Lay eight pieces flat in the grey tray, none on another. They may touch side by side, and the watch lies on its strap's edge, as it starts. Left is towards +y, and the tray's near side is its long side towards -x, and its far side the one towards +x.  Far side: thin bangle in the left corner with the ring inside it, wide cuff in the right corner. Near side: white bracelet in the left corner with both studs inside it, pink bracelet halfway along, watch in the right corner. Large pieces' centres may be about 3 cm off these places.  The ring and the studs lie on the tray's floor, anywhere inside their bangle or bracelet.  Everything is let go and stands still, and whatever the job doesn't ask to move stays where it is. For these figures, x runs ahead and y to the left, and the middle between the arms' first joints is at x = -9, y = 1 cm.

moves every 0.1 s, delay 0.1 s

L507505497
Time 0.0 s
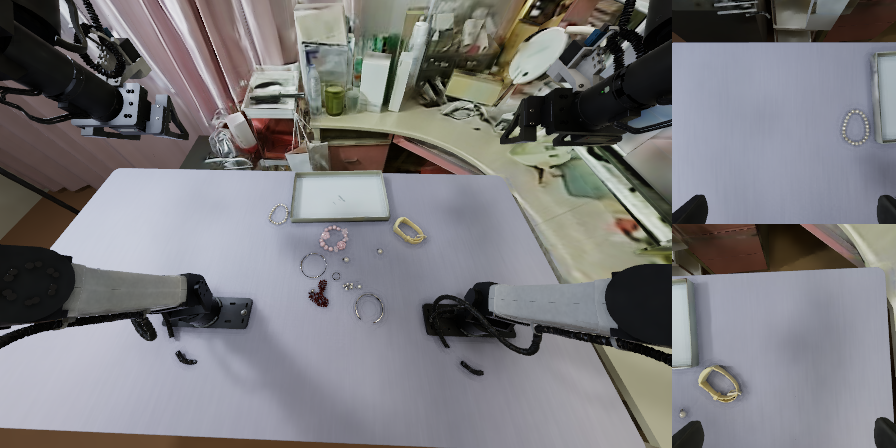C558 R592563337501588547600502495094 L417563342505589545600497496094

L513511493
L528522485498500500500
L539524479500499501500
L550529473499497501500
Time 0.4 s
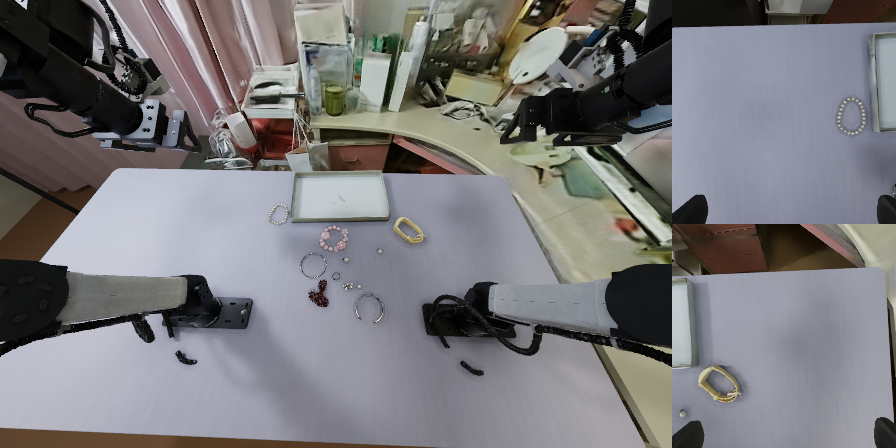C558 R592563337501588547600502495094 L426571338506592539600497491094

L554533471497495501500
L555537471494492501500
L554539473492489501500
L553540473491487501500
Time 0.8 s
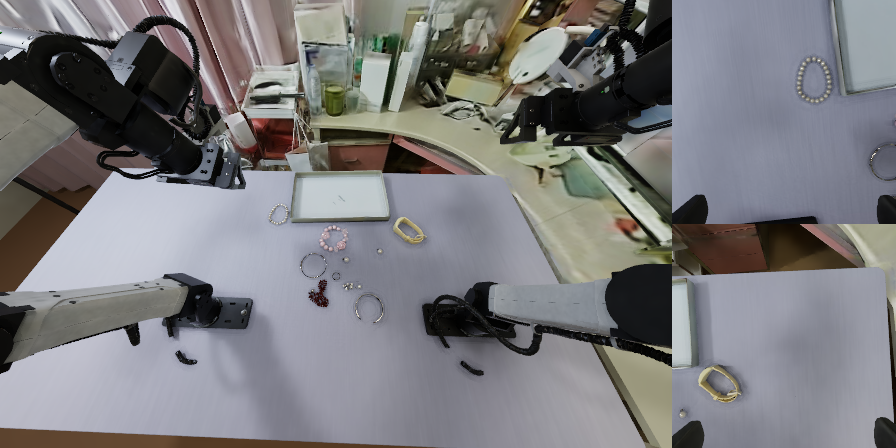C558 R592563337501588547600502495094 L447584325507596529599498484094

L554542473490486501500
L556546473488487502500
L557548472487487501500
L557549473487488501500
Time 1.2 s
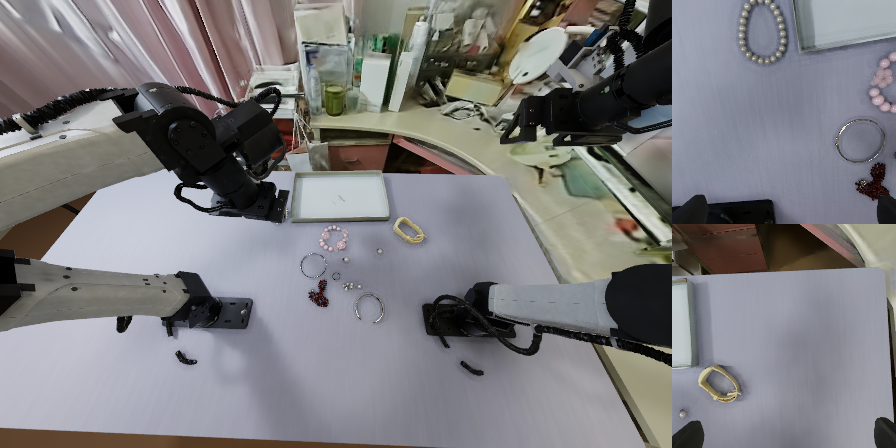C558 R592563337501588547600502495094 L468601313500599514599502488094

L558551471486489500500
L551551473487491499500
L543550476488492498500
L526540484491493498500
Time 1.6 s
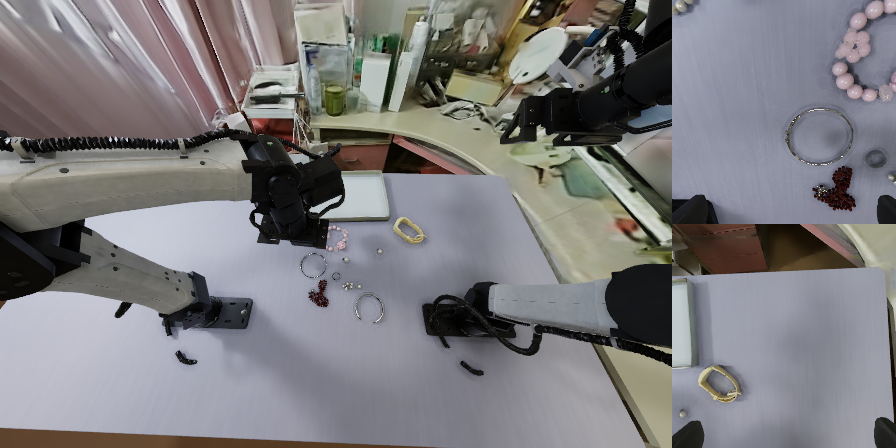C558 R592563337501588547600502495094 L483618306497600502600503493094

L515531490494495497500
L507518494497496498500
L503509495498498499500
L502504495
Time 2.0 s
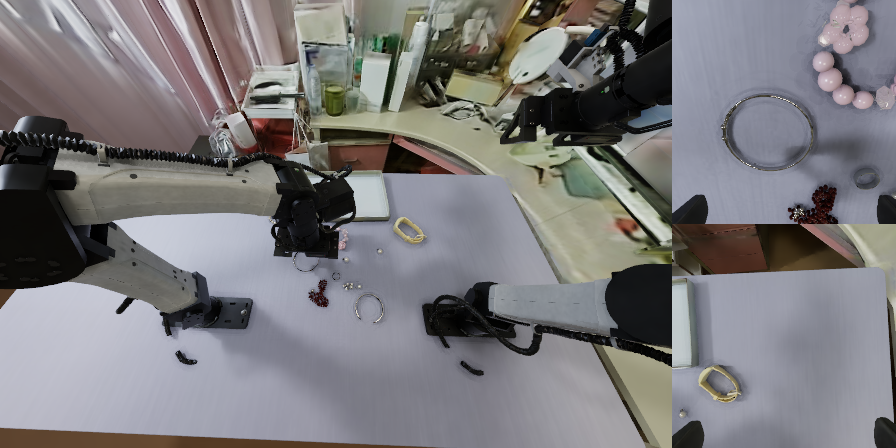C558 R592563337501588547600502495094 L486623305500600501600500496094

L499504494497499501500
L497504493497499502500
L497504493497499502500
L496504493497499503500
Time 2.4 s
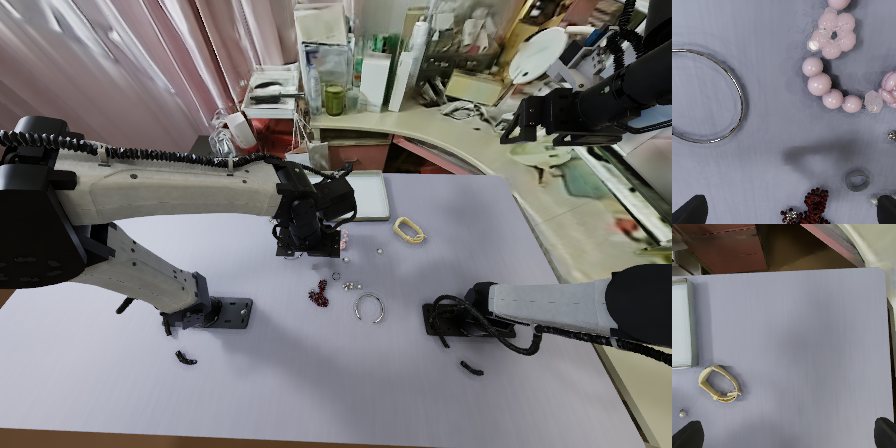C558 R592563337501588547600502495094 L487623305502600501600498496094

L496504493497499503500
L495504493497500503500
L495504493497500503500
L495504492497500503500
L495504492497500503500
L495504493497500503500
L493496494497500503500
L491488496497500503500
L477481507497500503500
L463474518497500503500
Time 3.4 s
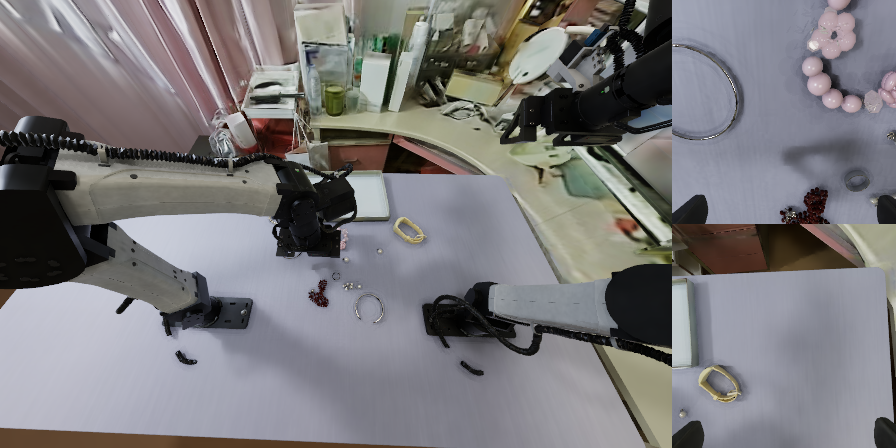C558 R592563337501588547600502495094 L486622306501600501600499496094

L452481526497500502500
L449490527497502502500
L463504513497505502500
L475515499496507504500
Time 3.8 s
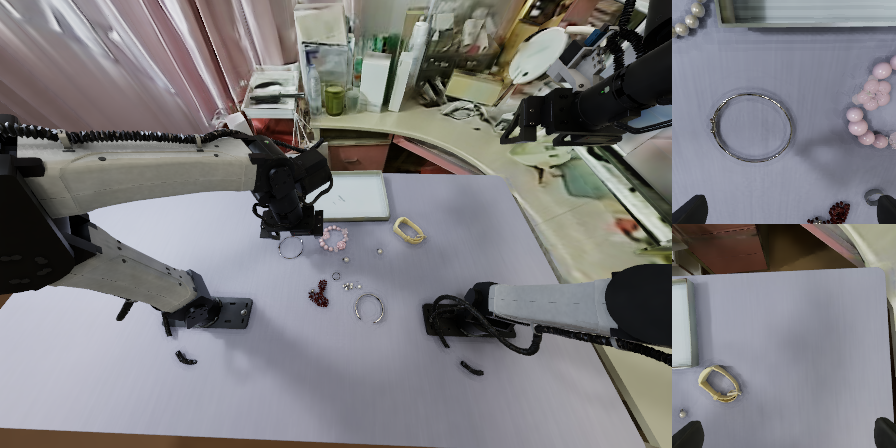C558 R592563337501588547600502495094 L473619318502600501600498502094

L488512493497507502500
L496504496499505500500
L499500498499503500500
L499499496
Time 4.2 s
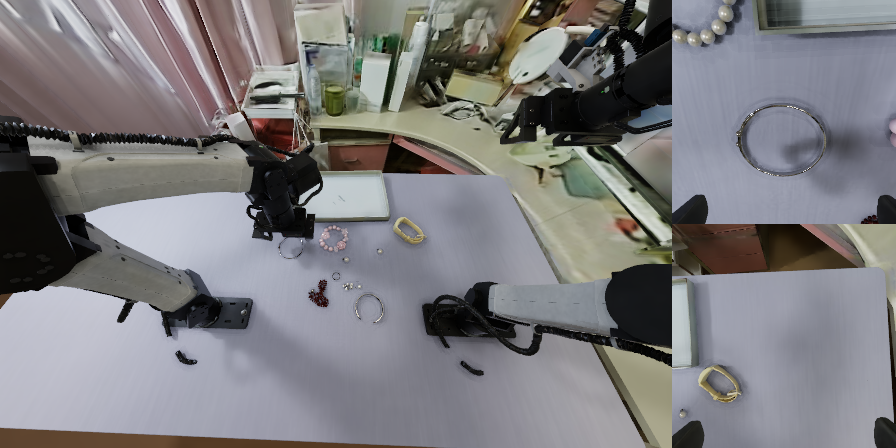C558 R592563337501588547600502495094 L471622317500600499600500498094

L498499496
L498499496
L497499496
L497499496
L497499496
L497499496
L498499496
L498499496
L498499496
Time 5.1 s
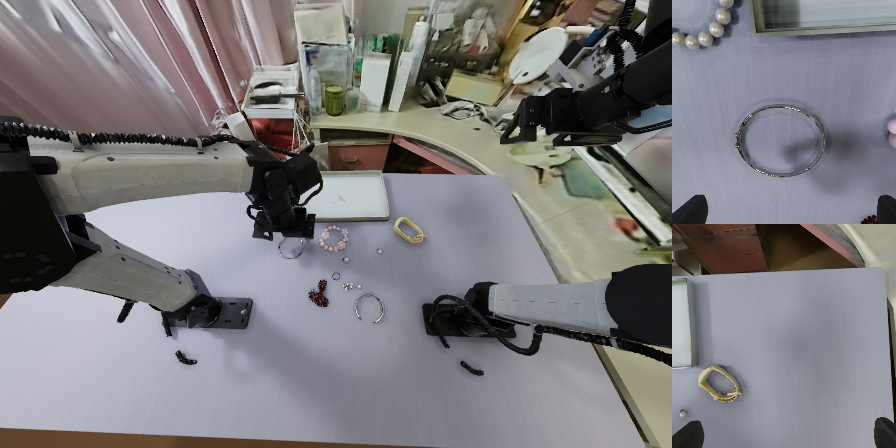C558 R592563337501588547600502495094 L471622317500600499600500498094

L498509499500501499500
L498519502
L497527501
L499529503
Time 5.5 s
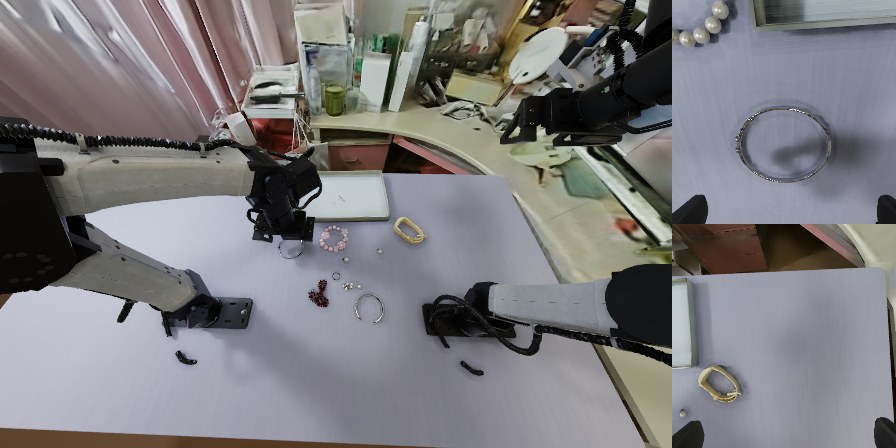C558 R592563337501588547600502495094 L470626316500600499600500496094

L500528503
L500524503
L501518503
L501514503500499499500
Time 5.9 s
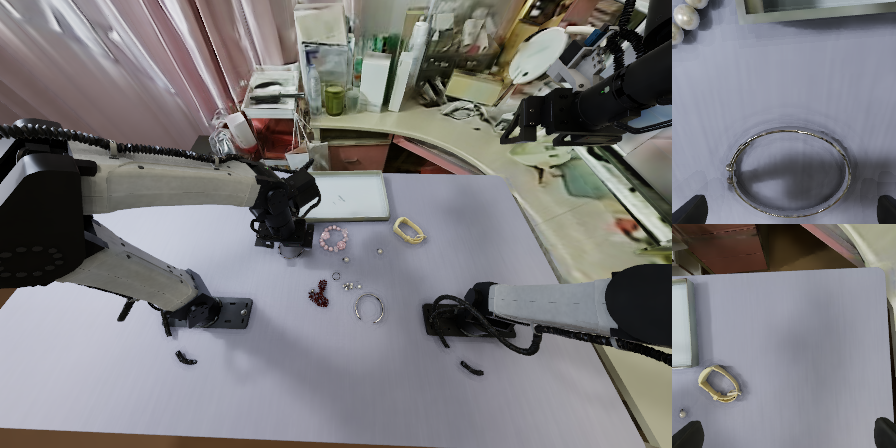C558 R592563337501588547600502495094 L469633316500600499600500495094

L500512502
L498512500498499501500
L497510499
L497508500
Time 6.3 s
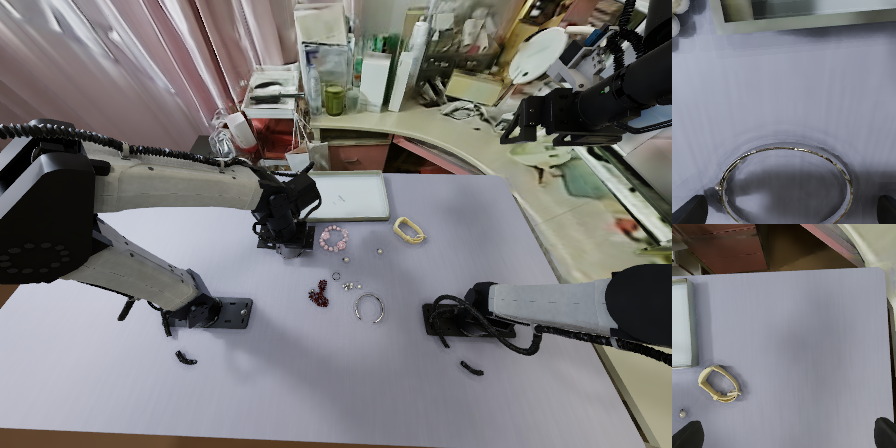C558 R592563337501588547600502495094 L470635316500600500600500495094

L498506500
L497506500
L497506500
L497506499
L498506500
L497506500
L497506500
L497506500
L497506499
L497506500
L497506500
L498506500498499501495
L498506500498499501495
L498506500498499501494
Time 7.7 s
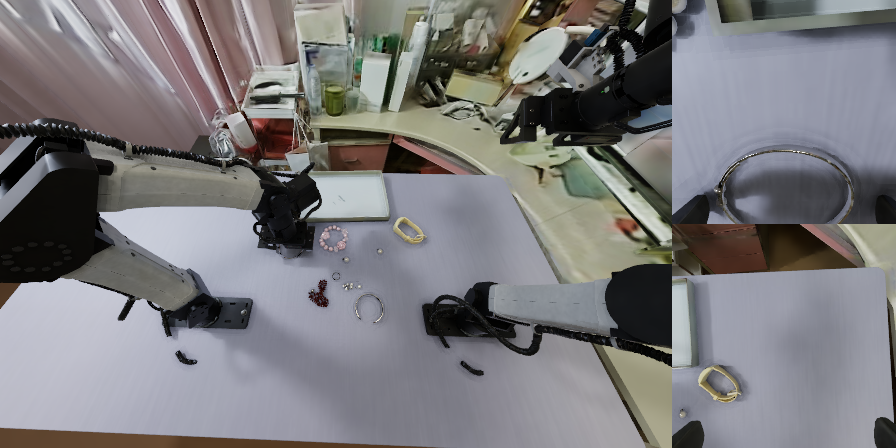C558 R592563337501588547600502495094 L470635316500600500600500495090

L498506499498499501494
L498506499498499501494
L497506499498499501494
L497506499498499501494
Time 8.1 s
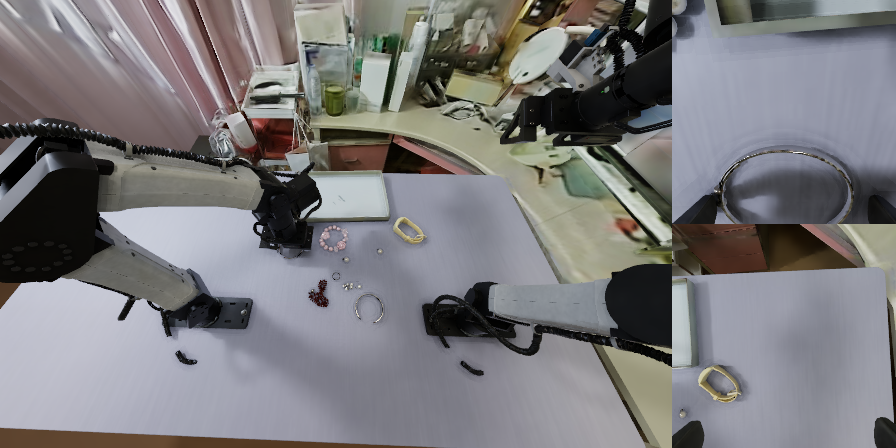C558 R592563337501588547600502495094 L470635316500600500600500495081

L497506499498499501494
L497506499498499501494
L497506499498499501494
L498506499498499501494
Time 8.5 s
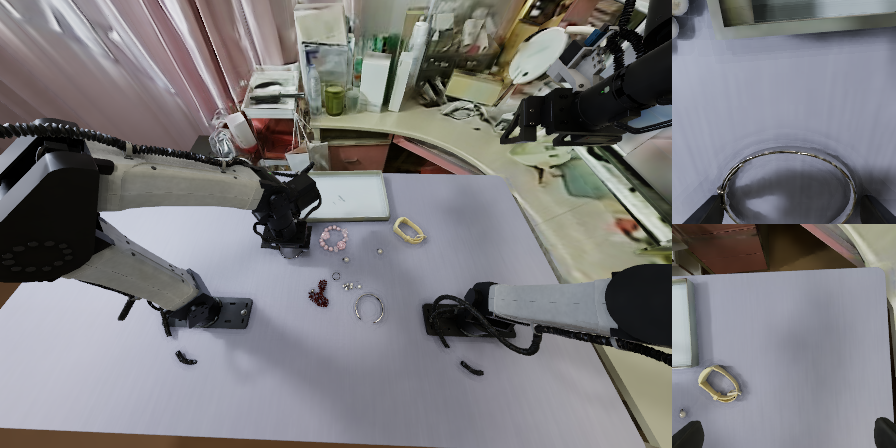C558 R592563337501588547600502495094 L470635316500600499600500496074

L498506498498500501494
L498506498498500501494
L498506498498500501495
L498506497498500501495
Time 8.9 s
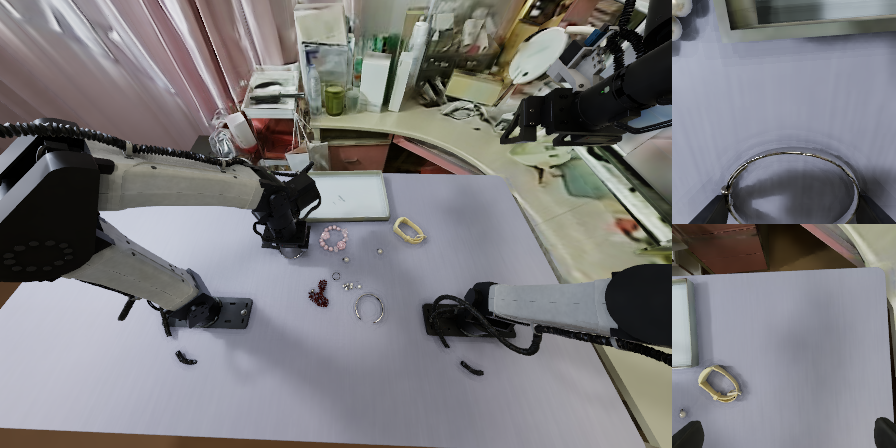C558 R592563337501588547600502495094 L470635316500600499600500496071

R495507499500499500495 L498501497498500501507
R490514498499499500495 L498497497
R479529496497496500494 L498488498
R470534495497492499494 L499479498
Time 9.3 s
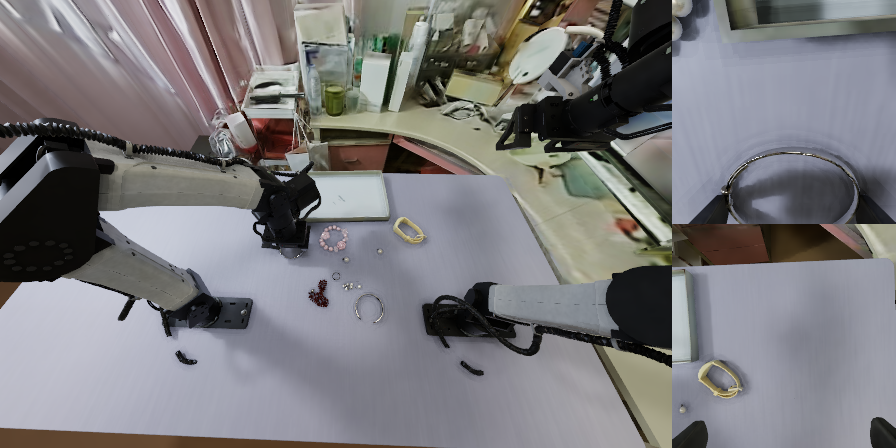C558 R589569336498591542600503498088 L470635316500600499600500496071

R462543493494486498494 L499460499
R458549494492482497495 L499442500
R456555495488477495500 L503437521
R455557495486474494500 L503440538499498501500
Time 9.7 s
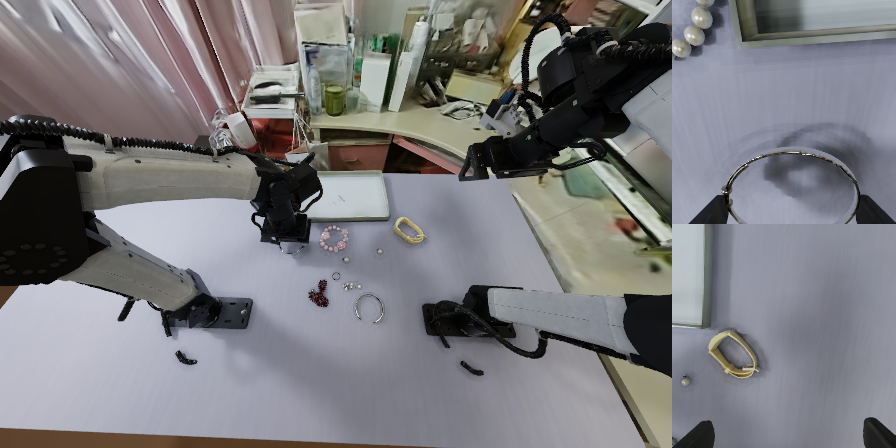C558 R573587332491596528598504518081 L472624319502600500600498496071

R456560497484471491500 L504459556498498502500
R457565496483468489500 L504478561495499505500
R464560496485471489500 L504492562494501505500
R471553497488474489500 L507495564495501504500
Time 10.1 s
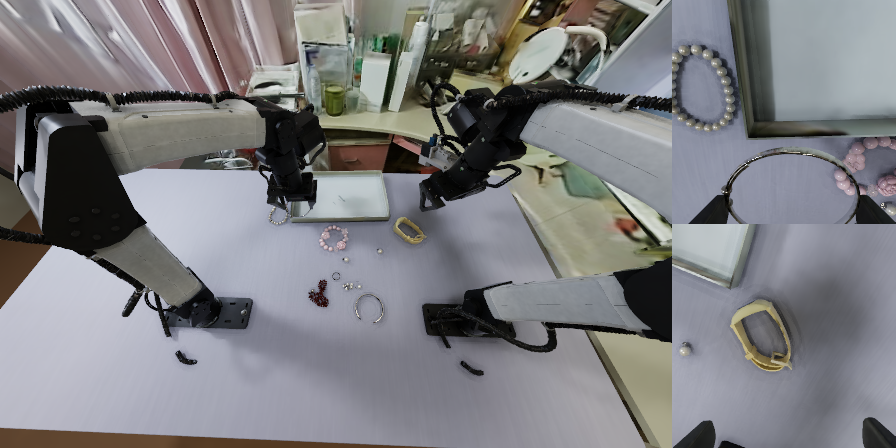C558 R557609329494600501586504550081 L478615346502600501600498501071

R484539500494482492500 L508498565497501503500
R493530501498489495500 L509502564497501502500
R500517501500494497500 L506511551496501503500
R502509500500497497500 L503517540495500503500
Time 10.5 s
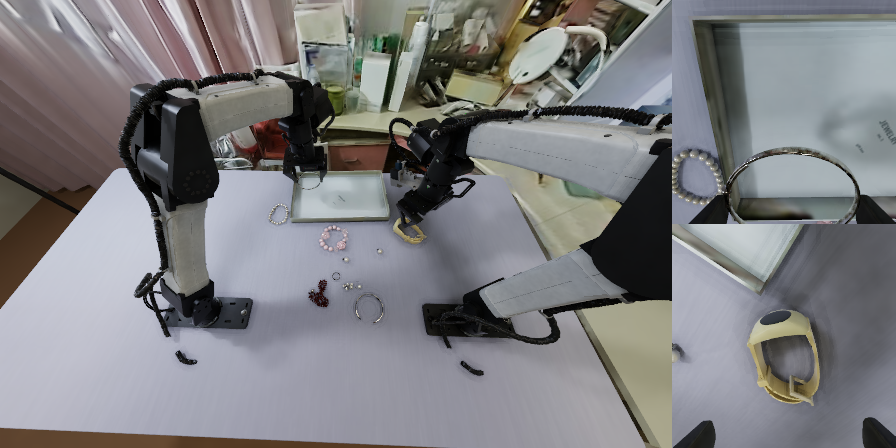C558 R553618329497600498581503559081 L483617368503600503600497502071

R501505500500497497500 L498519517494501504500
R502504498499497497500 L496517503495501503500
R502504496498498497500 L495508494496501502500
R502504496498498497500 L496502494497500502500
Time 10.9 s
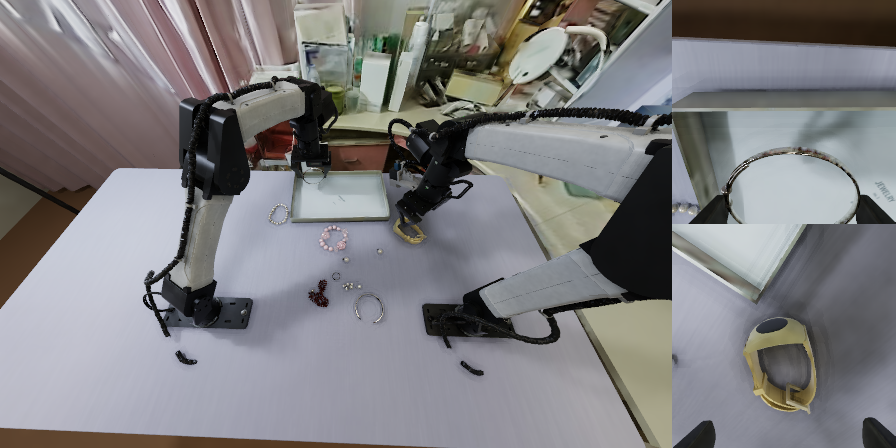C558 R553618330497600500580502559081 L483623373501600499600499502071

R502504496498498497500 L497500496
R502504496498498497500 L497499496
R502504496498498497500 L497499496
R502504496498498498500 L497499496
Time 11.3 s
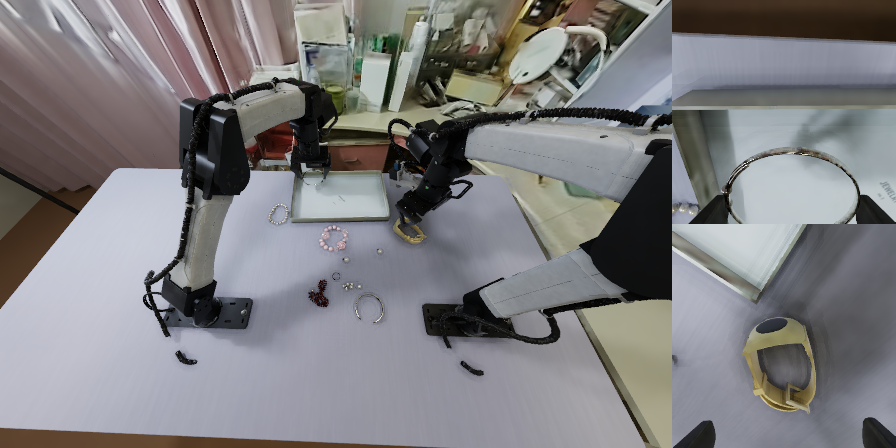C558 R553618330498600500580502560081 L483623373501600499600499502071

R502504496498498498500 L497499496
R502503496 L497499496
R502502496 L497499496
R502502496 L497499496
R502502496 L497499496
R502502496 L497499496
R502502496 L497499497
R502502497 L498499497
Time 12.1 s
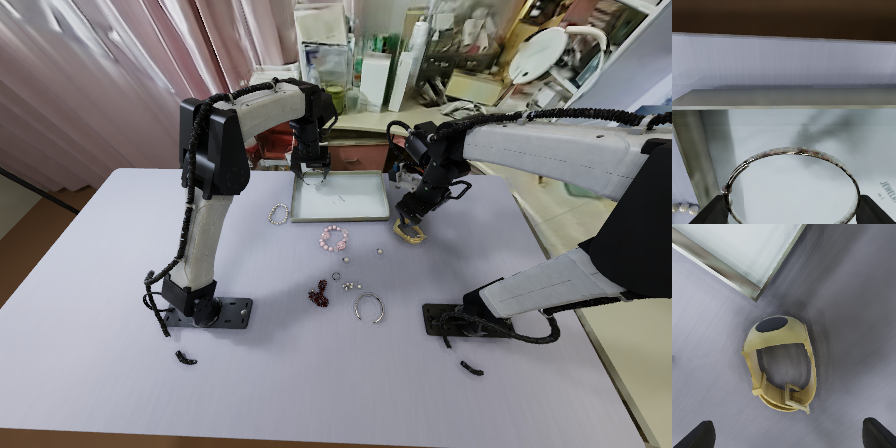C558 R553619330499600499580501561081 L483623373500600499600500502071

R501501498 L498499497
R501501498 L498499498
R501500498 L499499499
L499499499
L499499499
R501500498 L499499499
L499499499
L499499499
hold
L499499499
hold
R499504500500497500500 L498501500500500500500
R497507501501494500500 L497504502501500500500
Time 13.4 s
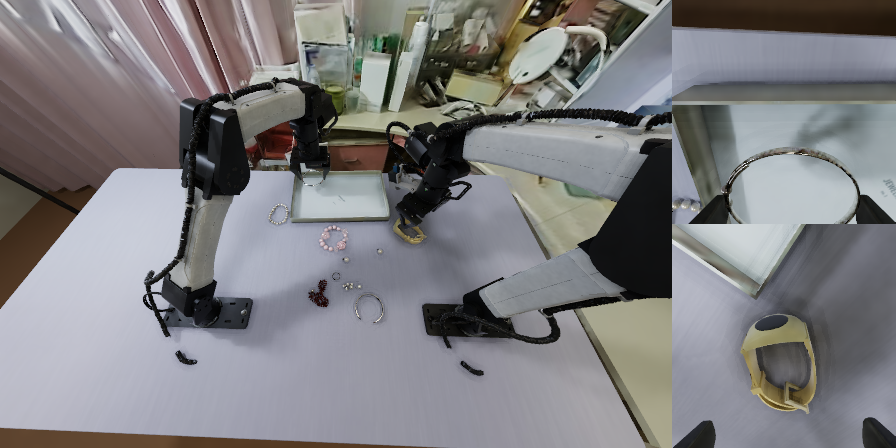C558 R553619330499600499579501561081 L483623372500600498600500502071

R496516502501492500500 L495511503
R495522505502491501500 L494516504
R495526507503493502500 L497518507503500498500
R495526509504495502500 L500518509504501498500
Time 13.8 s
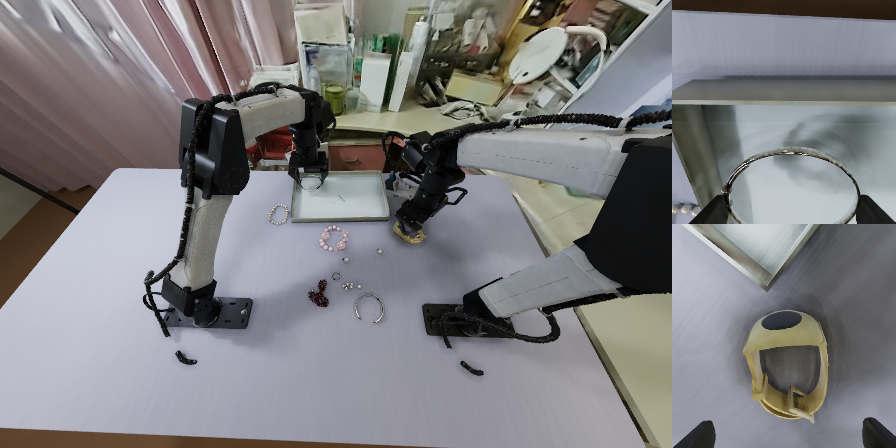C558 R554625327501600495574503567081 L480629370498600494600503502071

R494523510505498502500 L503514513505501497500
R494519511505499502500 L505511515505501497500
R495513510505499502500 L504510514504501498500
R496509510504500502500 L503511511503500499500
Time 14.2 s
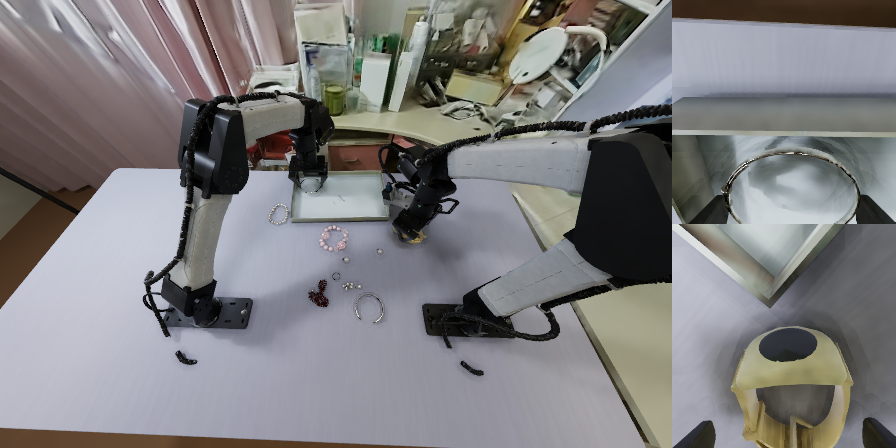C558 R553632327501600494573503569081 L480632372499600495600502502071

R496505509504500502500 L503510509
R496504508503500502500 L503507508503500499500
R497502506503500502500 L503505508503500498500
R497501506503500502500 L502505507503500499500
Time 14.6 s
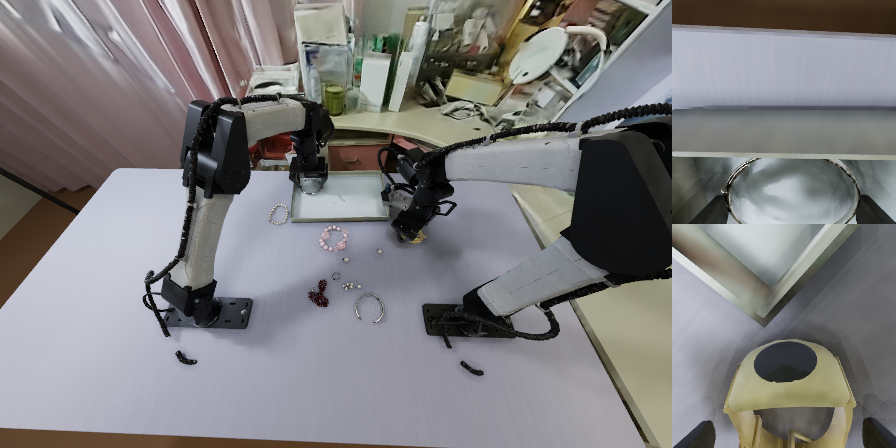C558 R553633327501600495572503569081 L480633372499600496600501502071

R497501506503500502500 L502505507
R497501506503500502500 L502505506
R497500506503500502500 L502505506
R497500506503500502500 L501505506
R497500506503500502500 L502505506
R497500506503501502500 L502505506
R497500506503501502500 L502505506
R497500506503501502500 L502505506
R497500506503501502500 L502505506
R497500506503501502500 L502505506
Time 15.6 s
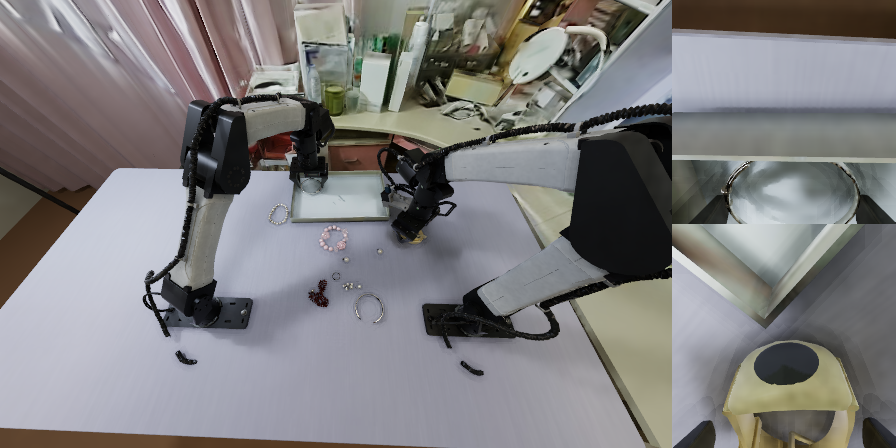C558 R553633327501600495572502569081 L480633372499600496600501502071

R497500506503501502500 L502505506
R498499504 L502505506
R499499503 L501505505
R499499502 L501504503
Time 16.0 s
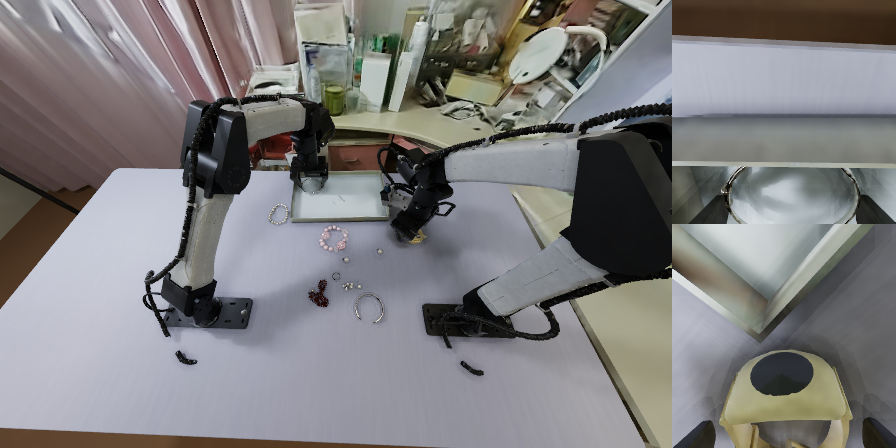C558 R553634328500600497572502569081 L481633373500600497600500502071

R499498502 L500503501
R499498501 L499502500
R499498501 L499502500
R499498501 L499502499
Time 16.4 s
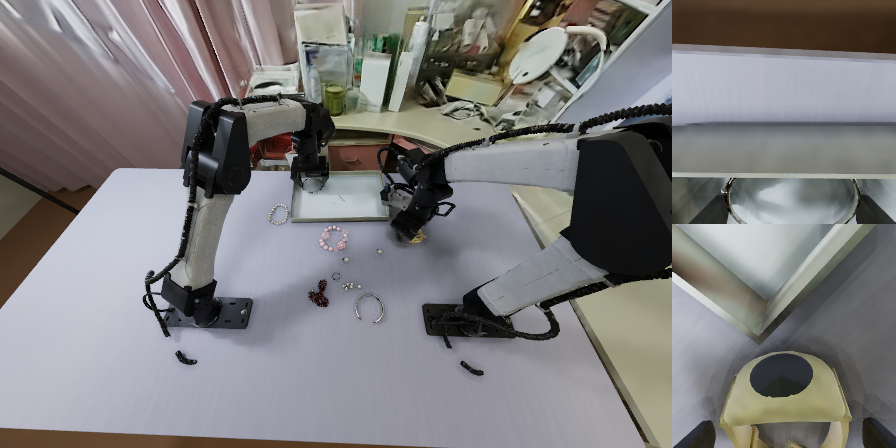C558 R553634328500600497572502569081 L481634374500600498600500502071

R499498501 L499502499
R499498501 L499502499
R499498501 L499502499
R500498501
R500498501
R500498501
R500498501
R500498501500500500495 L499500500500500500514
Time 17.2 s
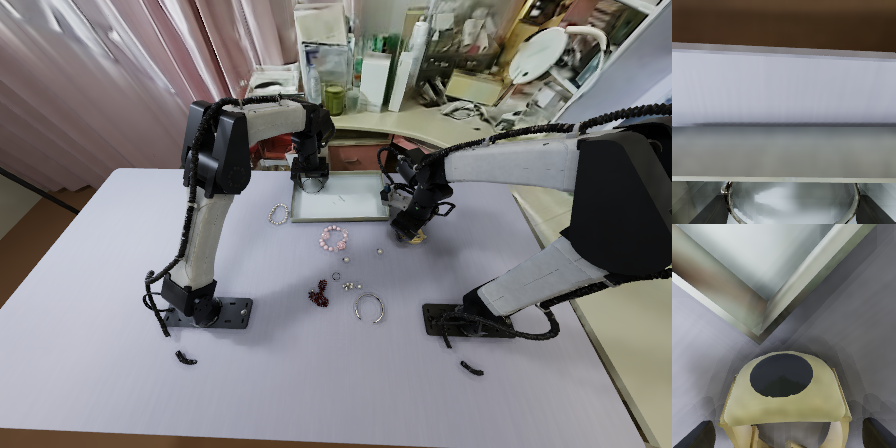C558 R553634328500600497572502569081 L481634373500600498600500502071

R500498501500500500495 L500500500500500500507
R500498501500500500494
R500498501501500500494
R500498501501500500494
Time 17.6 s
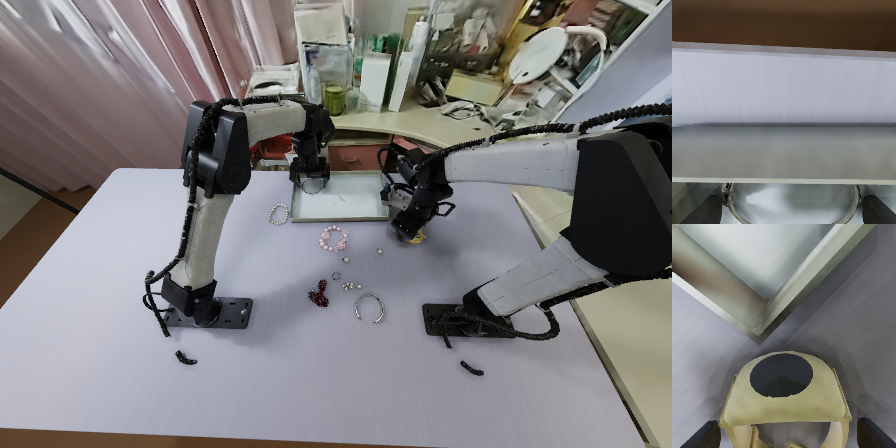C558 R553634328500600497572502569072 L481634373500600497600500502078

R500499501500500500494
R500499501500500500494
R500498501500500500494
R500498501500500500494
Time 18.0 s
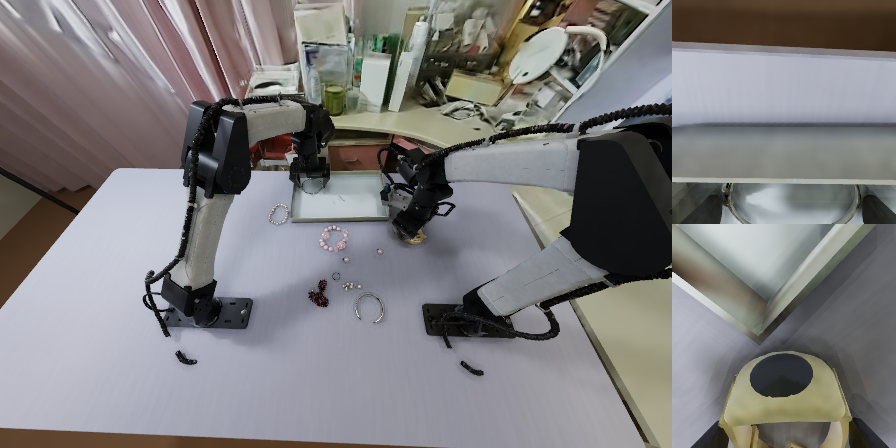C558 R553634328500600497572502569064 L481634373500600497600500502078

R500498501500500500494
R499498501500500500494
R499498501500500500494
R500498501500500500494
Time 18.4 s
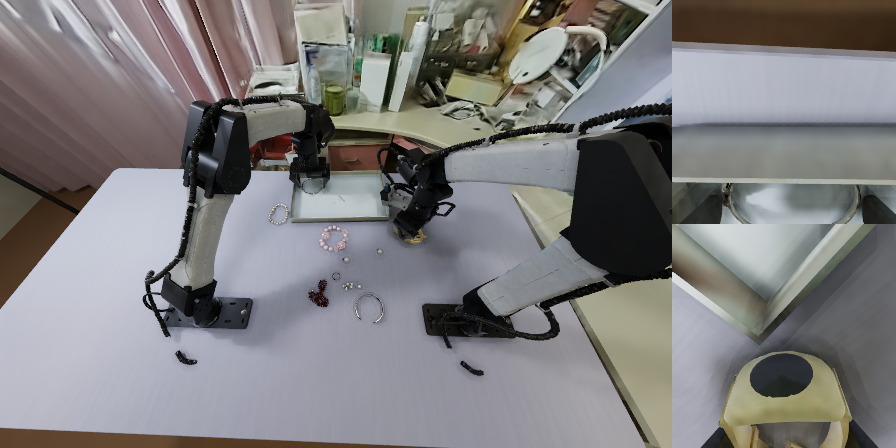C558 R553634328500600497572502569056 L481634373500600497600500502078

R500498501500500500494
R500498501500500500494
R499499501500500500494
R499499501500500500495
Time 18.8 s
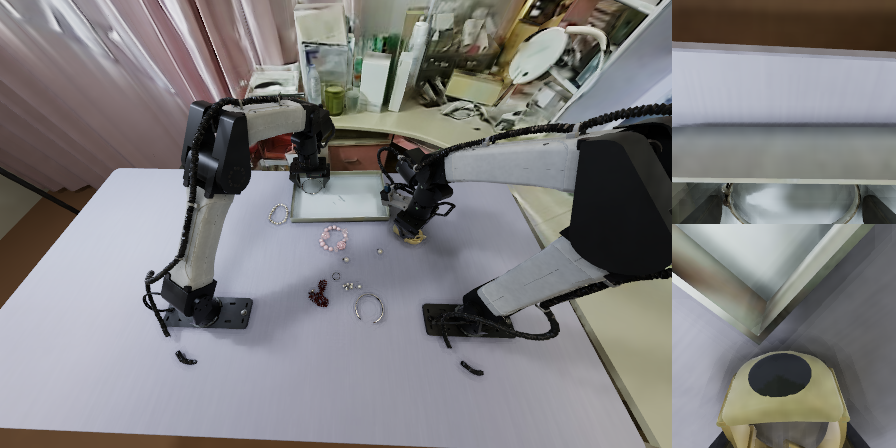C558 R553634328500600497572501569051 L481634373500600497600500502078

R500498501500500500495
R500499501500500500507 L500495501
L500490500
L500479500
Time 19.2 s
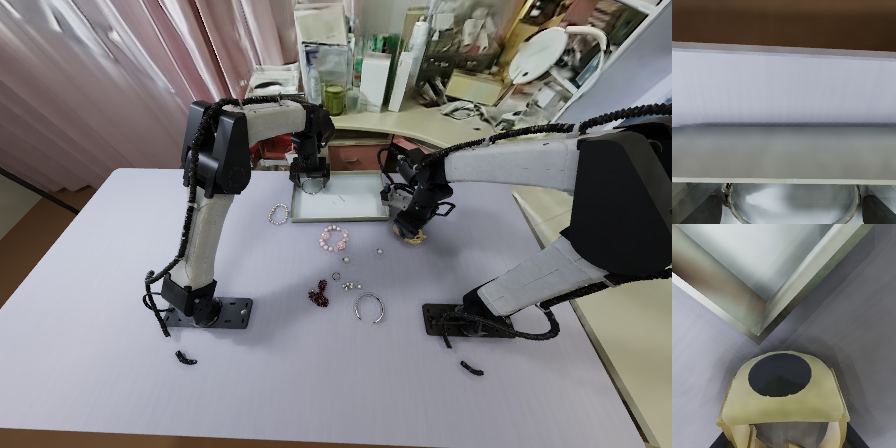C558 R553634328500600497572501569051 L481634373500600498600500502078

R499498501 L500468500
L500452491499505500500
L499443480498510501500
R500494501 L500449450497527502495
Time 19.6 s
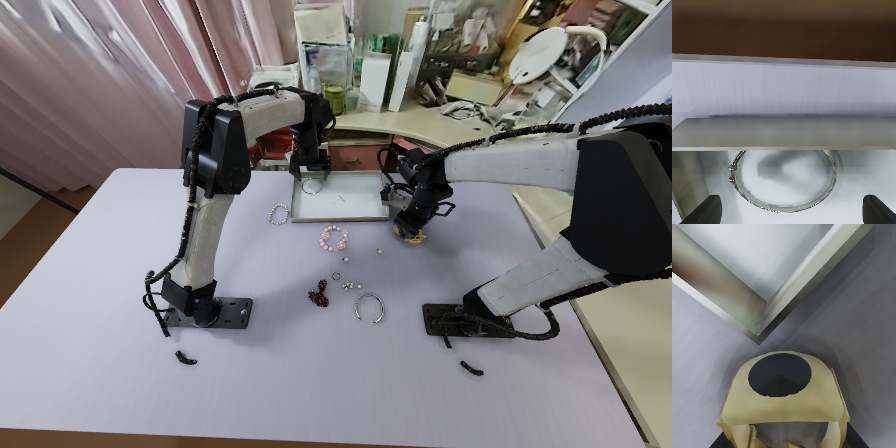C558 R553634328500600497572501569051 L482627375500600499600500500078

R500489501 L503451427498541501495
R500479501 L509456410500553499494
R500469501 L518461411503559496494
R498452501500501500500 L523474419504561495494
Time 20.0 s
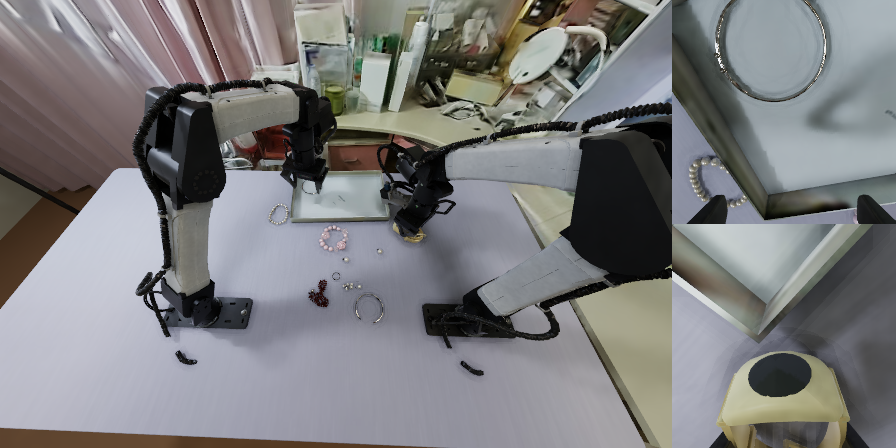C558 R552629330500600498572501569051 L482616345496600493587500451069

R497439501 L525484424504561495494
R480442515499506500500 L529490427504560495494
R464453525497511499500 L531491427503560495494
R450479534495515498500 L534493428503559494494
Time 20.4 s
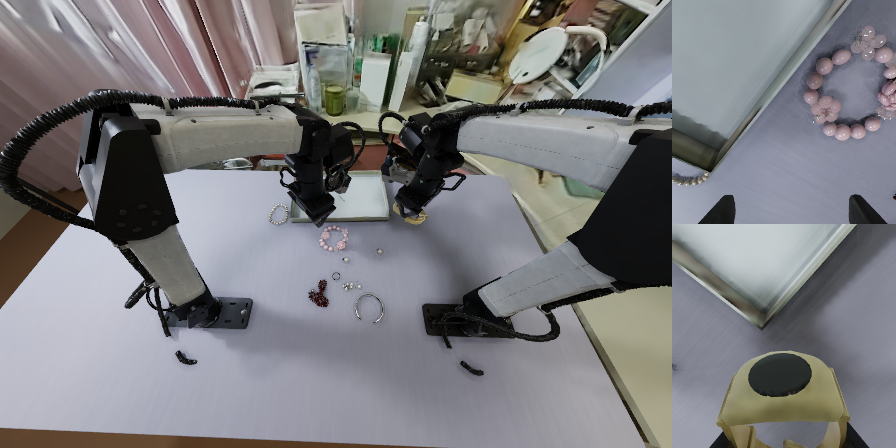C558 R546611339497600505574499567051 L488616322494600495550498413061

R446504537491518497500 L536495428503558494494
R457523529491518496500 L533501436502552494494
R466530525493516497500 L530506445502546494494
R482529510495512497500 L519509467502530495494
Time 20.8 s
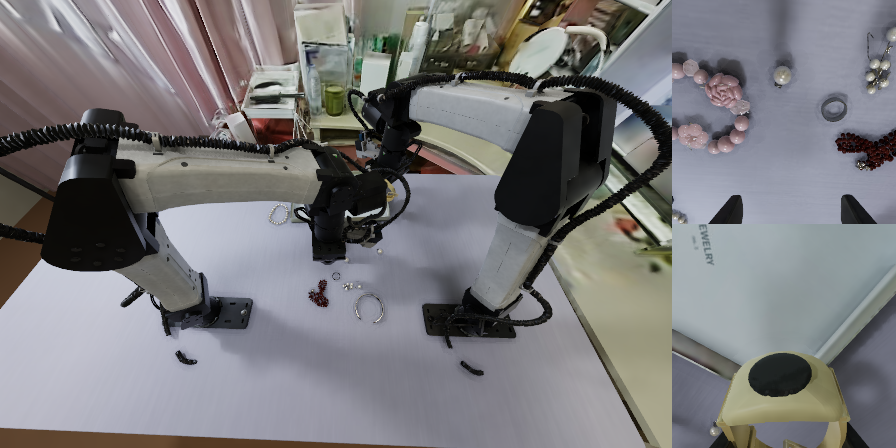C558 R530614353499600501582501557051 L498619299494600497495497400053

R491526503496508498500 L512512483502518495500
R496517499498505499500 L506507495501509496500
R496513500499503500500 L504503498501505497500
R496512499 L504498499501503497500
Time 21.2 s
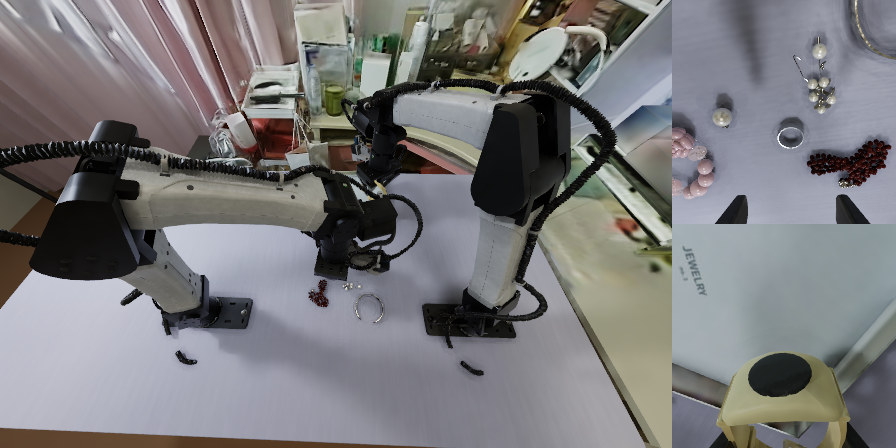C558 R528618354500600499585501552051 L500622295496600499481498402049

R497512498 L503498498501502498500
R497512498 L501498498
R497512498 L500498498
R497511498 L500498498
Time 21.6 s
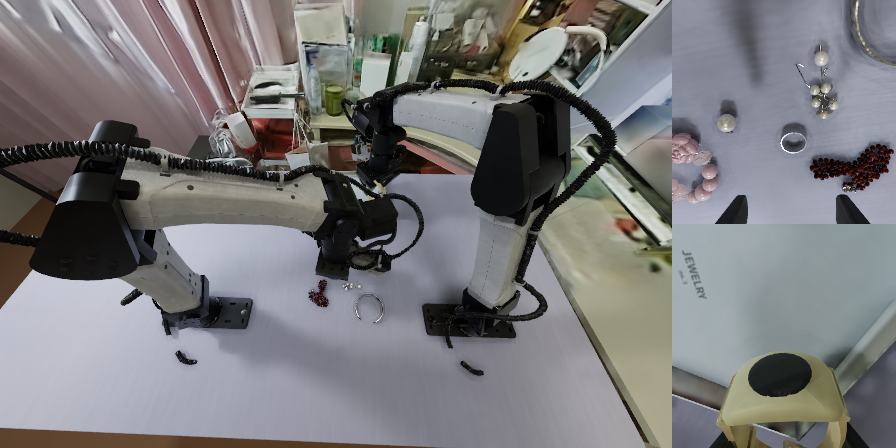C558 R528618354499600499586501551051 L501622295497600499481498402049

R497511497 L500498498
R497511497 L500498498
R497511497 L500498498
R497511498 L500498498
R498511497 L500498498
R498511498 L499498499
R498510498 L499498499
R498509499 L499498499
R498509499 L500497499
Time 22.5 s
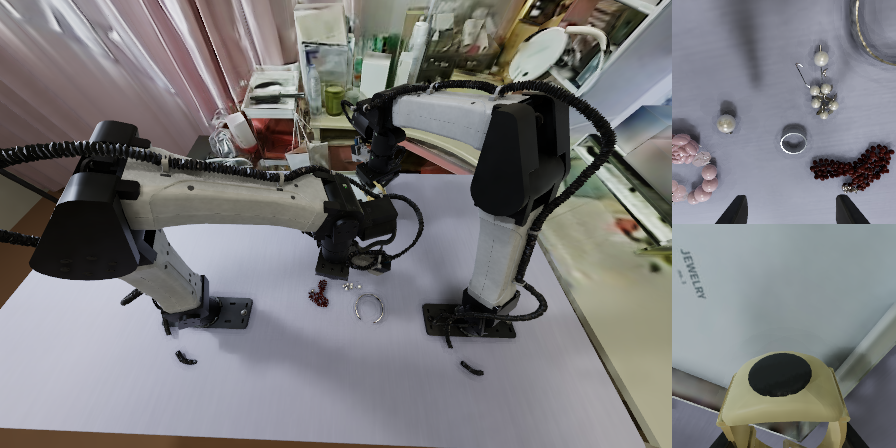C558 R528619354500600499586501551051 L500622295497600499480498402049

R498509499 L500497499
R498509499 L500497499
R498509499 L500497499
R498509499 L500497499
R498509499 L500497499
R498508499 L500497499
R499505498 L500497499
R500502499 L501496499
L501496499
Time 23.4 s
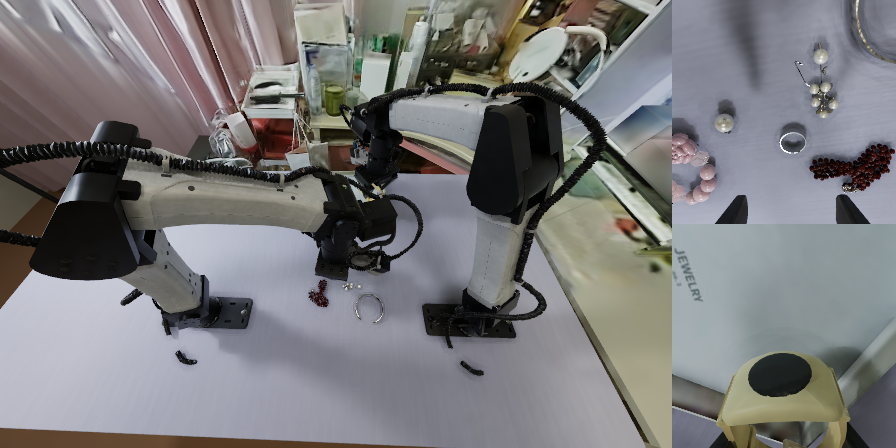C558 R527621354500600498586501551051 L500623295496600499480498402049

L501496500
L501496500
L501496500
R499508501 L505507500501500497500
R498517502502500501500 L508517499501500496500
R499524500 L507525499501500497500
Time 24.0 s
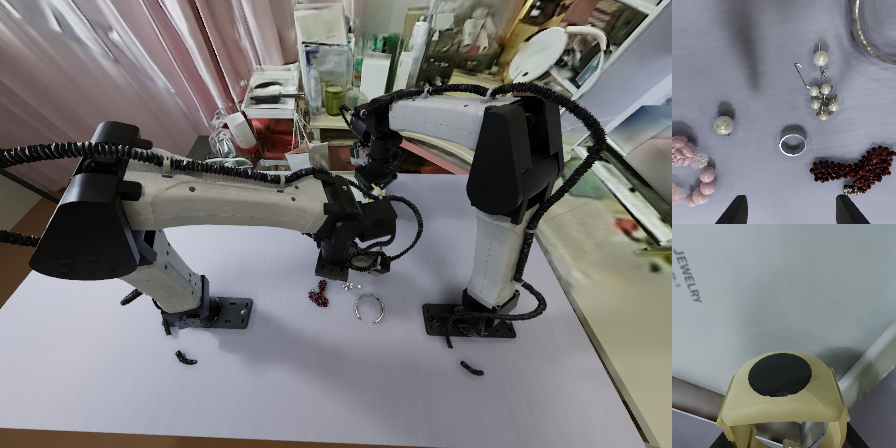C558 R527623354500600498586501551051 L500625295497600499480499402049

R499527500 L507528499
R499519501502500501500 L506526500
R500514501 L504526500500499500500
R500510501501500501500 L503522500
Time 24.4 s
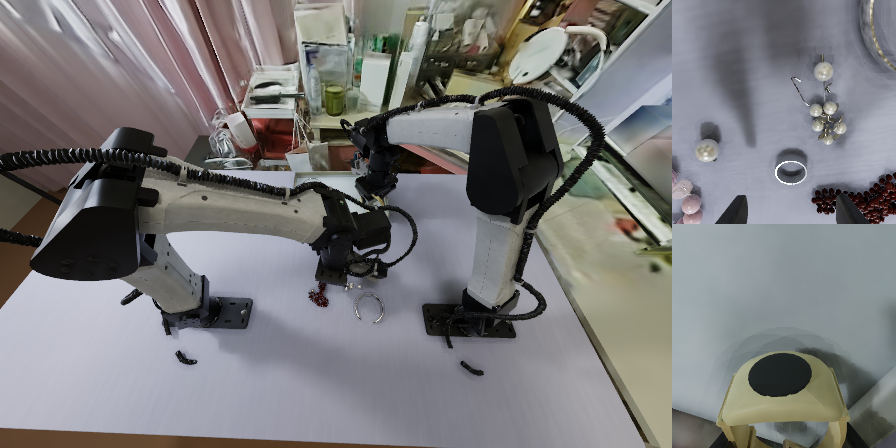C558 R529631352501600497586501551051 L501632295500600500479500402049

R500507500 L502519500499499502500
R499502502 L501516500
R499502501 L500516499
L499513499
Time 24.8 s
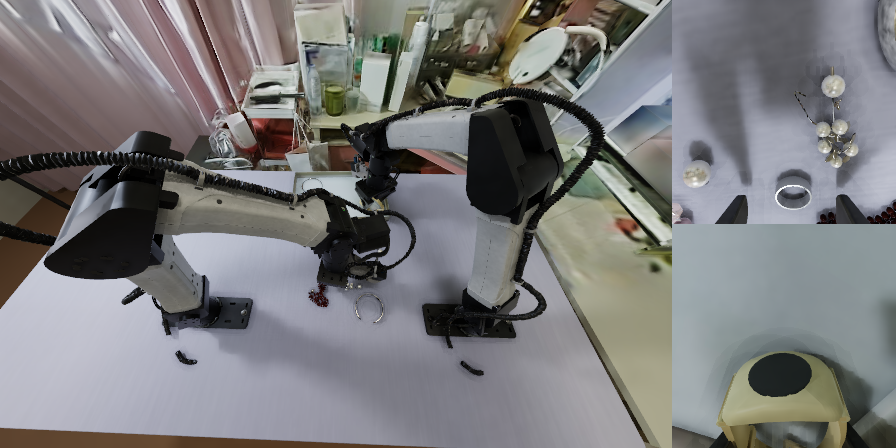C558 R528632352500600498586501551051 L501634295500600500479500402049

L498511499
L499509499
L499509499
L498509499499499503500
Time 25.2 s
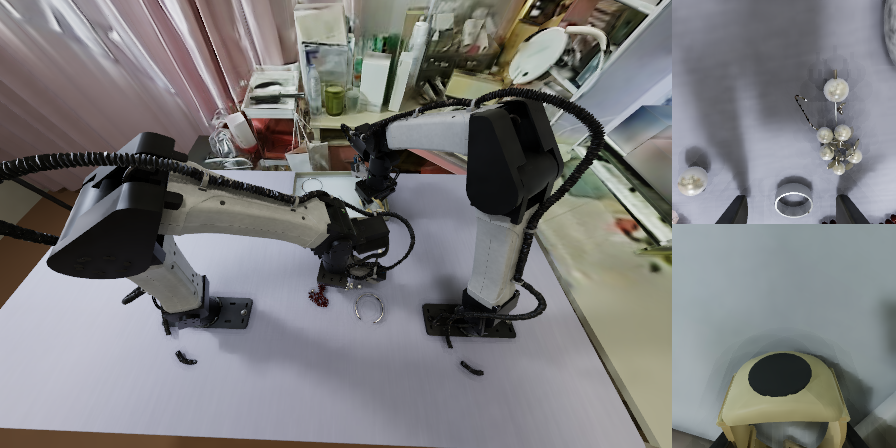C558 R528633352500600498586501551051 L501635295500600500479500402049

L498509499499499503500
L498509499499499503500
L498509499499499503500
L498509499499499503500
L499507499
L499506499
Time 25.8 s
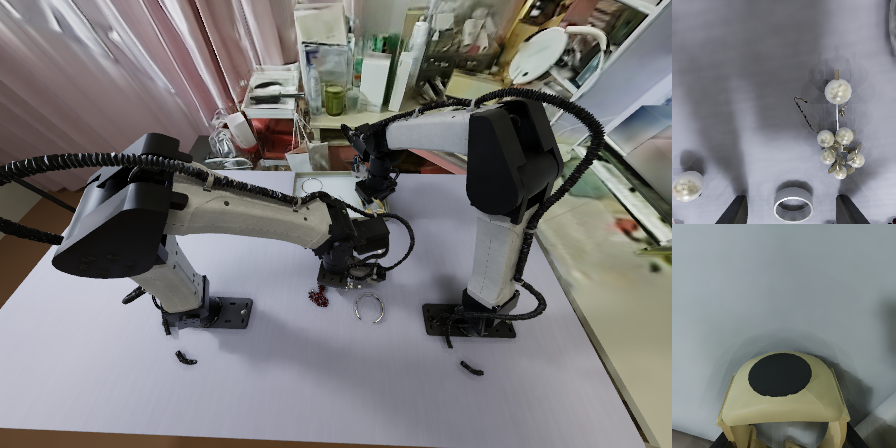C558 R528633352500600498586501551051 L501635295499600500479500402049

L499505499
L499505499
L499505499
L499505499
L499505499
L499505499
L499505499
L499505499
L499505499
R501499500500500500514 L499505499499500502495
R501499500500500499508 L499505499499500502495
L499505499499500502494
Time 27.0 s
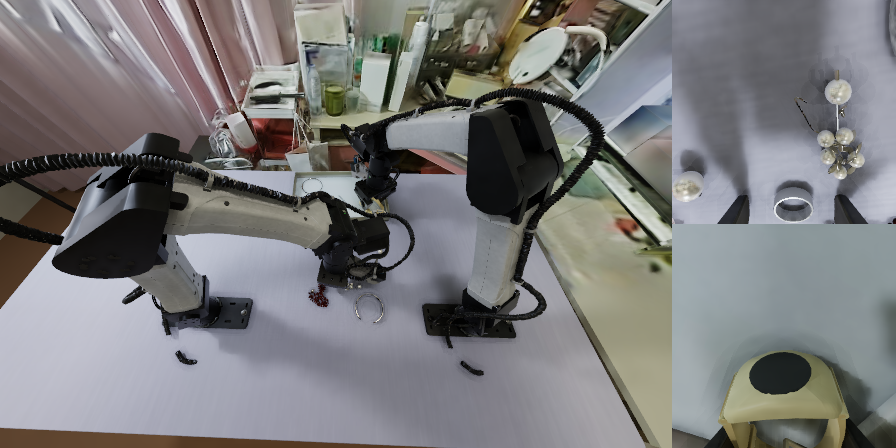C558 R528633352500600498586501551061 L501635295499600500479500402045

L499505499499499502494
L499505499499499502494
L499505499499499502494
L499505499499500502494
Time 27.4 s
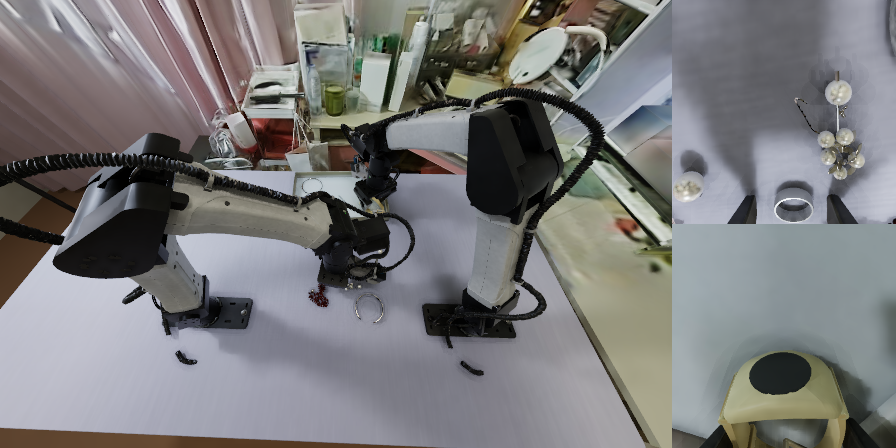C558 R528633352500600498586501551059 L501635295499600500479500402037

L499505499499500502494
L499505499499500501494
L499505499499500501494
L498505499499500501494
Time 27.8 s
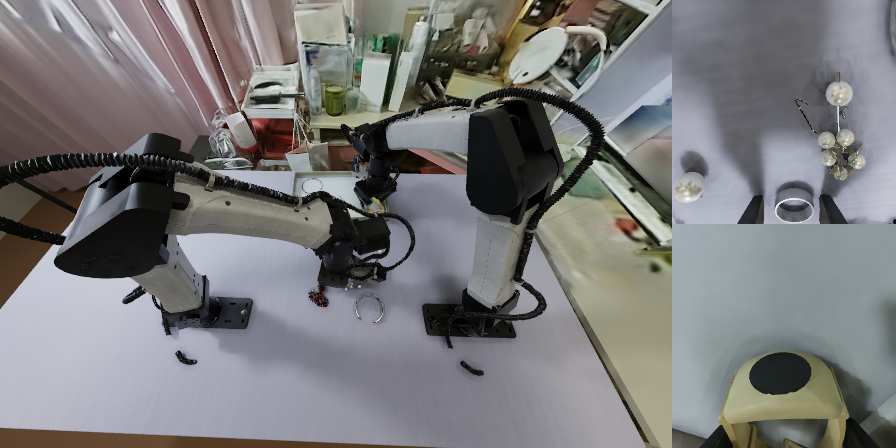C558 R528633352500600498586501551059 L501635295499600500479500402029

L498505499499499502494
L498505499499499502494
L498505499499499501494
L498505499499500501494
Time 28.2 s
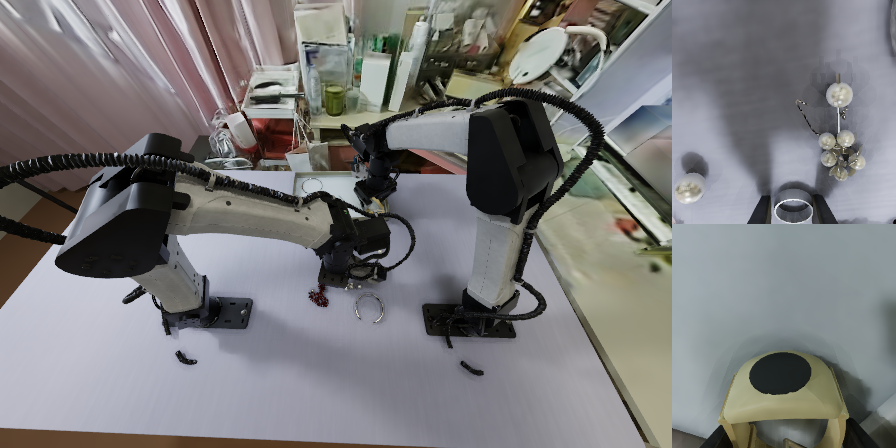C558 R528633352500600498586501551059 L501635295499600500479500402021

L498505499499500501494
L497505498499500502494
L497505498499499502495
L498505499499499501507
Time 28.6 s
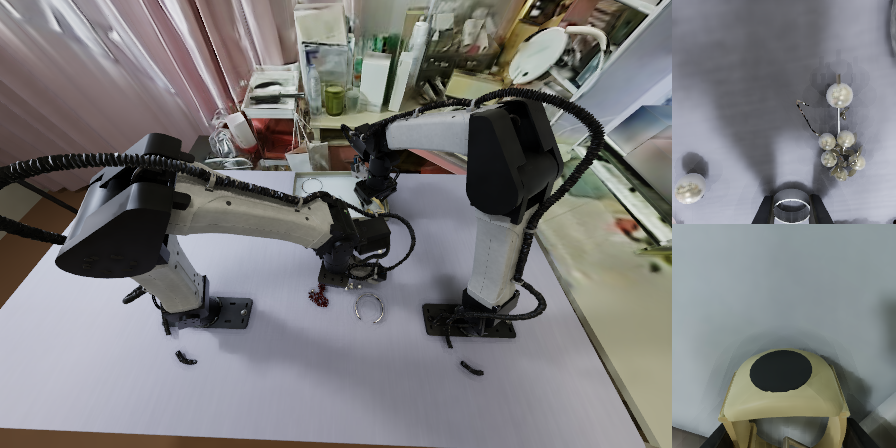C558 R528632352500600498586501551059 L501635295499600500479500402020

L498501499
L498496499
L498487499
L498477499
L494458502499498501500
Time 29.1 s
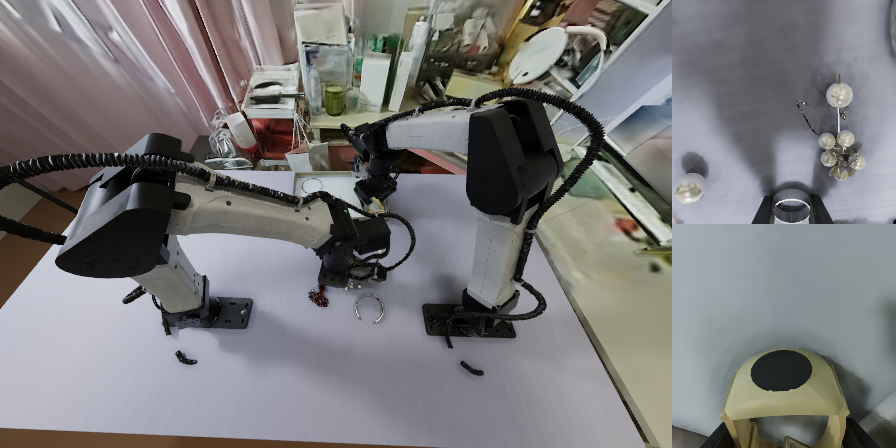C558 R528632352500600498586501551059 L501635295498600500479499402020

L492441505499496501500
L473438521500487500500
L453441536500478499500
L436453551500469500500
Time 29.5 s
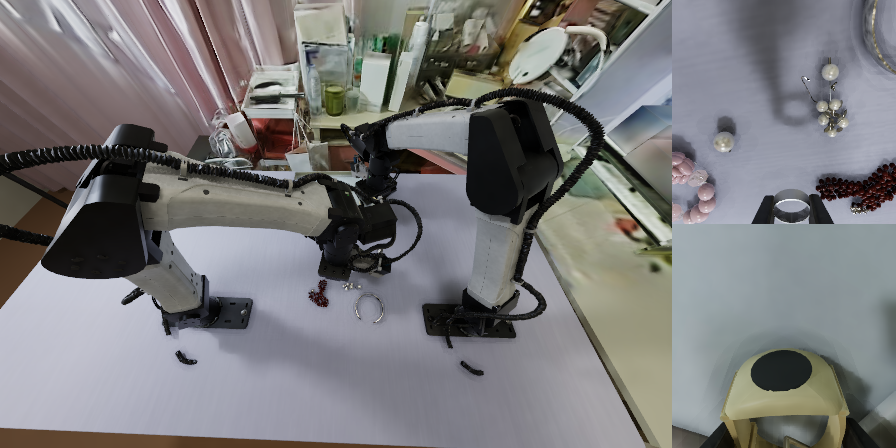C558 R528632352500600498586501551059 L496620303500600500491500400020

L431465555499466501500
R500496500 L436478555498465503500
R500491500 L442484557497464503500
R500480500 L458486563498463501500
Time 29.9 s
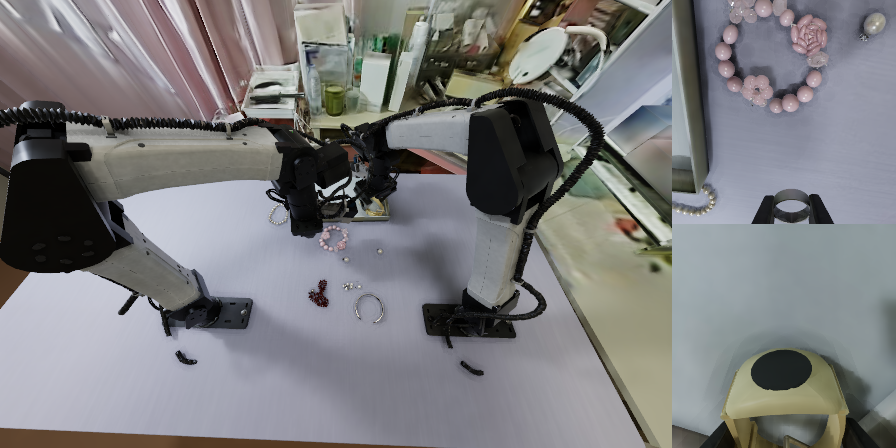C558 R528632352500600498586501551059 L480616322498600499525499403020

R500471500 L472487571499463500500
R494457491500507500536 L489493575500463500500
R488446482500514500536 L497496575499463500500
R472452461499530500519 L506499572499463500500
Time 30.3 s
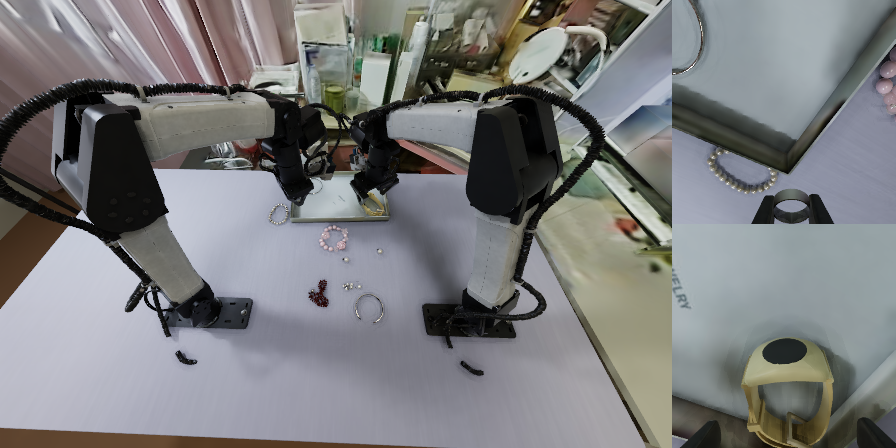C558 R525623352500600498588501547093 L476616348499600499559500419020

R460459446500544500500 L509500570498463500500
R453474436500555500500 L509505557498467501500
R451485437501561501500 L506509545497471501500
R459500449502559501500 L498511521495479502500
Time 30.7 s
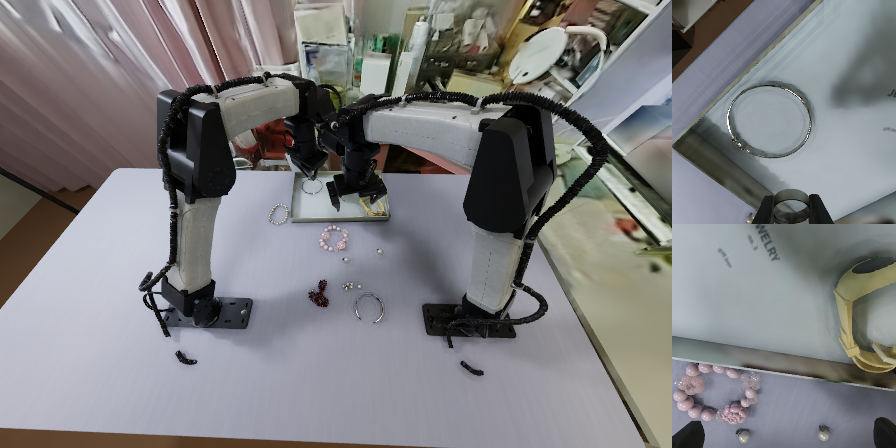C558 R506617332502600497600498504094 L484621373501600501582500442020

R467511458502556502500 L493510507496486502500
R483518476502541502500 L489503497496491502500
R491522491502528503500 L490496497498494501500
R495514502503516504500 L490496498498495501500
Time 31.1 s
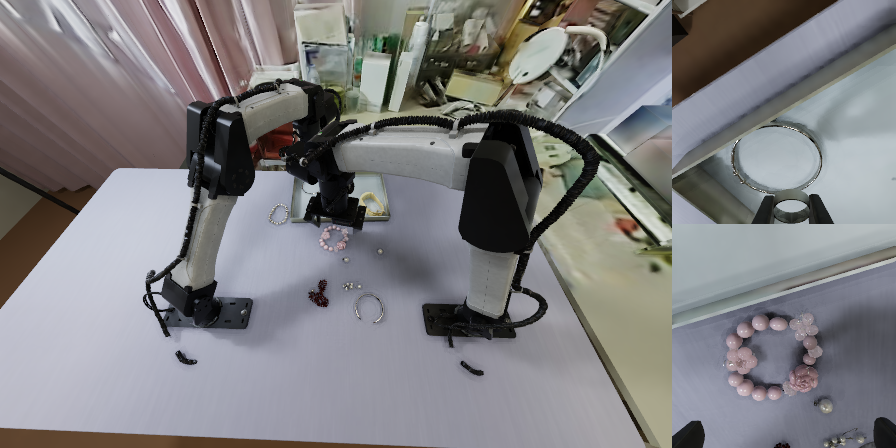C558 R501622322503600496595496469094 L485624374500600499585500448020

R496507506503509504500 L490496498498496501500
R497503506502505504500 L490496498498496501500
R500503505501504503500 L490496498498496501500
R501503504501502502500 L491496498498496501500
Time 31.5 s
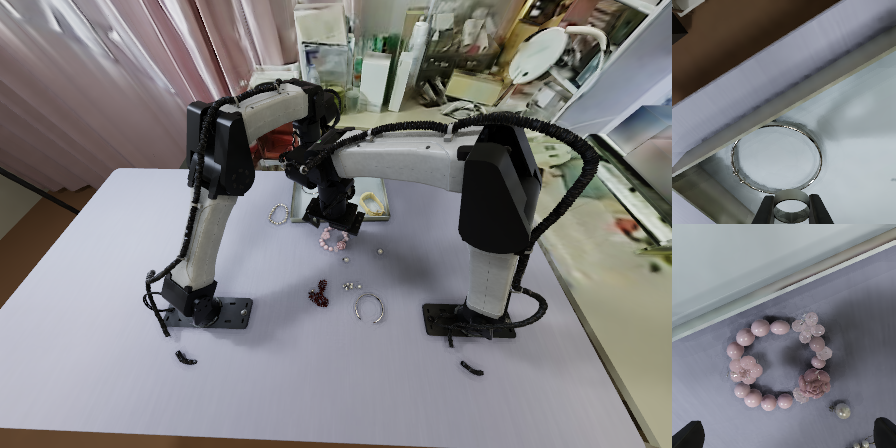C558 R500623323502600498593498464094 L485624374500600499586500448020

R501503503 L491496498498496501500
R501502503 L491496498498497501500
R501502503 L491496498498497501500
R501502503 L491496498498497501500
R501502503 L491496498498497501500
R501502503 L491496498498497501500
R502503502 L491496497498497501500
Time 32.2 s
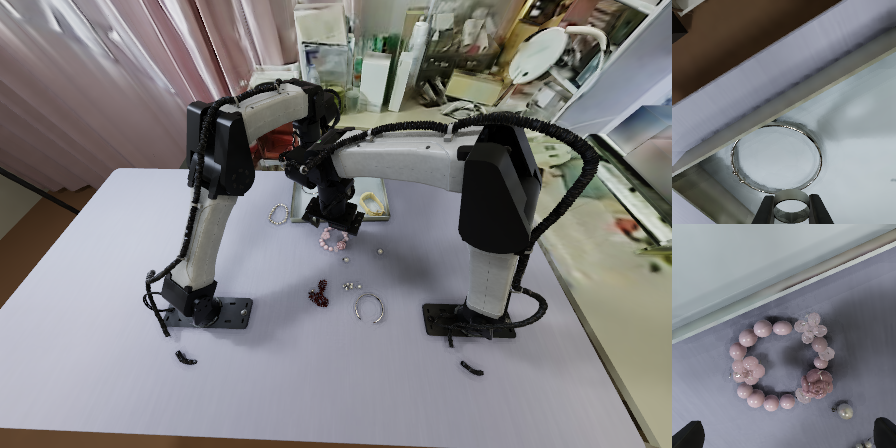C558 R500623323501600498593498464094 L485624374500600499586500449020

R502501502 L491496498498497500500
R501499502 L493496498
R500497503 L495496498
R500497503 L497496497
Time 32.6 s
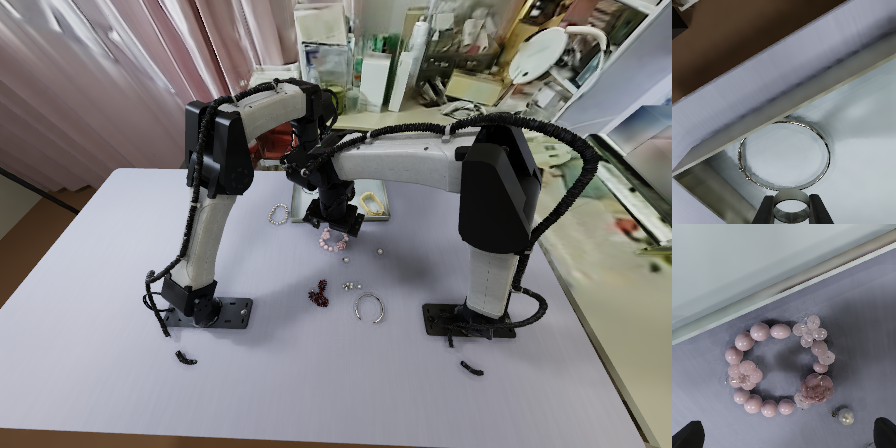C558 R500624323501600498593498464094 L483624374499600499587500450020

R501497503 L498496497
R501497503 L497496497
R501497502 L497496497
R501497502 L497496497
R501497502 L498496497
R501497502 L498496497
R501497502 L498496497
R501497502 L498496498
R500497501 L498496498
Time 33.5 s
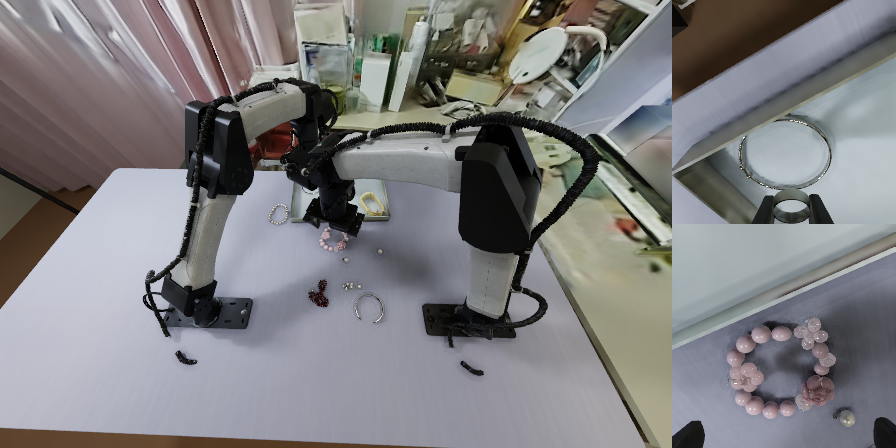C558 R500624324501600498593498463094 L483624374499600498587500451020

R500497500 L498496498
R499497500 L498496498
R499497499 L498496498
R499496500 L498496498
R499496500 L498496498
R495506499501499502500 L497505500501499499500
R491516499502497503500 L497513501
R492523498501497503500 L497518502
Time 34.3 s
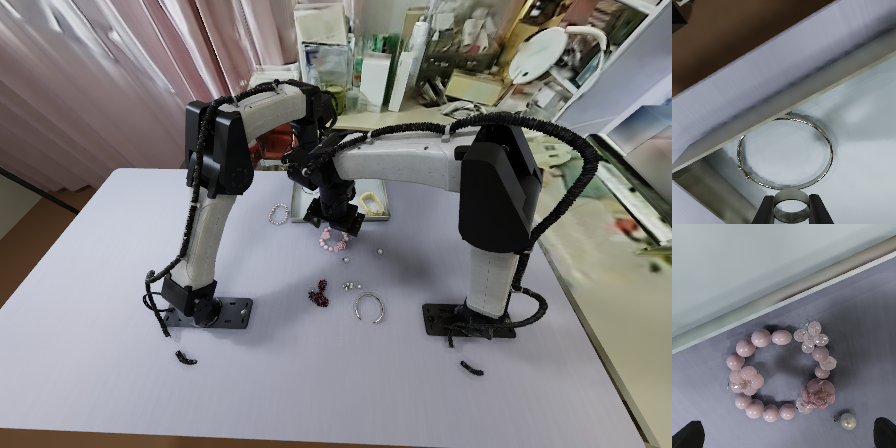C558 R500626324501600498593499463094 L481628372497600494587500451020

R492526499501497502500 L501515508505500497500
R493524499501497501500 L504510512506500497500
R495523498500497500500 L506505514506500496500
R496522497499497499500 L506501514506500496500
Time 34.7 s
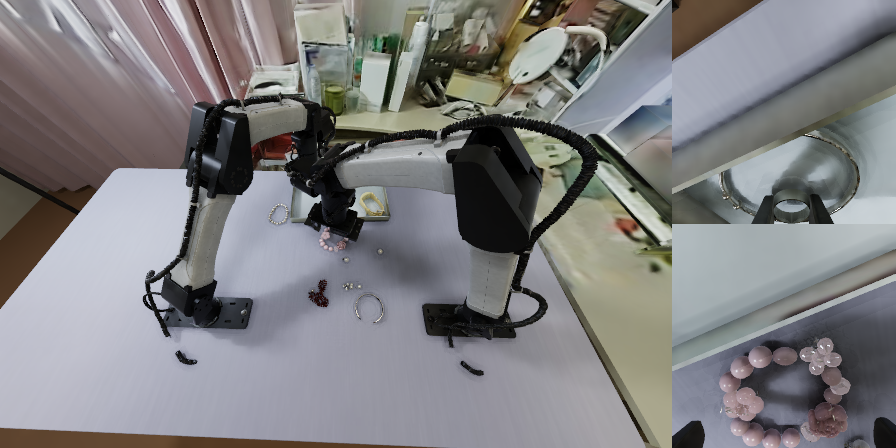C558 R500631324498600500593502463094 L480634371497600494587500451020

R497520497499497499500 L504502511505500497500
R498519496498497498500 L503503508504500498500
R499518495498497498500 L502503506503500498500
R499516495498497497500 L502501506503500498500
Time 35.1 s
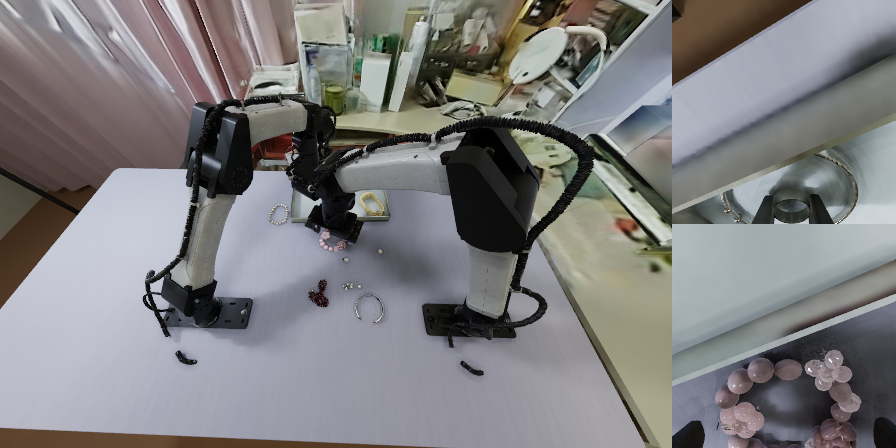C558 R499634324498600500593502463094 L481634372498600495587500451020

R500515495498497497500 L502501506503500498500
R499513495498497498500 L502501506503500498500
R499512495498497498500 L502501506503500498500
R499512495498497498500 L502501506
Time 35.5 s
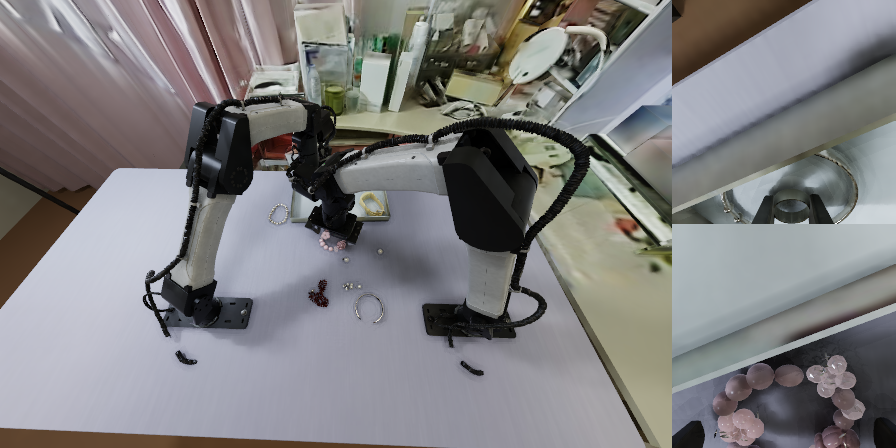C558 R500634324498600500593502463094 L481634372498600495587500451020

R499511495498497497500 L501501505
R500511495498497497500 L502501505
R500511495498497497500 L502501505
R500511495498497497500 L501501505
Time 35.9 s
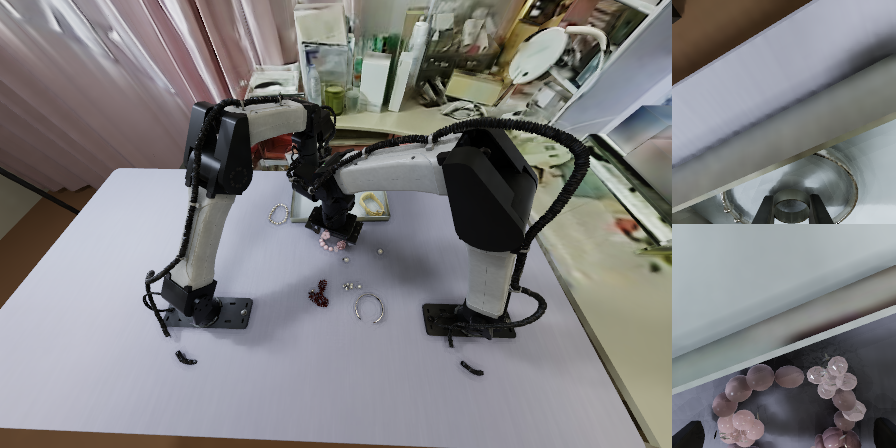C558 R499634325498600500593502463094 L481634372498600496587500451020

R500511495498497497500 L502501505
R500511495498497497500 L502501505
R499510495498497498500 L501501505
R498506496499497499500 L502501505
R499505496499497499500 L501501505
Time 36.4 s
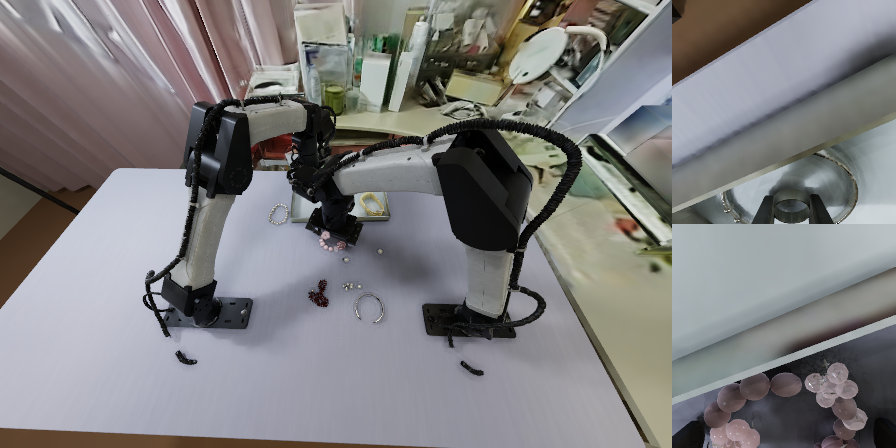C558 R500636324499600500593501463094 L481634372498600496587500451020

R499505496499497499500 L501501505
R499506496 L501501505
R498505496 L502501505
R498505496 L502501505
R498505496 L502501505
R498505496 L501501505
R498505496 L501501505
R499506496 L502501505
R499506496499498499495 L502501505501500499514
R498505496499498499495 L502501505501500499507
R499505496499498499494 L501501505
R499505496499498499494 L500501505
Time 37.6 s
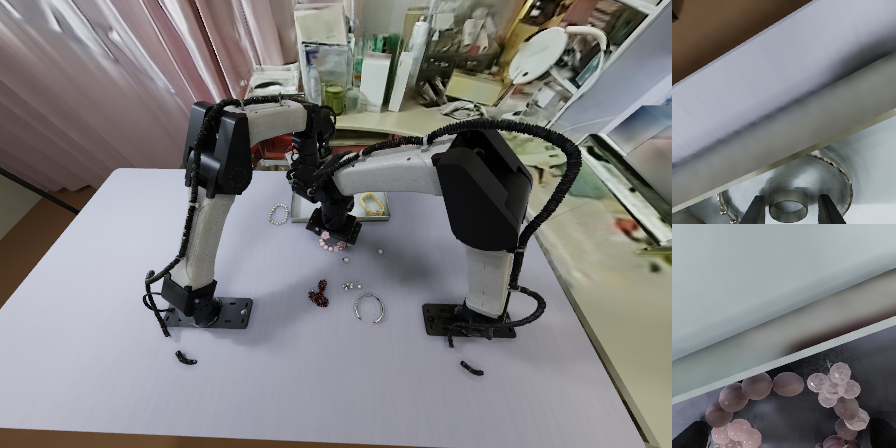C558 R500636324499600500593501463087 L482634373500600497587498451027

R499505496499498499494 L500501503
R500505496499498499494 L500501502
R500505497499498499494
R500505497499498499494
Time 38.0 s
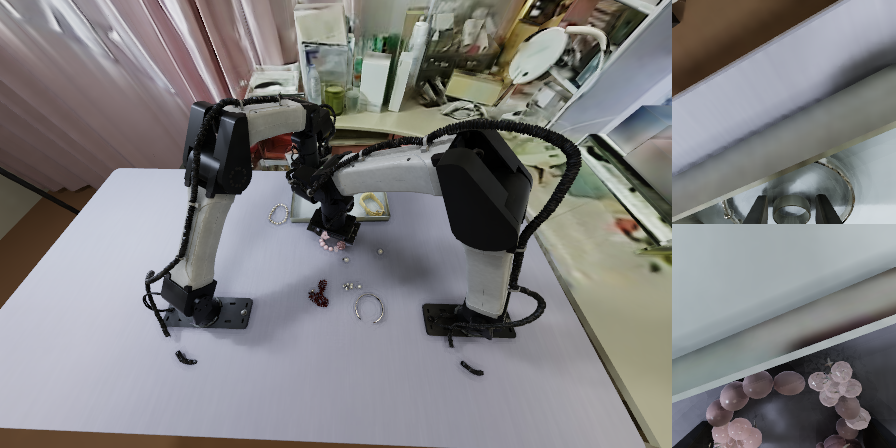C558 R499636324499600500593501463080 L482634373500600497587498451027

R500505497499498499494
R500505497499498499495
R500505497499498499495
R500505497499498499507 L500496502
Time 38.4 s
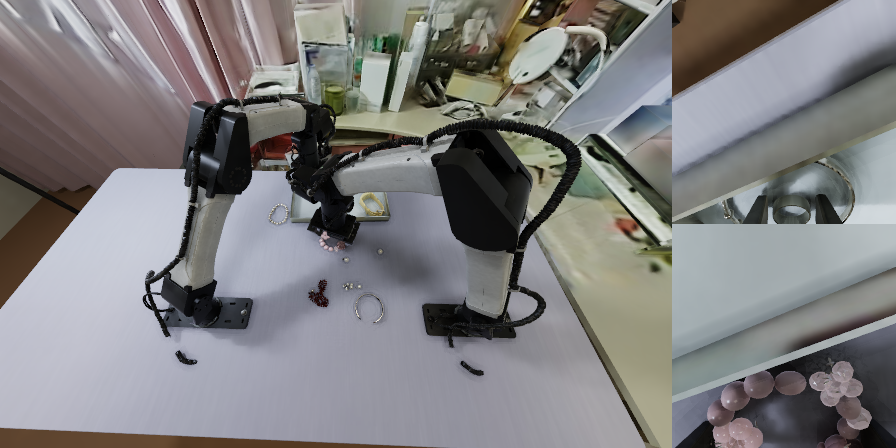C558 R499636324499600500593501464079 L482634373500600497587498451027

R500505496 L500492502
R500501497 L500483501
R500496497 L498475498
R500485497 L496459495
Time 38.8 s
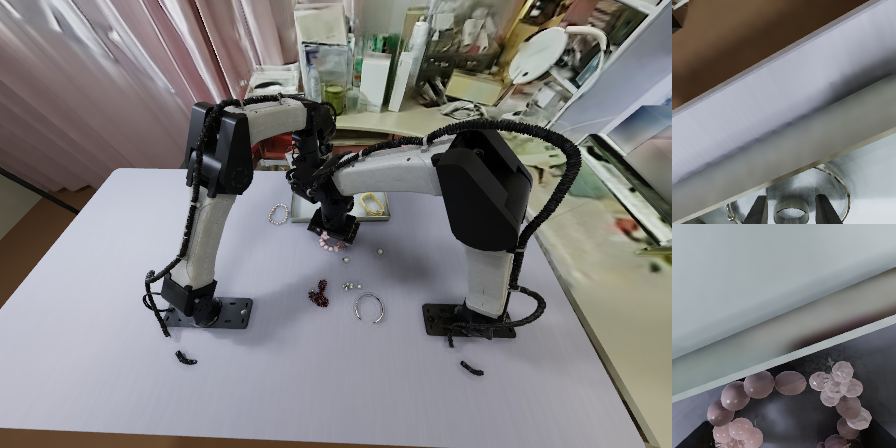C558 R499636324499600500593501464079 L483632376501600499587498451027

R500474497 L494448492
R502453498 L478448473497492502510
R504435499 L461456453496485503510
R526435515 L444469434494477503506
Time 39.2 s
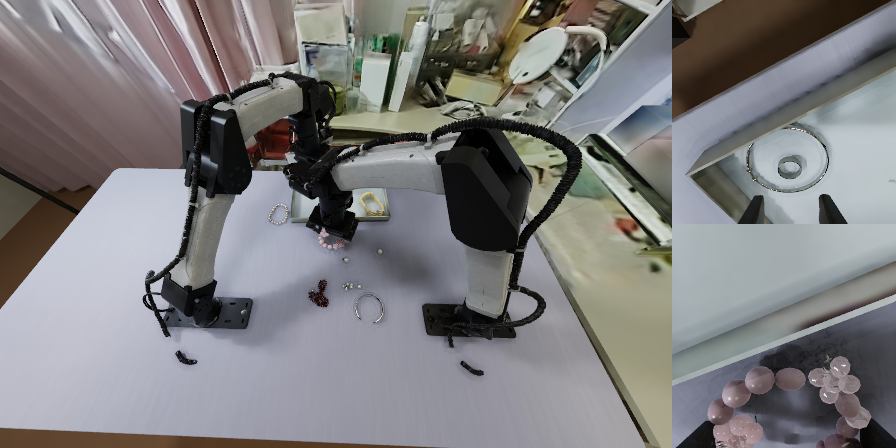C558 R498629325499600499593500464079 L479622371500600496589499455036

R548440530 L443465438501473500500
R545458551498498499500 L447472447507471498500
R528473567 L452484453509471498500
R497493559499495500500 L462500463508475498500
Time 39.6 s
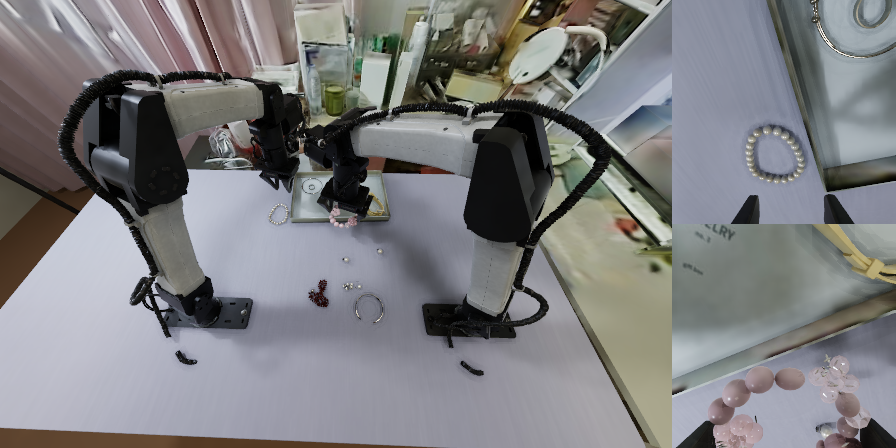C558 R508615345497600502592504461079 L457617348498600491599500484036

R483517543497493498500 L470510471507479498500
R489527515495494495500 L484512487507486498500
R497522503496496497500 L494511498507492498500
R503506497498497498500 L501502506508496498500
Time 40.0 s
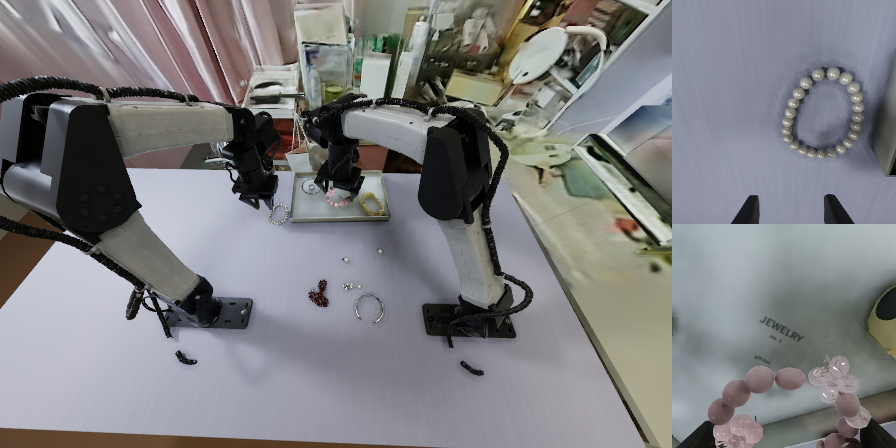C558 R504624353500600499594500465079 L450623341499600491600501497036

R502498497 L502496506507497498500
R501497498 L501493503505498499500
R501497498 L500492501504498499500
R501497499 L499492499504499499500
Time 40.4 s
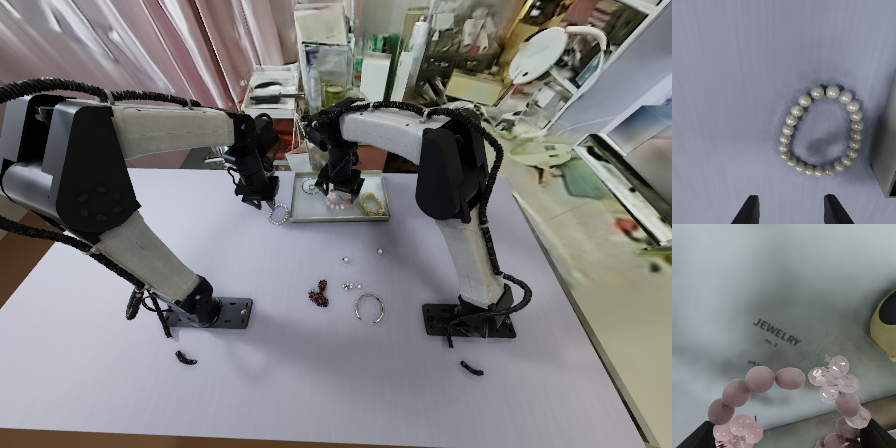C558 R504624353500600499594499466079 L451624343500600495600500498036

R502497498 L499492499503499499500
R501497498 L499492499503499500500
R501497498 L499492498503499500500
R501496499 L499492498503499500500
R501496499 L499492498503499500500
R501496499 L499492498503499500500
R501496499 L499492498503499500500
R501496499 L499492498503499499500
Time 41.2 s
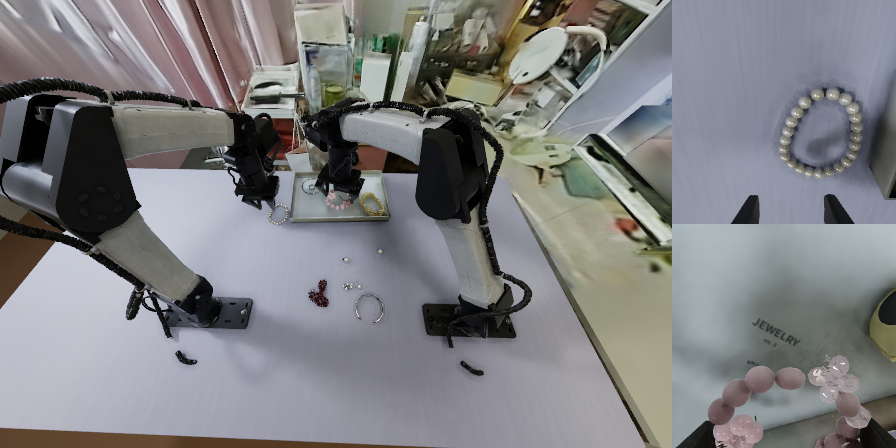C558 R504624353500600498594499466079 L451624343500600495600500499036

R501496499 L500493499
R501496499 L500496500
R501497499
R501496499
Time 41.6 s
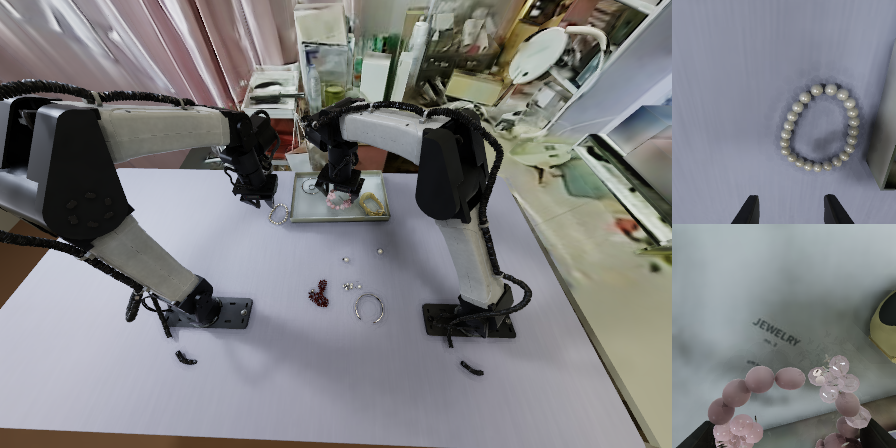C558 R504624353500600498594499467079 L451622343501600497600499499036

R501496499
R498505499500500501500 L500510502501500500500
R495514500501500502500 L499520505503500499500
R495521499 L498528504
R494523500 L498531505502500500500
R492518500502500503500 L499527506
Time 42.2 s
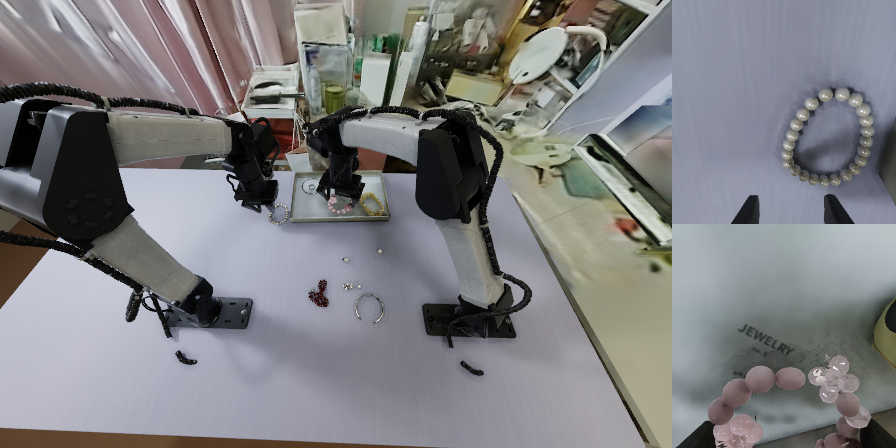C558 R505631351502600497594497467079 L450629342501600499600499500036

R490513500502501503500 L500526505500501500500
R490508501502501503500 L500523503
R492507501 L499519502
R495507500 L499517501
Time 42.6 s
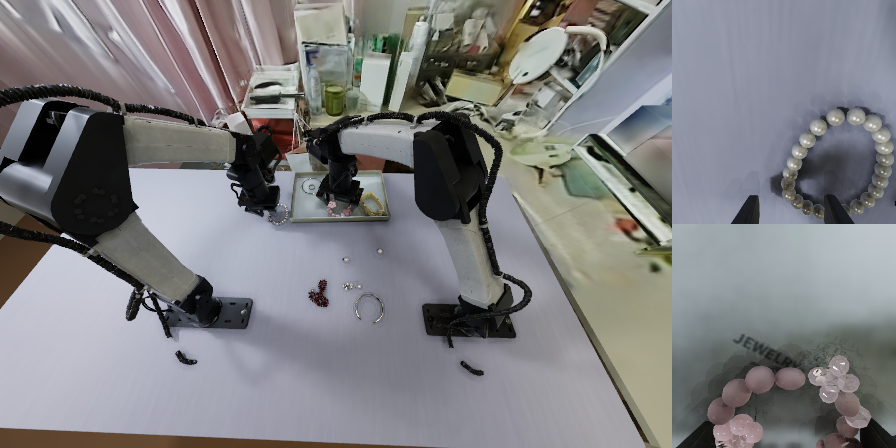C558 R504633351501600498595499468079 L450633343501600500600499500036

R496506500 L498516500497501501500
R496504500 L498515499497501501500
R496503500 L498512499497501501500
R496503500 L499510498497501501500
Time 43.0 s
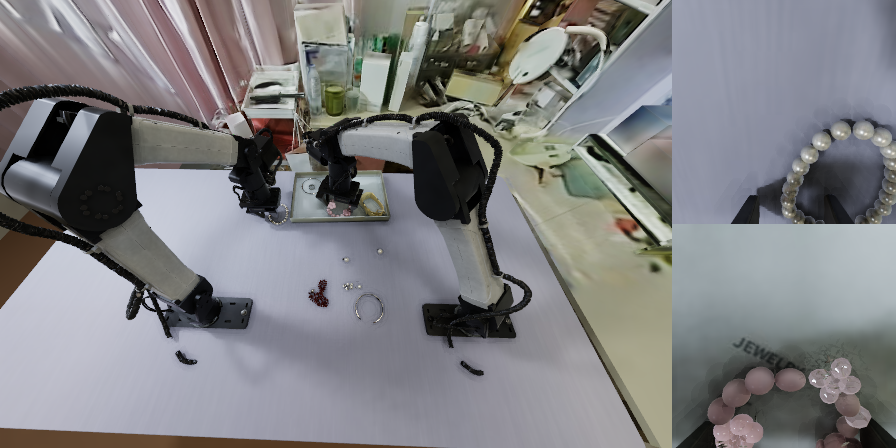C558 R504634351500600498595499468079 L450635343501600500600499500036

R496503500 L498509498497501501500
R496502500 L498509498497501501500
R496502500 L498509498497501501500
R496502500 L498509498497501501500
R496502500 L498509498497501501500
R496502500 L499508499
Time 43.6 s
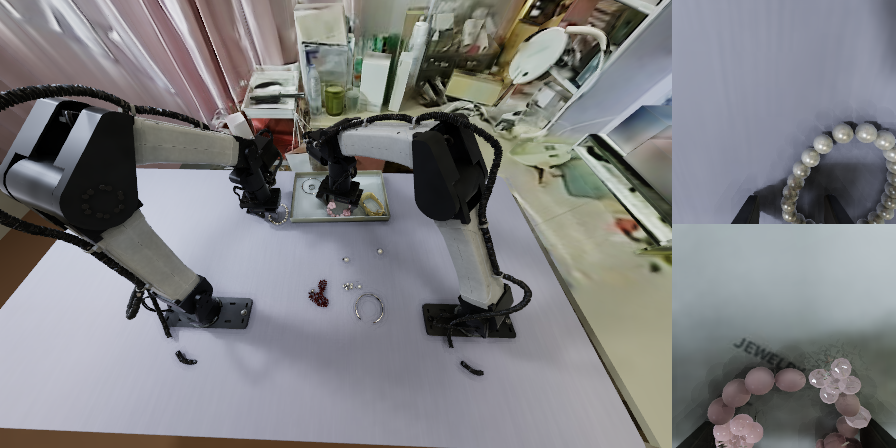C558 R504634351500600498595499468079 L450635343501600500600499500036

R496502500 L499507499
R496503499 L499507499
R498502499 L499507499
R500502498 L499507499
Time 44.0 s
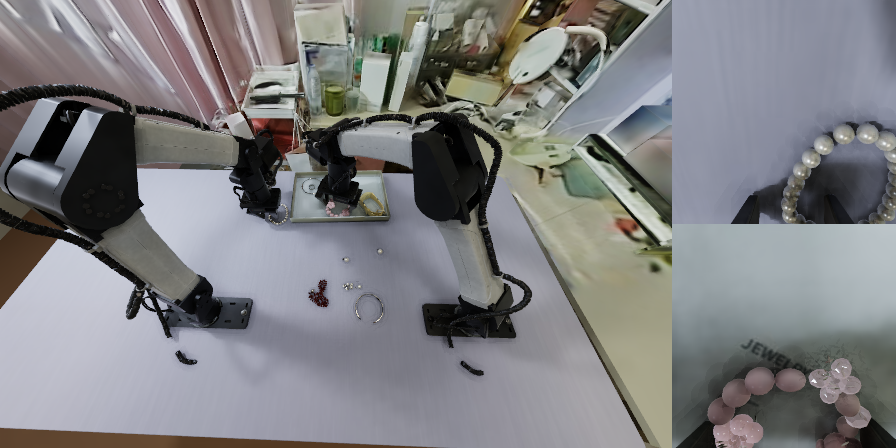C558 R503634352500600499594500467079 L450635343501600500600499500036

R500502499 L499507499
R500502499 L499507499
R500502499 L499507499
R500502499 L499507499
R500502499 L499507499
R500502499 L499507499
R500502499 L499507499
R500502499 L499507499
R500502499 L499507499
R500502499499500499514 L499507499498501501495
R500502499499500499508 L499507499498501501495
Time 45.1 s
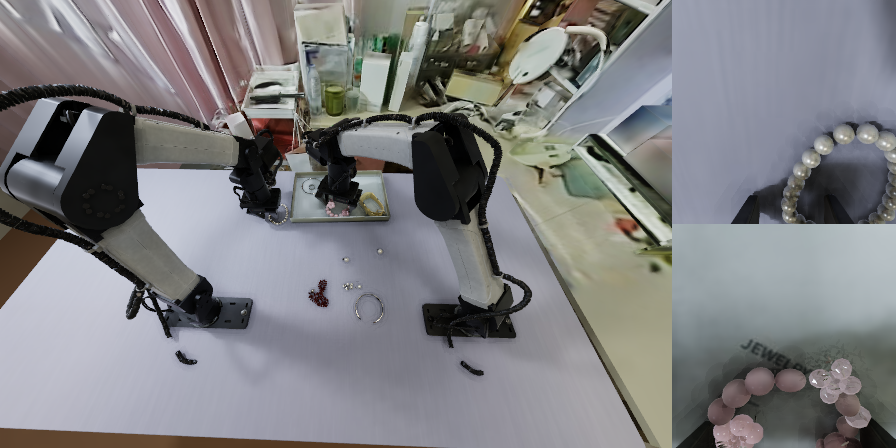C558 R503634352499600499594500467083 L450635343501600500600499500035

L499507498498501500494
L500507498497501500494
L500507498497501500494
L500507497497501500494
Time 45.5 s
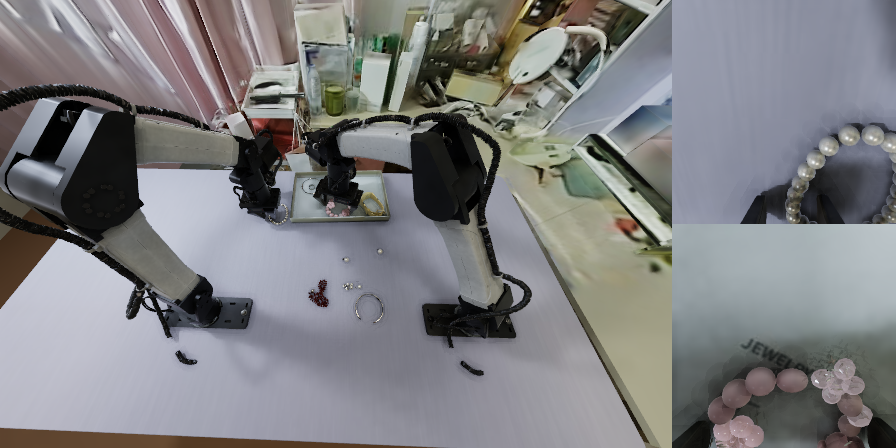C558 R503635351499600499594500467087 L449635343500600500600500500027

L501507498497501500494
L501507498497501500494
L501506498498501500494
L501507498497501500494
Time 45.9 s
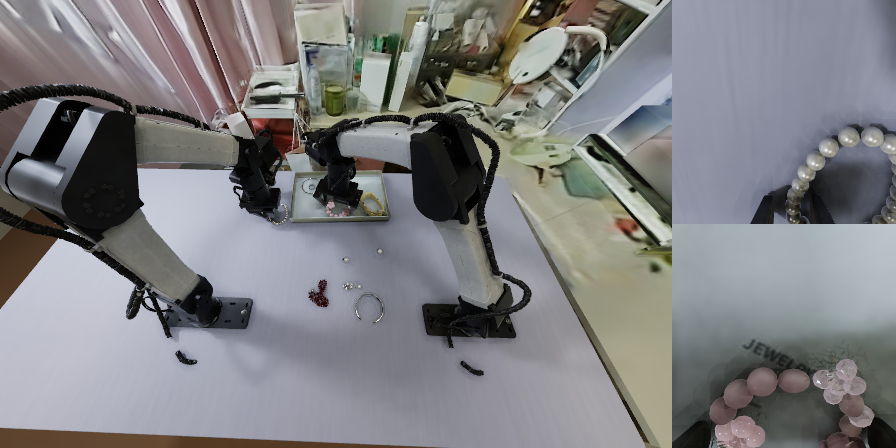C558 R503635351500600499594500467087 L449635343500600500600500500017

L501507497497501500494
L501507497497501500494
L501507497497501500495
L501507497497501500495
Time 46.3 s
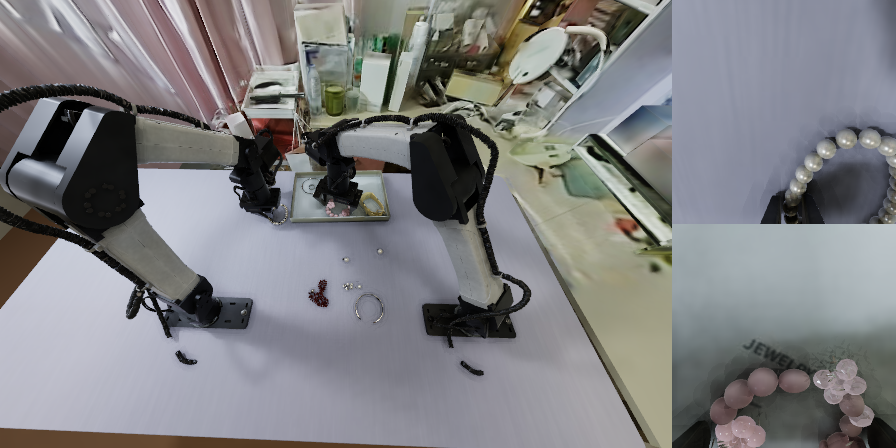C558 R503635351500600499594500467087 L450635343500600500600500500011

L501507497497501500495
L501507497497501500495
L501506497497501500495
L500506497498501500507
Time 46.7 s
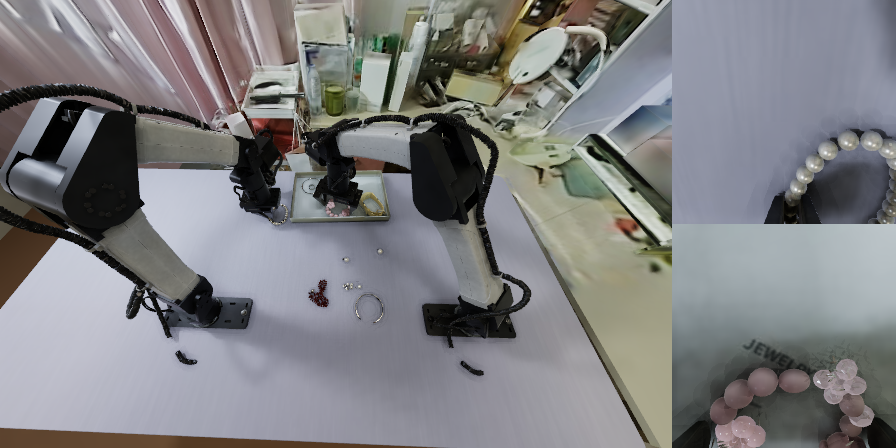C558 R503635351500600499594500467087 L450635344500600500600500500009

R501495499 L500502497
R501491499 L500497497
R501481499 L500485497
R501472499 L500474497
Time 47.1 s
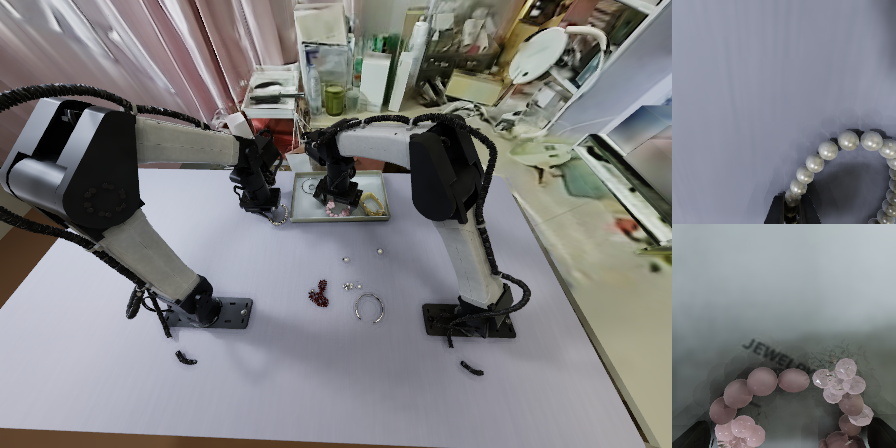C558 R503634351501600497594498467087 L449635343500600500600500500009

R501455497 L503452499498505500500
R503443493501499501500 L506433502499508499500
R511446467501496501508 L518435506500525499500
R518451442501493501508 L528445505499541499500
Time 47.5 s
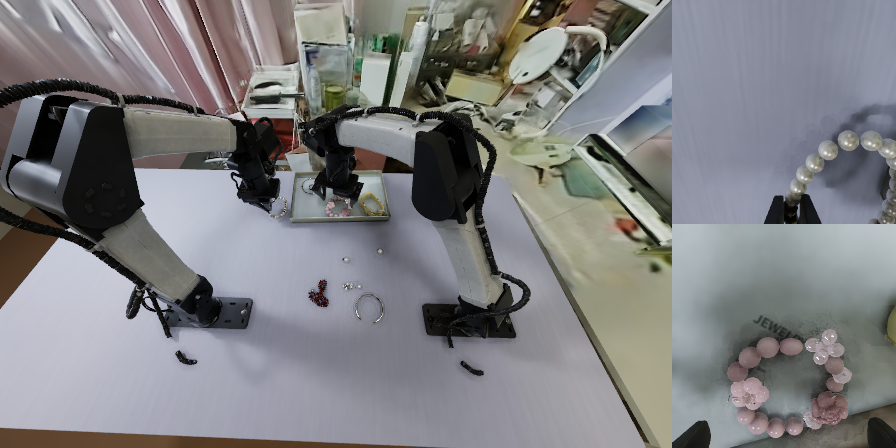C558 R503625350501600497594498467090 L451623348500600500600500494009

R523457421502491502505 L535464502498553501500
R519460421504490505500 L539479502496560502500
R516469427506491507500 L539494504495562503500
R513479432507493508500 L537498507496563502500
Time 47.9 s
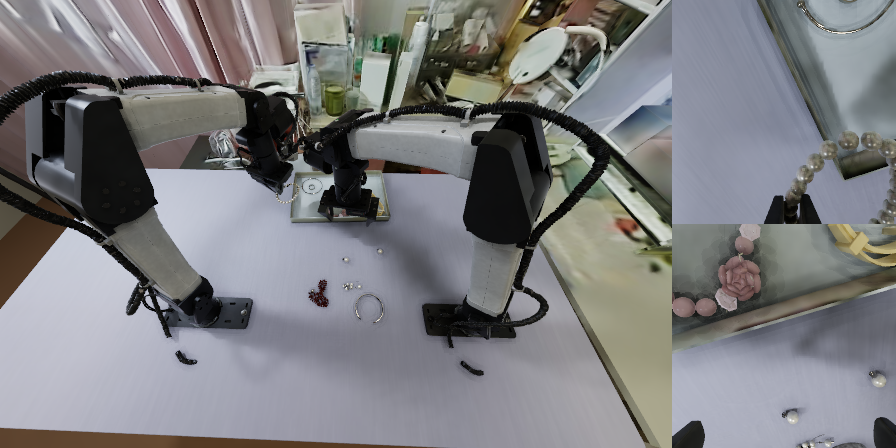C558 R512617321507599492598491480093 L463616352500600500584500445009

R513487432506493509500 L534503508498558501500
R513489431506494509500 L532508507499553500500
R513493432506494510500 L522511502499538500500
R512497433505495510500 L515513501500525499500
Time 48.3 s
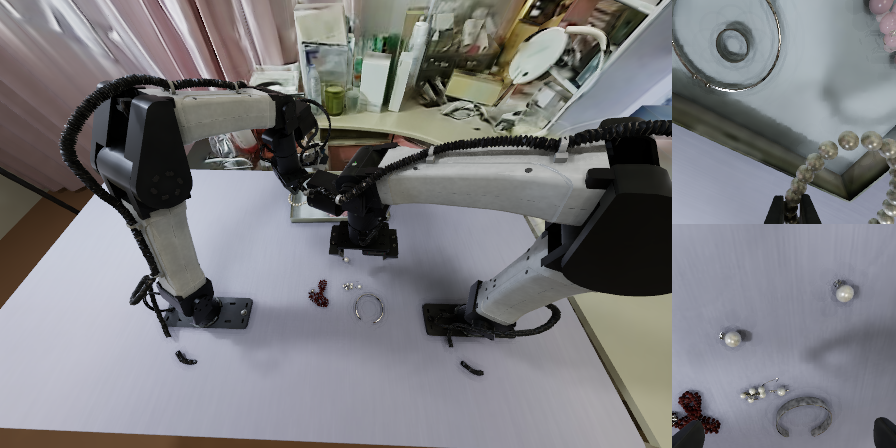C558 R518616296508599494599491492093 L472622354497600496547498412009

R509504443504497510500 L511504502502514498500
R506510452503499509500 L508499502502509498500
R500513473503503509500 L507498500501506499500
R495513488502504510500 L506498498501504499500
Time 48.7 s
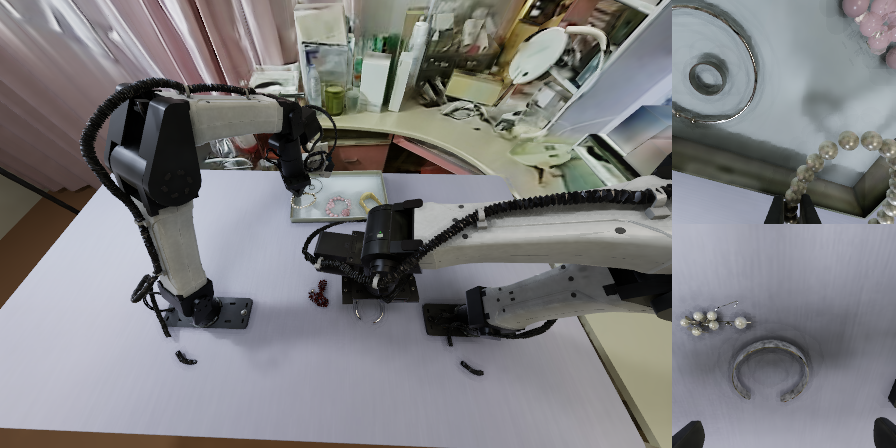C558 R523621277510599497600490501093 L473624355498600497539499408009

R491506499502505511500 L506498498501503499500
R489499502502503511500 L506497498501503499500
R489495503502503510500 L506497497500503499500
R491494503502502509500 L506497497500503499500
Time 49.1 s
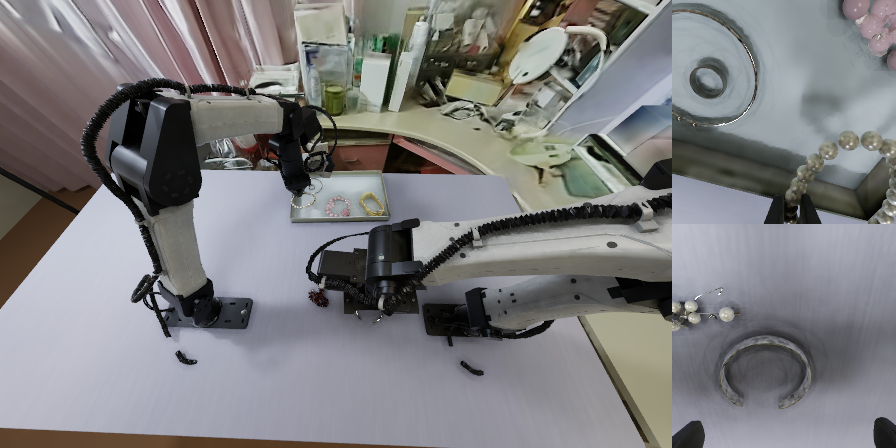C558 R523624276508600497600492498093 L473624355498600498538499408009

R493494502501502509500 L506497497500503499500
R494494502501501508500 L506497497500503499500
R494493502501501508500 L506497497500503499500
R494494502501501508500 L506497497500503499500
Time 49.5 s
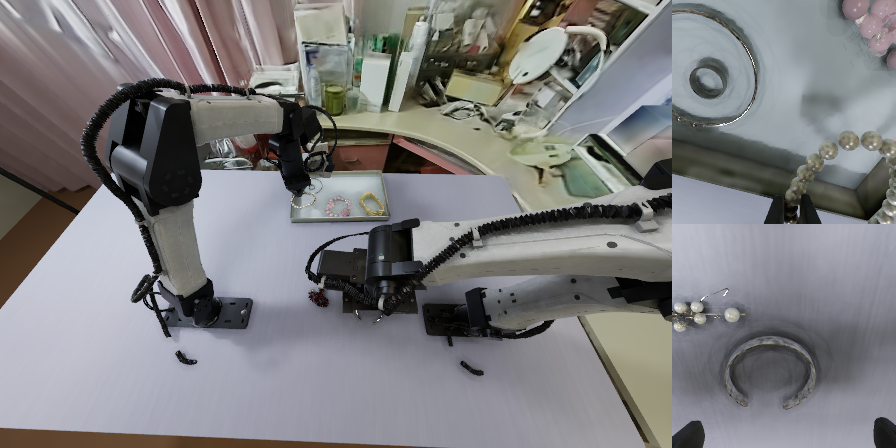C558 R523624276507600497600493497093 L473624355498600498538499407009

R495494502501501508500 L505497497
R495494502501501508500 L504497498
R494494502501501508500 L502497499
R495494502501501508500 L502497499
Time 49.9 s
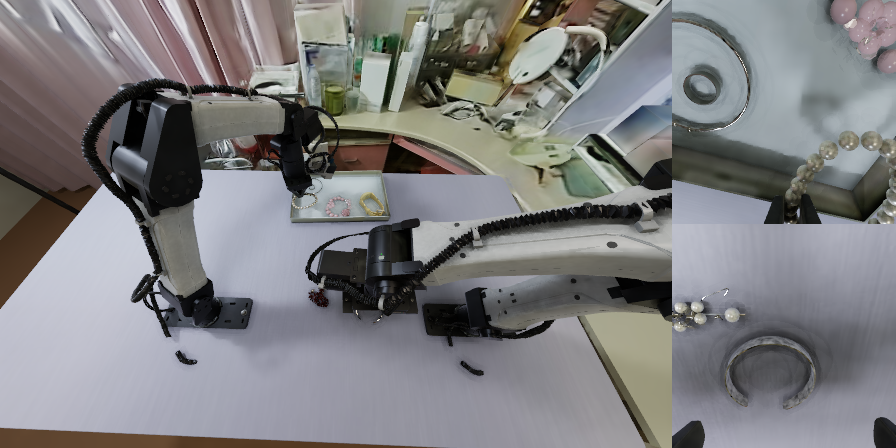C558 R522624276507600497600493497094 L474624354498600498536499407009

R495493502501501508500 L502497499
R495494502501501508500 L502497499
R495493502501501508500 L502497499
R495494502501501508500 L502497499
R495494502501501508500 L501497499
R495493502501501508500 L501497499
R495494502501501508500 L501497499
R495494502501501508500 L501497499
R491497501502502509500 L504500499
R488500499502503510500 L506502500501500499500
R486508499502504510500 L508509500
R486515498501504509500 L508516500
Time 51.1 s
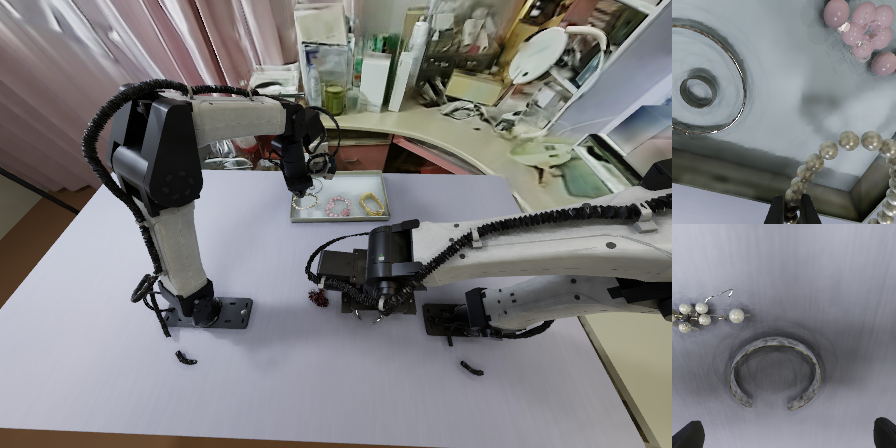C558 R521626276505600498600495495094 L476624354498600499534499406009

R488521499501503508500 L505522500
R490524499501502507500 L502527499
R492521499501501506500 L498526499
R492517500501501507500 L496522498
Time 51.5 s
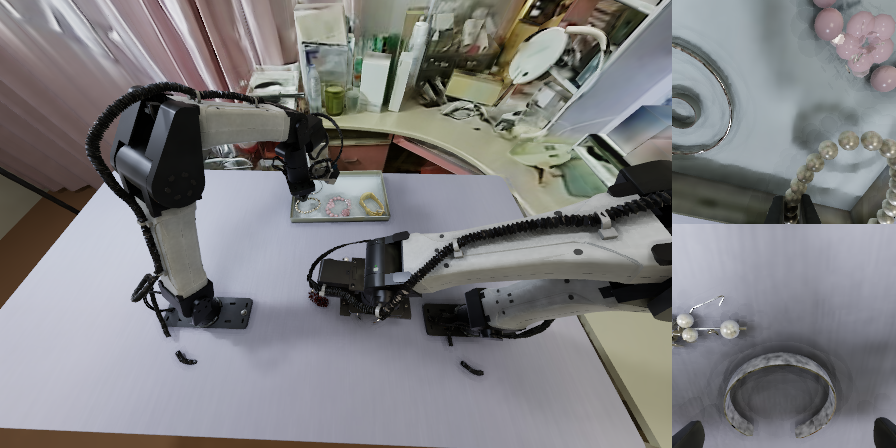C558 R521633276505600498600494493094 L476629353498600498533499406009

R491512501501501507500 L497517499
R492508501501501506500 L498512501
R493506501501501506500 L499508502
R494508501501501505500 L499506502
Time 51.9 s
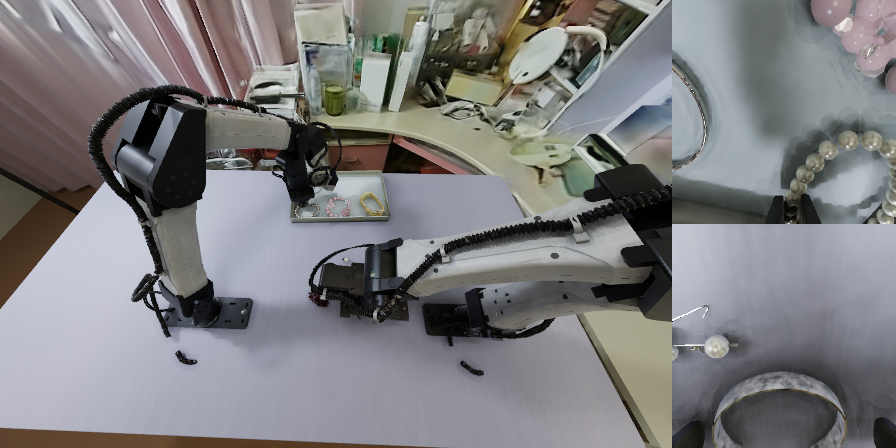C558 R521635276505600498600495493094 L475633352498600498533499406009

R494508501501501505500 L499505501
R495507500501501505500 L499504502
R495507500501501505500 L499503501
R495507501501500505500 L498503501
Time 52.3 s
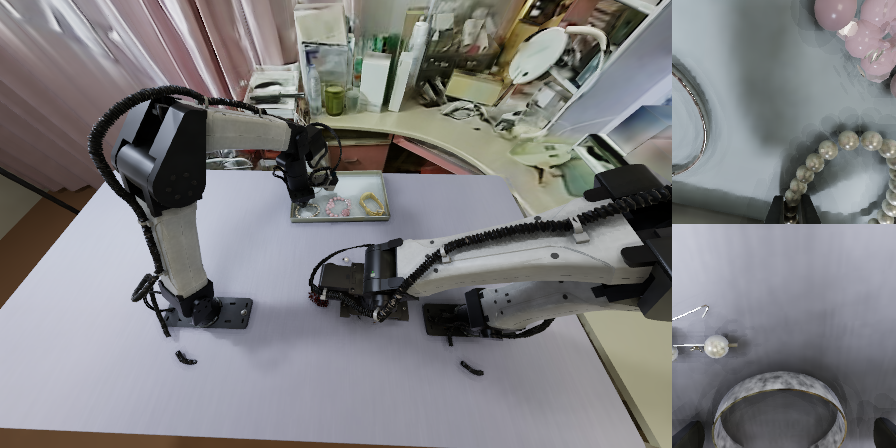C558 R521635275505600498600495493094 L475633352498600499533499406009

R495507501501500505500 L498503501
R495508501501500505500 L498504500
R495507501501500505500 L498503501
R495507501501500505500 L498503500
R495507501501500505500 L498503500
R495507501501500505500 L498503500
R495507501501500505500 L498503501
R495507501501500505500 L498503501
R495507501501500505500 L499502501
R495507501501500505500 L499502501
R495507501501500505495 L498502501499498500514
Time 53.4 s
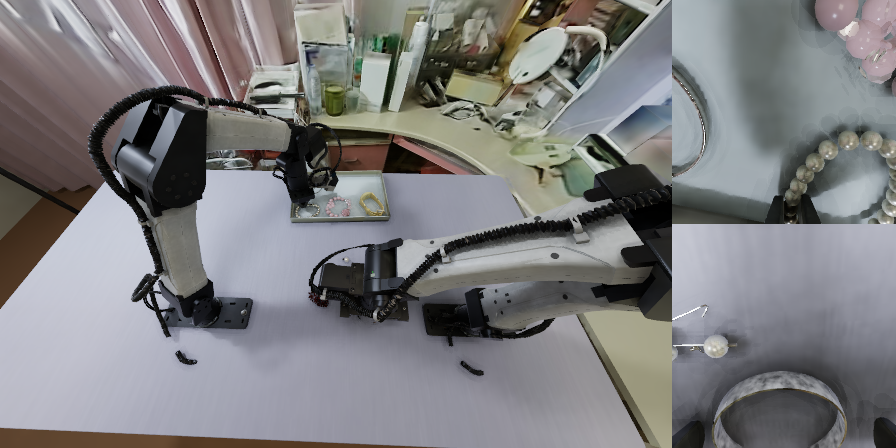C558 R521635275505600498600495493094 L475634352498600499533499406009

R495507501501500505495 L498502501499498500507
R496507501501500505494 L498502501
R496507501501500504494 L499502500
R497507501501500504494 L499502500
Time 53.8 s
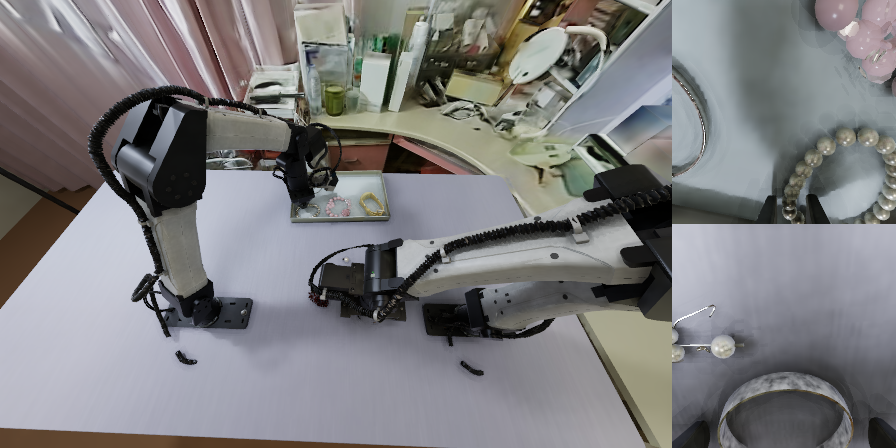C558 R520636276503600498600497493084 L475634352498600499533499406017

R498507501501500503494 L499502500
R499506501501500503494 L499502500
R500506501501500503494 L499502500
R501506500501500502494 L499502500
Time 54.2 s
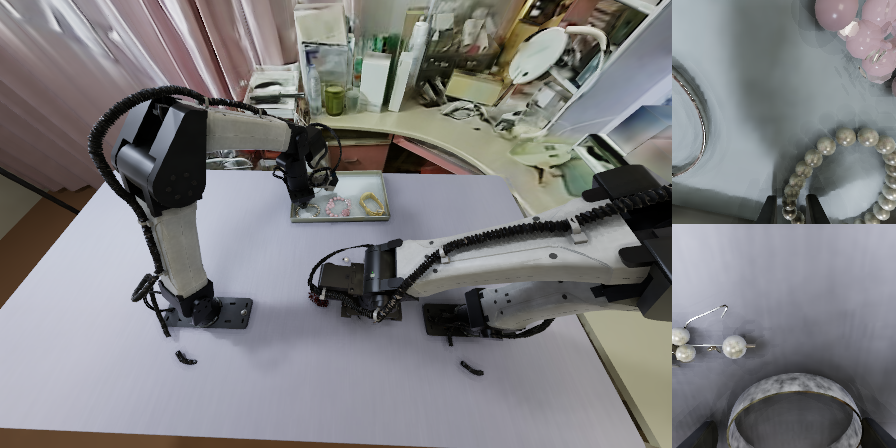C558 R519636276502600498600498493076 L475634352498600499533499406017

R502506500501500502494 L499502500
R503506500501500501494 L500502500
R504505500501500501494 L500502500
R505505500501500500494
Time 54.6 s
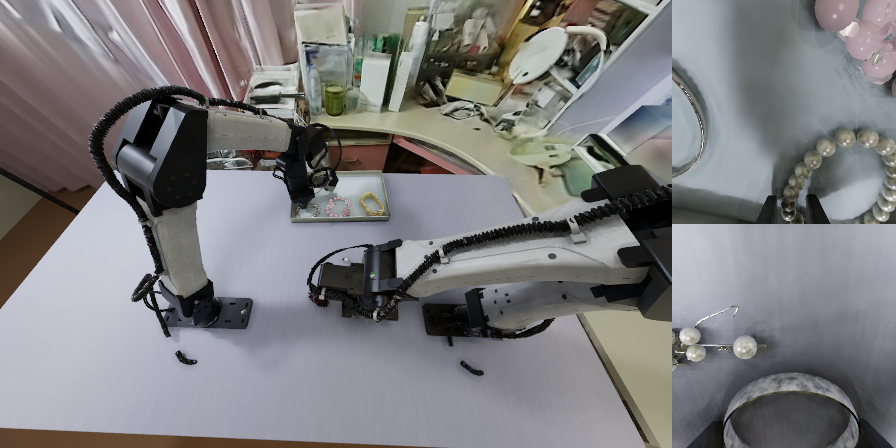C558 R518636276500600498600500493068 L475634352498600498534499406017

R506505500501500500494
R507505500501500500495
R507505500501500500495
R507500500501500500507
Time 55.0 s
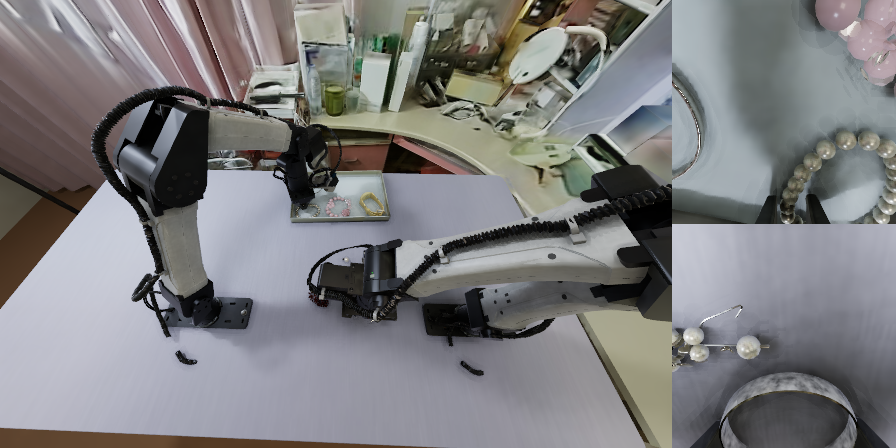C558 R518636276500600498600500493067 L475634352498600498534499406017

R507496500
R507486500
R507476500
R509457505 L500495501
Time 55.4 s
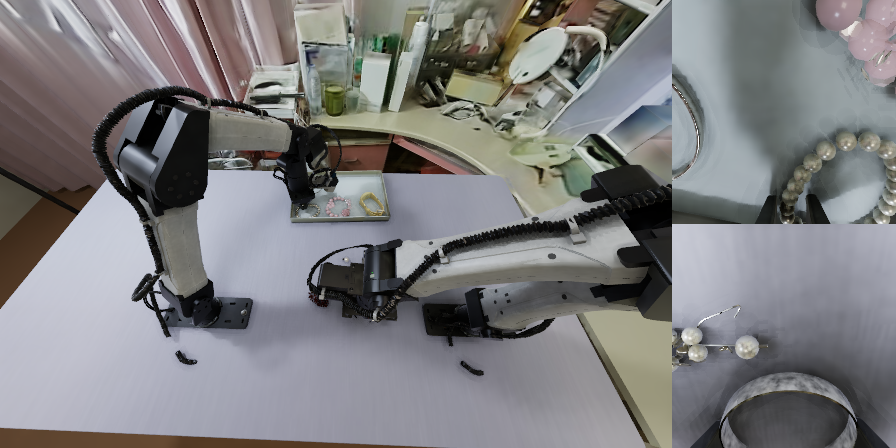C558 R520634275504600498600496493067 L475634352498600498534499406017

R507439511 L500490501
R518439533501499504500 L500481500
R535448553501498503500 L499474498
R549465567501496500500 L500458493499497501500
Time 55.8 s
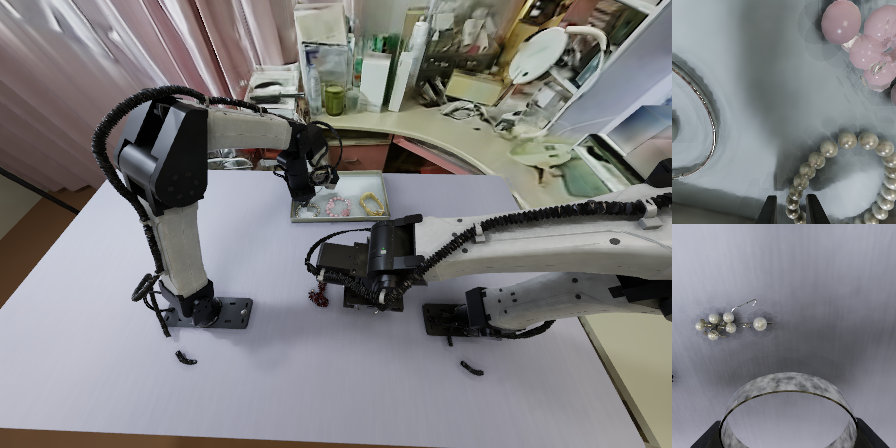C558 R522621284500600498599500488067 L476631353499600499534499406017

R550474568501492500500 L501445489499495501500
R539478570501488502500 L514446469499479500525
R531479573503486503500 L525450450500465500525
R521483577503485503500 L536462433499454500513
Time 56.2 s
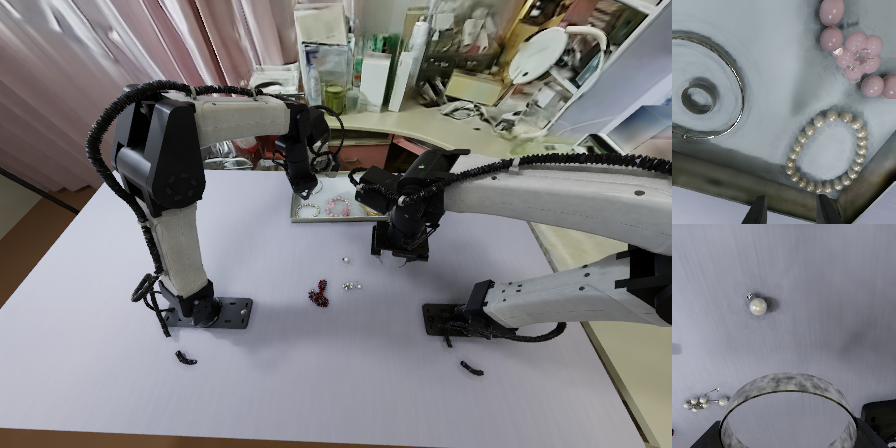C558 R537615308501600496599498485067 L480620350499600498549499413041

R515489579503485502500 L540472429499447500500
R505493581503486502500 L536485431498441501500
R497493582504487502500 L532493434498437502500
R488494581504489502500 L531498437499436501500
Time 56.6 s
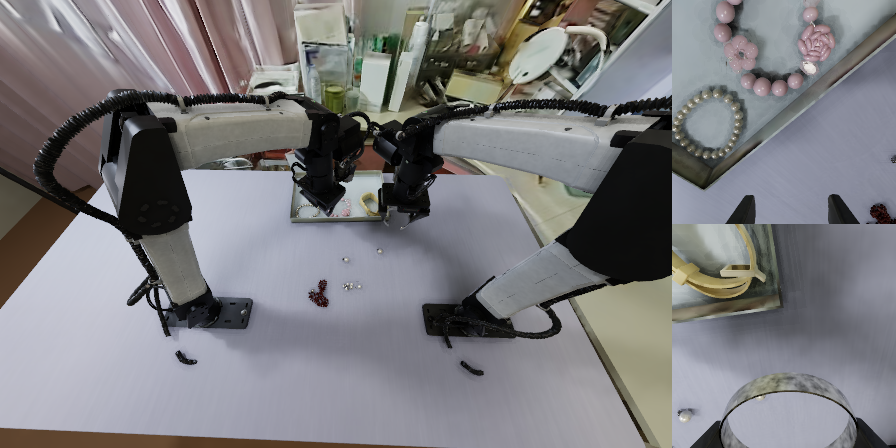C558 R539616334501600494600499491067 L496615329499600497583499444041

R483495580504491502500 L531500439500436501500
R479497576503492501500 L527507447501443501500
R477499573503493501500 L524512457502449500500
R480503560502495500500 L514519476502463500500
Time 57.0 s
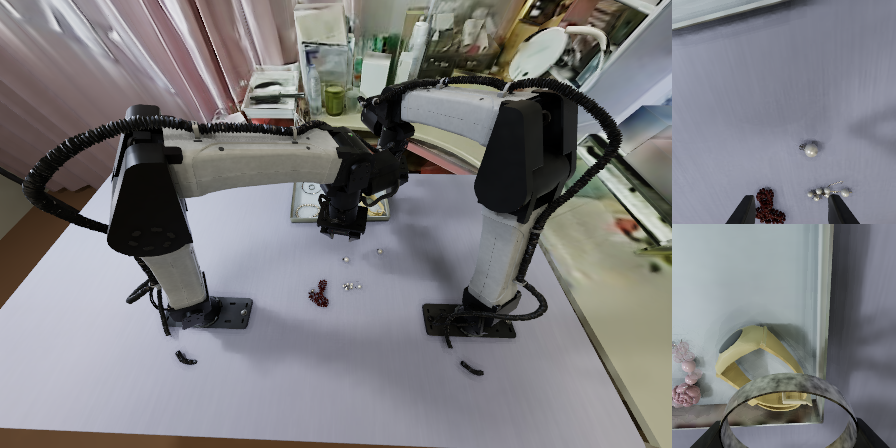C558 R531618362499600497600501498067 L507616310499600497600501493041

R484506549501496499500 L506523490502475500500
R495508527500497499500 L501519499502486500500
R503508512 L500513501502493500500
R509501500 L500506502502497500500
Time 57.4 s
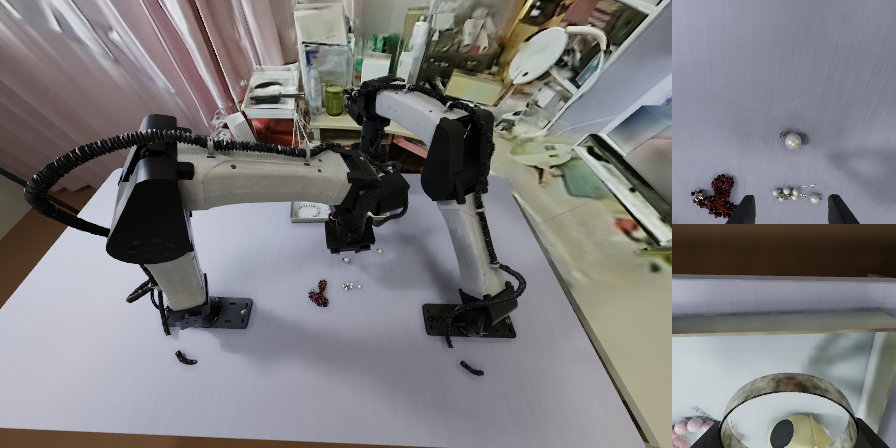C558 R525624374499600497600501500067 L508621307499600497599501512041

R509496502 L499505502
R508494503 L498505501
R508494503 L498505501
R507494503 L498505501
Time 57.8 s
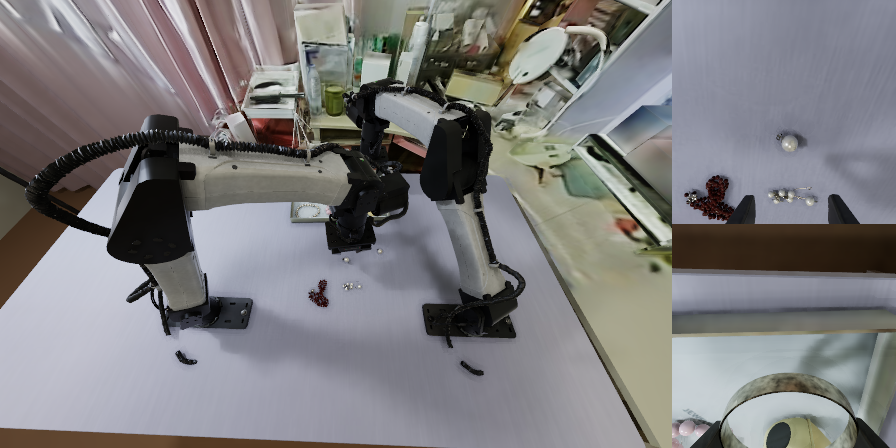C558 R525625374499600496600501501067 L509621307500600497599501514041

R507494503 L498504501
R507494503 L498504501
R507494503 L498504501
R507494503 L498504501
R507494503 L498504501
R505493503 L498504501
R502491504 L497504501
R499489504504500501500 L498503501
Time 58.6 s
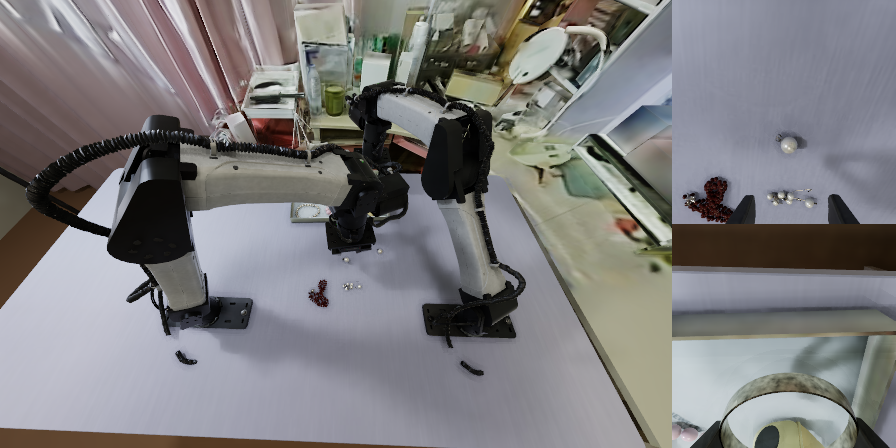C558 R527626374500600494600500501067 L508622307500600497599501514041

R498489505504500501500 L498501502
R498489505504500501500 L499500502
R498489505504500501500 L499500501
R498489505504500501500 L499500501
R498489505504500501500 L498500501
R498489505504500501500 L498500502
R498489505504500501500 L498500501
R499489504504500501500 L498500501
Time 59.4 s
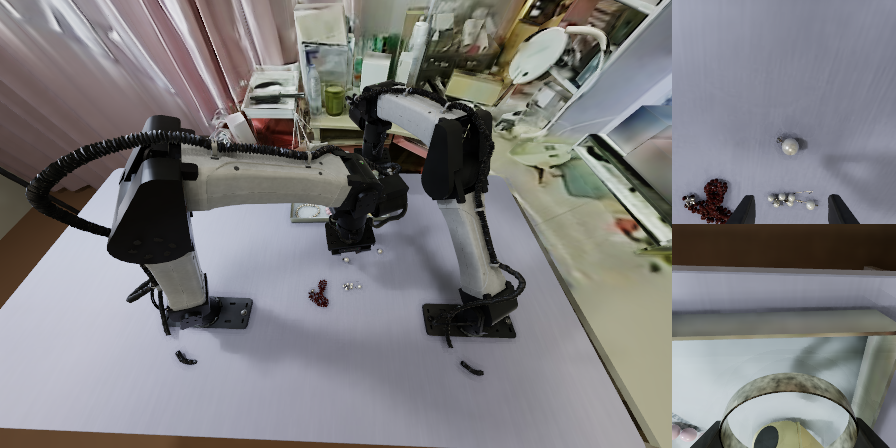C558 R527626374500600495600500501067 L508622307500600497599501514041

R499490504503500501500
R499491503 L498500502
R499492502 L499500502
R500494501
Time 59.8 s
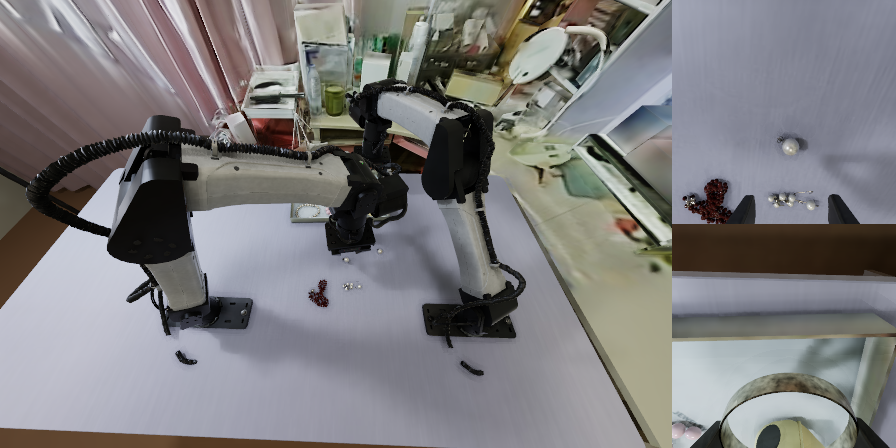C558 R527625375500600496600500501067 L508622307500600497599501514041

R500494501
R500494501
R500494501
R500495500
R500495500
R500495500
R500495500
R500495500
R500495500
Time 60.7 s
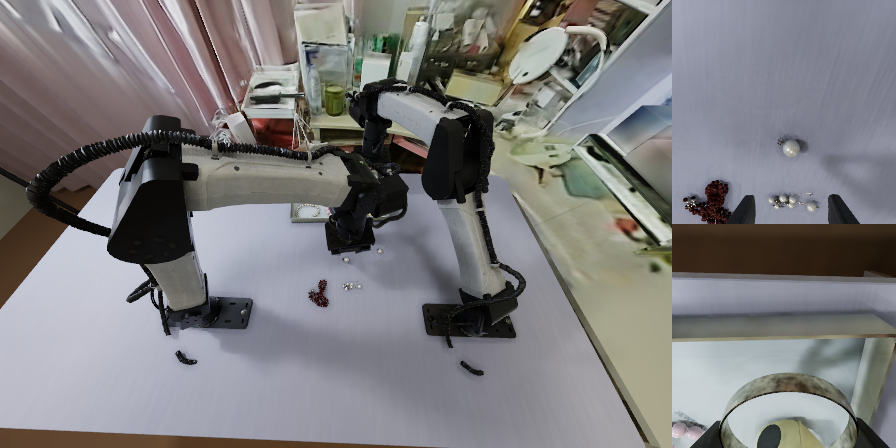C558 R527625375500600496600501501067 L508622307499600498599501514041

R500495500
R501504502503500501500 L503510499501500498500
R501513503504500501500 L506520499501500497500
R501522502503500501500 L505528499
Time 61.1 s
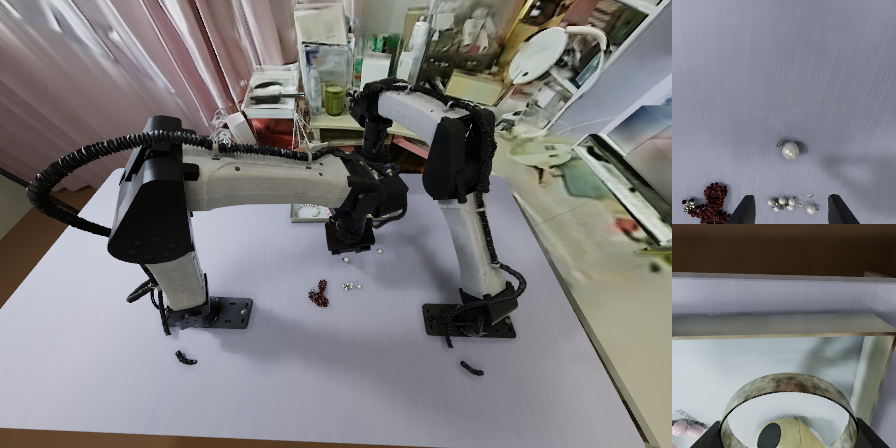C558 R527625374499600497600501501067 L508624307499600498599501514041

R500527503502500500500 L505529499
R499525507 L505524499501500498500
R498521509 L505519498
R498519508 L505513499501500498500
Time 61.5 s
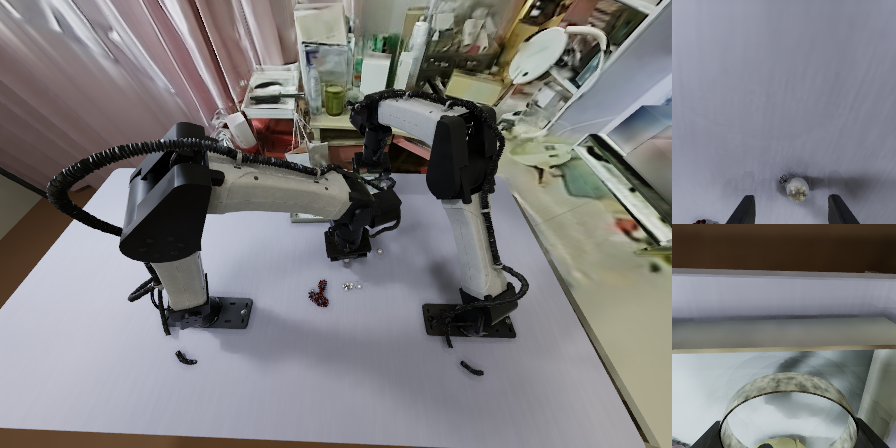C558 R527630374499600499600501501067 L508633307499600498599501514041

R500520505 L504510498
R501520502498500499500 L503508498500500500500
R502520500 L501508497
R502519500 L501506497
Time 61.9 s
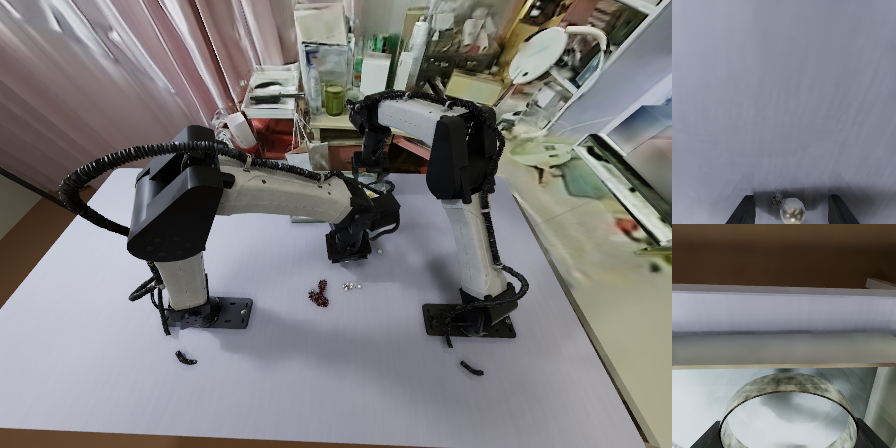C558 R527630375499600500600501501067 L508635307499600498599501514041

R502519500 L501504497
R502519500 L501504497
R502519500 L501504497
R502519500 L501504497
R502519500 L501504497
R502517500 L501504497
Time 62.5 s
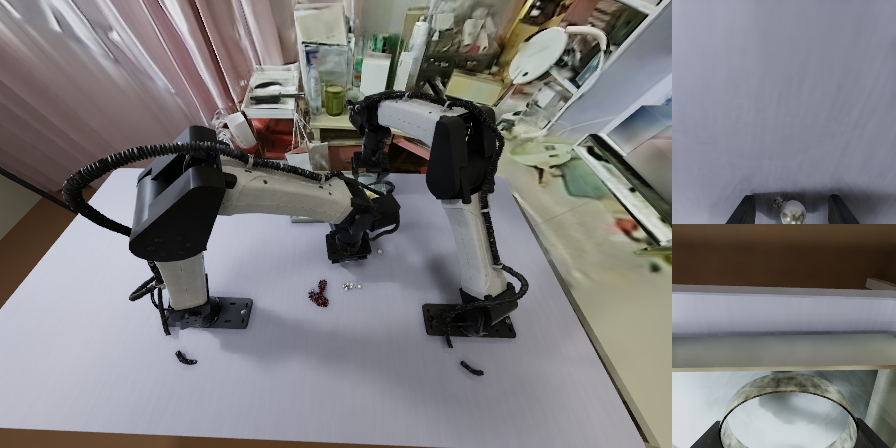C558 R527631375499600499600501501067 L508635307499600498599501514041

R502515500 L501505497
R502514500 L501505497
R502514500 L501504497
R501514500 L501504497
R501513499 L501504497
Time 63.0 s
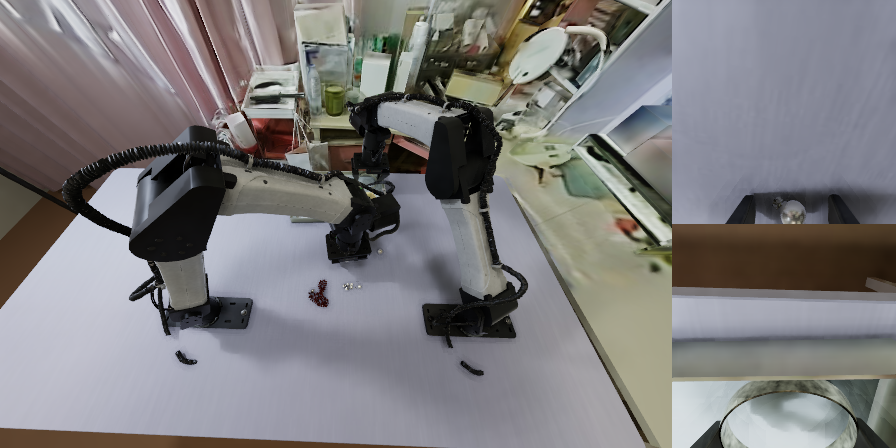C558 R527633375499600499600501501067 L508635307499600498599501514041

R501509499 L501504497
R500504500 L501504497
R501504499 L501504497
R501504499 L501504497
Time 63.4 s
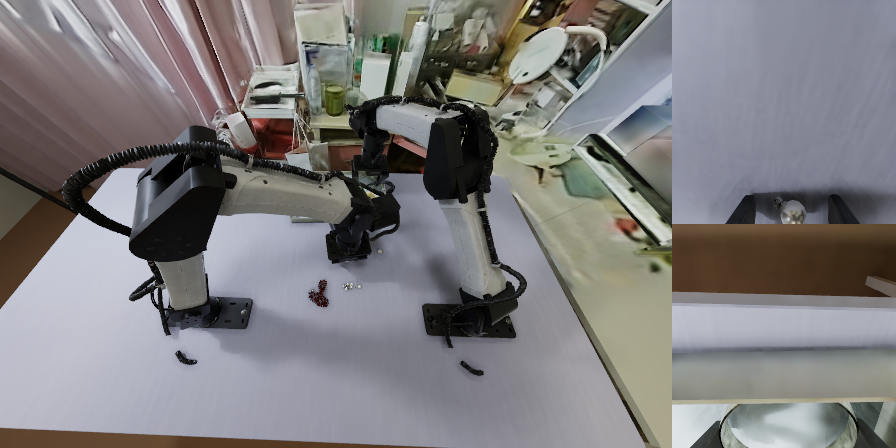C558 R527634376499600498600501501067 L508635307499600498599501514041

R501504499 L501504497
R501504498 L501504497
R501504498 L501504497
R501504498 L501504497
R501504498 L501504497
R501504498 L501504497
R501503498 L501504497
R501503499 L501504497
R501503499 L501504497
R500503499499500500514 L501504497499500500495
R500503499499500500508 L501504497499500500495
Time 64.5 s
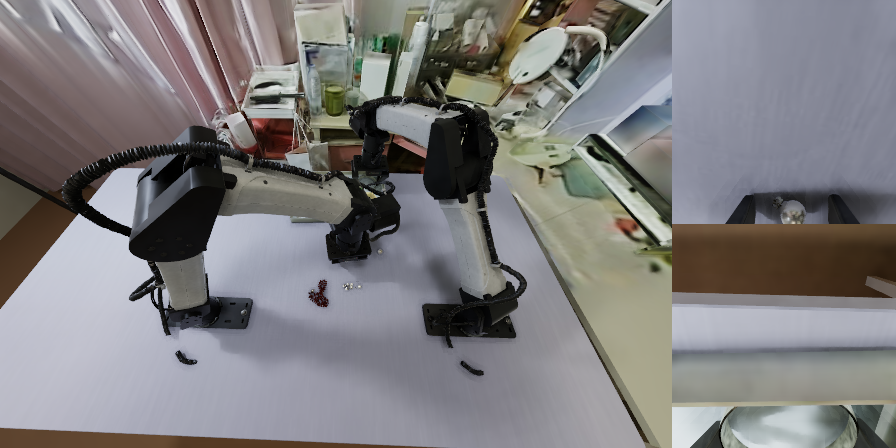C558 R527634376499600498600501501071 L508635307499600499599501514039

R500503498 L500504497499500500494
R500503499 L499504497499500500494
R501503499 L498504496499500501494
R500503499 L498504496499500501494
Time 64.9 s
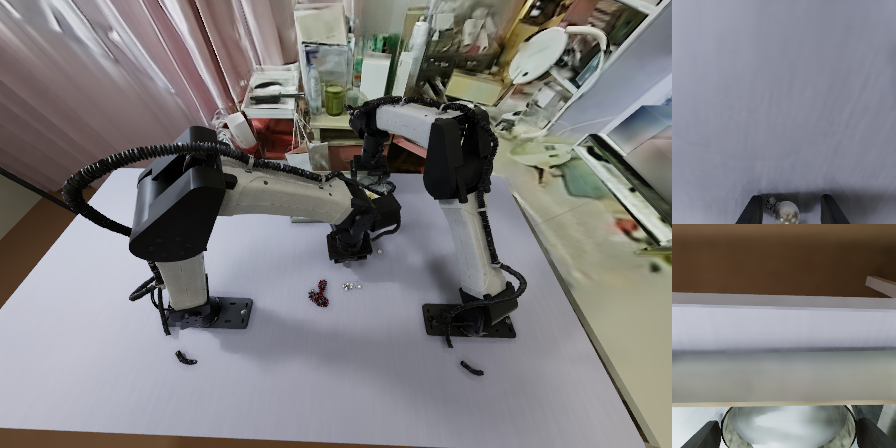C558 R527634376499600498600501501075 L509635307500600499599500514030

R500503499 L498504496499500501494
R500503498 L497504496499500501494
R500503498 L498504496499500501494
R500503498 L498504496499500501494
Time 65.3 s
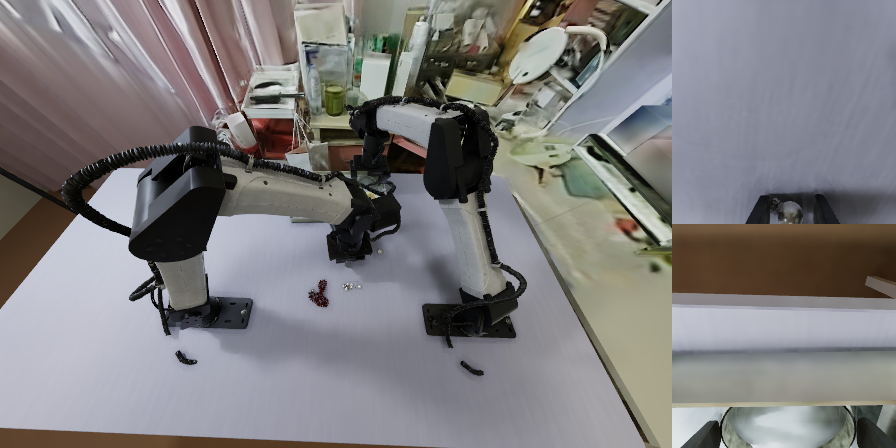C558 R527634376499600498600501501075 L509635307500600499599500515023

R500502498 L498504496499501501494
R500502498 L498504496499501501494
R500502499 L498504496499501501494
R500502499 L498504496499501501494
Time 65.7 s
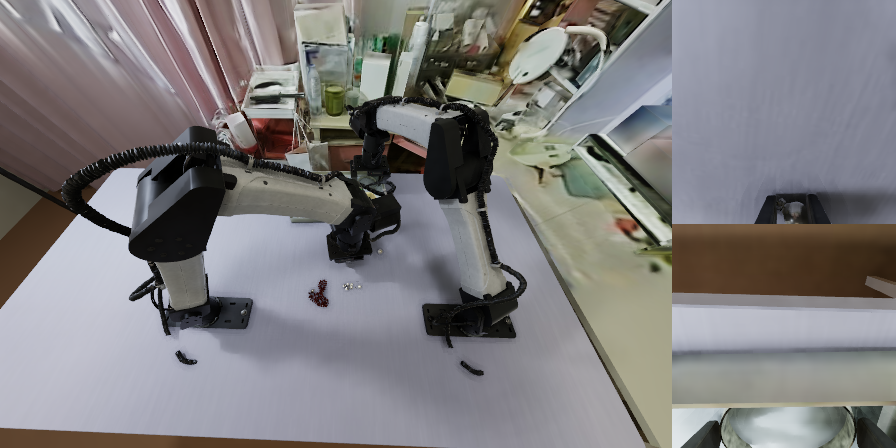C558 R527634376499600498600501501075 L509635307500600499599500515017

R500502499 L498504496499501501495
R500502499 L498504496499501501495
R500497499 L498499496499501501507
R500493499 L498494496
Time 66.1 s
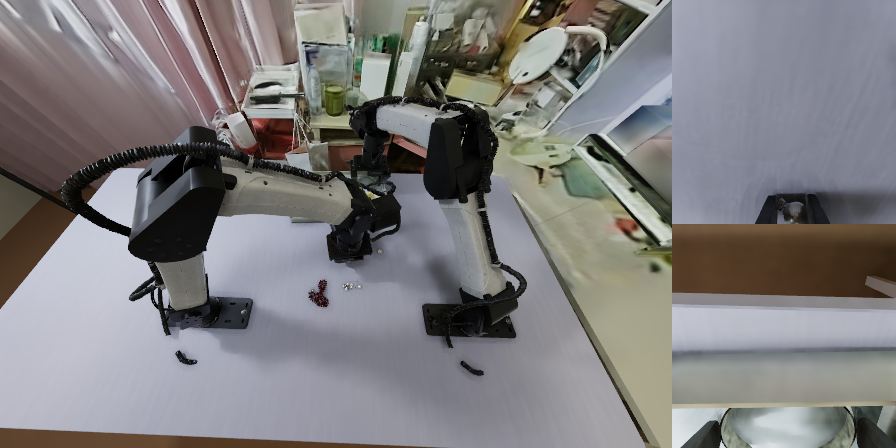C558 R527634376499600498600501501075 L509635307500600499599500515017

R500483499 L498483496
R500472499 L498473496
R503455493499499500500 L494452501498506501500
R508445485498498499500 L492432508499510499500
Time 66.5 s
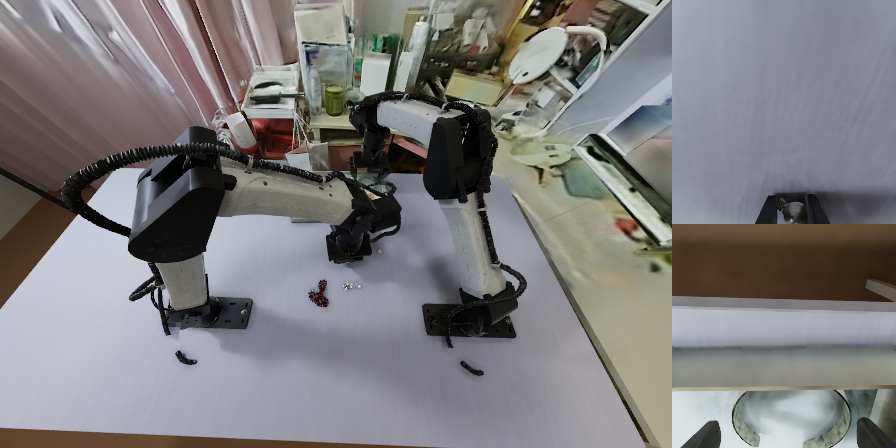C558 R526628377498600500600502502075 L508632307498600499599503512017

R523450459496493498495 L481430524499527498500
R535452439497488499495 L466435536499542498500
R539456421499484500494 L454450546499553499500
R530459427506481504494 L451461547499559500500
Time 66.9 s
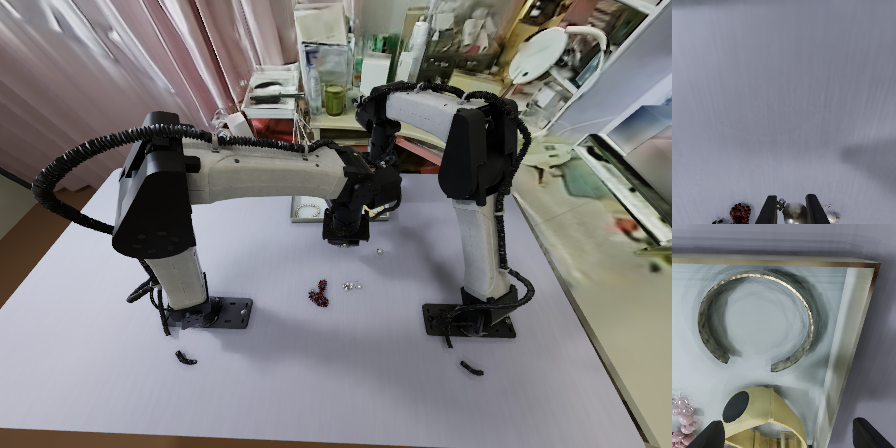C558 R536621359503599489599498510069 L503620317498600498599502485017

R513471432509479505494 L455470544499564499500
R501483431508478505494 L458473544499567497500
R485492429507478505494 L460477546500568496500
R475497428506479505494 L461480547501568495500
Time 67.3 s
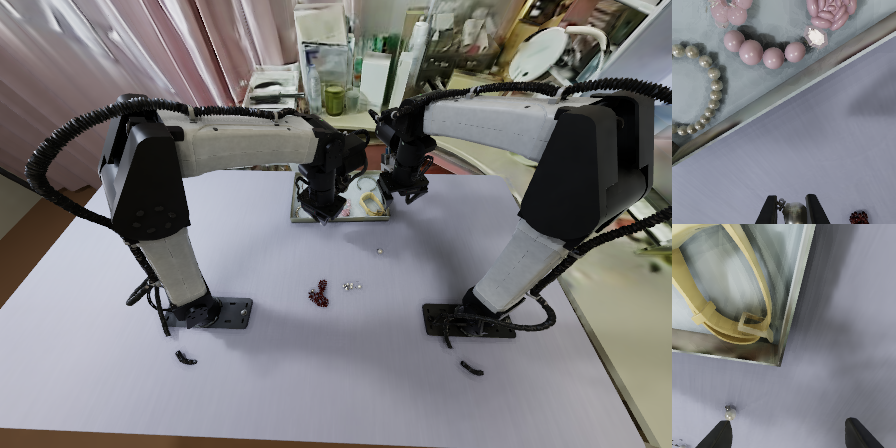C558 R541617333503600492596499530060 L489619331495600495576501435017

R473503439506483505494 L467488543501563495500
R474508449506487505494 L472496540502558495500
R482511471505495505494 L484503529502543495500
R487512488505500505494 L494510520503529496500
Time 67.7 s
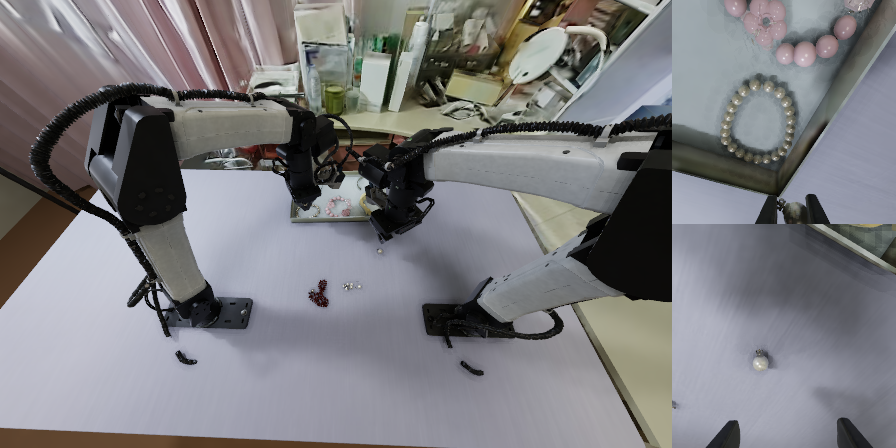C558 R534622313505600493587499549052 L478620342495600496533498406017

R490504500505503505494 L500507511502517496500
R492497503505503505494 L501502507502510497500
R493493503504503504494 L502496508502505497500
R495493501503502503500 L501494507502503497500
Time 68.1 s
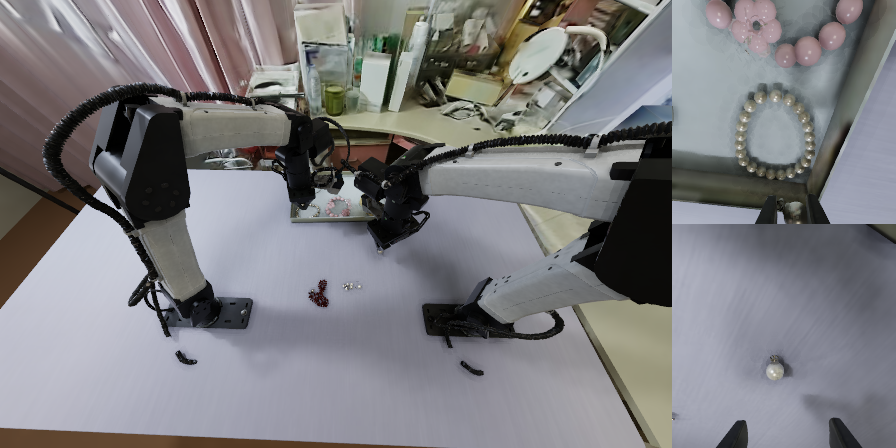C558 R533624313503600496588500548043 L478623344496600497521498402017

R496493500502502503500 L501494506502502497500
R496493499502502503500 L501494506501502497500
R497493499502502503500 L500494505501501497500
R496493499502502503500 L500494505
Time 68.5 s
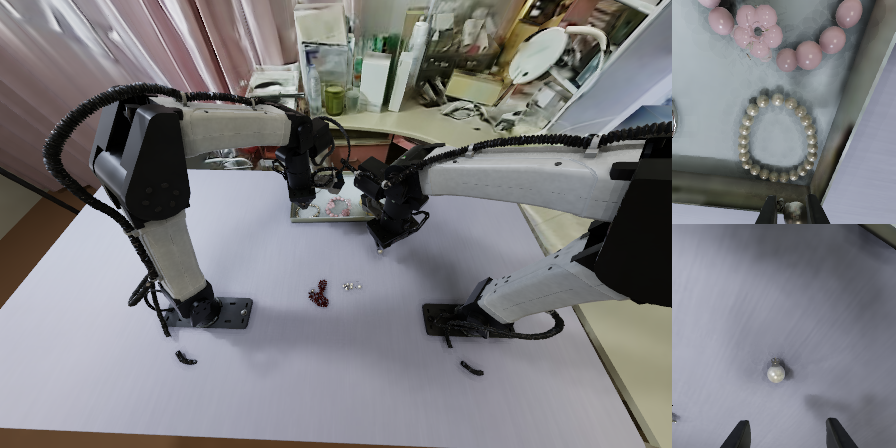C558 R533624313502600496588500548042 L478623344496600497519498402017

R497493499502502503500 L500494505
R497493499502502503500 L500494505
R497493499502502503500 L500494505
R497493498502502502500 L500494505
R497493498502502502500 L500494505
R497493499502501502500 L501494504
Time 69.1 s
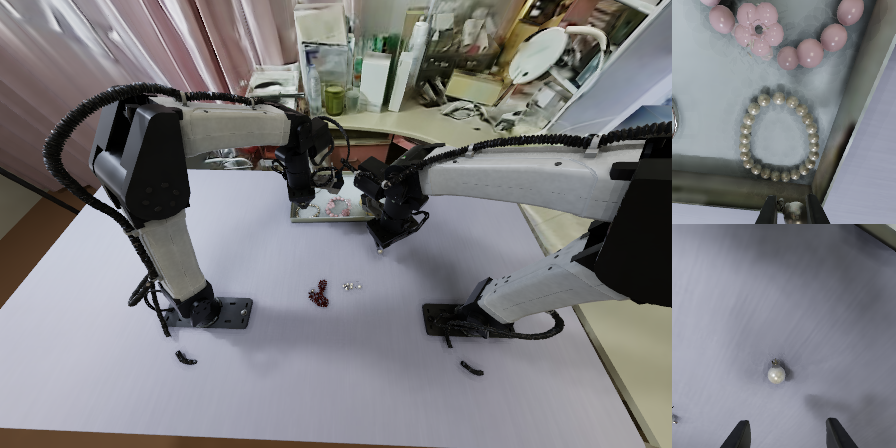C558 R533624314502600496588500547042 L477623344496600497519498402017

R497493499502501502500 L502494503
R497493499502501502500 L502494503
R497493499502501502500 L503494503
R497493499502501502500 L503494502
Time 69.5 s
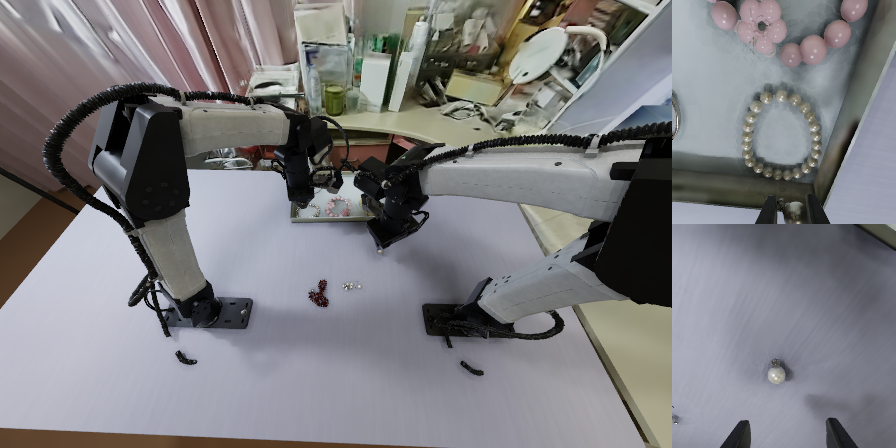C558 R533624314502600496588500547042 L477623344496600497519498402017

R497493499502500502500 L503494502
R498494499 L503494502
R498495499 L503494502
R499497499 L503494502
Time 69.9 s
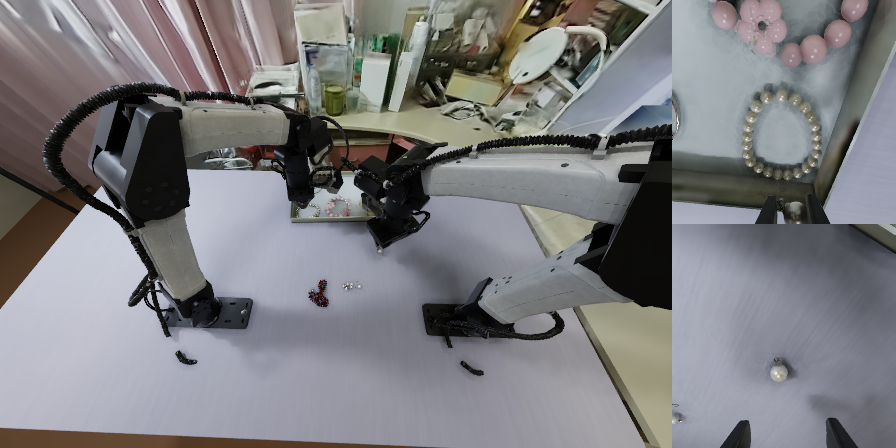C558 R532623314501600497588500547042 L477623344496600497519498402017

R499497499 L503494502
R499497499 L503494502
R499497499 L503494502
R499497499 L503494502
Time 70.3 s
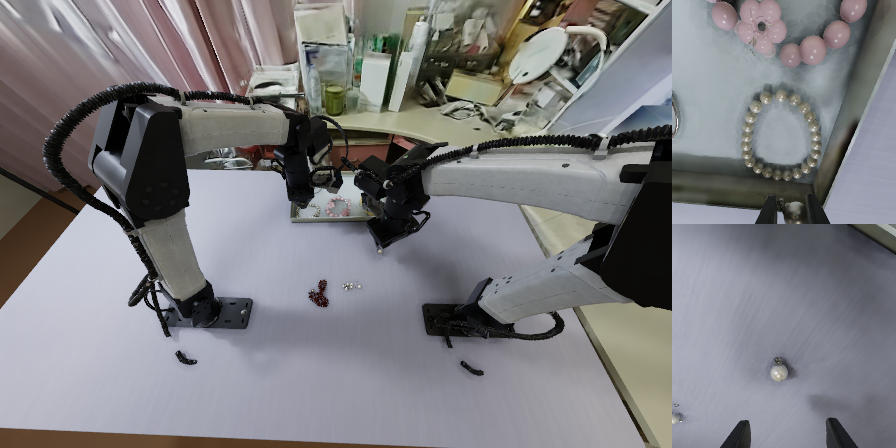C558 R532623313501600497588500547042 L477623345498600497519497402017

R499497499 L502495502
R499497499 L501496501
R500498499 L500497501
L500497501
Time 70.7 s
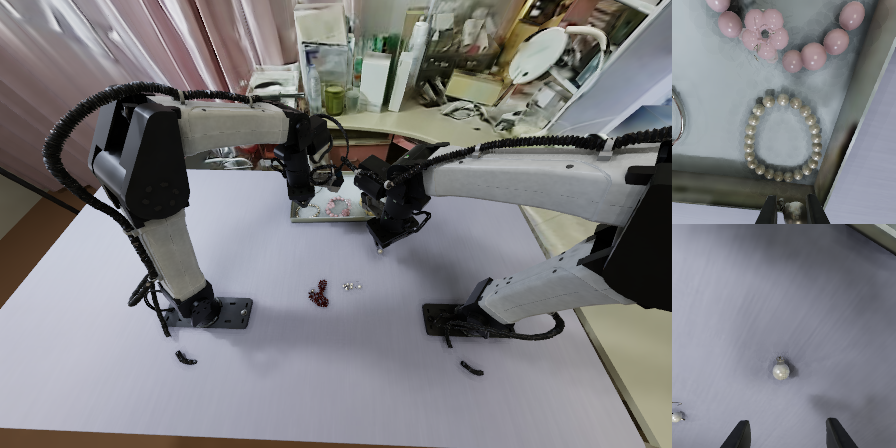C558 R532623313500600498588501547042 L478623345498600497519497402017

L500497501
L500497500
R496510499501501501500 L499507504502500499500
R492521499502500502500 L498517507503500499500
R493529498 L497525506
R494532500501501501500 L495532500
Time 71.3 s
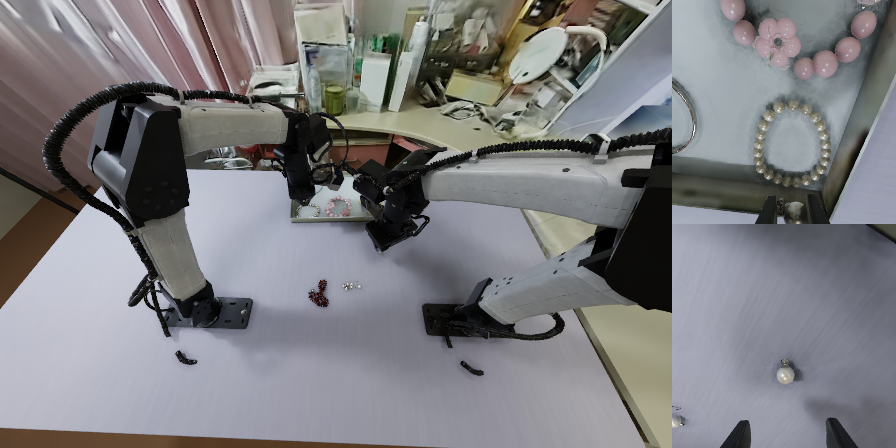C558 R531627312500600499588501547042 L478625347501600500519500402017

R495529503 L495531496499500502500
R497528503499501500500 L494529495
R498523502 L495525495498500502500
R499519501 L494523494497500503500
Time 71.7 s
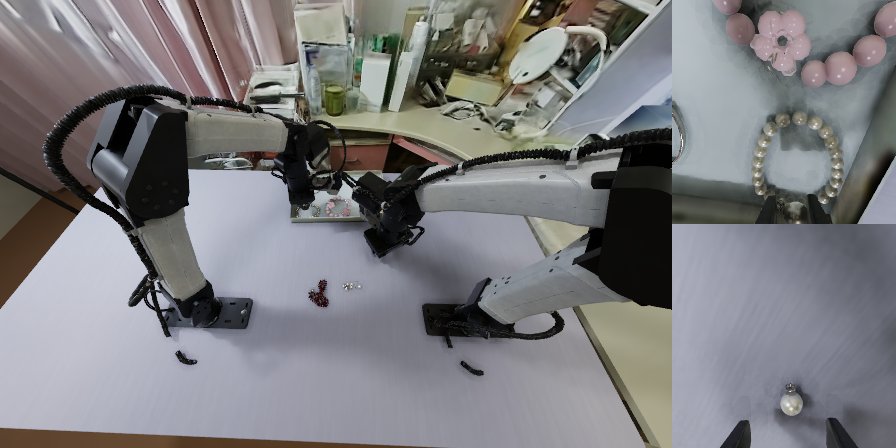C558 R531633312499600499588501547042 L478629347501600501519501402017

R500516501 L494520494496500503500
R501516499498500498500 L494519493496500504500
R501515499497500498500 L493519493496500504500
R501513499497500498500 L493519492495500504500
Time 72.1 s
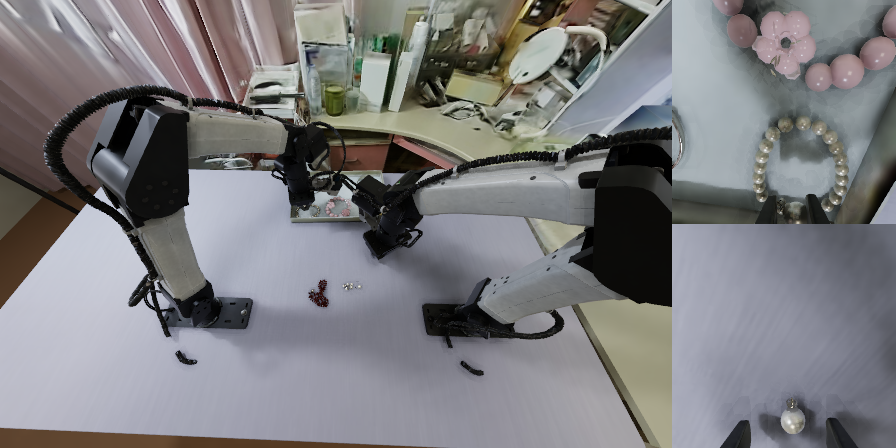C558 R531634312499600500588501547042 L478630347502600502519502402017

R501511499498500498500 L493519492495500504500
R502510499 L493519492495500504500
R502510498498500498500 L493519492495500504500
R502510498498500498500 L494518492495500504500
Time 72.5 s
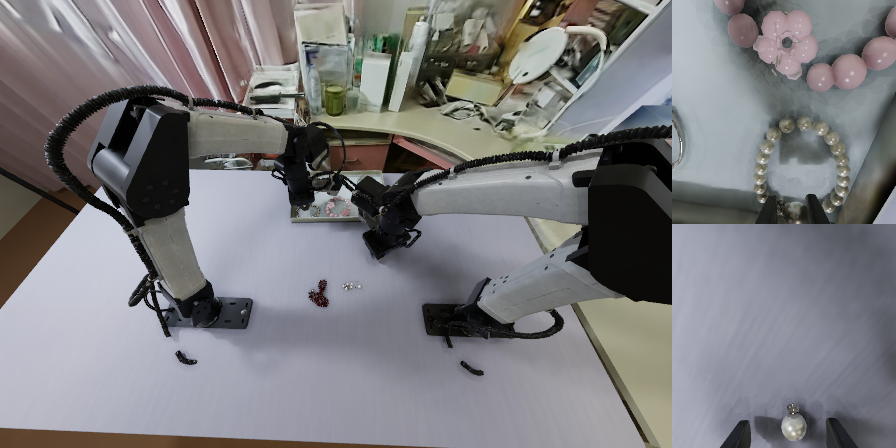C558 R530635312498600500588502547042 L478630347502600502519501402017

R502510498498500498500 L494516492496500504500
R502510499498500498500 L495512493497500503500
R502510498498500498500 L495511494497500503500
R502509498498500498500 L495511494498500502500
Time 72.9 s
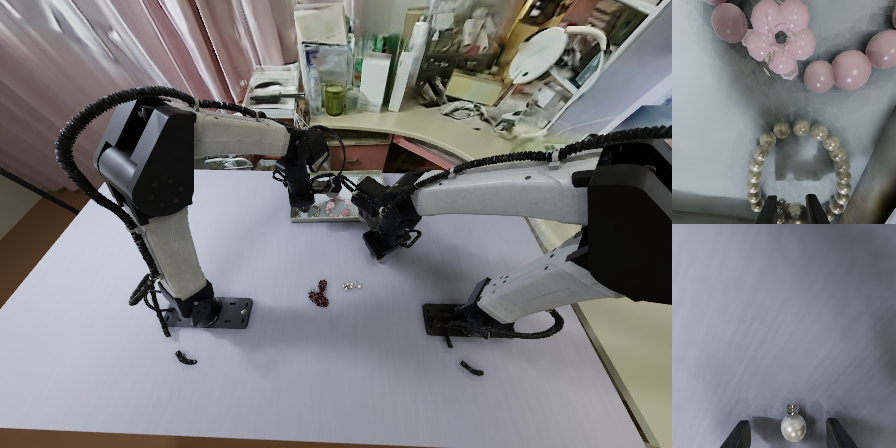C558 R530635312498600500588502547042 L477632347501600500519500402017

R502509498497500498500 L495510494498500502500
R502509499497500498500 L496510494498500502500
R502509498498500498500 L496508495498500502500
R502509498498500498500 L496508495498500502500
R502509498497500498500 L496508495498500502500
R502509499498500498500 L496508495498500502500
R502509499498500498500 L496508495498500502500
R502509499498500498500 L496508495498500502500
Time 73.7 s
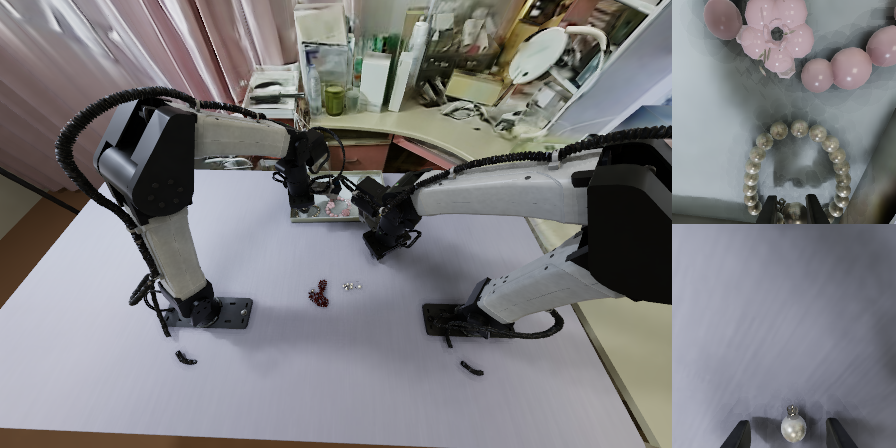C558 R530635312498600500588502547042 L477633347500600500519500402017

R502509498497500498500 L497507496498500502500
R502509498498500498500 L498506497
R502508499 L498504498
R501507499 L499504499
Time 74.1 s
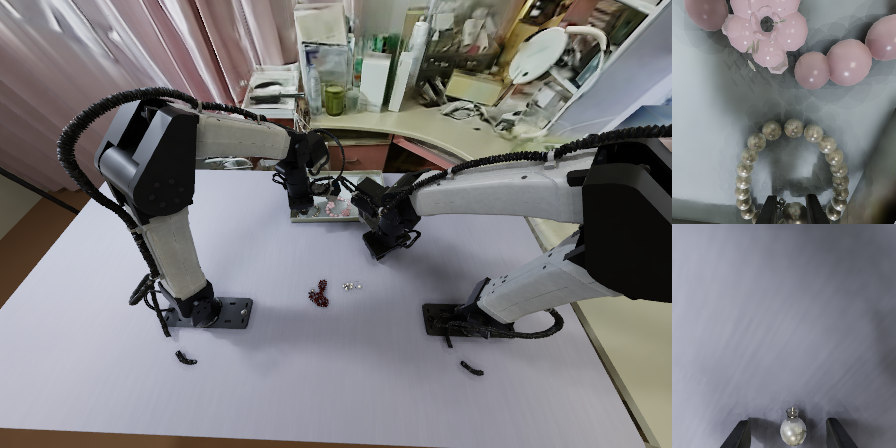C558 R530635312499600500588501547042 L476634346500600499519499402017

R501507499 L499503499
R501507499 L499503499
R502507499 L499503499
R502507499 L499503499
R502507499 L499503499
R502507498 L499503499
R502507498 L499501499
R502505499
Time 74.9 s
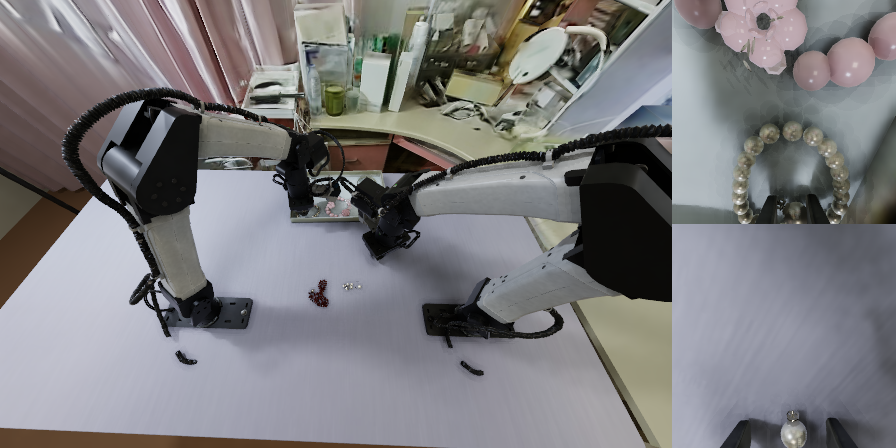C558 R530636312499600500589501547042 L476634346499600498519498402017

R502505499
R502505499
R502505499498500498495 L499500500500500501514
R502505499498500498495 L499500500500500501506
R501505498498500499494
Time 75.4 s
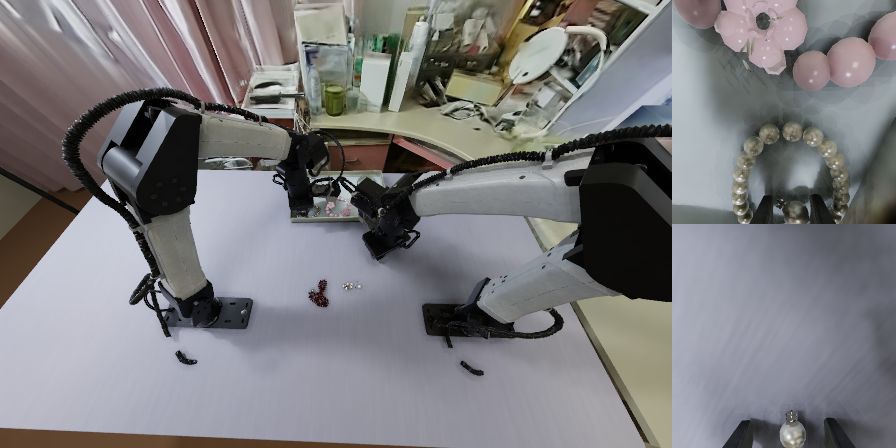C558 R531636312499600500589501547037 L476634346499600498519498402025

R501505498498500499494
R501505498498500499494
R501505498498500499494
R501505498498500499494
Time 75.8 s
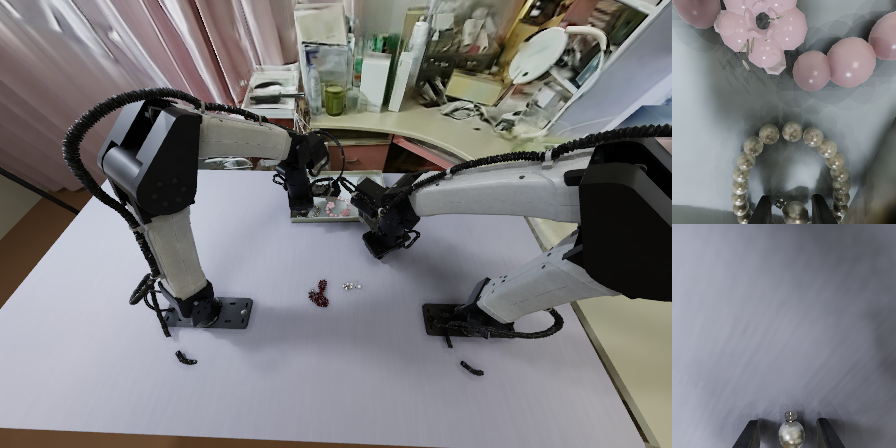C558 R531636312499600500589501547028 L476634346499600498519498402023

R501505498498500499494
R501505498498500499494
R501505498498500499494
R501505498498500499494
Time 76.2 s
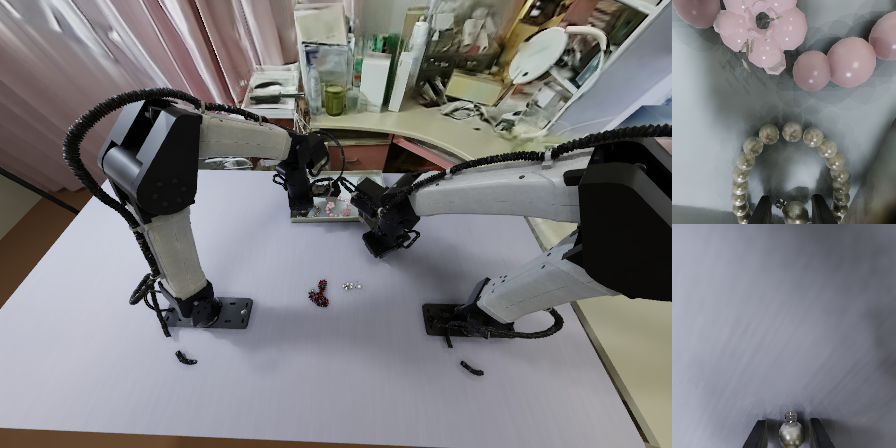C558 R531636312499600500589501547021 L476634346499600498519498402023

R501505498498500499494
R501505498498500499494
R501505498498500499494
R501505498498500499495
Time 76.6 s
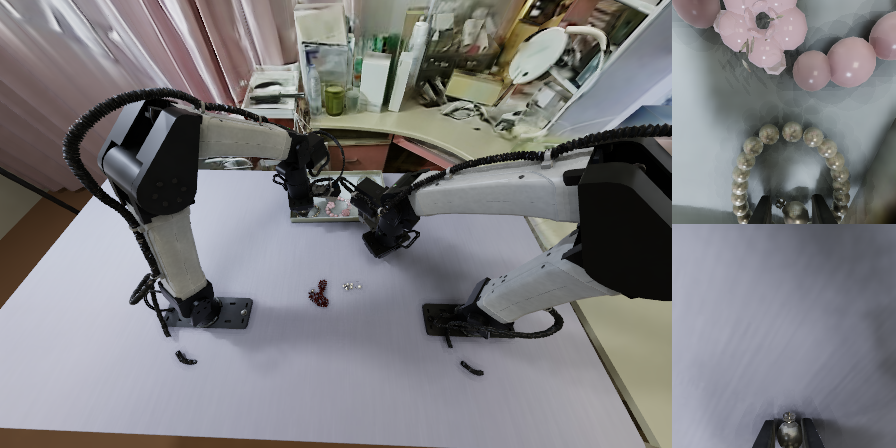C558 R530636312499600500589501546013 L476634346499600498519498402023

R501505497498500499495
R501505497498500499495
R501505497498500499495
R502505497498500499507
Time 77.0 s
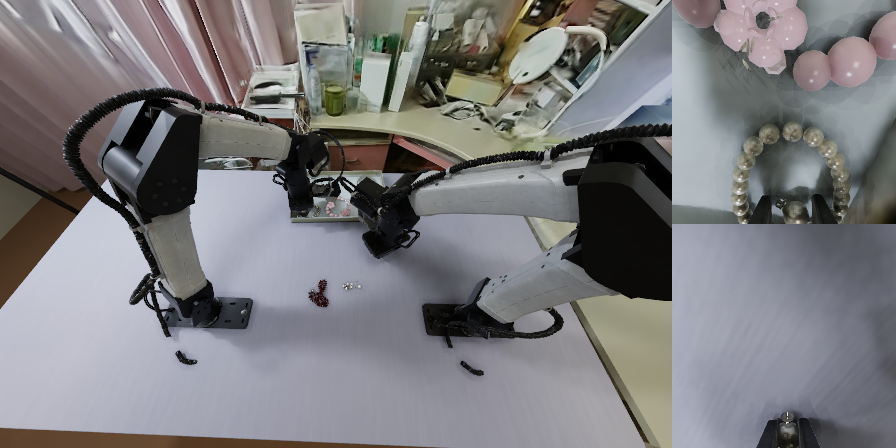C558 R530636312499600500589501546011 L476634346499600498519498402023

R502505497 L500495499
R501505498 L500491499
R501500497 L501482499
R501496497 L502475501
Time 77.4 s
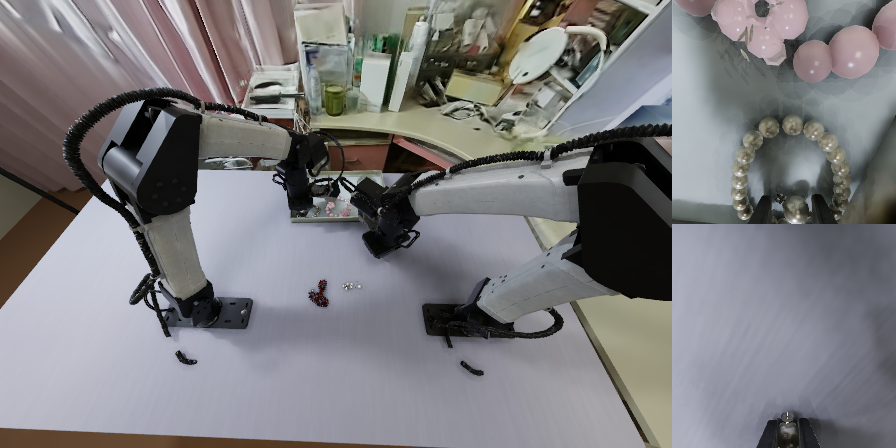C558 R530636312499600500589501546012 L476633346497600498519498402023

R502486497 L501458501
R502477497 L499445499
R498457500498498499500 L478438495501488498540
R494440503499497500500 L457435490501477498540
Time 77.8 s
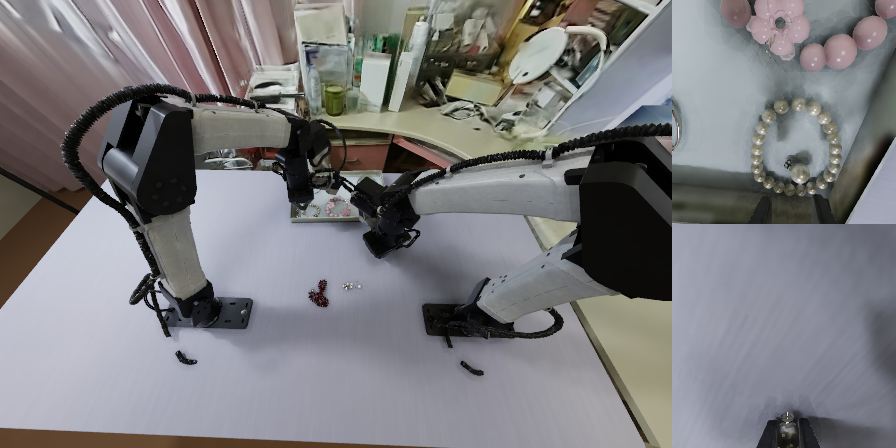C558 R530631313501600499589500546012 L474621347497600497522498403051

R475437516500487501500 L434444486501465498540
R463443524499477501500 L423455485501457498533
R451461532498467499500 L420472481500454499523
R447480533497461496500 L421483478499453499507
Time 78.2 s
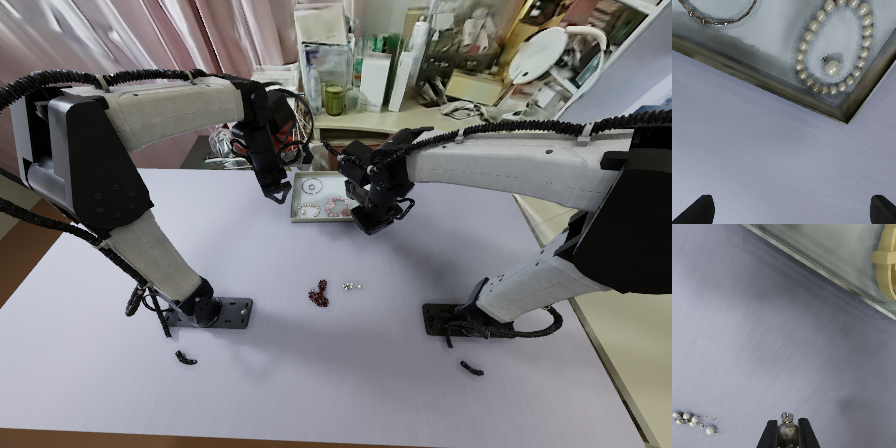C558 R514615326496600503579501562012 L450609346498600498560499420093

R446492533496458495500 L423489480500453499500
R445493533497456496500 L424491482501453499500
R445497535498456497500 L426494483502454499500
R446502534498456497500 L428497484502455499500
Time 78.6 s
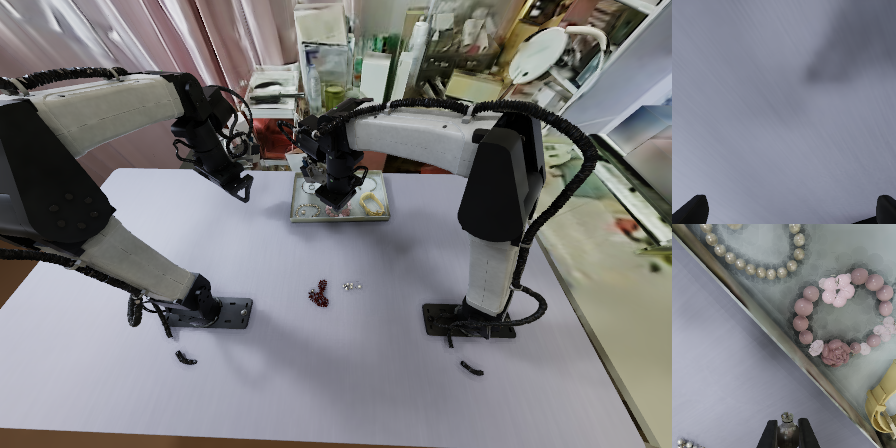C558 R493615342495600504550499587012 L423608343499600495591499459093

R456511526500461500500 L438500485503460499500
R466518518503466502500 L447502488503465500500
R487520502499475499500 L469506493504477500500
R490515500498483500500 L484509498505486500500
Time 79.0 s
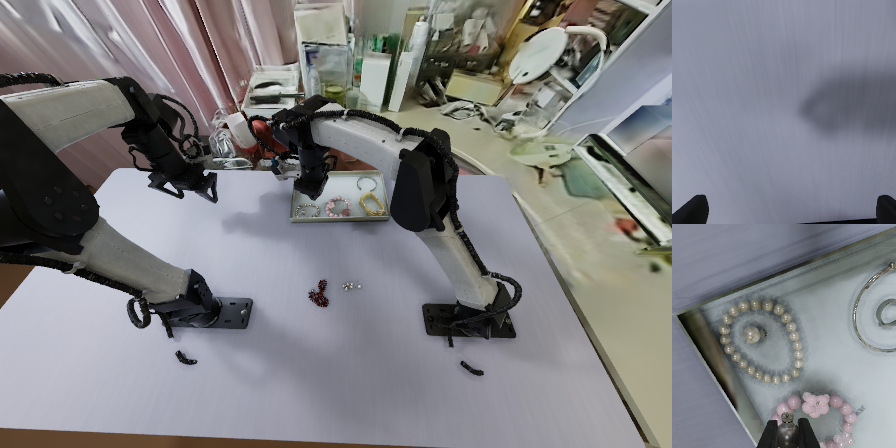C558 R484621349495600504525497597012 L407609339501600493600499490093

R490508499499490501500 L495508502505493500500
R492502498499493502500 L498503505506496501500
R493498498499495502500 L498499507507497501500
R493497498499496503500 L498499506506497501500
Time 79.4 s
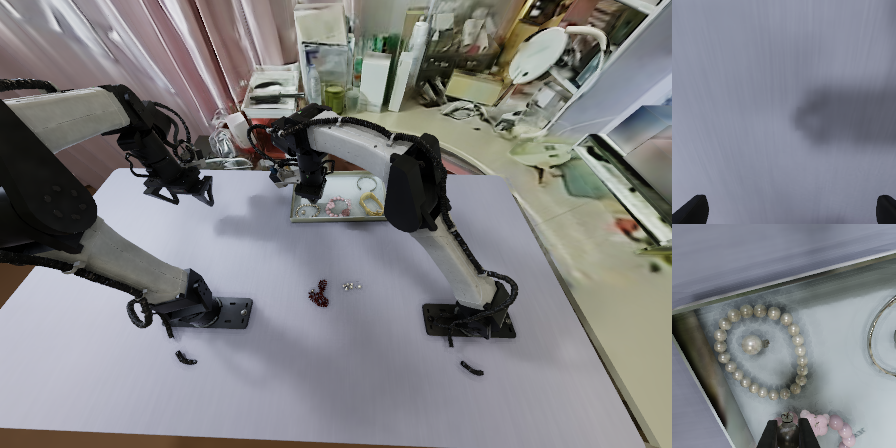C558 R483624349496600503520498598012 L406612339501600493600499494093

R493497498499496503500 L498499504506497501500
R494498497499496502500 L499499504505497500500
R494498497499497502500 L499499504505497500500
R494497497499497502500 L499498504505497500500
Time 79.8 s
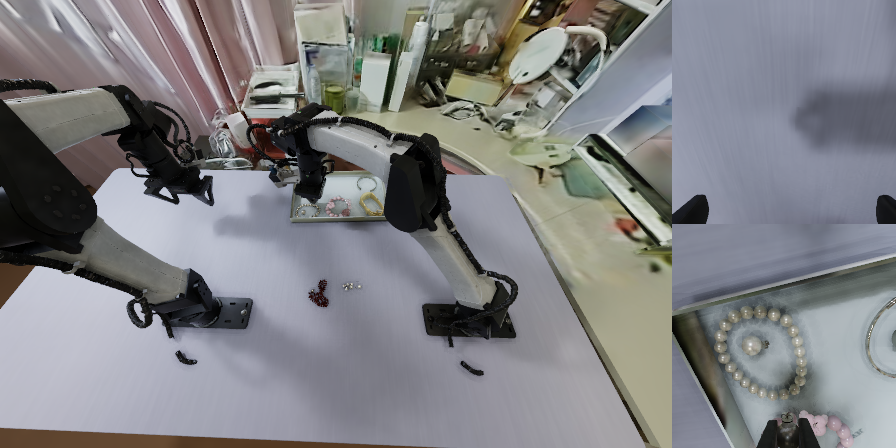C558 R483624349496600504519497598012 L406612339501600493600499494093

R494497497499497502500 L499498504505497500500
R494498498499497502500 L499498504505497500500
R494498498499497502500 L499498504505498500500
R494498498499497502500 L499498504505498500500
R494498498499497502500 L499498503505498500500
R494498498499497502500 L499498503505498500500
R496498497499497502500 L499498503505498500500
R498499496498498501500 L499498503505498500500
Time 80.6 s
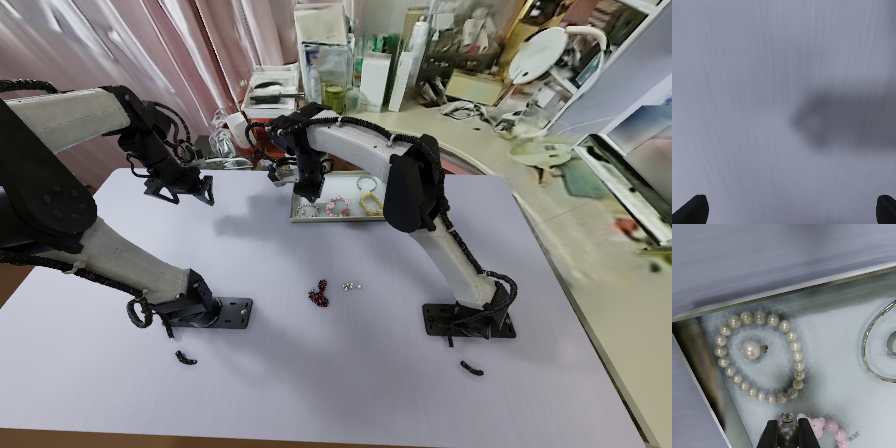C558 R482623350494600504518497598012 L406612339501600494600499494093

R499500496 L499497503505498500500
R500500497 L499497503505498500500
R500500498 L500497503505498500500
R500500498 L500497503505498500500
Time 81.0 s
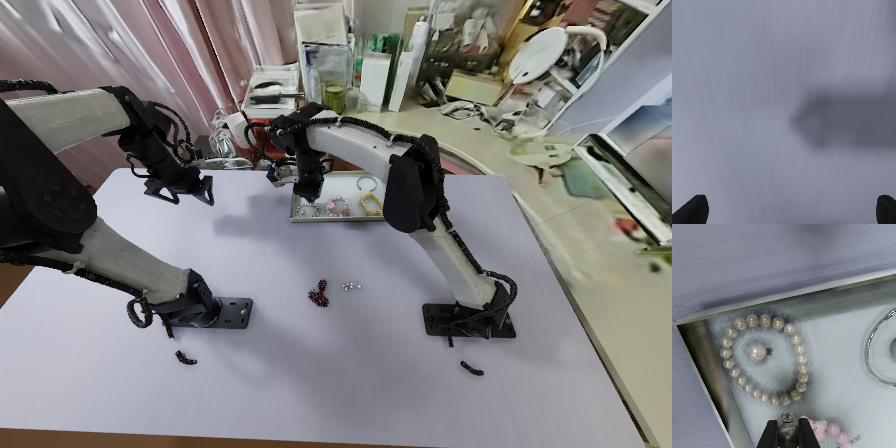C558 R481623349494600503517498599012 L406612339501600494600499494094

R500500498 L500497502505498500500
R501500498 L500497502504498500500
R501500497 L500497502504498500500
R501500497 L500496503505498500500
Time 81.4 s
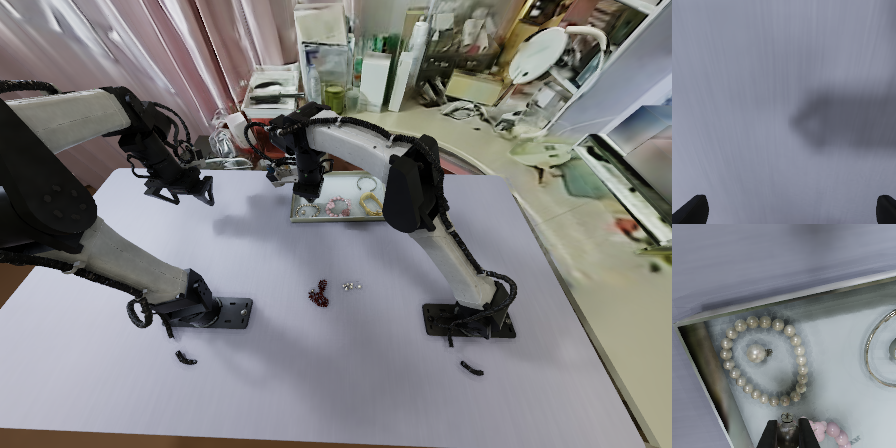C558 R481623349493600503517498599012 L406612339501600494600499495094

R501500498 L500496503505498500500
R502500498 L500496503505498500500
R502500498 L500496503505498500500
R502500498 L500496503505499500500
R502500498 L500496503505499500500
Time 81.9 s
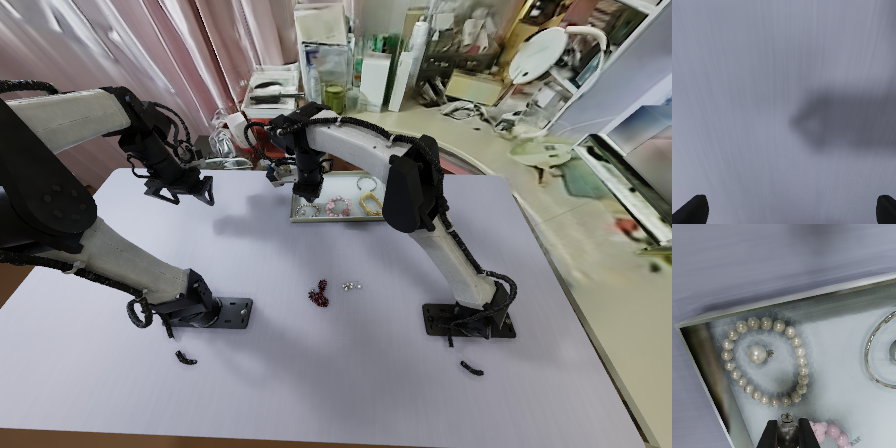C558 R481623349493600503517498599012 L406612339501600494600499495094

R502500498 L500496502504499500500
R502500498 L500496502504499500500
R502500498 L500496502504499500500
R501509495497500497500 L500496502504499500500
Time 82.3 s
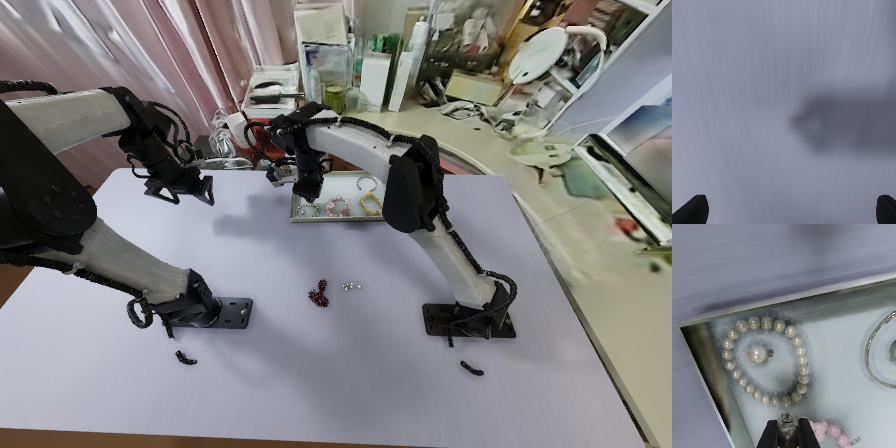C558 R481623349493600503517498599012 L406612339501600494600499495094

R500518493496500494500 L500496502504499500500
R499526494496500495500 L500496502504499500500
R500529495497500497500 L500497502503499500500
R502523497 L500498502
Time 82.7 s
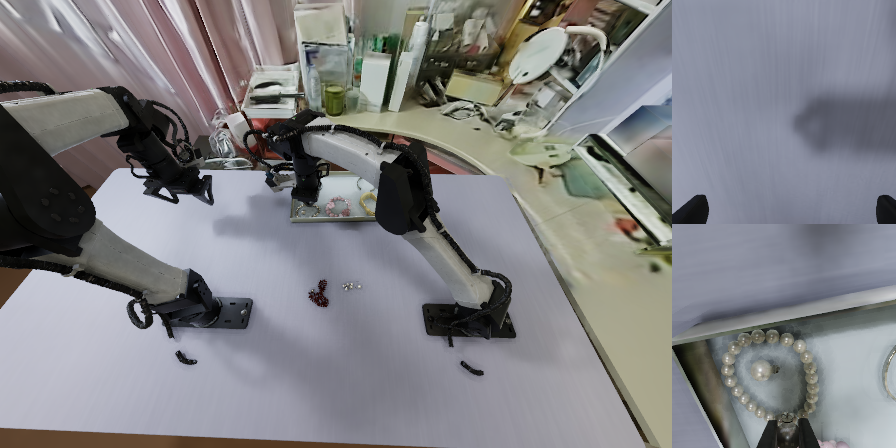C558 R480630347498600499515501599012 L405611340500600497600500495094

R500518501500501500500
R496508504502501502500
R495505505502501502500
R497506503
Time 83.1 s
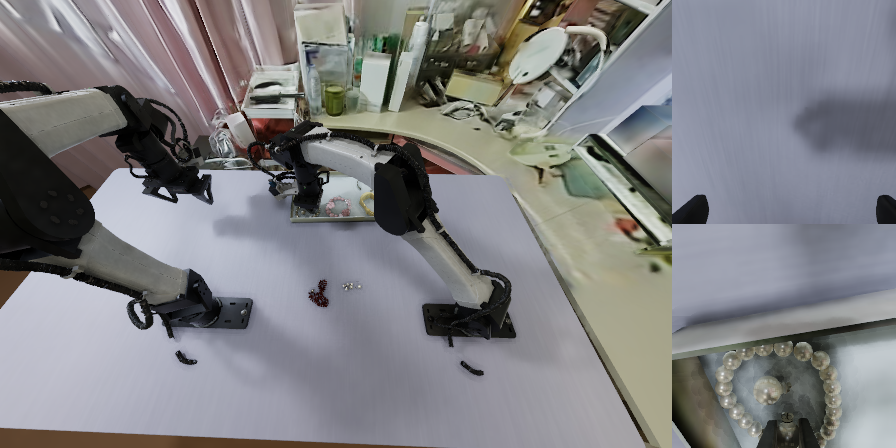C558 R481634347499600498515502599012 L405611340500600497600500496094

R499506502
R499506502501501501514
R499506502501501501507
R499504502
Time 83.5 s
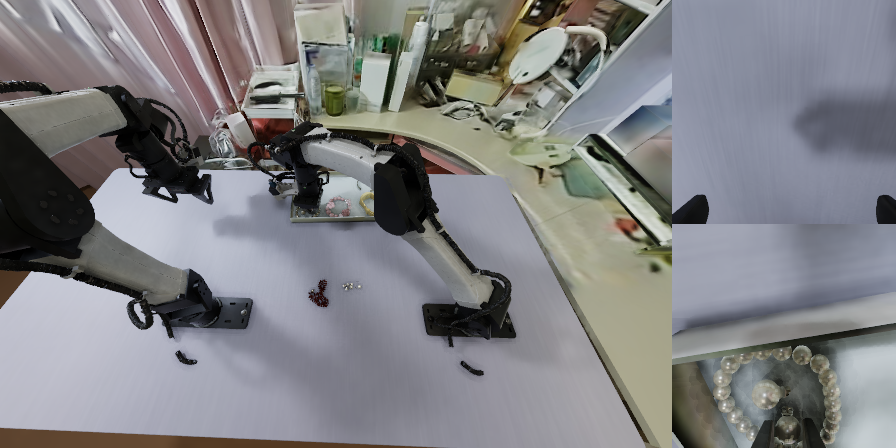C558 R481634347499600498515503599022 L405611340500600497600500496094

R498503502
R499503502
R499503502
R499503502
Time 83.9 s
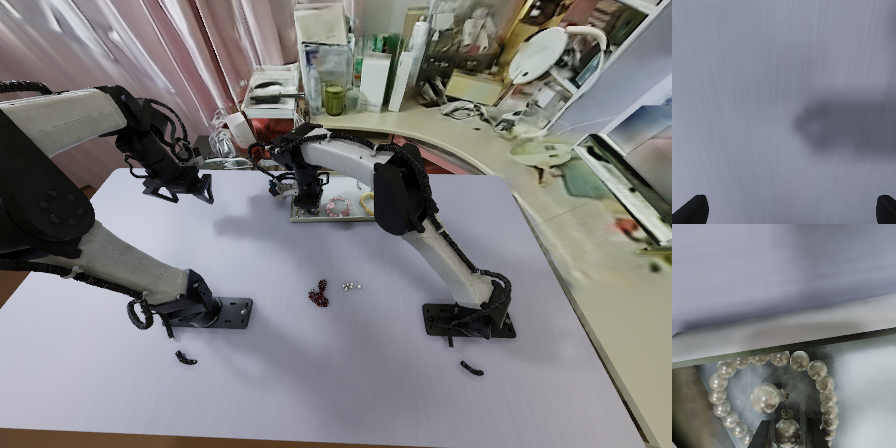C558 R481635347499600498515502599019 L406611340501600497600499496094

R499497502
R499492502
R499483502
R499473502
R502457501504502504500
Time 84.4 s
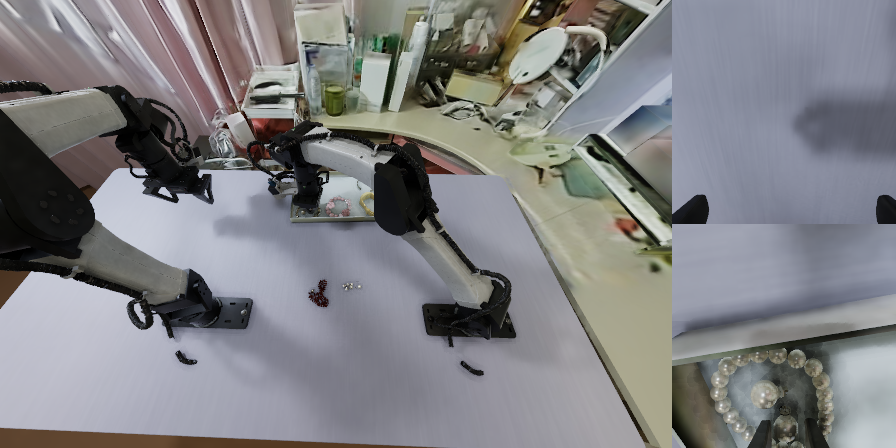C558 R479630348496600500515501599019 L406611340501600497600499496094

R507449498505503506500
R534448492500514500540
R553436491498524498540
R572439492499535498540
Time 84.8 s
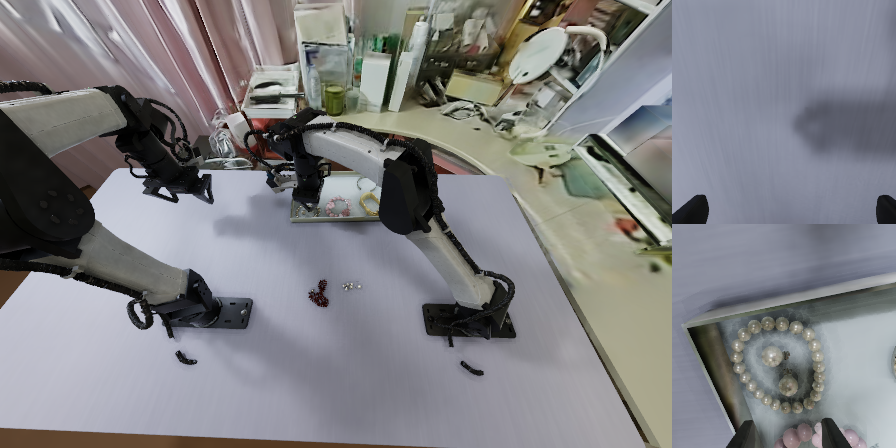C558 R484622345497600499520501598058 L406611340501600497600499496094

R587452493499542497537
R594467493500546498527
R586475497504547501510
R580481499506547502500
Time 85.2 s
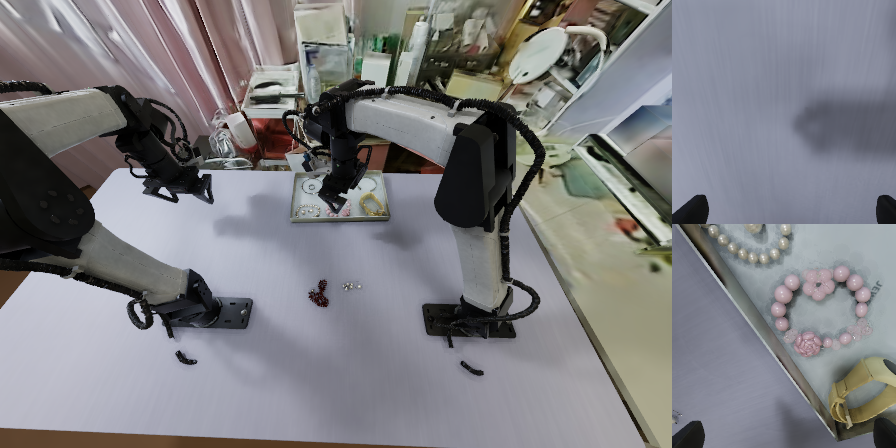C558 R516611339503600492561504579093 L406611340501600497600499496094

R578484501508547502500
R578487501508546502500
R580490499508546501500
R581493498508545501500
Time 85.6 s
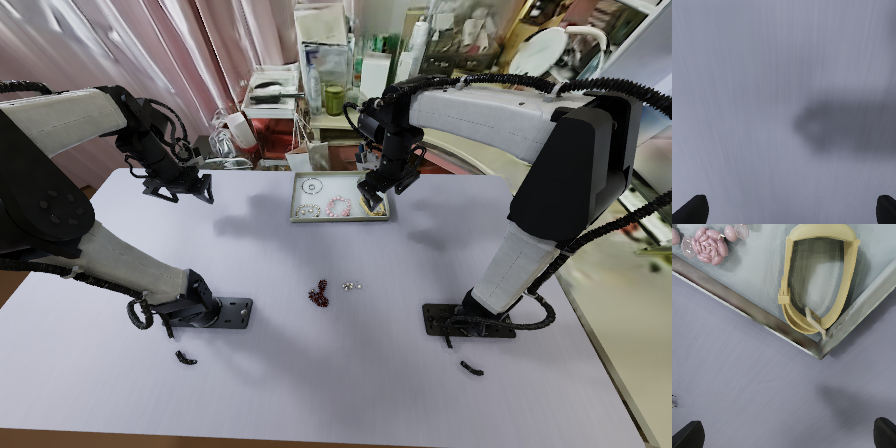C558 R539609337501600492587503549093 L406611340501600497600499496094

R581495496508545500500
R572499497507540500500
R563502497507535499500
R541506499506524499500
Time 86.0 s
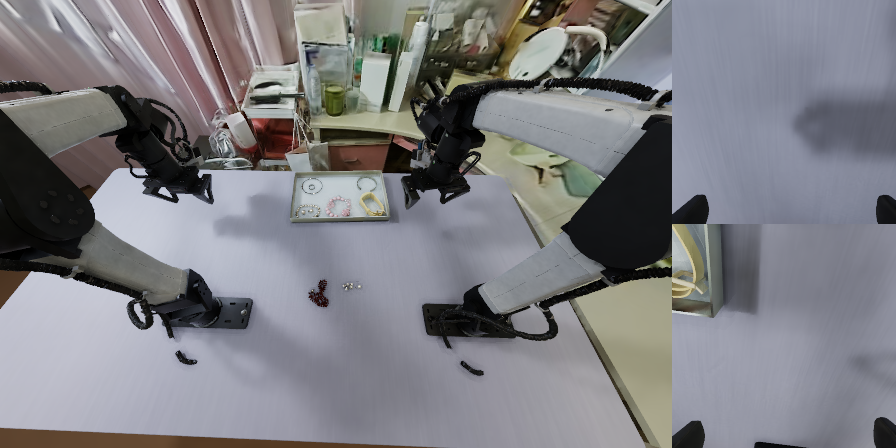C558 R563610334499600493600502510093 L406611340501600497600499496094

R525510500506515499500
R512506503507508499500
R507501503507506499500
R506497504507505499500
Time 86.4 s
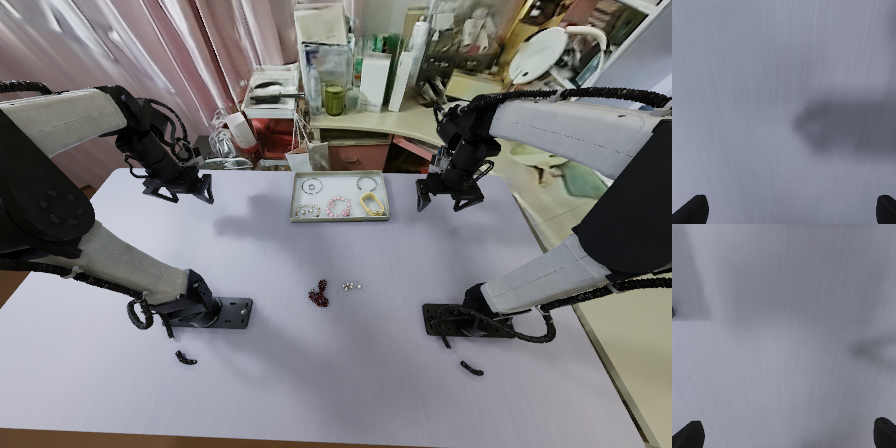C558 R567613333498600492600502501094 L406611340501600497600499496094

R506496503507505499500
R506496502506504499500
R507496501506504499500
R507496501506504499500
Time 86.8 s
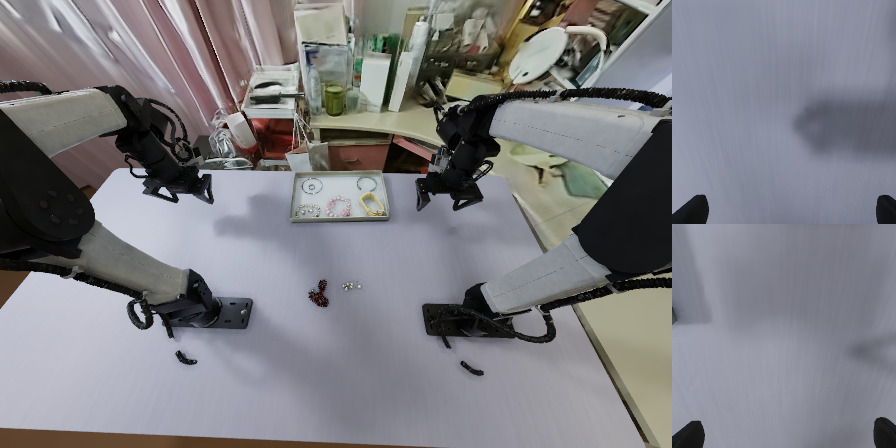C558 R567613334498600493600502500094 L406611340501600497600499496094

R507496501506504499500
R507496501506504499500
R507496500506504499500
R507496500506504498500
R506496501505504499500
R505497502504504499500
R505498502504504499500
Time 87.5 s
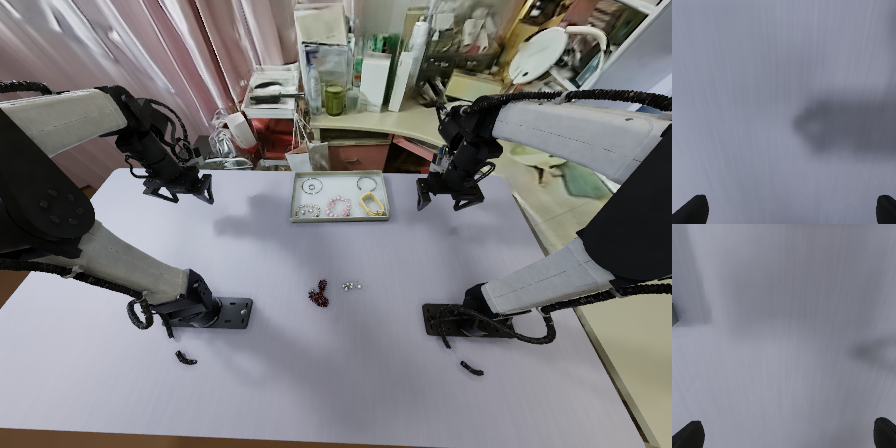C558 R567613334498600495600502499094 L406611340501600497600499496094

R505498501503503499500
R505498501503503499500
R505498501503503499500
R505498501503503499500
R505498501503503498500
R505498501503503498500
R505498501503503499500
R505498501503503499500
R505498501503502499500
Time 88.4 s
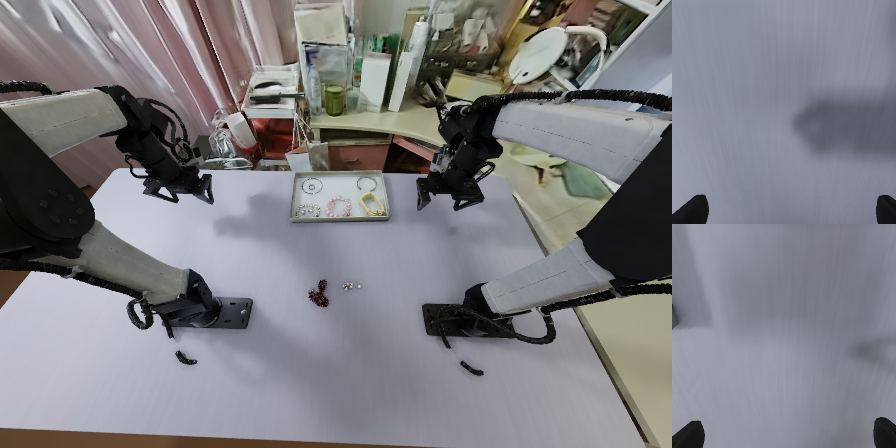C558 R568613334498600495600502498094 L406611340501600497600499496094

R504498500503502499500
R504498500503502499500
R504498500503502499500
R504498500503502499500
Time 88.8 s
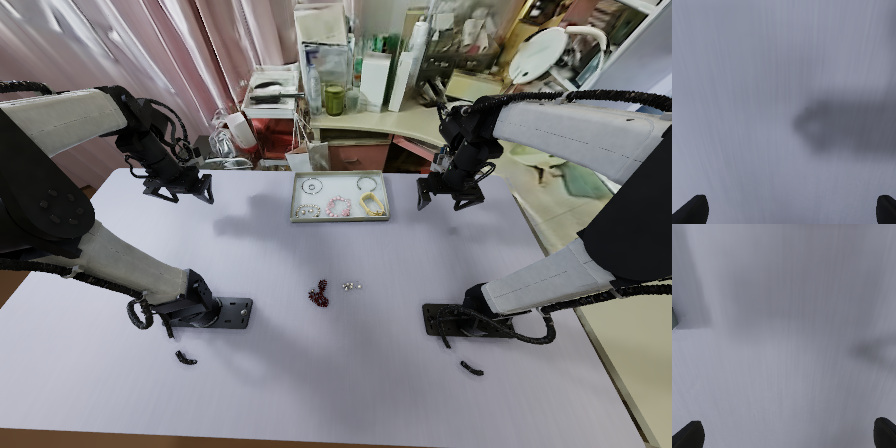C558 R568613334498600496600502498094 L406611340501600497600499496094

R504498500503502499500
R504498501502502499500
R503498502
R503499501
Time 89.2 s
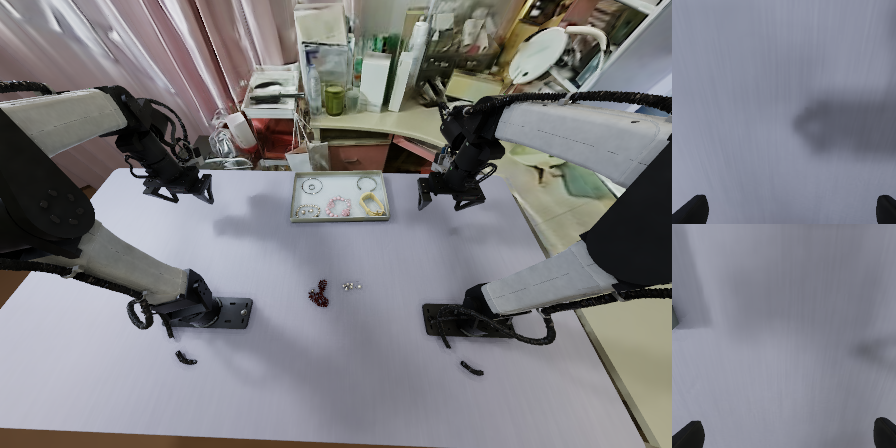C558 R568612334498600497600502498094 L406611340501600497600499496094

R503499501
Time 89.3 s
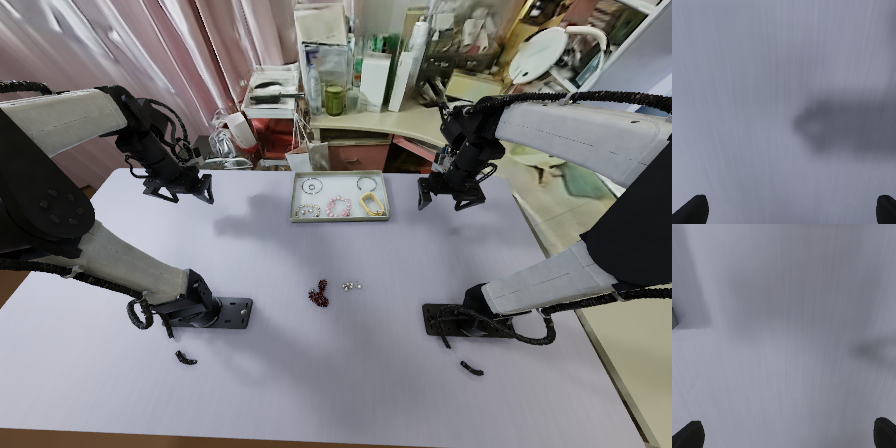C558 R568612334498600497600502498094 L406611340501600497600499496094

done
